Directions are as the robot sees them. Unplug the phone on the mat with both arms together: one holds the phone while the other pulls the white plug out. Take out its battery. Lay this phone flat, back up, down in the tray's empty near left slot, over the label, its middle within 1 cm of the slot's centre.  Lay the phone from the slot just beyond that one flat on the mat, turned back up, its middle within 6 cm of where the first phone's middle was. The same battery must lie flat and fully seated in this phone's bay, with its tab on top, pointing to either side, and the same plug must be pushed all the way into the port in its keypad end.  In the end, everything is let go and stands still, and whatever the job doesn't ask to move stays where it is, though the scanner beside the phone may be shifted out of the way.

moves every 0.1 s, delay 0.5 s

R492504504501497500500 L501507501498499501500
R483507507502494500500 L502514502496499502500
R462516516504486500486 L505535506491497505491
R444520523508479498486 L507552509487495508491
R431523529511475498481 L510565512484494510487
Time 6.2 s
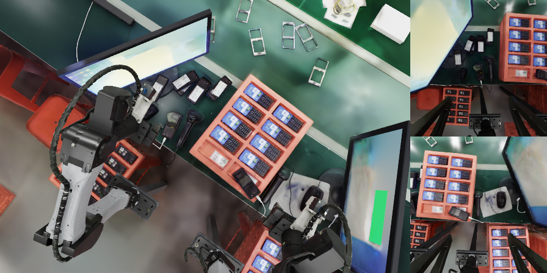C582 R559672222526587541585500447094 L459674289529588539582498443093

R429523533513474499488 L510568514484493511492
R430522538514474499482 L510567515485492511488
R431523541514475500488 L510567515485492511492
R431523542515475500482 L510566513486492511489
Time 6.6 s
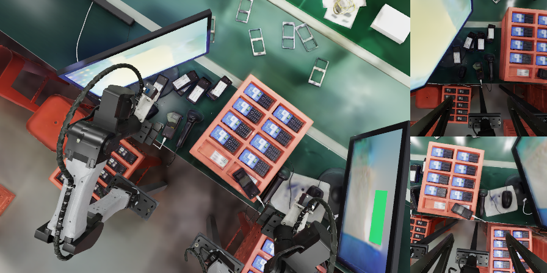C582 R551677224520588542589501455084 L460679289526590534583497444087

R432521542516476500488 L509567512486492511493
R433519542516477501483 L506562508489493509494
R434517543517477501488 L503557505492495507500
R442514541515480502487 L501545502496496504500
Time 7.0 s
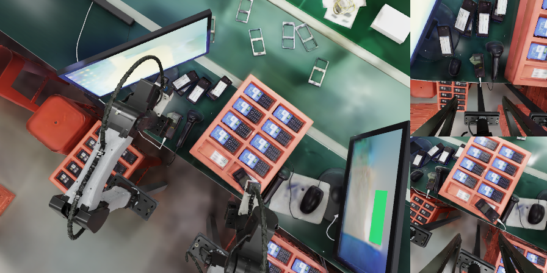C582 R525689232504585552599503488060 L463702293513598516586497449072

R450512537514483502492 L500536500499498503500
R464503529513488502494 L501525500
R474497523511491502500 L500518500
R484493515509494502500 L500511499
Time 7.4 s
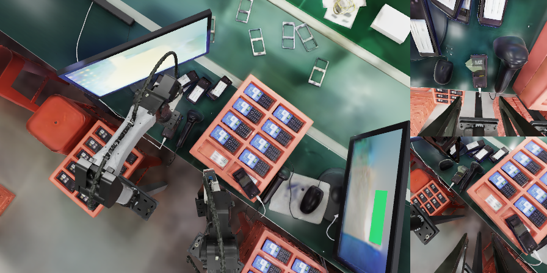C582 R501701241485581557598503521038 L466724297503600501589498455062

R491494510506496501500 L498508497
R494495506504497501500 L497506495497499502500
R495497504503497501500 L496506493496499503500
R495498503503498501500 L496506492496499503500
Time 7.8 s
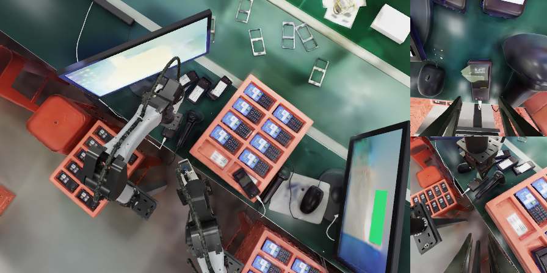C582 R486708249475577559593502537026 L467734298501600500590499456061

R495498503502498501500 L496506492496499503500
R496499502 L496505493496500502500
R498499501 L497503493497500502500
L498502495
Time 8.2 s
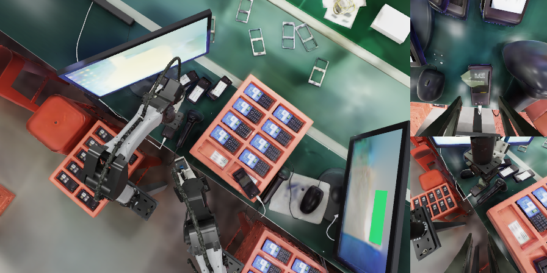C582 R484707251473574562592501539026 L467735299502600503590499456061

L498501496
L499500498
hold
hold
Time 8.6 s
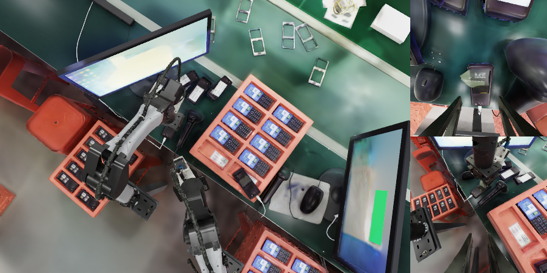C582 R483706252472573563591501541026 L467736298501600501590500457061

hold
hold
L500509498
L500520495
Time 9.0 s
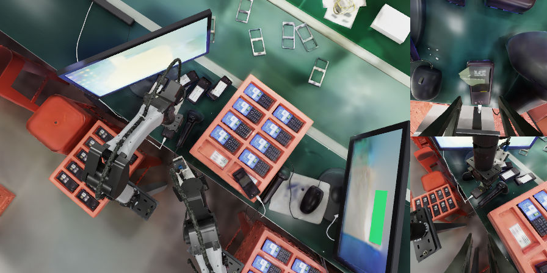C582 R483706252471572563591501541026 L466737297500600499590500457061

L501525496
L503524502
L505515508503501498500
L505508509504500498500
L505502509504500498500
L503501506503500498500
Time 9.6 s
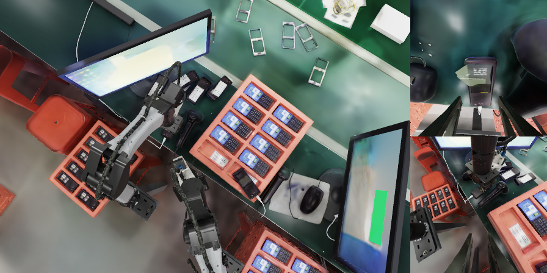C582 R483706252471572563591501541026 L465741294498600497590500457061

L503500505502500499473
L502500504502500499473
L502500504501500499486
L502500503501500499489
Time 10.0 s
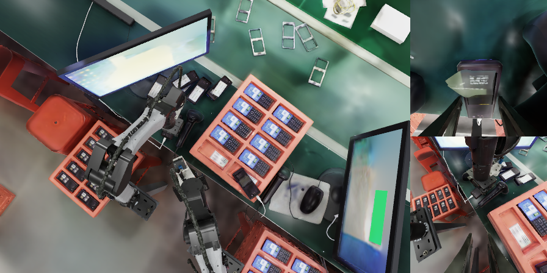C582 R483706252471572563591501541026 L466745294498600497590500457061

L502500503501500499489
L502499503501500499489
L501499502
L501500502
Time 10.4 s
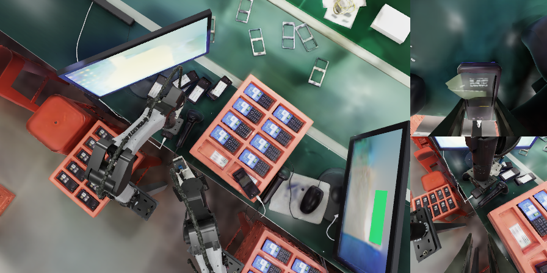C582 R483706252471572563591501541026 L466746295499600498590500457046

L501495502
L501490502
L501478502
L501465503
R496503503502500500500 L496462502501492499490
R492506507504501501500 L489464498501484500490
R481514516508502503500 L480473493500472500490
R474520525511505505500 L473480493499463500490
R468524533515507506500 L469486495500456500490
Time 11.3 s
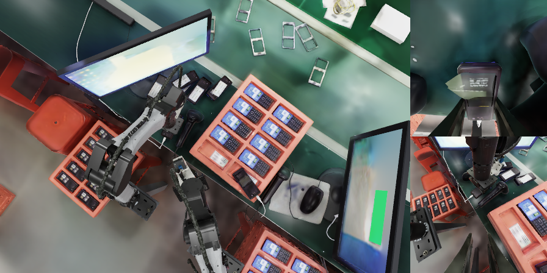C582 R483706252471572563591501541026 L466744295499600498590500457046

R466520539519509508500 L468491492499454500490
R468513543521510509500 L472493490499458500490
R471507545522510510500 L476493492499463500490
R477503542519509509500 L483492494500472500490
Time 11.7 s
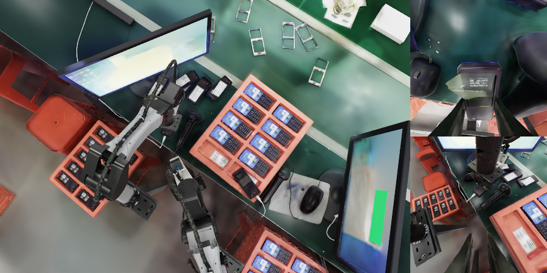C582 R479709253469570564590500543026 L465738296500600499596500470046

R482503537516508508500 L487492495500479500490
R488503532512506507500 L492492494501487500490
R490505530510505506500 L494492495501492500490
R492497524508504505500 L495491495501495500490
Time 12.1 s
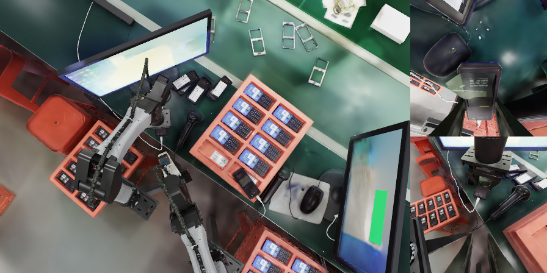C582 R467722261469564571591499541026 L456737296499600499599501512046

R494490518508503504500 L495491496501497500490
R497485513507503504500 L495491497
R498487511506503503500 L495491497
R499490509504503503500 L496493496
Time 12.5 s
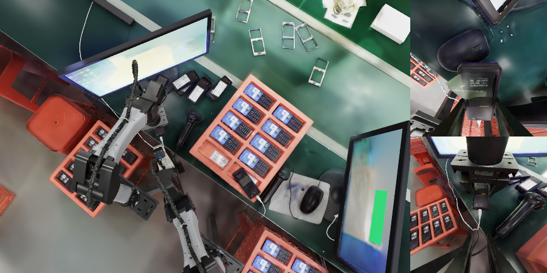C582 R461729269470556577593499537026 L454737295499600498595501530046

R499491508504502503500 L496496496
R499493506503502502500 L497500495
R500498504 L498501497
R500501502 L499501498
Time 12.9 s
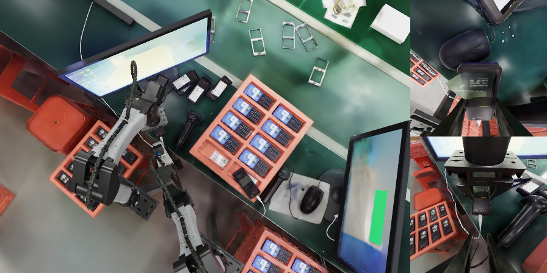C582 R460730272470553579593499536026 L453736295500600499595501532046

hold
hold
hold
hold
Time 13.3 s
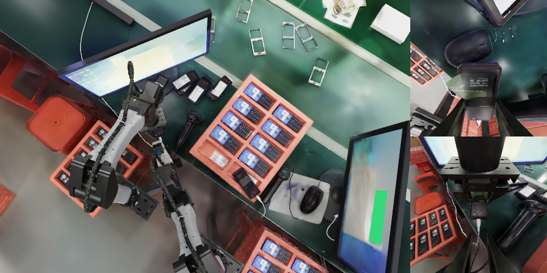C582 R460728274470549582594500535026 L453735294500600500594500534046

R497504503
R495507507
R494509510
R494509510
R496505507
R496503506
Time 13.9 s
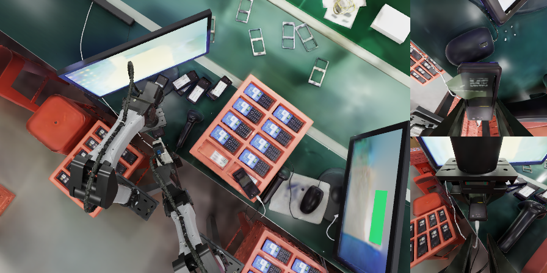C582 R460728275471549582594500534026 L452735294499600499594501534046

R497503506
R497503506
R497505505
R498505505
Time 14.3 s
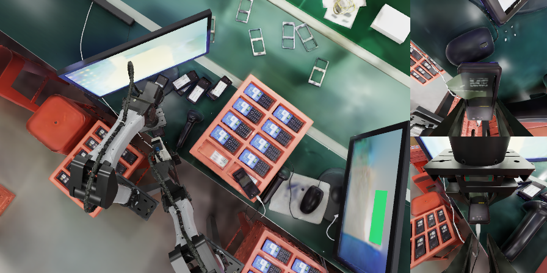C582 R458731277471550581594500534026 L452735294499600499594501534046

R498506505
R498506506
R499504504
R500501502
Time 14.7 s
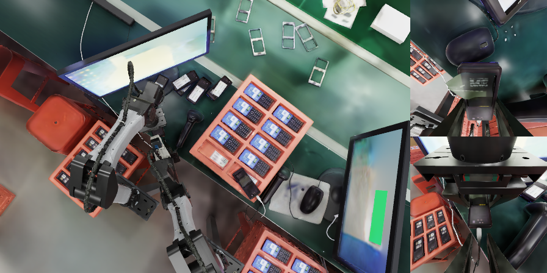C582 R457733279470549582594500534026 L452735294499600499594501534046

hold
hold
R500499501500500501475
R501499501500500501475
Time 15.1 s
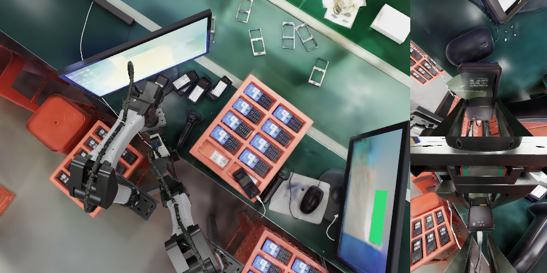C582 R456735281471550582594500534026 L452735294499600499594501534046

R500500500500500500492
R500500500500500500494
R499500500500500500494
R500500500500500500494
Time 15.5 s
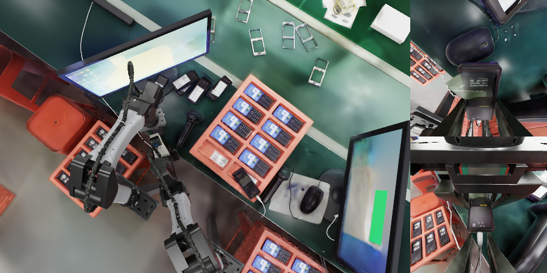C582 R456735281471549582594500534017 L452735294499600499594501534046

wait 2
R503500491
R506499482
R510500474
R513500467
R511500475 L499499506
R506498486 L499499502
R502495495 L496497500501503499490
R503495496 L492495499503506499490
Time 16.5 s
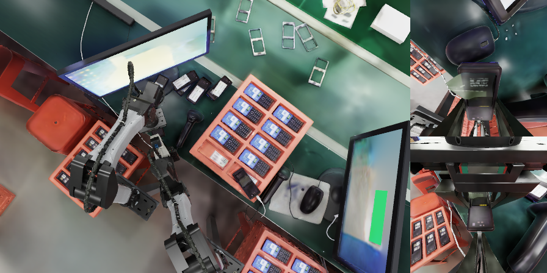C582 R456735279470549582594500534008 L452735293499600497594501533046

R503495495 L483489498507516499490
R503495495 L476483496511525498490
R504496498498502500494 L470477497515533498490
R504498503495504499494 L469475498517538498490
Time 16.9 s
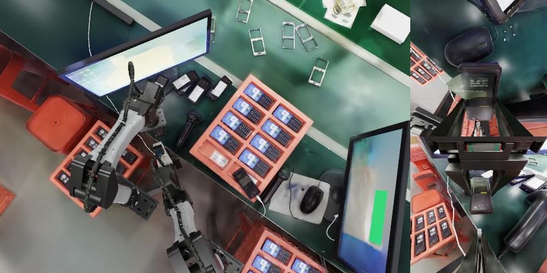C582 R458736273470550581594500534008 L453735294500600499594501533046

R506502509487508498494 L470477498518542498490
R508504516480511497494 L473478498518545498490
R511505519474514496494 L476479498517545498490
R516513516469516494494 L480479499517546497490
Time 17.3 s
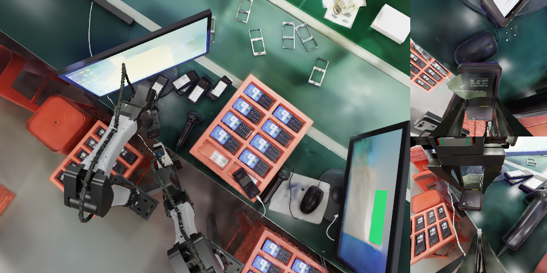C582 R459735273470550582594500534008 L447732293501600506598497522046

R523526512463518492494 L486482500515542497490
R526539506459518490494 L492485498514538497490
R527545498459517490494 L500489498510531496490
R527544493462516490494 L504490499509524496490
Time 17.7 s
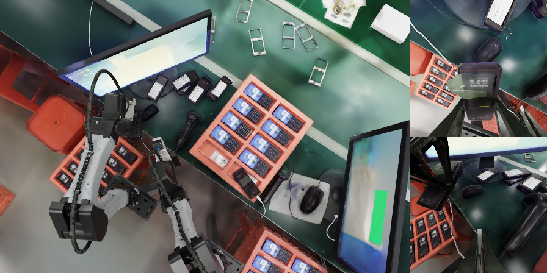C582 R458731277475555579596504528008 L433725291506597522599496489046

R523544487469512491494 L508492500506517496490
R520544484475509493494 L509493502505512496490
R517543482482505494494 L509493502504508496490
R513539486487503495494 L508493503504505496490
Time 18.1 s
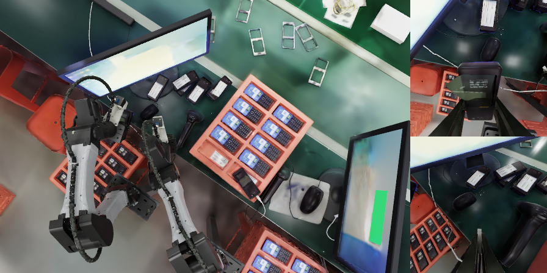C582 R459728289487573568599507511008 L424720291515594530591499458046

R510531491491502497494 L507493503504504496490
R509529492493502497494 L507493503504504496490
R509528492493501497494 L506494503503503497490
R509529493493501497494 L504494503503502498490
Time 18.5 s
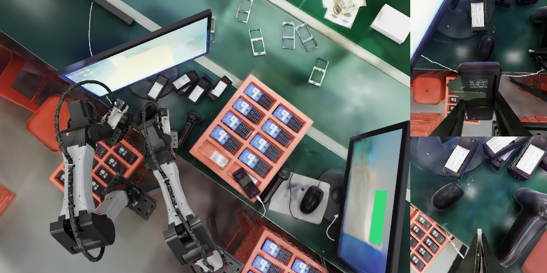C582 R463736289497587550600504499008 L424719290520593531584500446046

R509527493493501497494 L502496502
R508524493494501497494 L501496502
R509522493494501497494 L500498502
R508521493494501497494 L499499502
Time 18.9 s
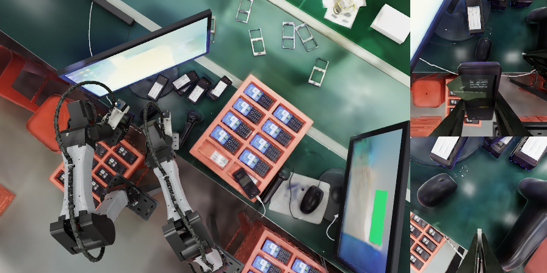C582 R464740288499588547600503498008 L425719290523592531583499444046

R508520494494501497494
R508520493494501497494
R508518494494501498494
R507512495496501498494
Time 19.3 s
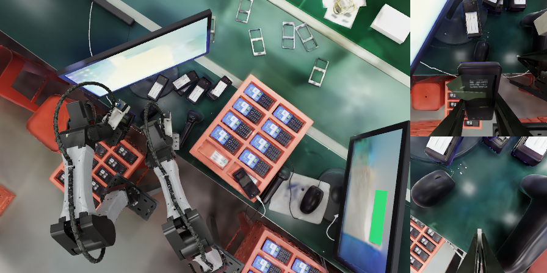C582 R464741288499589546600502498008 L426718291525591533582499442046

R504505496
R501502497
R501501497
R501501497
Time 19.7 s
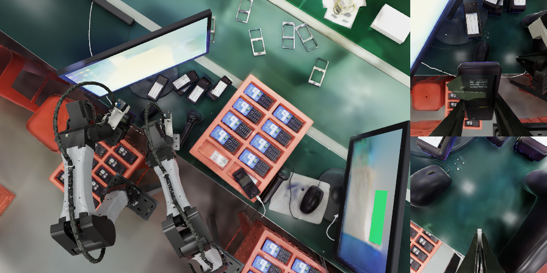C582 R464744288500590544600501497008 L426718291525591533582499442046

R501501497
R501502497
R501501497
R501501497
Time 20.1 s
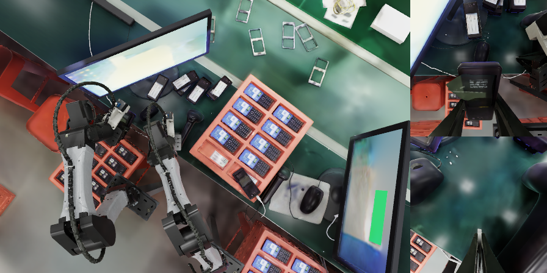C582 R466746287501590543600500496008 L426718291525591533582499442046

R501501497
R501501497
R501501497
R501501497
R500501498
R500501498
hold
hold
hold
R500501498499500500518
R500501499499500500518
R500501499499499501514
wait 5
R500490499
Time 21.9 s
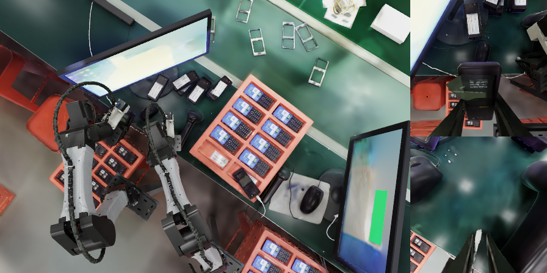C582 R466746287503591542600499496024 L426718291524591533582499442046

R500479497
R500467495
R500456496
R503439502504500502500
R505423510507500504500
R512413514509498505500
R520410515509496505500
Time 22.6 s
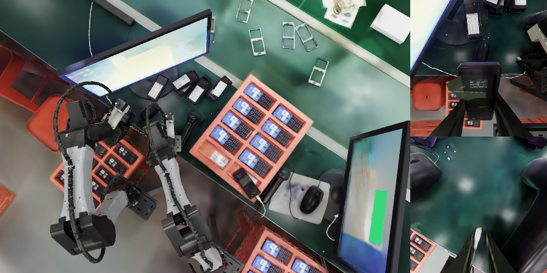C582 R466746285503592540600498496024 L426718291524591533582499442046

R533425509506488503500 L505502500498500501490
R541440504503480502500 L509505501497501502490
R552460498500470500509 L520511502493503505490
R557470497499462500509 L531516504491505508490
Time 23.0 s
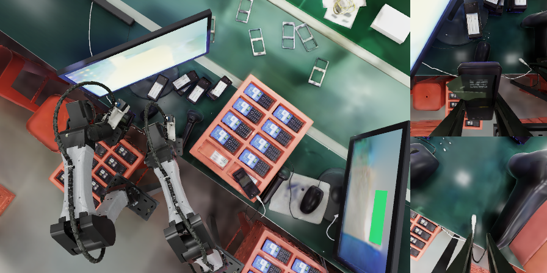C582 R469737280505594534600496496024 L426718291524591533582499442046

R560476497499456500510 L537520505489505510490
R559480495499452500506 L537522506488503512490
R555480496499451500507 L535522506488501513490
R552480499500451501505 L534522506488501514490
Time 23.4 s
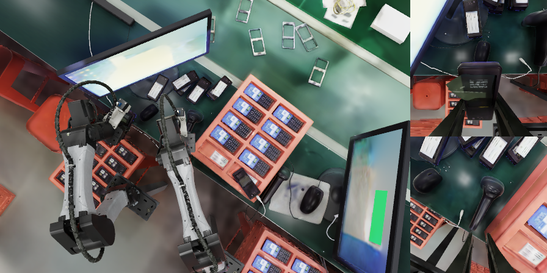C582 R482720281502595532600497503027 L427719291523592531581499442046

R544487501500455501506 L533522505488501514490
R537494498499460501500 L531522503488501513490
R522495498500468501500 L522524499490500511490
R512492502503475502500 L514526495492499510490
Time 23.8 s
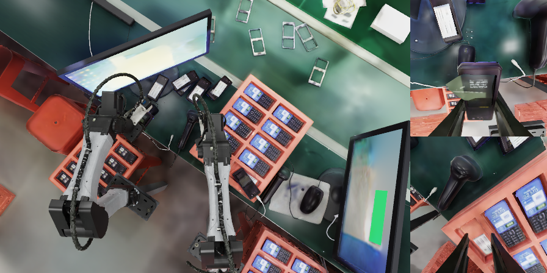C582 R507719276494598520594499534039 L441725293517597517574498433046

R503490506505483502500 L504527492494498507490
R499490510506489502500 L500528495497498505490
R499491512506493502500 L498523496499498503490
R499491513507495502500 L497521493498499503490
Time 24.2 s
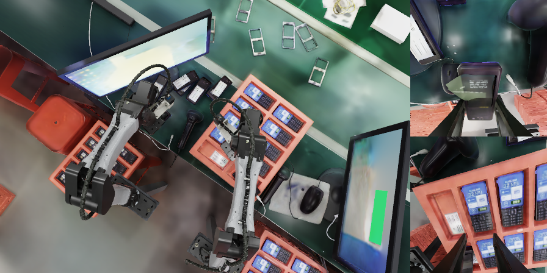C582 R524717274488599511576502565045 L454733297507600505570499428046

R499491514507497502500 L497518491497500503490
R500491514507497502500 L497516491497500503490
R500492513506498502500 L496513489497500503490
R500496509505499501500 L496511488496500503490
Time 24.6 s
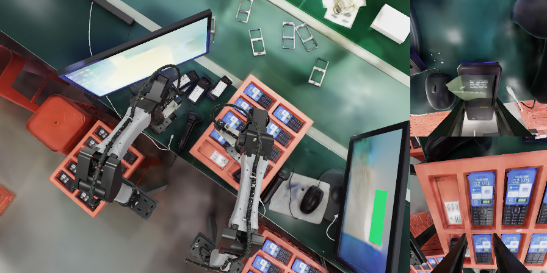C582 R527717272486599506566504575045 L457740298502600501570499429046

R500499505 L496509487496500503490
R500500503 L496508487496500503490
L496508487496500503490
L495508487496500503490
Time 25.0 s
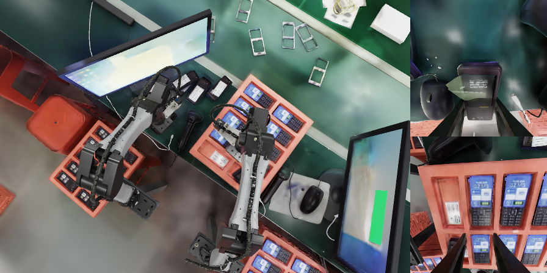C582 R526715273485599508563503577045 L457743299502600502571500429046

R500501498 L496507489496500503490
R500501497 L497504492497500502490
R500500498 L498502495
R500498499 L499501496
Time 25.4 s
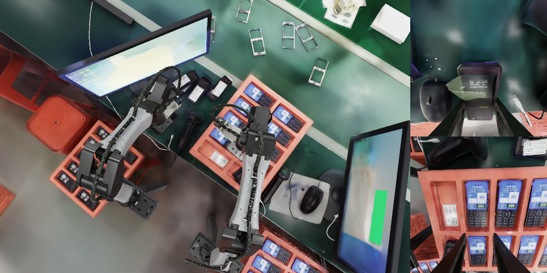C582 R526714276484598512563501578045 L457744299502600503571500429046

R500497500 L499501496
R501497500 L499501496
R501497500 L499501498
R501497500
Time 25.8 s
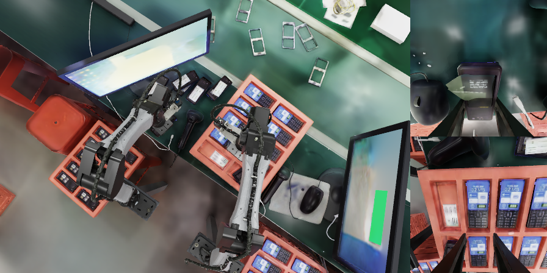C582 R526715275484598511563502578045 L457745297500600500571500429046

R501497500
R501497500
R500498500
R500498500
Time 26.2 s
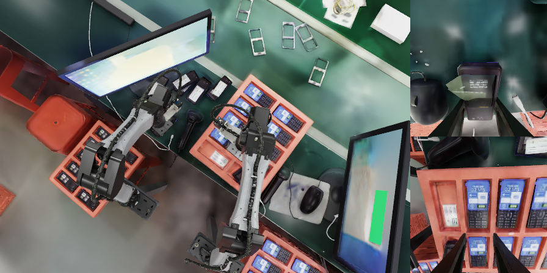C582 R526716275484598511563502578045 L457746296500600499571500429046

R500498500
R500498500
R501498500
R500498500
R500498500
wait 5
R499505499 L500500499500500500514
R499510499499501500500 L500500499500500500513
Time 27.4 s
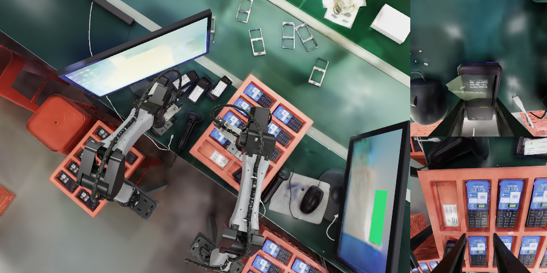C582 R526715275484598512563501578046 L457746296500600499571500429046

R498514499 L500500500500500500509
R497515500500502500500 L501498502
R497514501 L501486503
R497511502 L502476504
R498506504 L502475505
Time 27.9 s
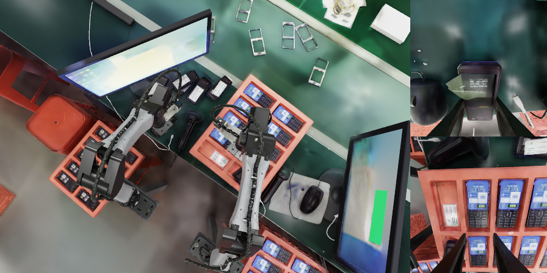C582 R526715275484598512563501578046 L456746295499600498571499429053

R499505503 L507474514504500497500
R499505502 L509476519504500497500
R499506501 L509478520504500497500
R498505501 L510485519503500497508
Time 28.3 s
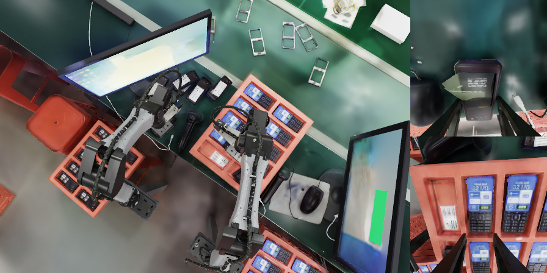C582 R526720274484598510564503577046 L456746294499600496571498430058

R498504501 L508492514501500497508
R498504501 L508494513501500497500
R498504500 L509493514502500496500
R498505500 L510492516503500496500
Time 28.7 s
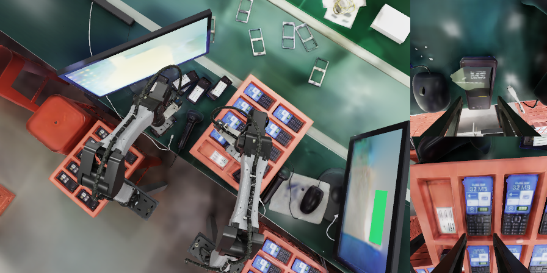C582 R526722274484598512564501577046 L457741296498600495571498430058

R498505500 L510492517503500496500
R498504500 L509492515503500496500
R498503500 L507492512503500496500
R498502499 L506492509503500496500
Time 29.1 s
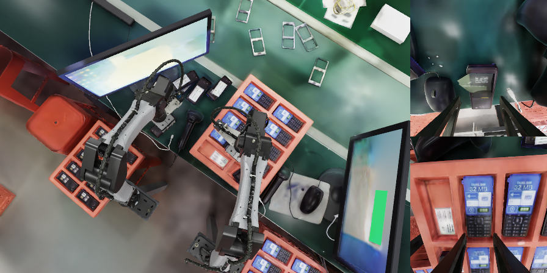C582 R526723274484598512564501577046 L458740299498600494571497430065

R498502499 L505493508503500496500
R498502499 L505493509503500496500
L505493509503500497500
L504493509503500497500
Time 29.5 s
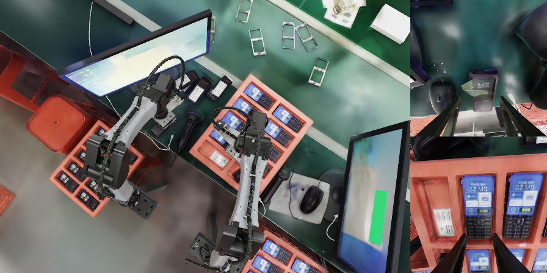C582 R526724274484598512564501577046 L459740301499600494571497430065

L502495506502500498500
L501498503
L500499502
L501499502
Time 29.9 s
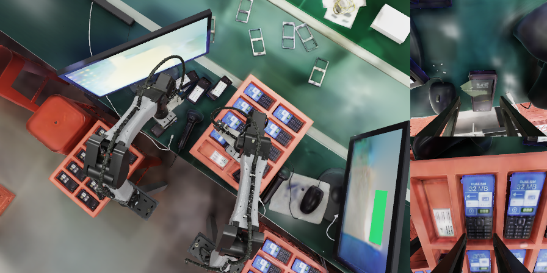C582 R526724274484598512565502576046 L460739302500600494571496430065

L501499502
hold
hold
hold
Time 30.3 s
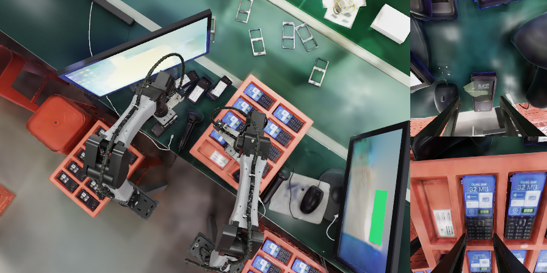C582 R526724274484598511565502576046 L461738303502600495571495430065

hold
R500502500 L500502501
R500504500 L499505501
R500506500 L498508500
R500506501 L497510499
R500506501 L497513497
R501506502 L497515495
R500505502 L497517493
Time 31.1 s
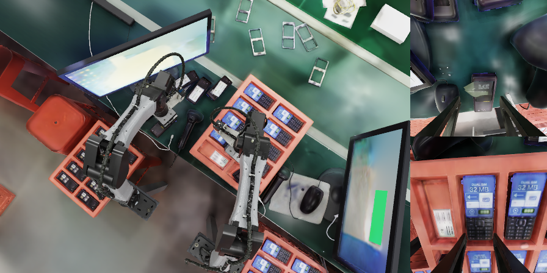C582 R526725274484598511565502576046 L461738304502600496571496430065

R500505502 L497517493
R501505502 L497517493
R501505502 L497516494
R500505502 L497514493
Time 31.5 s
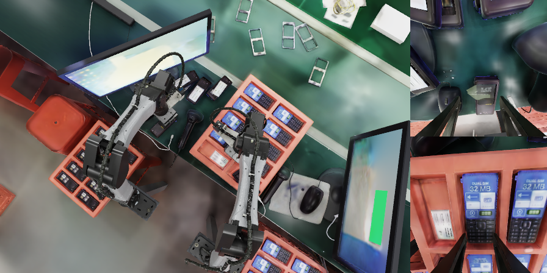C582 R526726274484598511565502576046 L461739305503600498571497430065

R501505502 L497512493
R500505502 L496510493
R500505501 L497509493
R500505501 L496509492497500501500
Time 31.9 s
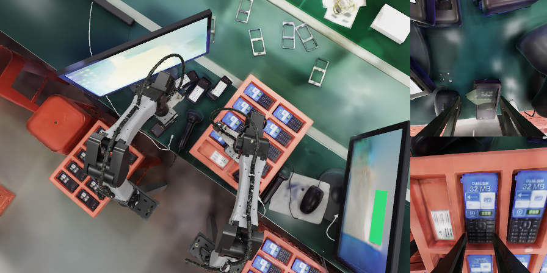C582 R526726274484598511565501576046 L461741305503600498571497429065

R500504501 L496509492497500501500
R500504501 L497508493
R500504501 L498505496
R500504501 L499504496
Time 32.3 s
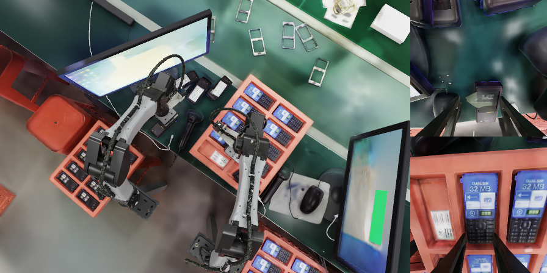C582 R526726274484598512565501576046 L461742306503600499571497429065

R500504501 L499504496
R500504501 L499504497
R500504501 L498504497
R500503501 L499504497499500501495
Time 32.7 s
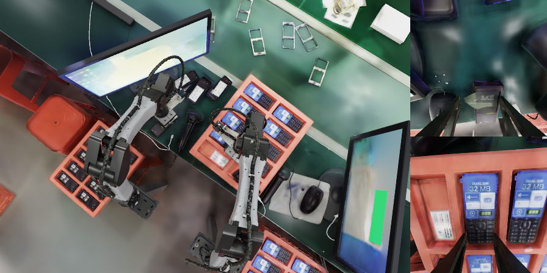C582 R526726274484598512565501576046 L461743304503600497571496430065

R500502501 L499504497499500501495
R500502501499500500508 L498504497499500502492
R500502501499500500508 L498504498499500502492
R500502501499500500505 L497503498500500502492
R500502499 L496503499500500503492
R500502499 L496503499500500503492
R500502499 L496504499500500503495
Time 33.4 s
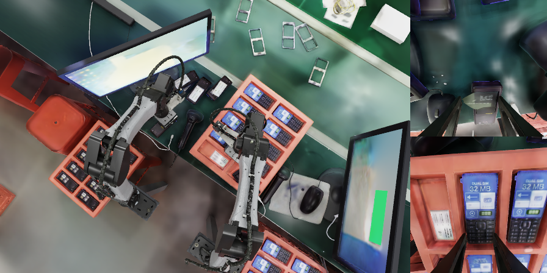C582 R526726274484598512565501576047 L461744304505600497571494430060

R500502499 L496503499500500503495
R500502499 L496503499500500503506
R500502499 L496503499500500503500
R500504499 L496503499500500503500
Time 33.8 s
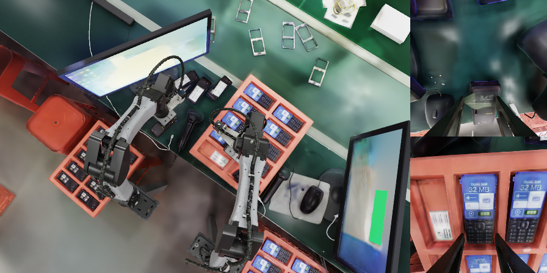C582 R526726274485598513565500576052 L461744304505600496571493430053

R500506500 L496503499500500503500
R500507500499500500496 L496503499500500503500
R500509499 L496503499500500503500
R500509499 L496503499500500503500
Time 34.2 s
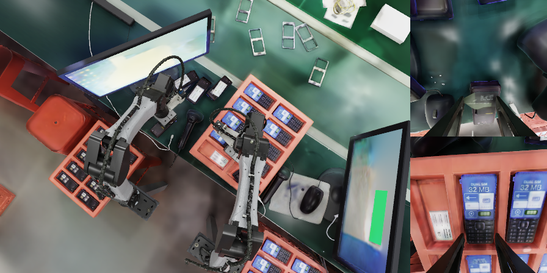C582 R526726274485598513565500576052 L461744304505600496571493430053

R500505499 L496503499500500503500
R500502499 L496503499500500503500
R500502499 L496504499500500503500
R500502499 L496503499500500503500
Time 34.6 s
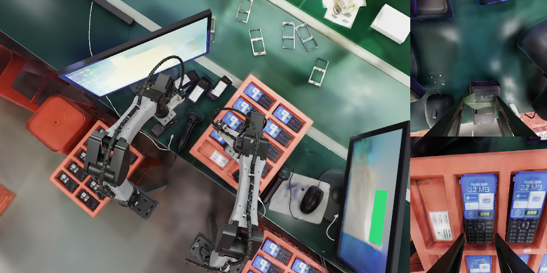C582 R526727274485598512565501576050 L461744304505600496571493430053

R500502499 L496503499500500503500
R500502499 L496504499500500503500
L496503499500500503500
L496503499500500503500
L496504499500500503500
L496503499500500503500
L496503499500500503500
L496503499500500503500
L496504499500500503500
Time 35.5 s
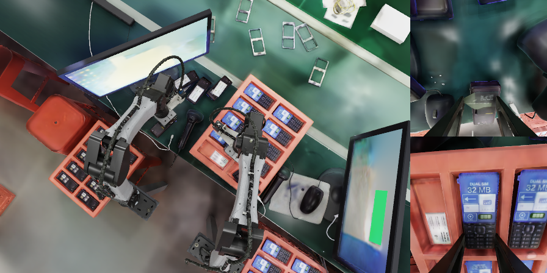C582 R526728274485598511565501576048 L461744304505600496571493430053

L496503499500500503500
L496503499500500503500
L497503499500500503500
R500500499500500500492 L496503499500500503500
R500500499500500500492 L496504499500500503500
R500499499500500500488 L496503499500500503500
R500499499500500500492 L496503499500500503500
R500499499500500500492 L496503499500500503500
R500500500500500500492 L496503499500500503500
L496503499500500503500
L496503499500500503500
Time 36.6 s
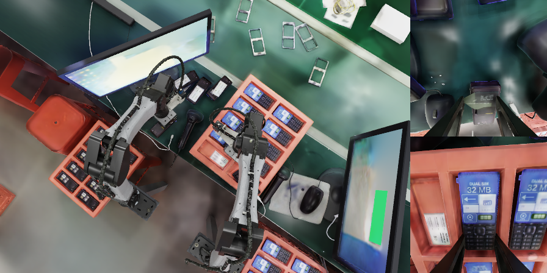C582 R526729274485598512565501576047 L461744304505600496571493430053

L496504499500500503500
R500495500 L496498499500500503500
R500490500 L496493499500500503500
R500484500 L497489500500500503500
R500478501 L497484500500500503500
R500468502501501500490 L501481504500500503500
R500461502502502501490 L506480509
R500456500503515508490 L516483517
R500455497504527514490 L522488522
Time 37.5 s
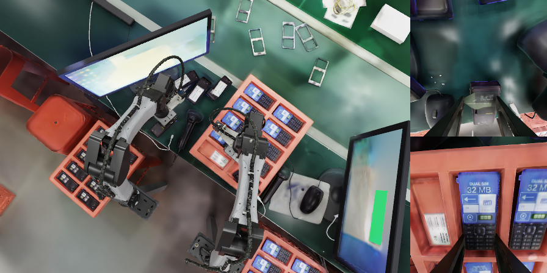C582 R526729274485598511565501576046 L461744304505600496571493430053

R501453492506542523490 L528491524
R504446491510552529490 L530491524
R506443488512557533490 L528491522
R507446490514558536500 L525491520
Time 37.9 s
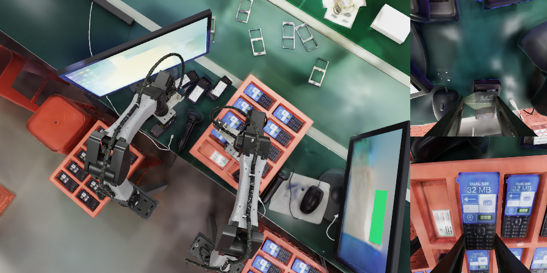C582 R526722275485598513566500575046 L461741305503600496571495430053

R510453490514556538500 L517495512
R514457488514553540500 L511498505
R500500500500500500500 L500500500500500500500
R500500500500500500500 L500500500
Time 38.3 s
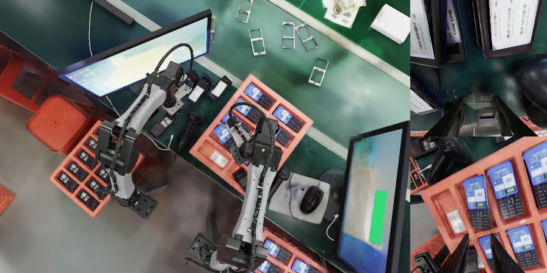C582 R528714271474594522589514544036 L469741314502600496570495429053

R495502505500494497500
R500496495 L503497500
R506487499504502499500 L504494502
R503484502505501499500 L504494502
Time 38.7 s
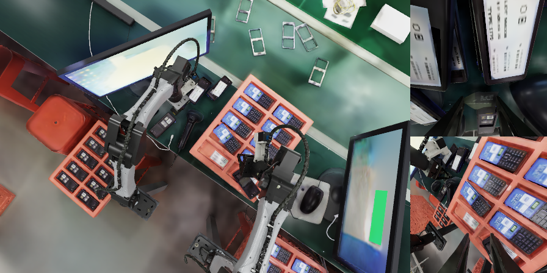C582 R533707263466583544591541493036 L473743318502600495571495429053

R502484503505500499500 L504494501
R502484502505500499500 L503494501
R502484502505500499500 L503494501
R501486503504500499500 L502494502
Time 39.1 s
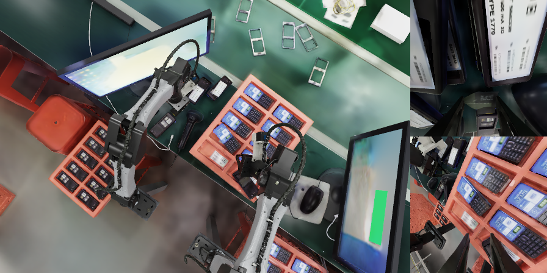C582 R531711263465585539591540495036 L472744317502600495571495429053

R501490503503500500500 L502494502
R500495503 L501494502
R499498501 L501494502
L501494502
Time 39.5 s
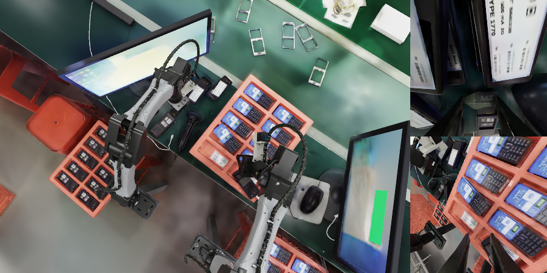C582 R531710263465585540591540494036 L472744317502600495571495429053

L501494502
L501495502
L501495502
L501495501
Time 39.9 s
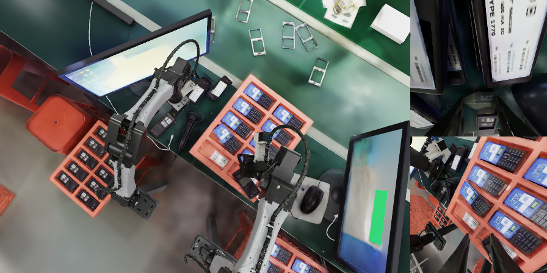C582 R532707263466584543592539496036 L472744317502600495571495429053

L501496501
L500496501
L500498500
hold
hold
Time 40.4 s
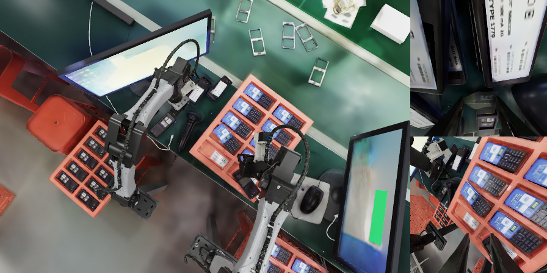C582 R532707263466583543592540496036 L473744318502600495571495429053

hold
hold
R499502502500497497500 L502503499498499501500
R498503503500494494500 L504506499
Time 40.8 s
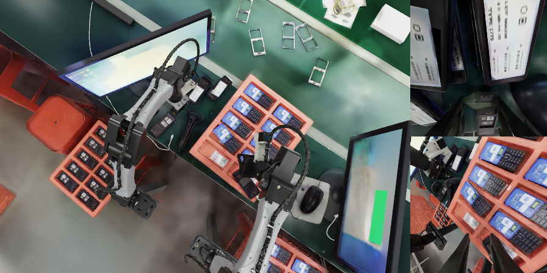C582 R532707263466583543592540496036 L473743318503600496571495429053

R494507506500487486504 L504508499
R492511509499480478500 L504513498
R489516511499474472507 L503515498
R492519513499471468505 L502517499
R496523512498470466507 L502517499
R498522514499470465505 L501517498
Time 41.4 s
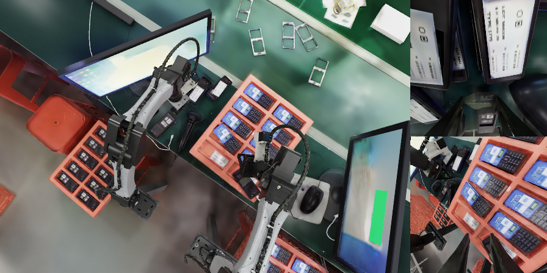C582 R532706264467584544592538498036 L473742318503600496570496429053

R500521516499471465506 L501517497498499502500
R500519516500472466500 L501517497497499502500
R503520516500477472500 L500517497497499502500
R506521514500482477500 L500517497497498502500
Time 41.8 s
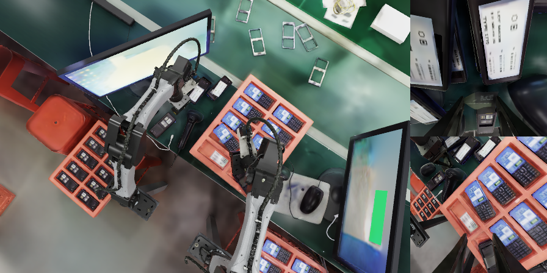C582 R526708267476590538596516522044 L474742319503600497570496429053

R508524512499489484500 L499517497497498502514
R509528509498494489500 L499514496497499502512
R507526505497497493500 L499509497498500501507
R505522502497498495500 L500503499
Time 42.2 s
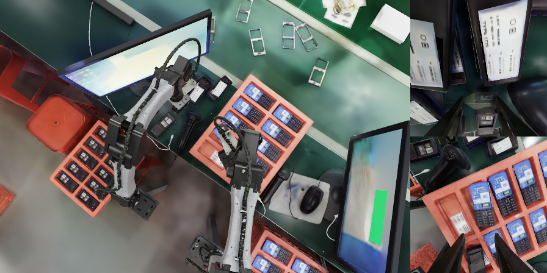C582 R522712270493594534586489549051 L474742319503600497570496429053

R503516501498498495500 L499489499
R502515500498498496500 L499477499
R502515498497499496500 L492474491
R502515498497499497500 L486472484502500500500
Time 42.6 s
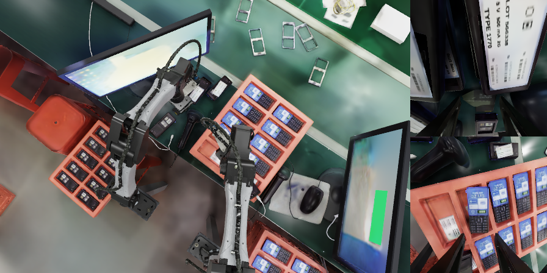C582 R523715274501594535578477558051 L474746318502600495571495430065

R502513498497499497500 L479475475503500500500
R501509499498499498500 L475476471505500500500
R500505500 L475480474506500499500
L474484477507500499500
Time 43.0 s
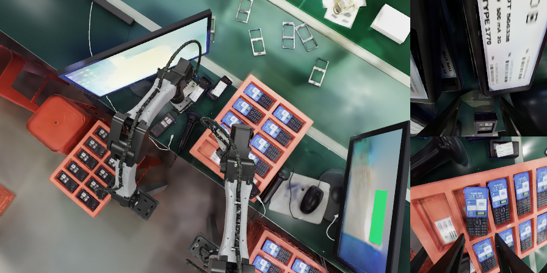C582 R523716275503593536578476558051 L474745317501600493571495430065

L476486483507500499500
L479487488507501499500
L486487495507501499500
L490488499506501499500
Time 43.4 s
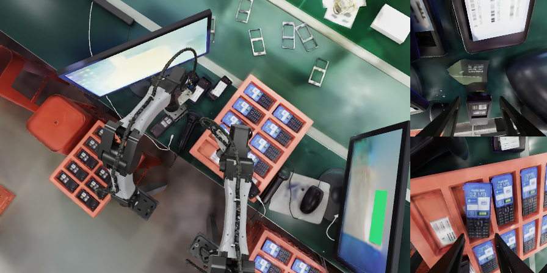C582 R524720274505594533576475559051 L468742306499600491571494430065

L494489503505501498500
L495489504505501498500
L496489505504501498500
L497488504504501498500
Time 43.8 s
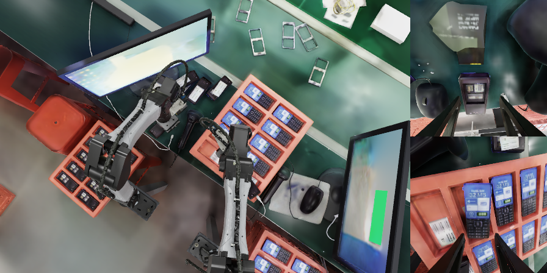C582 R524720274505594534576474560051 L461741298498600493572496430065

L497488505504501498500
L497488505504501498500
L497489504503501499500
L498494502
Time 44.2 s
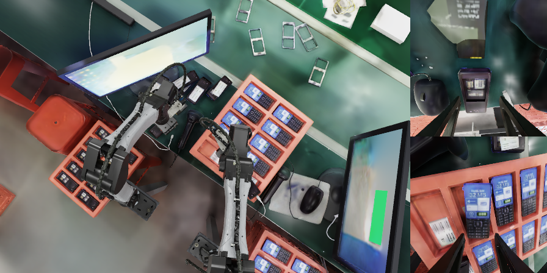C582 R524720274505594534576474560051 L460742297498600494571498430065

L500498500
hold
hold
R497502503499500502500
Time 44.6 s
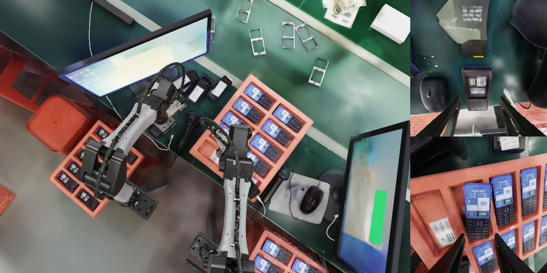C582 R524720274505594534576474560051 L459740297499600497571498430065

R495504506
R494503506
R494499508500500503500
R494494511502500503500
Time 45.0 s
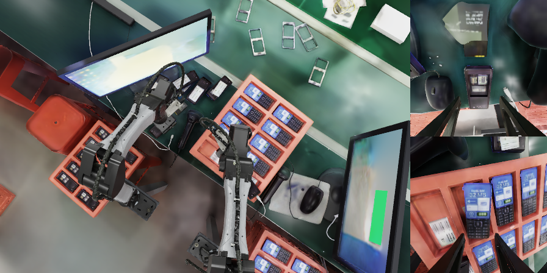C582 R524720274505594534576474560051 L459739298499600498571499429065

R495494512502501504500
R496496511502501503500
R496498509502501503500
R497496507502501502500
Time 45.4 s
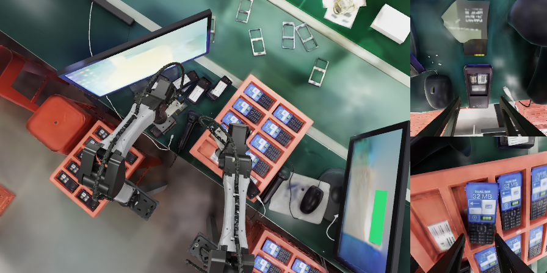C582 R523723274504595530576477561051 L459739297499600497571499429065

R497496507502501502500
R497495507502501502500
R497495507502501502500
R497495507502501502500
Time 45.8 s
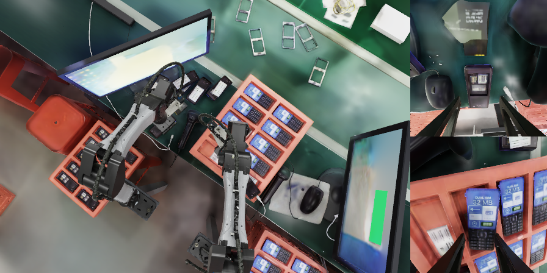C582 R522724276503595530576479562051 L459738298499600497571499429065

R497495507502501502500
R497496506502501502500
R498496504
R500497503
R501497502
R502498502
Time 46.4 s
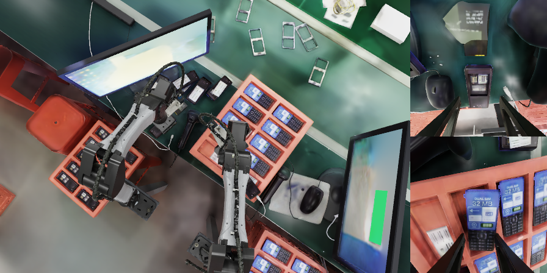C582 R522724277502595530576479561051 L459738298499600498571499429065

R502499501
R502499500
R502499500
hold
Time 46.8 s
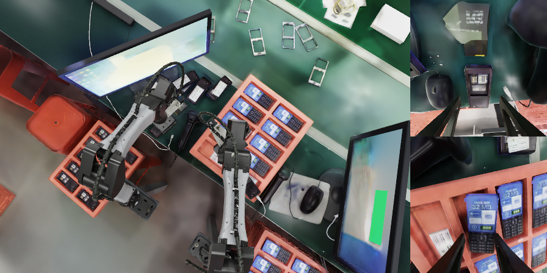C582 R521724278500595530577480561051 L459738298499600498571499429065

R502499501
R502499501
R502502502
R502505501
R502507501
R502509500
R502510500
R502512499
R502512497
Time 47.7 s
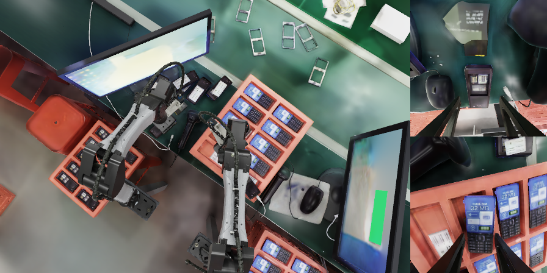C582 R521723278501595532577479560051 L459738298499600498571499429065

R502511495
R502510494
R502510494
R502509494
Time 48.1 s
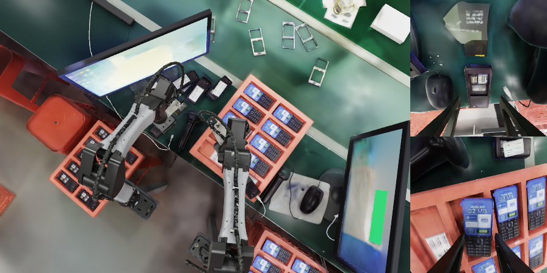C582 R521724280501594533577479560051 L459738298499600498571499429065

R502510494
R502508495
R502507495
R502506495
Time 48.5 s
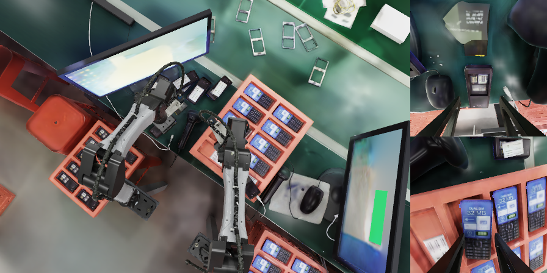C582 R521724280501594533577478560051 L459738298499600498571499429065

R502503495
R501500494
R501497494
R500494493
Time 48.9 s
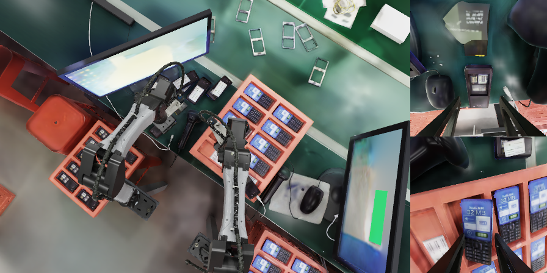C582 R521725280500594533577479560051 L459738298499600498571499429065

R500494493498500499506
R500495493498500499506
R500495494
R501494496
R501494496
R501494496
R500494496
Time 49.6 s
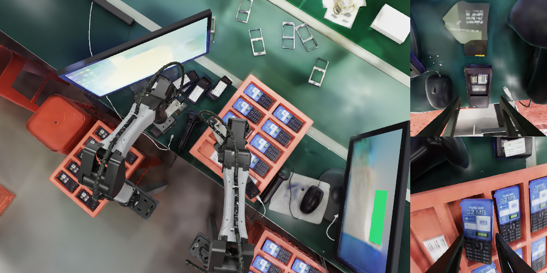C582 R521725280500595533577479560055 L459738298499600497571499429065

R500494496
R499494496
R499494496
R499496497
R498498498
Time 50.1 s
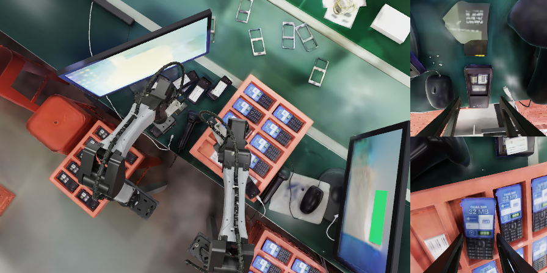C582 R521725279500595532577480560056 L459738298499600497571499429065

R498500499
R498502499
R499503498
R499505499
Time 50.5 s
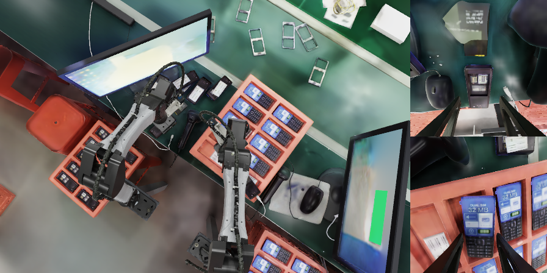C582 R522725279501595531577479560056 L459738298499600497571499429065

R499506499
R499507499
R498507499
R498506499
R498505498
R498505498
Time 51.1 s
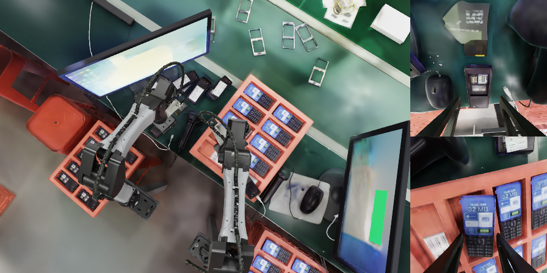C582 R522725279502595531577479560056 L459738298499600497571499429065

R498505498
R498505498
R498505498
R498504498
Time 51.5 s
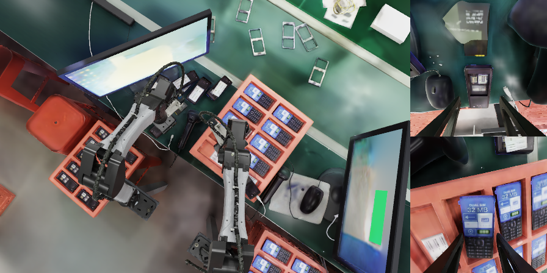C582 R522726279502595532577478560056 L459738298499600497571499429065

R497503497
R497502498
R497502497
R497502498
R497502498
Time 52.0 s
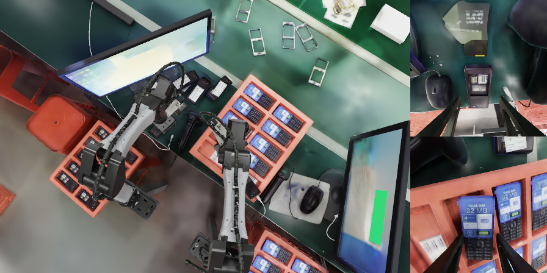C582 R522726279502594533577477560056 L459738298499600497571499429065

R498502498
R498502498
R498502498
R498502498
R498502498
R499502498
R500502498
R500502498
R500502498
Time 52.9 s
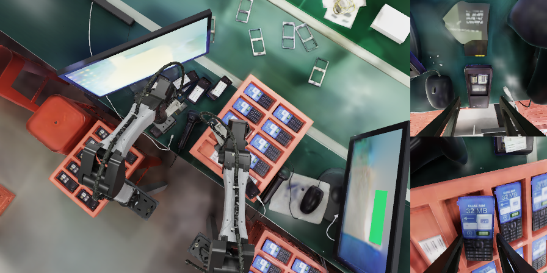C582 R522726279502594533577478560056 L459738298499600497571499429065

R500502498
R500502498499500500492
R500503498499500500492
R501502499
R502501500
R502500500500500499486
R502500500500500499486
R502500501500500499488
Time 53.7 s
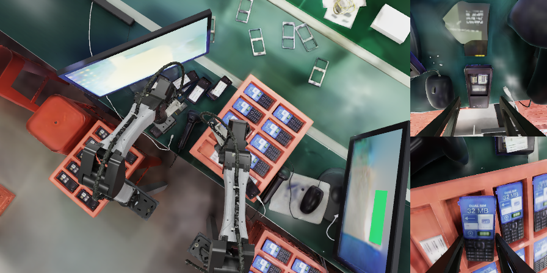C582 R522727279501595533577479560051 L459738298499600497571499429065

R501500501500500499488
R501500501500500499488
hold
hold
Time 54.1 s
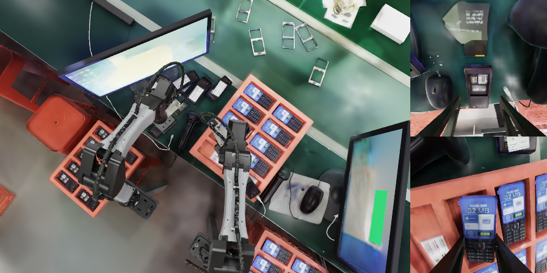C582 R522727279500595532577479560047 L459738298499600498571499429065

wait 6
R501497500 L499506500501500499500
R501493501 L498511501
R501489501 L498514500
R500486501 L497516497
R500482503 L496515496
R500478504 L496514496
R499474506503501501490 L496510496
R499473507504501501490 L496508496
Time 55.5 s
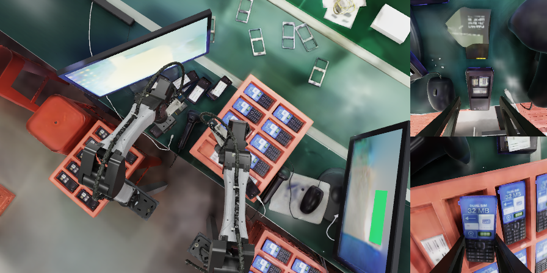C582 R522727278501595532577479561047 L459739299500600499571500429065

R499473509505502501490 L496506496
R499473512506502501490 L496506495
R500473516508502501490 L495506494
R500473517509502501490 L495506494
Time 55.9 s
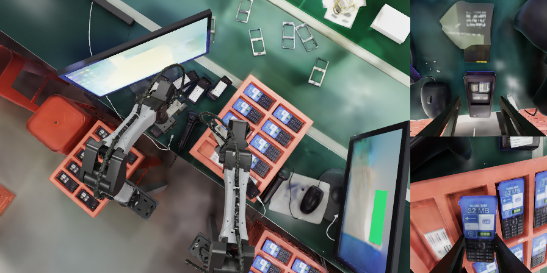C582 R522725277502596528576480562047 L460742299500600500571500429065

R500475517509502501490 L496504495
R499476517509502501490 L497502498
R500477518510502501490
R500480518510502501490
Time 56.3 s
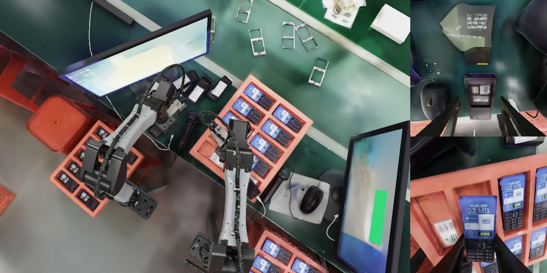C582 R522721274501597524576484563047 L460743299500600500571500429065

R500482518510502501490
R500482519510502501490
R500482519510502501490
R500484518510502501490
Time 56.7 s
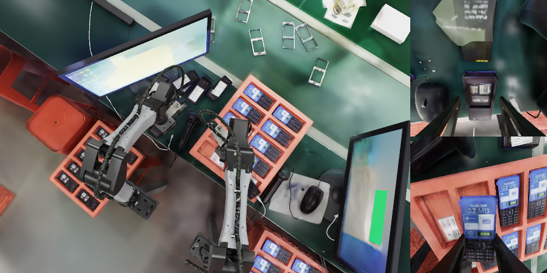C582 R522718274501597523576484563047 L459744298500600499571500429065

R499489513507501501490
R499493508505500501490
R499494505503500501490
R499495503
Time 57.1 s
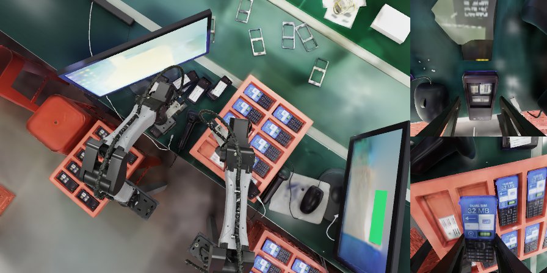C582 R522717275501597524576483563047 L458744298499600499571499429065

R499496501
R500498500
hold
hold
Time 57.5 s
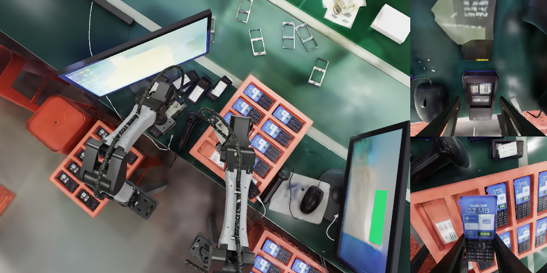C582 R522715278501596530577480561047 L458744298499600499571499429065

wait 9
R501497498501503503490 L500500500500500500469
R501495497501507506490 L500500500500500500469
R503489494503516514490 L500500500500500500484
R506486490504525520490 L500500500501500500489
R509485486504531526490 L500500500501500500489
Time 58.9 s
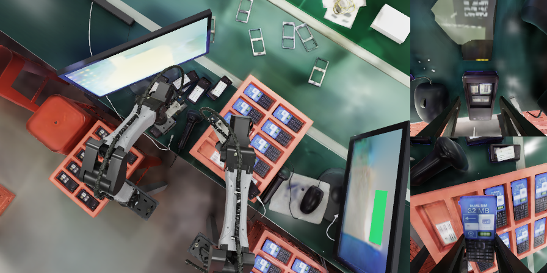C582 R522714279501595531577480560047 L458744298499600499571499429065

R509487484504534530490 L500499500501500500489
R507489485504535533490 L501489500
R507491485504534534490 L501479500
R508491485505533534490 L501459500
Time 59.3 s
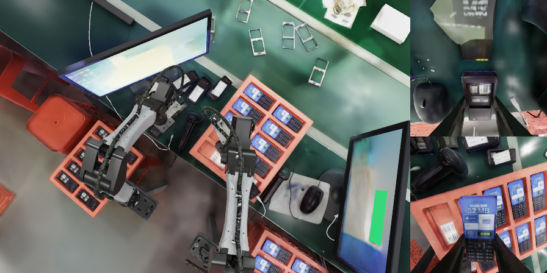C582 R522711278497594534583483554047 L458744298500600498571499429046

R509490485506533535490 L501440501
R511490484507531535490 L505427502503502499490
R513490484507530535490 L506425497502504499490
R515491483508528535490 L513439485500513500490
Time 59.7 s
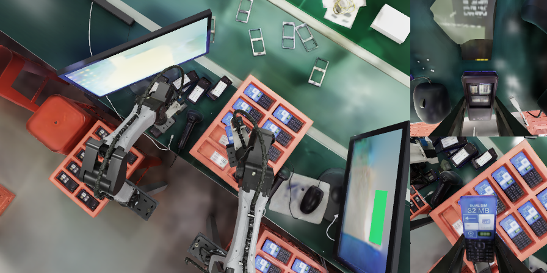C582 R527704273486589543597505523047 L458744298499600498571499429046

R516491482508527535490 L519451476498520501490
R517492479509525536490 L533467466498533501490
R518492478509524536490 L542475463499541501490
R520493477510521535490 L548482462501547499490
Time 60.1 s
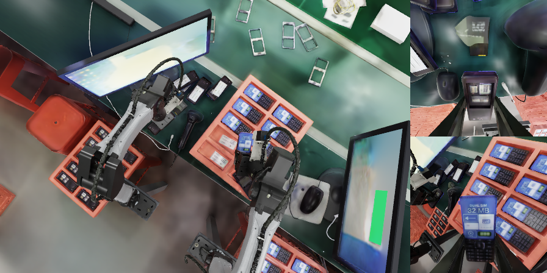C582 R531700265475580554593535490047 L459730300500600500571500429046

R520494476510519534490 L551484464502549498490
R517495478510515530490 L553484467502550497490
R514496481509512527490 L554485468502551497490
R508497488508507520490 L554489470502550498490
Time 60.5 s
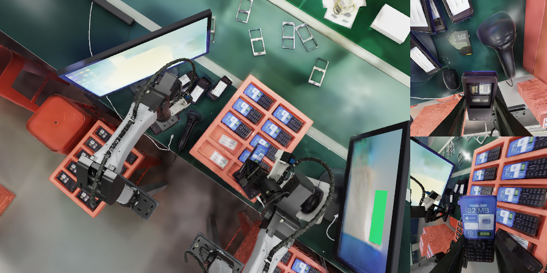C582 R539697256471567568570564467047 L467719294498600498554499416046

R504498492506504515490 L551495469500550499490
R500500497505501510490 L544497473500544500490
R498501499503499506490 L537495477500538500490
R498502500502499504490 L526493484500528499490
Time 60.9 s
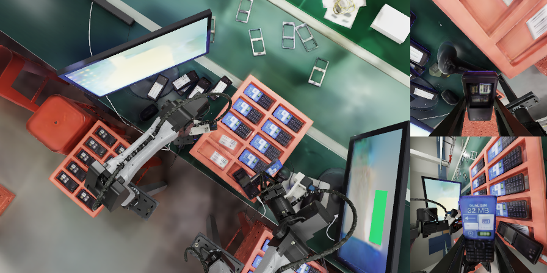C582 R547696247471552580538584460047 L483717282498600498506498400046

R499504500502499503490 L518493488500520499490
R499504500501499503490 L509493493500512500490
R499504500501499503490 L506494496500507500490
R500505500 L504494496500504500490
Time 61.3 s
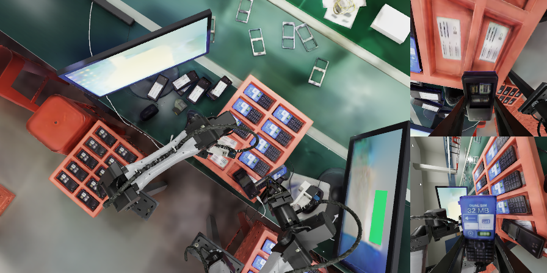C582 R549694244470544585524589462047 L500717273498600499458499409046

R501505500 L504494497500503500490
R501505500 L504494497
R501504501 L504494497
R501503501 L503495497
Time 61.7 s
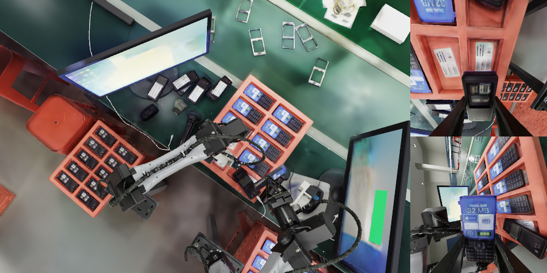C582 R548694244469542585523590463047 L505717270498600500442499419046

R501503501 L501497498
L500498499
hold
hold
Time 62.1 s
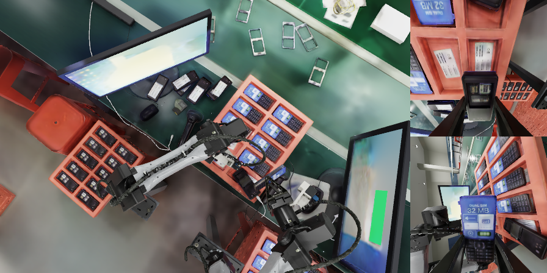C582 R548694244468541585522591464047 L505717270498600500440499420046

hold
hold
L506502495
L510504489
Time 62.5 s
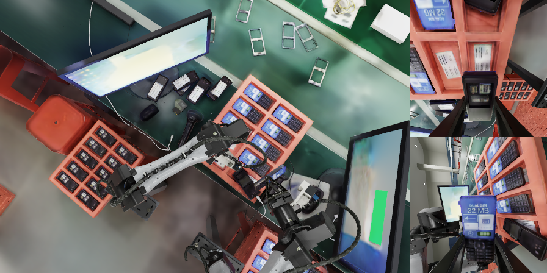C582 R549695244467541585521591464047 L506716269498600500439499421046

L514506485499500499490
L515507485
L513508490
L512510493499497498490
L509512496499497498490
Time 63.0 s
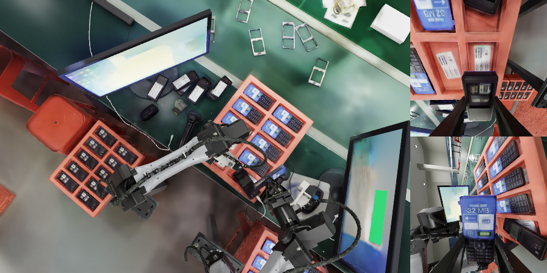C582 R549695244467541585521591464047 L506716269498600500439498421046

L506514498499497498490
L503513498499497499490
L501513498
L501513498
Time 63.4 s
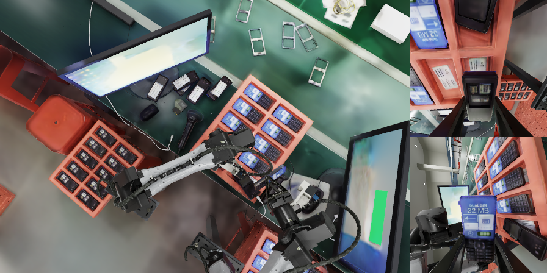C582 R549695244467541585521591464047 L510718264497600499437497423046

L501514497
L500514497
L500513498
L500513498
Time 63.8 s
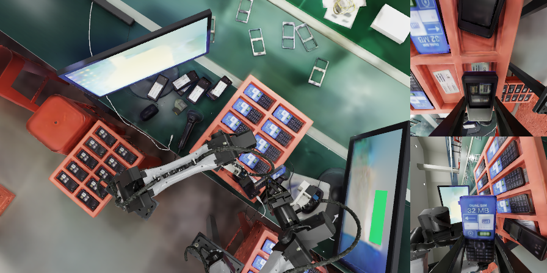C582 R549695244467541585521591464047 L511720264498600500437498422046

L500511498
L500509498
L500507498
L499507497
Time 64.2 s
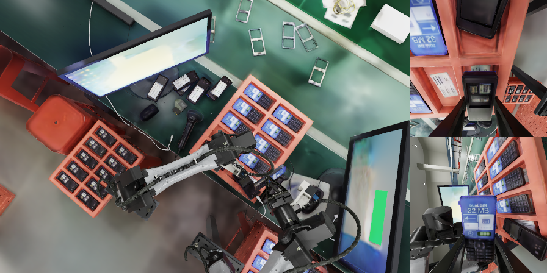C582 R549695244467541585521591464047 L511723264498600500437498422046

L499507497
L499507497
L500504498
L501502499
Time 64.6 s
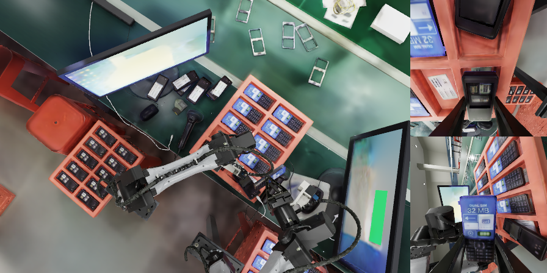C582 R549695244467541585521591464047 L511724264498600500437499422046

L500502499
hold
hold
hold
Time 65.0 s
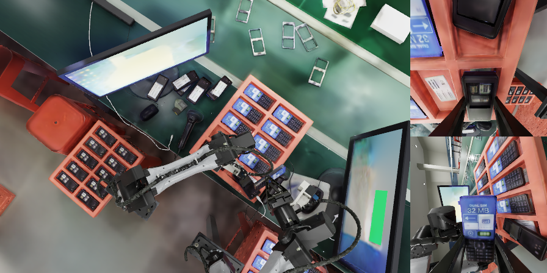C582 R549695244467541585521591464047 L511725264498600499438498422046

hold
L500499500500501499518
L500499500500501499518
L500499500500501500512
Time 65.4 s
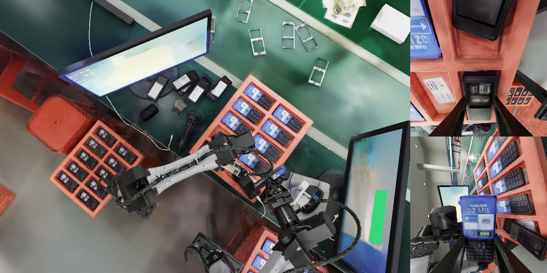C582 R549695244467541585521591464047 L511726263498600498439498421046

L502499504
L502499504
L503499504
L502499503
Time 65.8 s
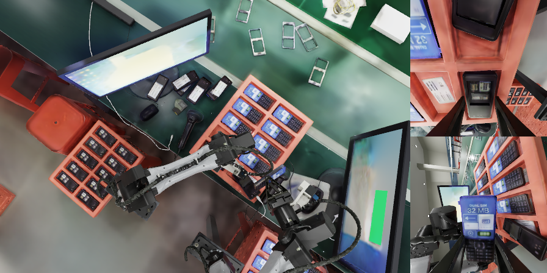C582 R549695244467541585521591464047 L511726263498600498439498421050

L502499503
L502490503
L502480503502500498500
L501472504498491493500
L499467505495483488500
L490466504487467480511
L487463505482454472511
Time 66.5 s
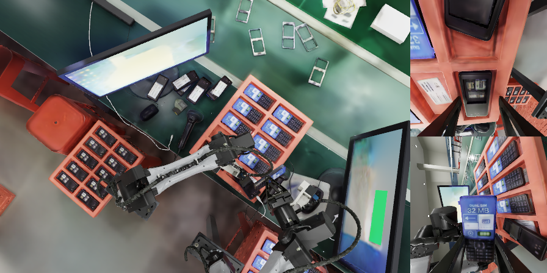C582 R549695244467541585521591464047 L510726262497600497439495421062

L487465503474447467508
L495466503469445463500
R491500506504499502490 L503469503464449462500
R482501513507498503490 L507469504460452461500
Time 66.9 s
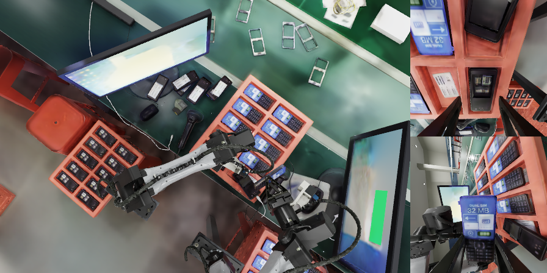C582 R549695244467541585521591464047 L512721265504600497444500417065

R474502517510496506490 L511467504457459461500
R471496519513495507490 L512465504456465461500
R473489521515494508490 L514463505456473463500
R474486522516492508490 L513462505456480464500
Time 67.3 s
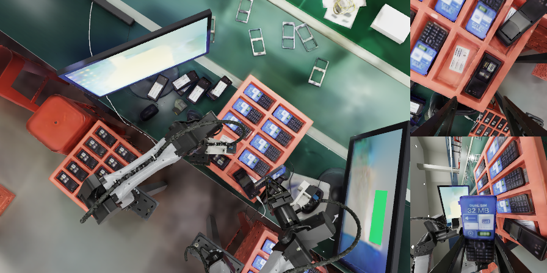C582 R549695245467541585521591464047 L504714268537592489493491401075

R473485522516490508490 L513462506457487466500
R473486521515489508490 L511463505458493468500
R473490521513488509490 L512465505459500473500
R473492520512487510490 L511470505460505477500
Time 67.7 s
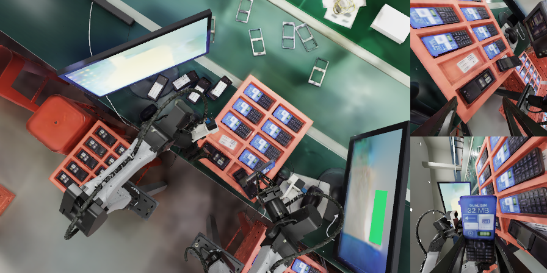C582 R541700249462535586517594469047 L503711271571568484529451417075

R472491519511486509490 L510474505464510483500
R472490517511485509490 L508477504467513487500
R471489517511484508490 L507478503474514491500
R470490515510483507490 L505480502479514494500
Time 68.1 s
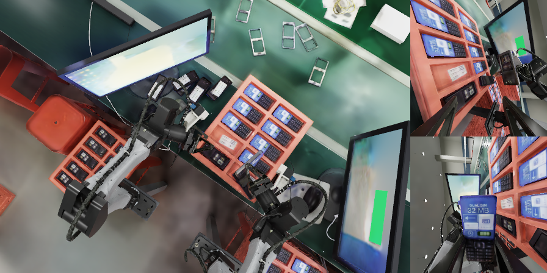C582 R532699256452521585512598482047 L506706275591536479522416451075

R479490508508488505490 L502481500486511495500
R489487502507493502490 L501482500491509496500
R497484499506497499490 L499484499496507497500
R500487499504499499490 L498488498498505498500
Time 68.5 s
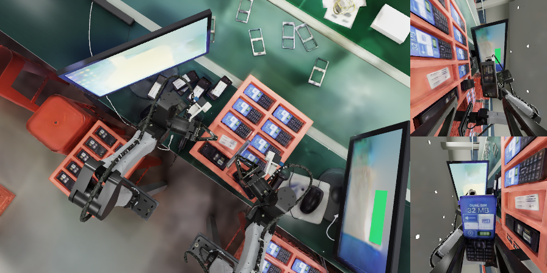C582 R524700263438509578503600491047 L510703278594512467507401485075

R500491500 L497491497499504499500
R501491500 L498495498499503499500
R501492500 L498498498
R501494500
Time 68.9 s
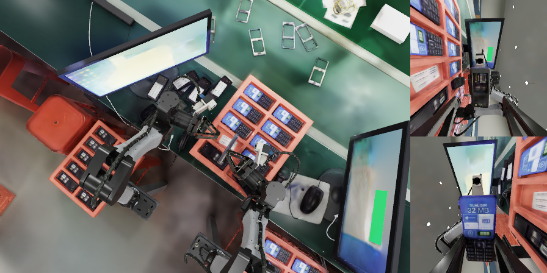C582 R517700267429501570497600496047 L512700279591502459503400501075

R501495500
R500496500
R500497500
L499502501
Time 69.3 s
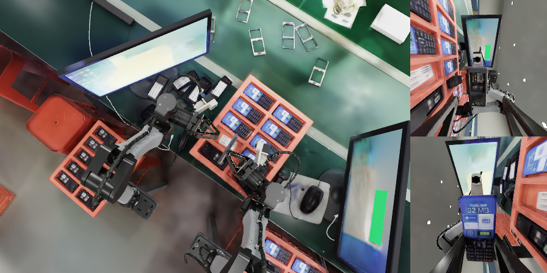C582 R517699266428500570497600497047 L511698278590500456501400501075

L500503501
L500502501
hold
hold
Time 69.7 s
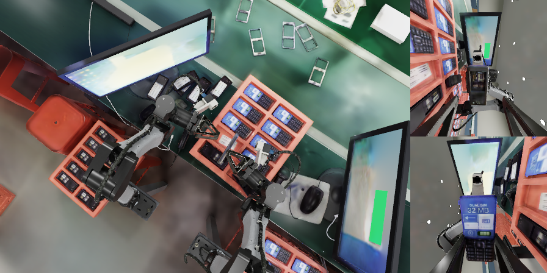C582 R517698266428500570498600498047 L511697278589500454501400502075

hold
hold
L507500496501500499500
L514499490501501498500
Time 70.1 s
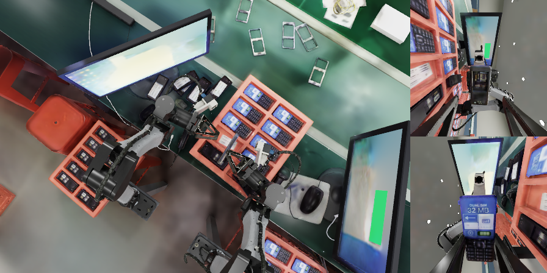C582 R517697266428500570498600498047 L511698278589500454501400502075

L520499486501502497500
L521498484501502496500
L517496488502501496500
L514493491502500497500
L513493493502499497500
L513494494
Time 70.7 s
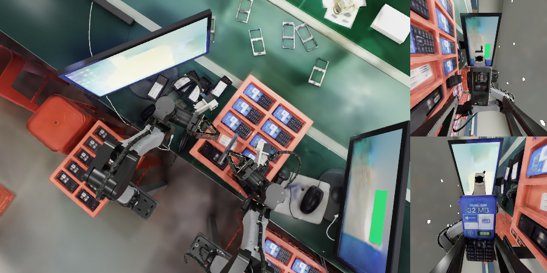C582 R517697266428500570498600498047 L512698277589500454500400502075

L511494495
L510494496
L511495496
L513495495
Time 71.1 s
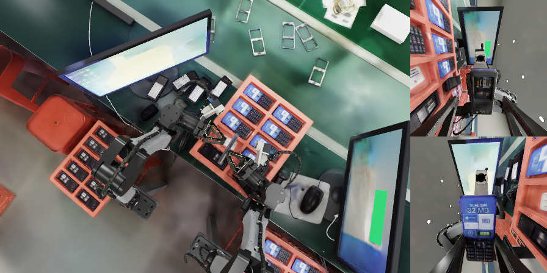C582 R517697266428500570498600498047 L517699274588498452499400502075

L511495495
L509494497
L507493499
L506493499503500498500
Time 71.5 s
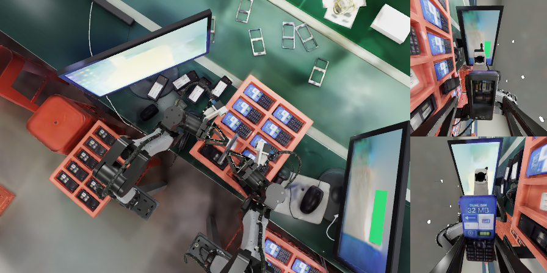C582 R517698266428500570498600498047 L519699272588498452498400502075

L505493499503500498500
L505492499503500498460
L505492499502500498460
L503493500502500499478
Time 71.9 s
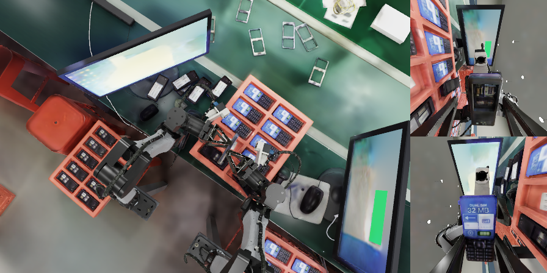C582 R517698266428500570498600498047 L521699271588498453499400502075

L502498498500500500488
L501498498500500500488
L501498499500500500488
L500498499
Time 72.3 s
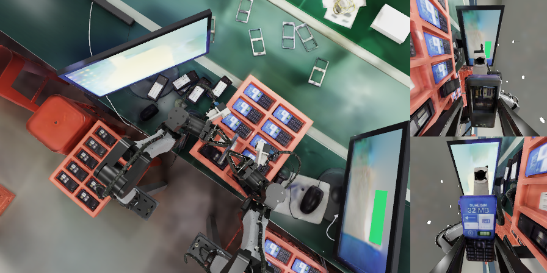C582 R517698267428500570497600497047 L522699271588497453498400501052

hold
hold
hold
hold
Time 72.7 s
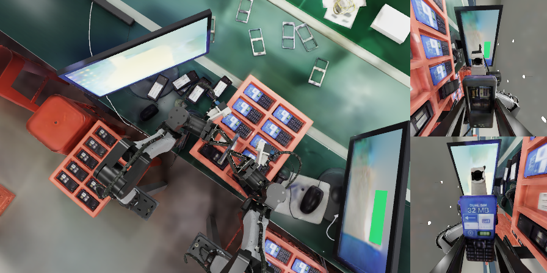C582 R517698267429500570497600497047 L522698272588497453497400500047

hold
R500501499500500500520
R500501499500500500520
R500501499500500500514
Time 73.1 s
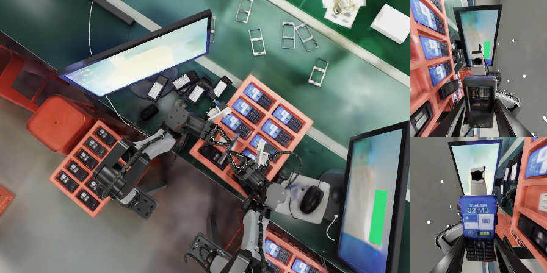C582 R517698266429500570498600498047 L522698272588497453497400499047

R500503500 L498499502
R500504500 L498498503
R500504500497500502500 L498498503
R500504500497500502500 L498498502
R500504500 L499498501
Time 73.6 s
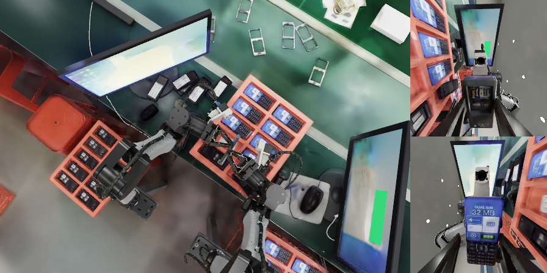C582 R517697266429499570499600500065 L523698271588498452498400501047

R509504492498505501500
R517503484498509501500
R517503480498511499490 L488500506502498499490
R515501483500512497490 L476500512503496499490
R505502489499509494478 L457502516509484499490
R500507493498508493483 L445502515516474499490
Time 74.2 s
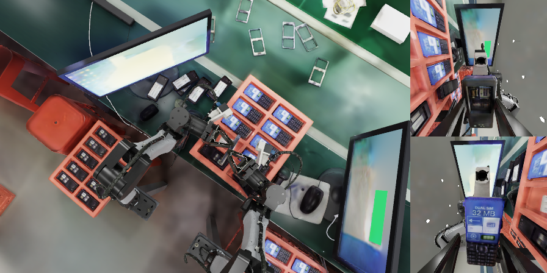C582 R517697266429499570499600500065 L523698270588498452498400501047

R496510495496507491479 L440504513522467501490
R493513495494507489486 L442508517526464505490
R488517495492506484492 L443519521525463513490
R483520496489505480500 L442528522523464519490
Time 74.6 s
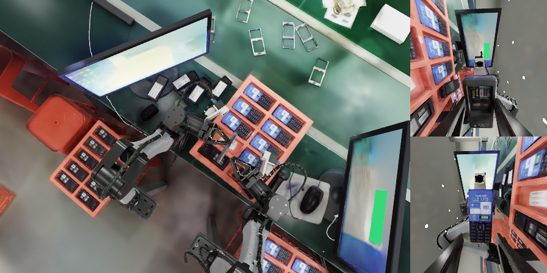C582 R521697261435501576500600499052 L518698274590498456497400499047

R481522497487503474500 L440535520521467527490
R481522498486501469500 L438541517517470532490
R480523498484498464500 L437546513512475538490
R479526496482495461500 L437544510510479542490
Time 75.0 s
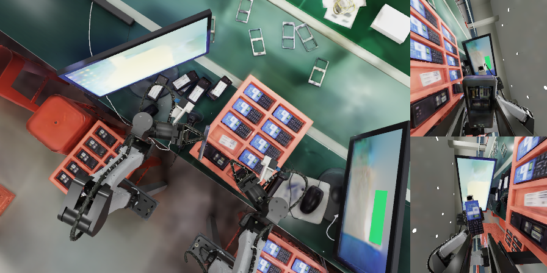C582 R520696259442508581511599498027 L498693277599502490499404473047

R478528496481491457500 L436539507508486546490
R478528495481488455500 L435539503505492548490
R478530496481483452500 L435540500500499550490
R479533496480480450500 L435541497496504550490
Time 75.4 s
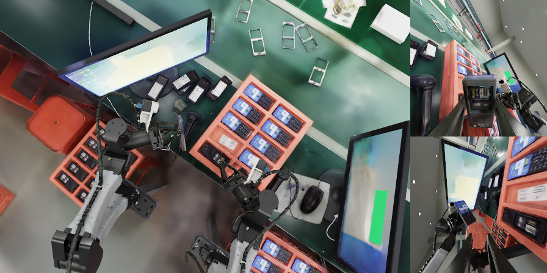C582 R511699258446528579535593491026 L478695285593519532533418453047

R479536499481480452500 L437541495491510548490
R480535502483481456500 L439539493488514545490
R481538509487489465500 L448533492486517538490
R482538516491497473500 L455528490485517532490
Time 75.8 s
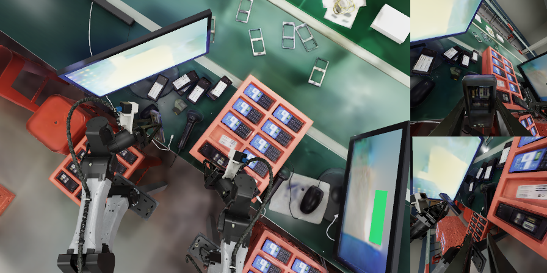C582 R500702259454558567571570488026 L457702291569548554572447456047

R480539523495503479500 L468521489487515523490
R477536529498507484500 L478516489490512516490
R474533535501509488500 L489511490492508509490
R473530538503510490500 L496507491493505504490
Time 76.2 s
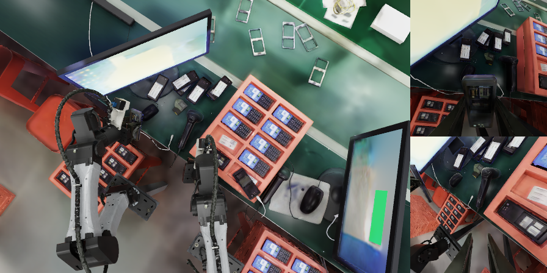C582 R487710261472583547595531502026 L437711293541577549588483455047

R477525539504510492500 L500505493494503501490
R482522537504509494500 L502504494495502500490
R489518535503508496500 L502504495495502499490
R493516534502507498500 L503504495495502498490
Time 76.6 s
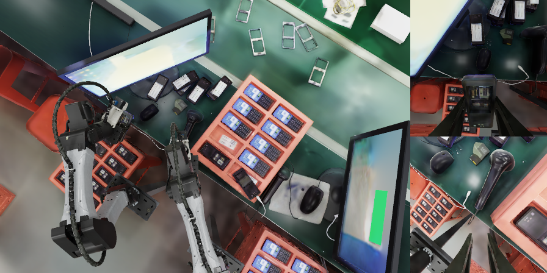C582 R477723265489592538599510505026 L426716293525589539584500446047

R495515533502506499500 L503504495496502498490
R496516530501505499500 L503502496497501498490
R500513521500504499500 L503501498
R503510513500504499500 L502500499
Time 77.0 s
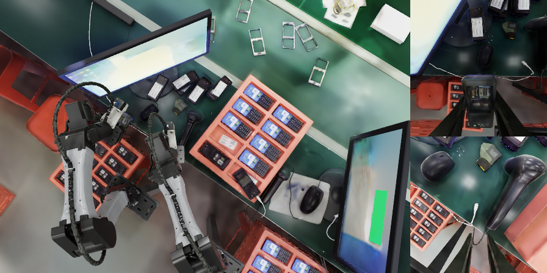C582 R468732275497592540600502502026 L425717292522590537583502444047

R506508506500504499500
R506507505500504499500
R505506505500504499500
R505507505500504499500
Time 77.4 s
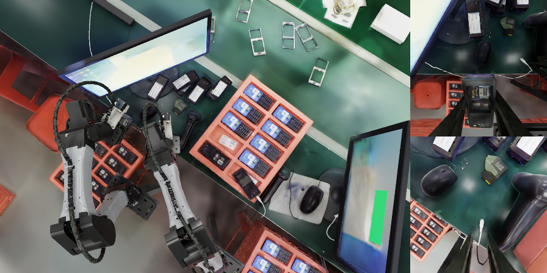C582 R465735284499591542600501500026 L425718291523591533582500443047

R504506504500503499500
R503505503
R501502502
hold
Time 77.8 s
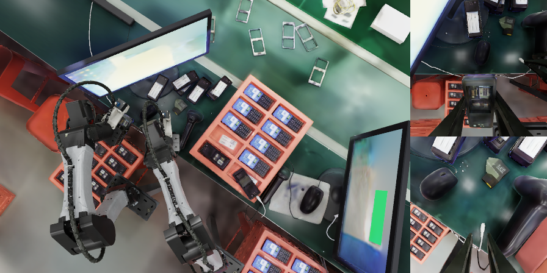C582 R464736285499591542600501500026 L426718291524591532582499443047

hold
hold
hold
hold
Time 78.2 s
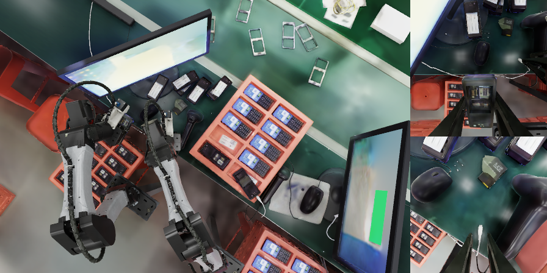C582 R466738286501591541600500497026 L426718291525591533582498443047

R500501499499503500500
R500503499499506500500
R501506498499510500500
R502510494499513500500
R502514491498511499500
R501515490498508499500
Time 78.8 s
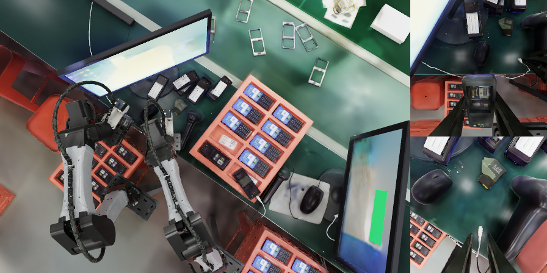C582 R466738287501591542600500497026 L426718291525591533582498443047

R499514489498504499500
R499515488
R500516488
R500513489
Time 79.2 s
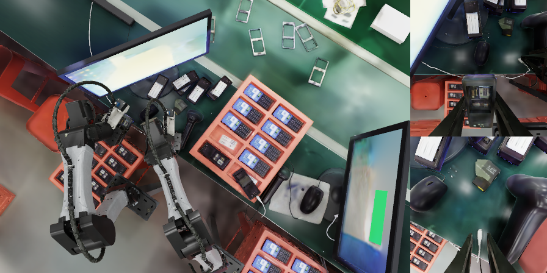C582 R467739288505590543599501487026 L426718291525591533582498443047

R499512490
R499512490
R499514489
R499514488
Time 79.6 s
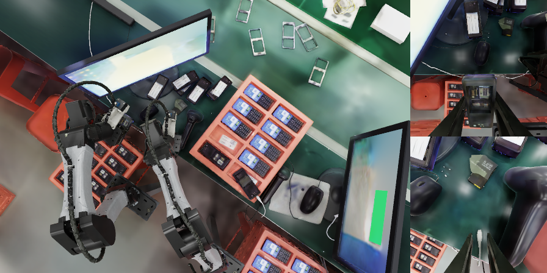C582 R467741287507590542598502481026 L426718291525591533582498443047

R499511489
R498508491
R499506492
R499506492
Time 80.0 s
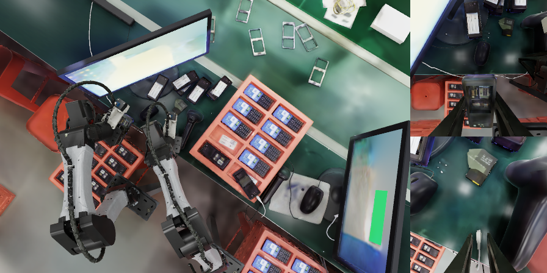C582 R467743286507590542598502481026 L426718291525591533582498443047

R499506492
R499506491
R500505492
R500503495
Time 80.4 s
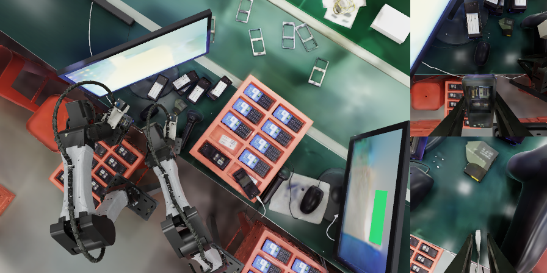C582 R467745285507590542598502481026 L426718291525591533582498443047

R501501497
R501501497
R501501497
R501501497499499500495
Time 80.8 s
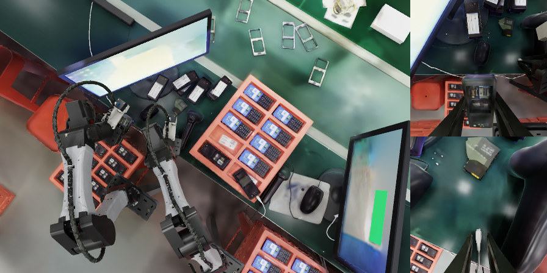C582 R467746284507591542598501481026 L426718291525591533582498443047

R501501497499499500495
R501501497499500500492
R501501496498499500492
R501501496498499500492
R502501496498500500494
R501501496498499500495
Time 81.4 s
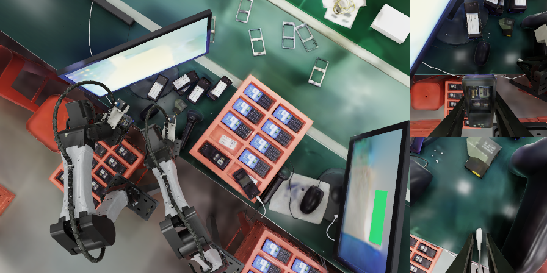C582 R466746284508590542598500482023 L426718291525591533582498443047

R501501496498499500495
R502501496498499499495
R502501496498500499495
R501501497498500500495
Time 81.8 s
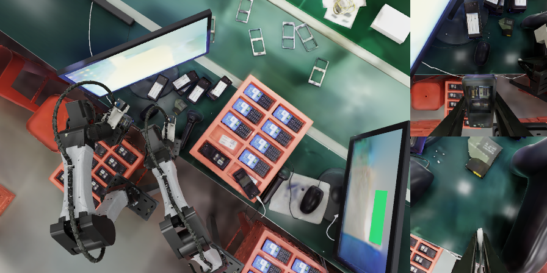C582 R466746284507590543598501482012 L426718291525591533582498443047

R501500497498500500506
R501500497
R501500498
R501500498
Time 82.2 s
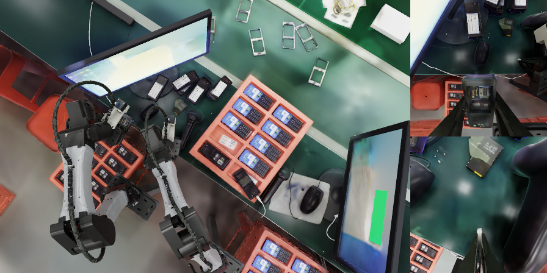C582 R466746284507590543598501482008 L426718291525591533582498443047

R501500498
R501491498
R501483499
R500477498504498500500
R497473501509495501500
R492471504518491503500
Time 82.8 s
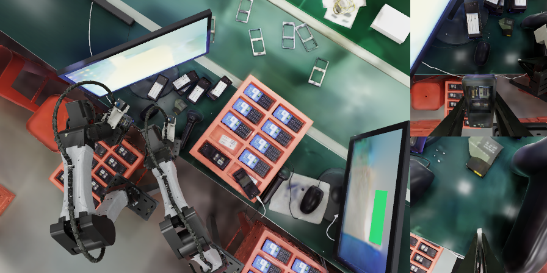C582 R466746284507590542598501482008 L426718291525591533582498443047

R486469509526488505500
R481470513533484506500 L503501501499496501490
R476468518538482507500 L506503502497492501490
R473465522542480508500 L514507505493482502490
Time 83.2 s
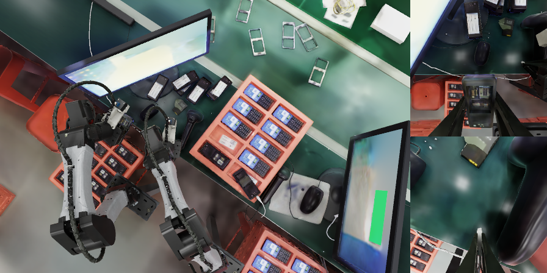C582 R467746279509593536598498483008 L426718291525591533582498443047

R472461524545480510500 L522511506490473502490
R471459523545480510500 L525514508487464502490
R470458520545479511500 L523516509486456503490
R470457518543480510500 L521515511486452504490
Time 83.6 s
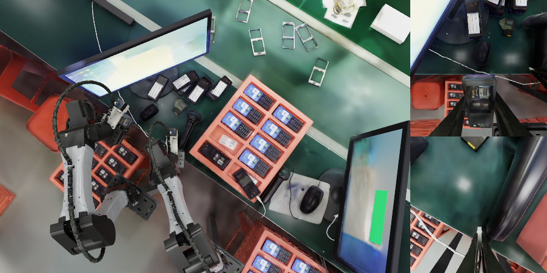C582 R470746271504589544600498494008 L426718291524591533583498445047

R470456515540480511500 L521513512487450505490
R472455517534485510500 L520512511488451505490
R475457519529489509500 L519514507488453505490
R480460519523493508500 L515516503489461505490
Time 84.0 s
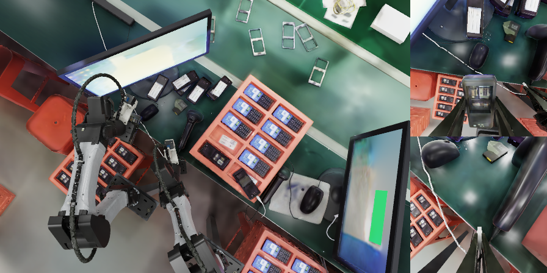C582 R468746268491574566599501513008 L435721292517595527592494462047

R484465517519496507500 L512517501491469505490
R487470514516498507500 L508519498494480505490
R489474513514499506500 L507520497497488504490
R489477514512499506500 L503514498499494504490
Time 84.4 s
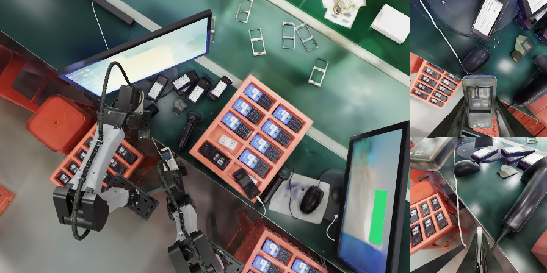C582 R464744267475558578595500530008 L444726297505598517600494503047

R490477516511499505500 L500510497499496504490
R490477518510500505500 L497509495498498504490
R490476521510500505500 L496508493497499505490
R490475520510500505500 L496508492497500505490
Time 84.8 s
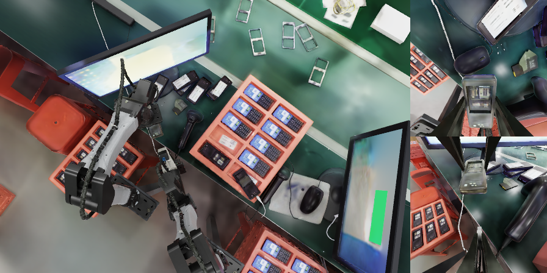C582 R462741269471550581594500533008 L450731299500600509595497531047

R492477517510500505500 L496508492497500505490
R493479513509500505500 L496507492497500504490
R493479513509500505500 L497505494498500503490
R493478513509500505500 L497502496
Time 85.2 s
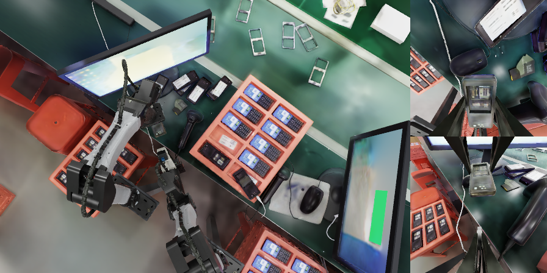C582 R461741270470549582594500534008 L451732300500599511594496535047

R493477513509500505500 L499501498
R494479512509500505500 L499500498
R495483509507500504500
R497489505505500503500
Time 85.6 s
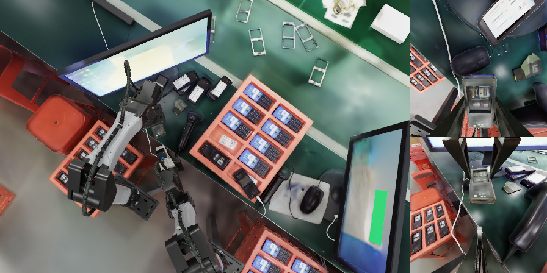C582 R460741271470549582594499535008 L451733299498599510594499535047

R499493503
R500497501
hold
hold
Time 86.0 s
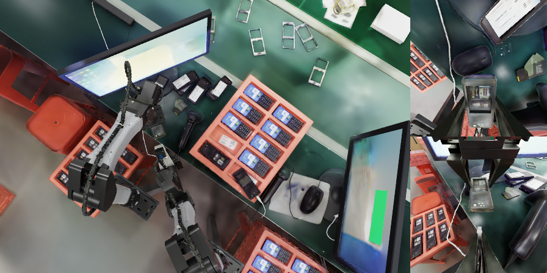C582 R459737273468544584594500535008 L450734299496599509594500535047

hold
R501502499
hold
hold
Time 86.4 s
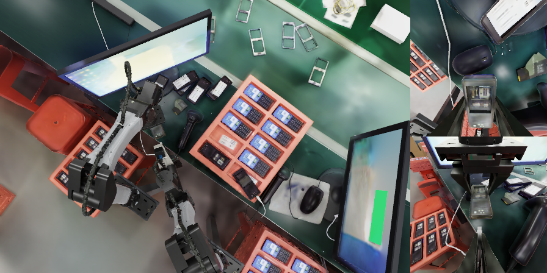C582 R458735274467540586594501535008 L450734298496600509594501535047

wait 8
R500502501
R500501503499499500500
R500501505499498500500
R500500507
R499499508500498500500
R498499508
R497498508
R498498508
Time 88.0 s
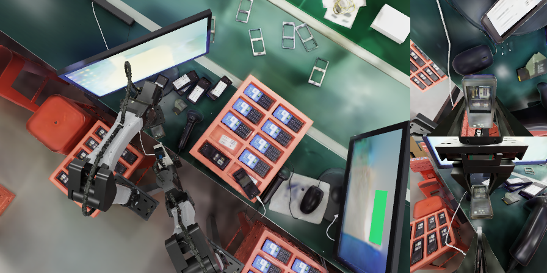C582 R458735274467540585593501536008 L450734298496600509594501535047

R497498508
R497499508
R496498511
R495498513
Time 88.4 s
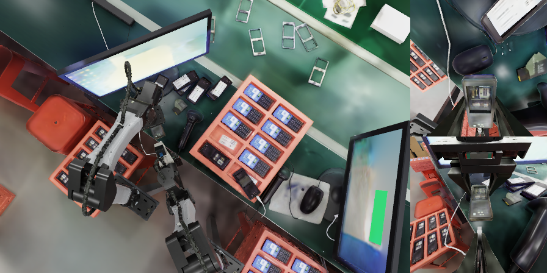C582 R458735276465541585593502537008 L450734298496600509594501535047

R496498511
R496497510 L501500498
R495496510500499499500 L501500495
R495496511 L501500494
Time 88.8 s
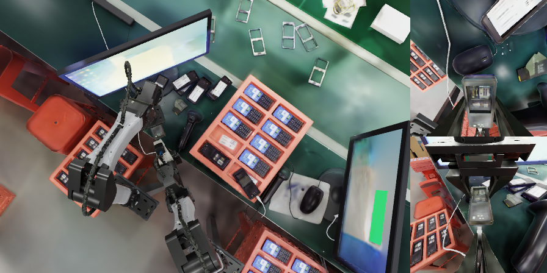C582 R457735278465540585593502537008 L450734298496600509594501535047

R494495511497499498500 L501501494497500499490
R494495511494499497500 L501501492496500499490
R495495510491498496500 L501501492496500499490
R496495507489499496500 L502501491496500498490
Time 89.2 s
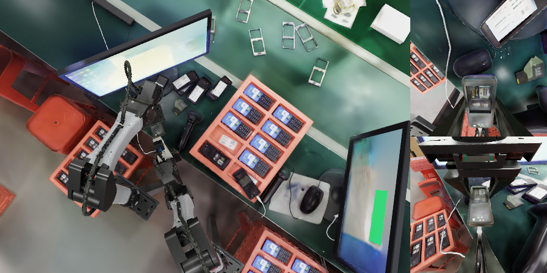C582 R457736280466541584593502537008 L450734300495599512594501535047

R497495504492499497500 L503501488494500498490
R497494502495499499500 L503502486493500498490
R497494501 L503502485493500498490
R497494501 L503502485493500498490
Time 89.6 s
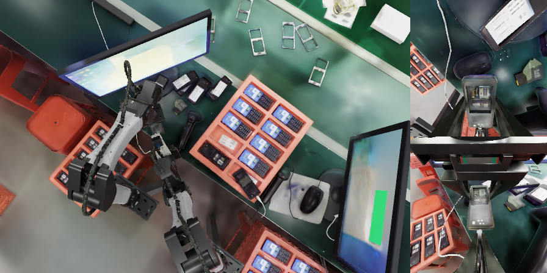C582 R456736283467545583593501537008 L449734301494599513594501535047

R497493501 L503502485493500498490
R497493501 L503502485493500498490
R497493501 L503502485493500498490
R497493501 L503502485493500498490
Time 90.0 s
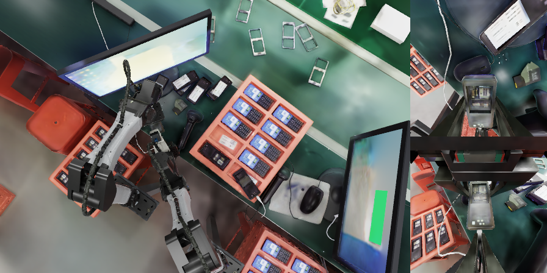C582 R456736284469552579593500537008 L449733302494599515594500535047

R499494498 L503502485493500498490
R500494494 L503502485493500498490
R501495491 L503502486493500498490
R503495489 L503502486494500498490
R502495491 L503501488495500499490
R501496494 L502501491496500500490
R500496496500500500522 L501500494
R500496497500500500522 L501500495
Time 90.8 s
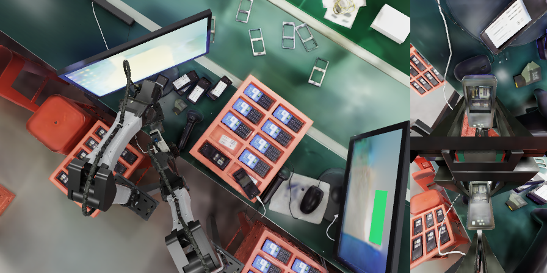C582 R456736283468553579593501537008 L449733302494599514594500535047

R500496497500500500513
R502495499
R502495500
R502495500 L498500501
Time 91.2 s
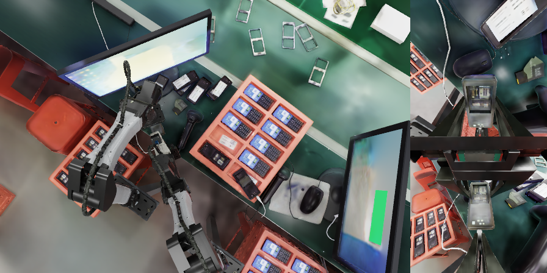C582 R456735281468553578593501538012 L450734299496599510594500535047

R501496501 L498500502
R501496501 L498499503
R503486497 L498499503
R505475493 L498499503
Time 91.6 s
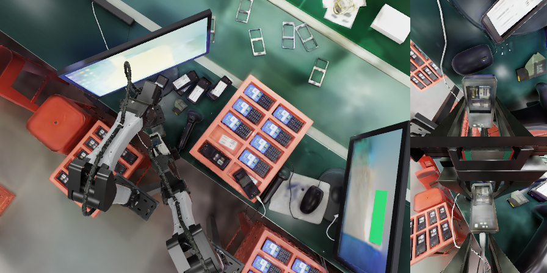C582 R456736280466554577592501539029 L451734298497600508593500536047

R507466489 L498500505
R507460488 L499499510504500500490
R510463481 L503499515506503499490
R513470474497500499500 L505500515507505499490
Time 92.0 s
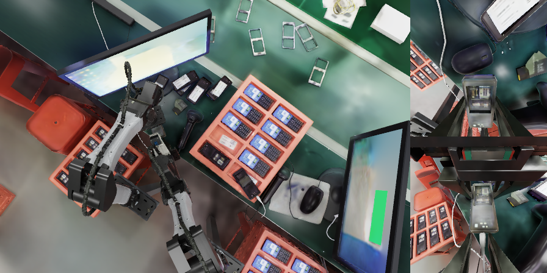C582 R456736280467554577592501539029 L451734298497600507593500536047

R518473469494501498500 L510500514506513499490
R521473467492502497500 L515501513505520499490
R529478464486507496500 L519501511504526499490
R536485462480511496500 L521501512504529498490
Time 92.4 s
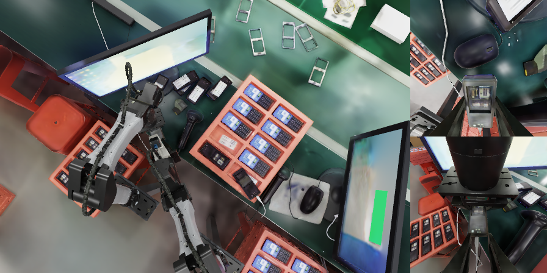C582 R457722277466550580592501538029 L450734295496600503594503534047

R544491460474517495500 L523501513504531498490
R549494458470521495500 L524500513504532497490
R552499454467524494500 L524501513504532497490
R554504451465525494500 L524501512503532497490
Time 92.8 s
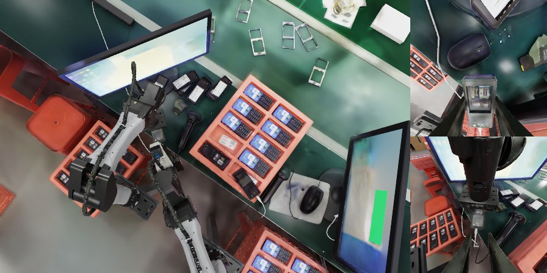C582 R462707269467549581593502537029 L452734295496600504598503521047

R549507453467522494500 L521503512504527497490
R543507456471520494500 L519505512504522497490
R531507464477514495500 L513508512504514497490
R522507472482510496500 L510512513504508497490
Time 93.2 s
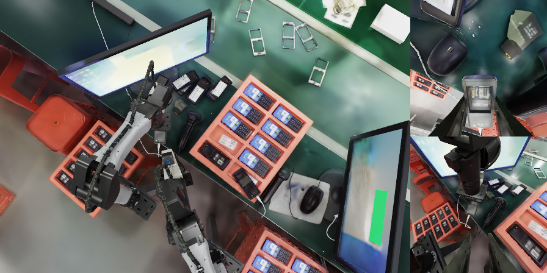C582 R474698259480563575597505522029 L458735294497600503600503491047

R513508482487506497500 L508509513505504497490
R508507489491504498500 L507507512505502497490
R504505494494503499500 L505505510504501497490
R502504498496502499500 L504505508503500497490
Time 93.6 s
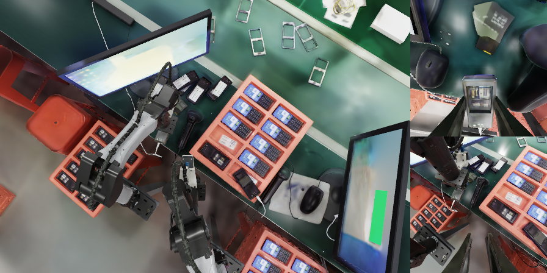C582 R488695249497581559600504500029 L462736294498600502594502465047

R502503499497502499500 L504505507503500498490
R501502500497501499500 L504505507503500498490
R501502500 L503504506502500498490
L502503504
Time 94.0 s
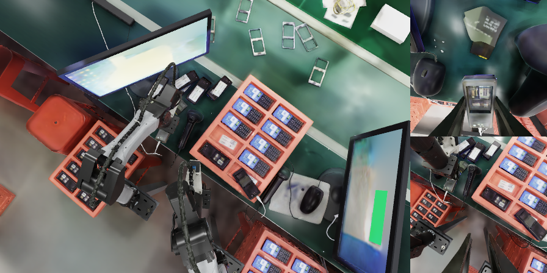C582 R492696244502586551600502494029 L463738295499600503592502460047

L501501503
hold
hold
hold
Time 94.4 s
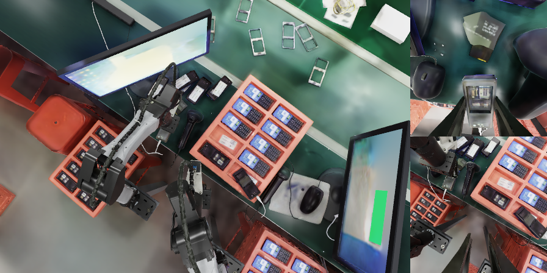C582 R492697243503587549600501493029 L464738296500600504591501459047

hold
L500504499
L499508499501500500490
L499510499
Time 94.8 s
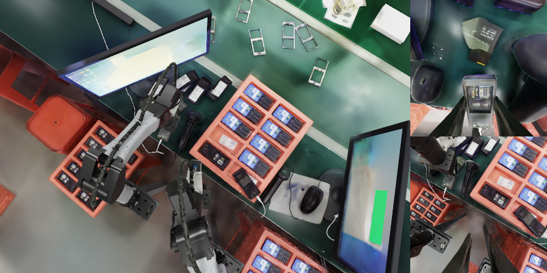C582 R492697243503588548600501492029 L465739297502600505591501459047

L499511500502501500490
L501509502
L501508503
L501507503
L500507503
L500505502
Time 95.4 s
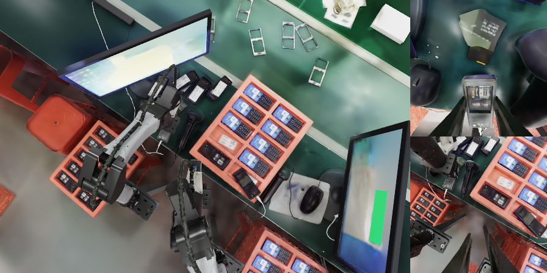C582 R492697243503588548600501492029 L464741296502600505591501459047

L500503502
L500501502
hold
L499501501501500500514
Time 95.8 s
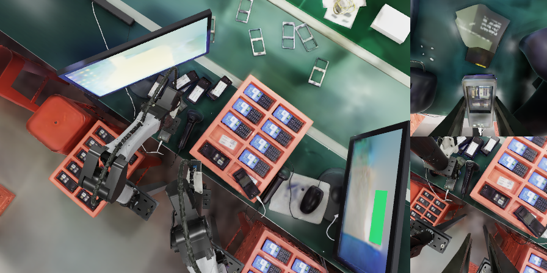C582 R492697243503588548600501492029 L464744297502600506591501458047

L499501501501500500512
L499501500500500500509
hold
hold
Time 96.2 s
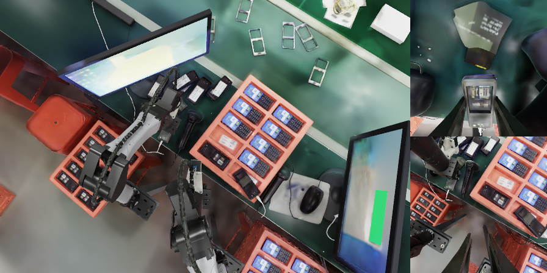C582 R492697243503588548600501492029 L464745297502600506591501458047

hold
hold
hold
L500488500
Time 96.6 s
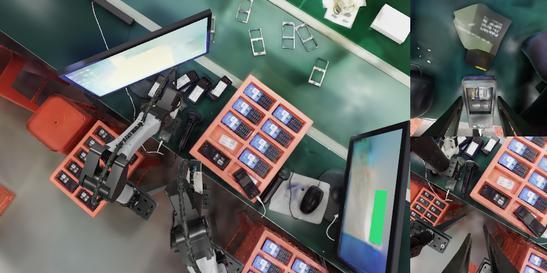C582 R492697243503588548600501492029 L465745297503600507591501458058

L500477501
L504474509499504500500
L509473518500507500500
L513482527498513500505
L513495529495516501505
L512503529492519501505
L511502528492519501500
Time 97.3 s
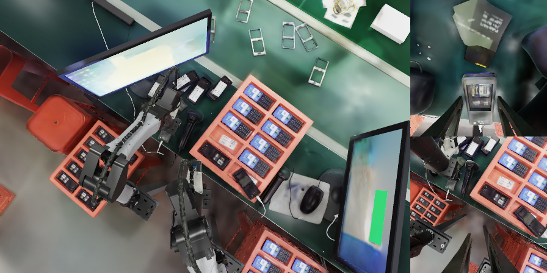C582 R492697243503588548600501492029 L464743297502600505591501458058

L509499525494517500500
L508497520495515500500
L504497511495511500500
L502497507495508500500
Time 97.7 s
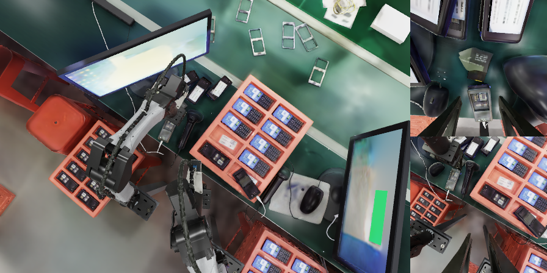C582 R492697243503588548600501492029 L469739306502600505585501447063

L499497502496505500500
L498497500497502500500
L498497499
L499497500
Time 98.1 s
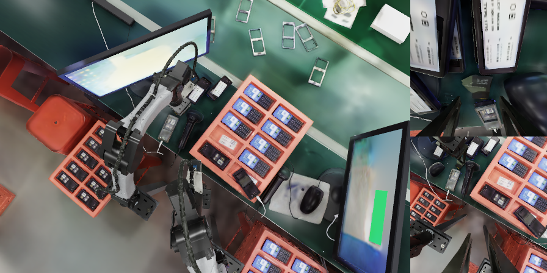C582 R492697243503588548600501492029 L473740316502600500575498434064

L499497502
L499497502
L499498502
hold
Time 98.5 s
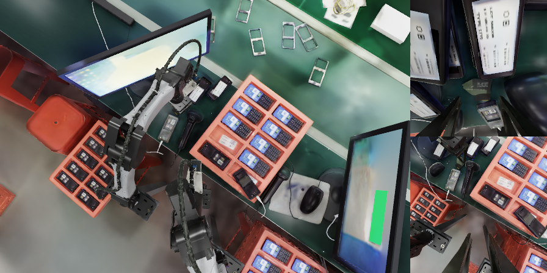C582 R492697243503588548600501492029 L474740317501600497571497429064

hold
hold
hold
hold
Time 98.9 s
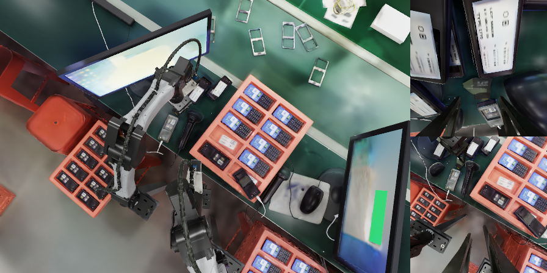C582 R492697243503588548600501492029 L474740317501600496571497429064

hold
L502504502500501500500
L503508504500502500500
L503507504
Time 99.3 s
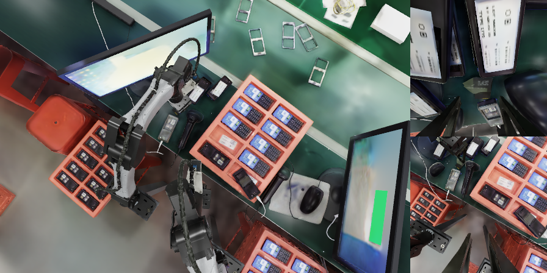C582 R492697243503588548600501492029 L473740317502600496571496430064

L503508504
L504507506502502499500
L504506506502502499500
L504507506502502499500
L504508504
L503508504
L503508503
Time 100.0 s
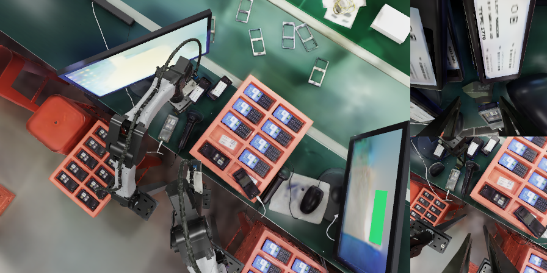C582 R492697243503588548600501492029 L474742317501600494570495429064

L502507502
L501507500
L501506499
L500505498
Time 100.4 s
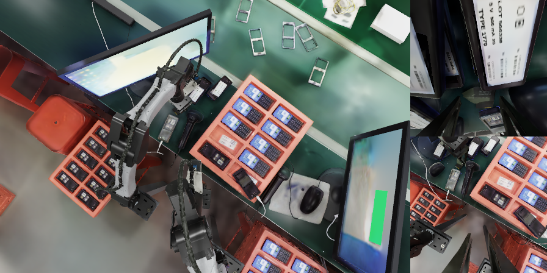C582 R492697243503588548600501492029 L474744318501600495569495428064

L500505498
L500505497
L500505497
L500503497
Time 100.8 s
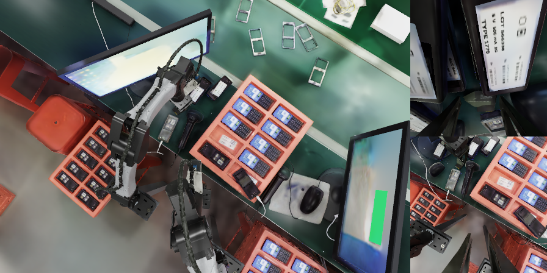C582 R492697243503588548600501492029 L475745319502600496569496428064

hold
hold
hold
L501500499500500500495
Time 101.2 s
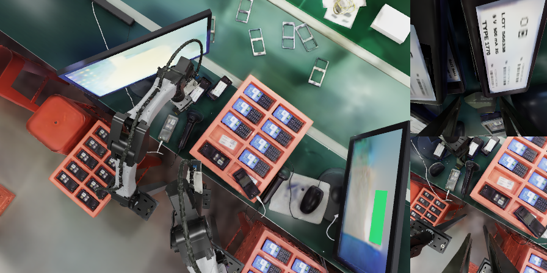C582 R492697243503588548600501492029 L475746319502600496569496428064

L500500499500500500495
L500500499500500500492
L500500499500500500492
L500500499500500500492
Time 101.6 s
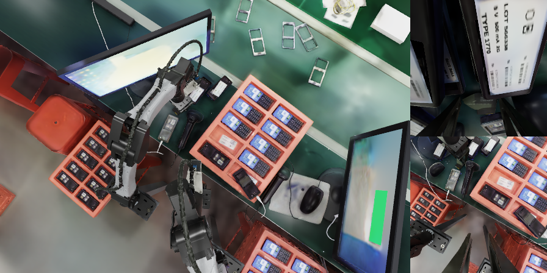C582 R492697243503588548600501492029 L474746319502600496569496428064

L500500498499500500492
L500500498499500500495
L500500498499500500495
L500500499499500500506
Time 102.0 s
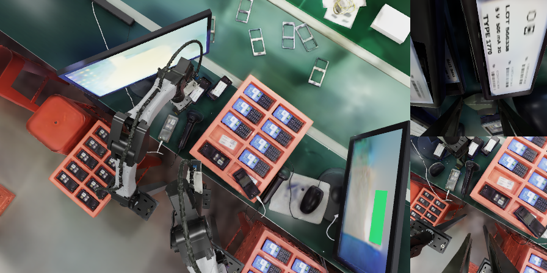C582 R492697243503588548600501492029 L474746319502600496569496428056

L500500499
hold
hold
L500492498
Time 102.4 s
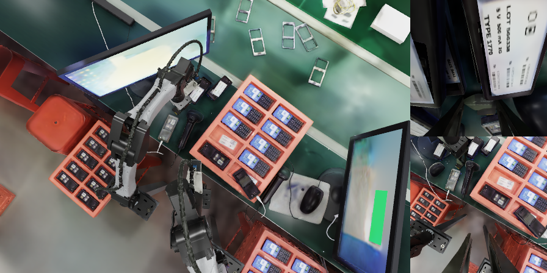C582 R492697243503588548600501492029 L474746319502600497569496428053

L500485498
L500478499
L500472503
L501467507503500499500
L501466506504500499500
L501472505504500499500
L501477505504500499500
L498479503505498499500
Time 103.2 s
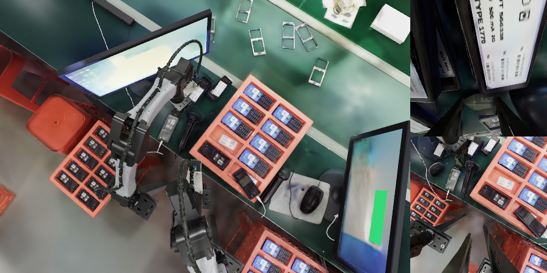C582 R492697243503588548600501492029 L474745317501600493569494428053

L497479502506495499500
L491480493507489499500
L486480484507483499500
L482480480507478499500
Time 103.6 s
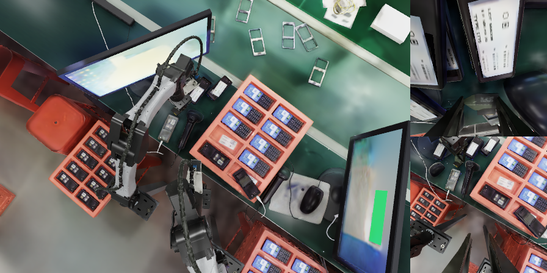C582 R492697243503588548600501492029 L474741317501600491569493428053

L482479483509475499500
L481482486509474499500
L481485486509474499500
L487489496509480498500
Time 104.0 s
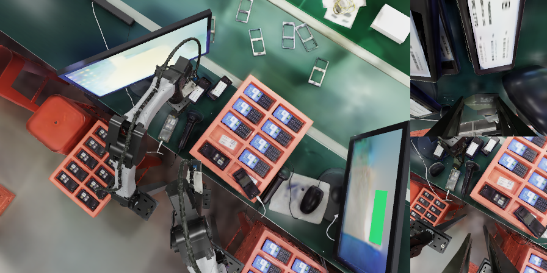C582 R492697243503588548600501492029 L472740313500599489572492431053

L494492505509486498500
L499493512508492498500
L500492513508494499500
L499491511507496499500
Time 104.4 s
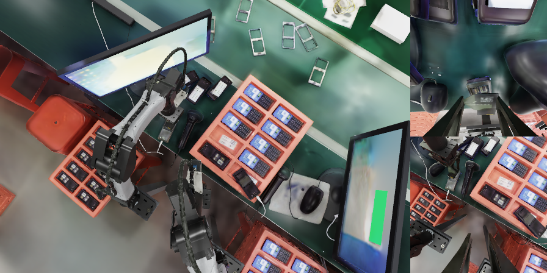C582 R492697243503588548600501492029 L466738301500599489585494447053

L499491510507496499500
L498491510506497499500
L498490510506497499500
L498490509506498499500
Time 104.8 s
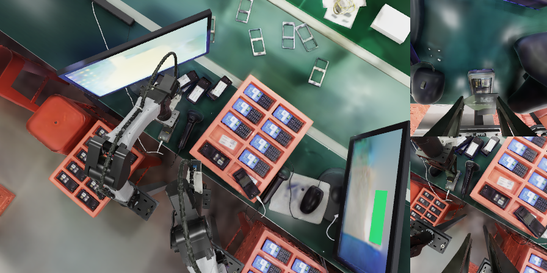C582 R492697243503588548600501492029 L464738299502600491590494457053

L499491507505499500500
L500495505503499500500
L499499503
L499501502
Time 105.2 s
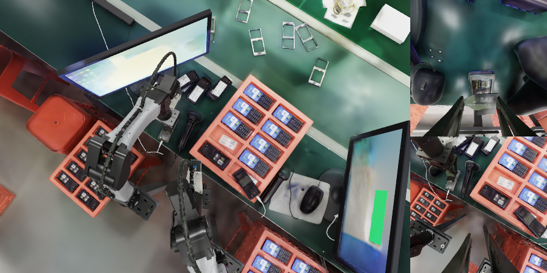C582 R492697243503588548600501492029 L464738299502600492591494459053

hold
hold
hold
hold
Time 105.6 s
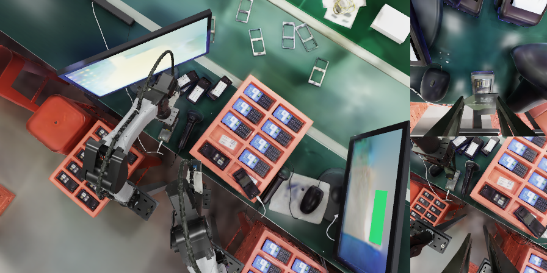C582 R492697243503588548600501492029 L464735301504600496592495460053

L500503502504500499500
L500506503507500497500
L500508503510500496500
L500506504512500495500
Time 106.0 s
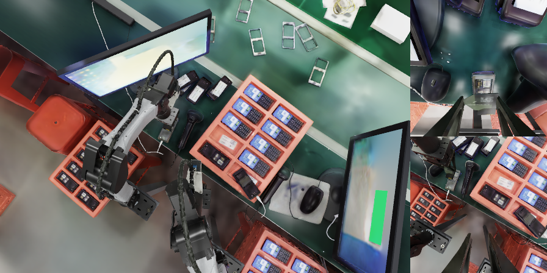C582 R492697243503588548600501492029 L464736301504600497592495460053

L502504508514500494500
L503504509514500494500
L503503508511501495500
L503501507507501497500
L503499506505501498500
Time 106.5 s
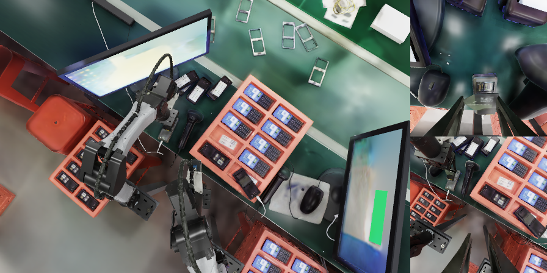C582 R492697243503588548600501492029 L463738301505600502592496460053

L502499504503501499500
hold
hold
hold
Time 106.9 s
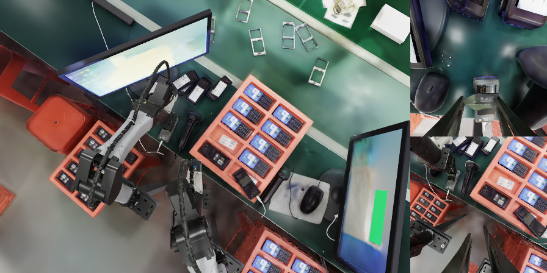C582 R492697243503588548600501492029 L463740302509599511592496460053

hold
hold
hold
hold
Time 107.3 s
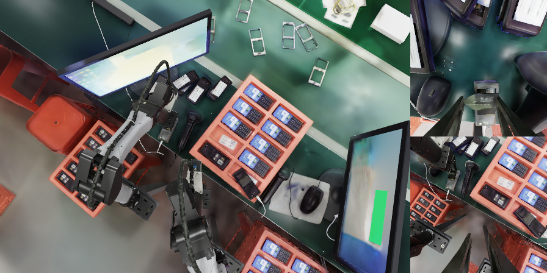C582 R492697243503588548600501492029 L464740303511598514592496460053

hold
L500502499
L500504499
L500506498
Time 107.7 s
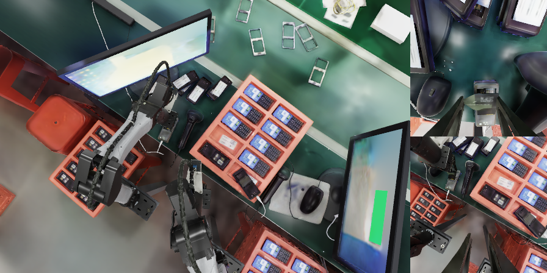C582 R492697243503588548600501492029 L464740303511598515592496460053

L501507499
L501505500
L501503501
L501502499
L499503496
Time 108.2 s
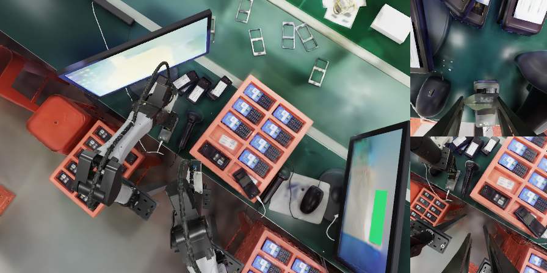C582 R492697243503588548600501492029 L463740303511598515591496460053

L498503494
L498501494
L499499495
L498500494
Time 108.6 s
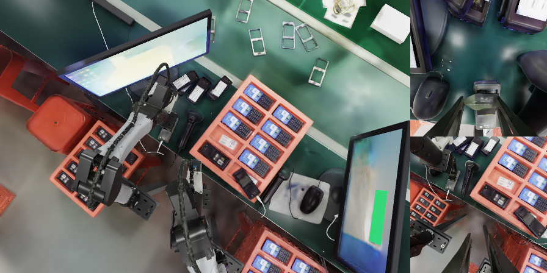C582 R492697243503588548600501492029 L463741303511598515591496460053

L499501495
L499502496
L500504497495500502500
L500505497492500503500
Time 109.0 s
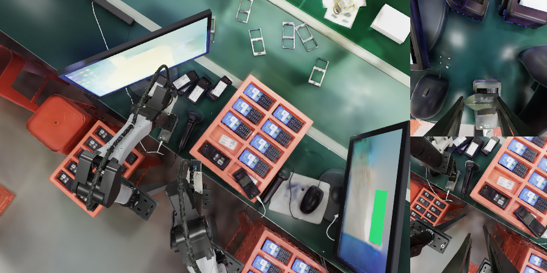C582 R492697243503588548600501492029 L463742301511598515591496460053

L500506498489500505500
L500508499487500506500
L500510497486500506500
L499510495485500507500
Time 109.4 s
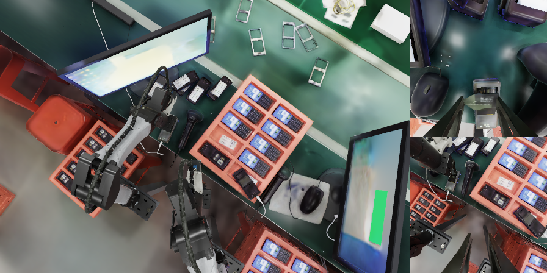C582 R492697243503588548600501492029 L462741301511598516591496459053

L498509494488500505500
L498507494491500504500
L498506493493500503500
L499505495495500502500
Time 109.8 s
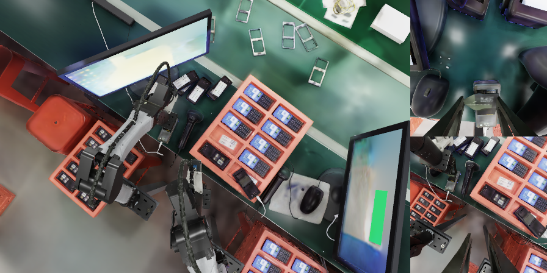C582 R492697243503588548600501492029 L463742302508599510591496460053

L500505497496500502500
L501505498496500502500
L501505499497500501500
L500503498
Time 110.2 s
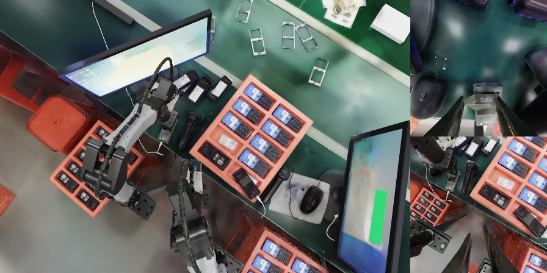C582 R492697243503588548600501492029 L463743301505600502592496460053

L500501498
L500501498
L500501498
hold
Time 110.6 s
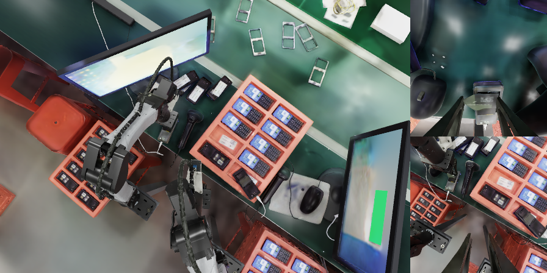C582 R492697243503588548600501492029 L462743301504600500592496460053

hold
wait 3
L500501499499500500514
L500501499499500500513
L500501499499500500508
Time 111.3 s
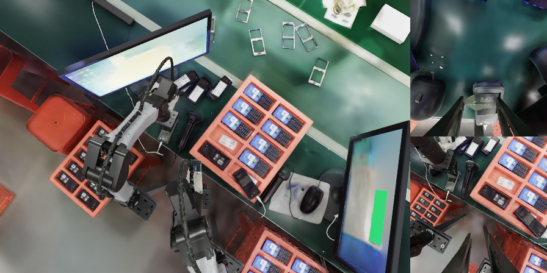C582 R492697243503588548600501492029 L462744301504600499592496460053

L502501499
L502501499
hold
hold
hold
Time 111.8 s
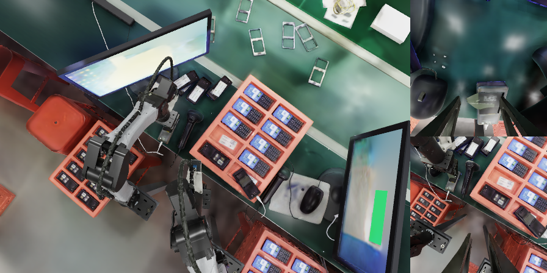C582 R492697243503588548600501492029 L462744301502600499592497460065

L501494499
L501486499
L499477494
L496469491
L492462487
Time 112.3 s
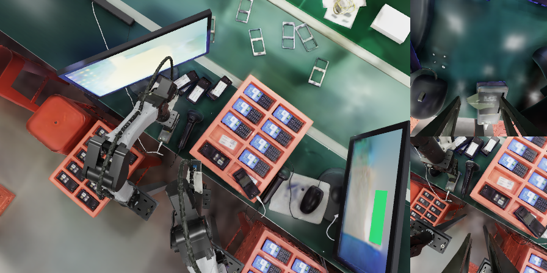C582 R492697243503588548600501492029 L462744301502600499592497460065

L490455485505500500500
L491457486506500500500
L491463485505500500500
L491474488503500501500
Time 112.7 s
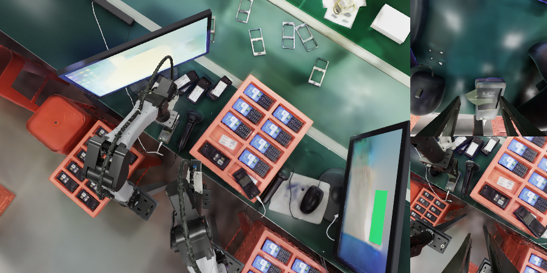C582 R492697243503588548600501492029 L462742299503600495592495461065

L492481491
L494486495503500501500
L496488499504500501500
L497488501505500500500
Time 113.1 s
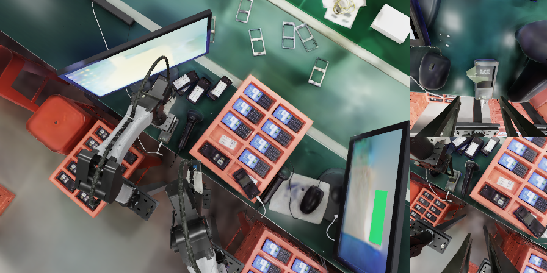C582 R492697243503588548600501492029 L460732294504600496592495461065

L497488502505500500500
L497488503506500500500
L498488502506500500500
L498490502505500500500
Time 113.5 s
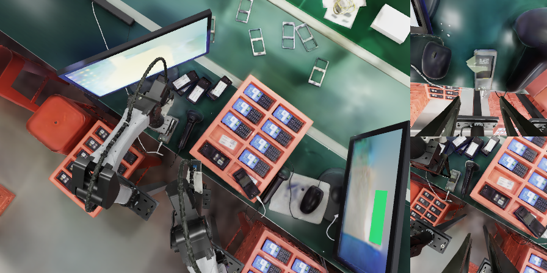C582 R492697243503588548600501492029 L459729291503600494592495461065

L498495502503500501500
L497500501
L498502501
L499502500
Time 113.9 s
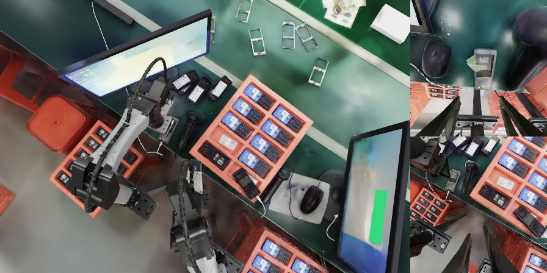C582 R492697243503588548600501492029 L459728291503600495592495461065

L499502500
hold
hold
hold
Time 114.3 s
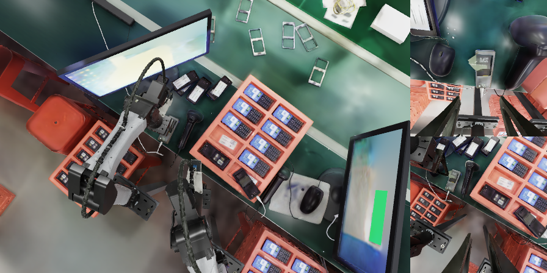C582 R492697243503588548600501492029 L459726292504600498592496460065

hold
hold
hold
hold
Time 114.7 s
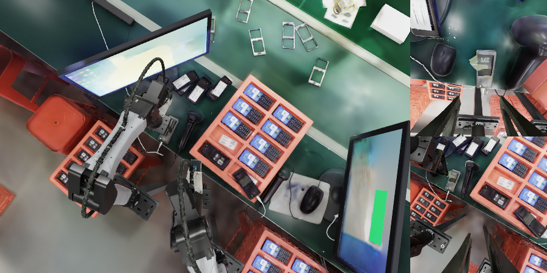C582 R492697243503588548600501492029 L458726292503600499592497460065

hold
hold
hold
hold
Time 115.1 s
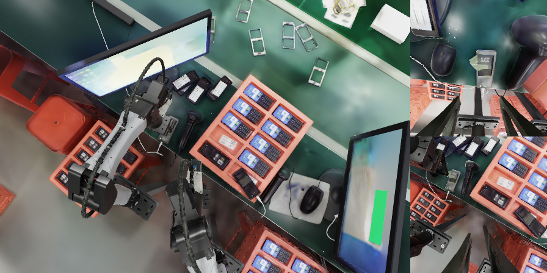C582 R492697243503588548600501492029 L458726292503600499592497460065

hold
hold
hold
hold
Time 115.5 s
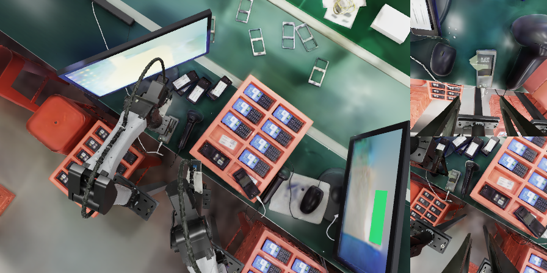C582 R492697243503588548600501492029 L458726292503600498592497460065

hold
hold
hold
hold
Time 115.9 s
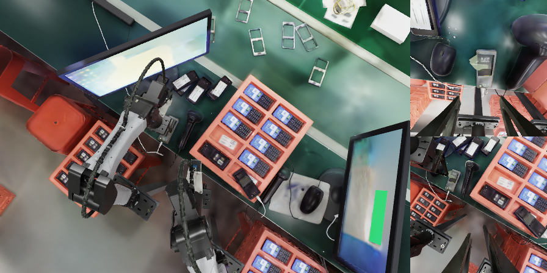C582 R492697243503588548600501492029 L458726292503600498592497460065

done
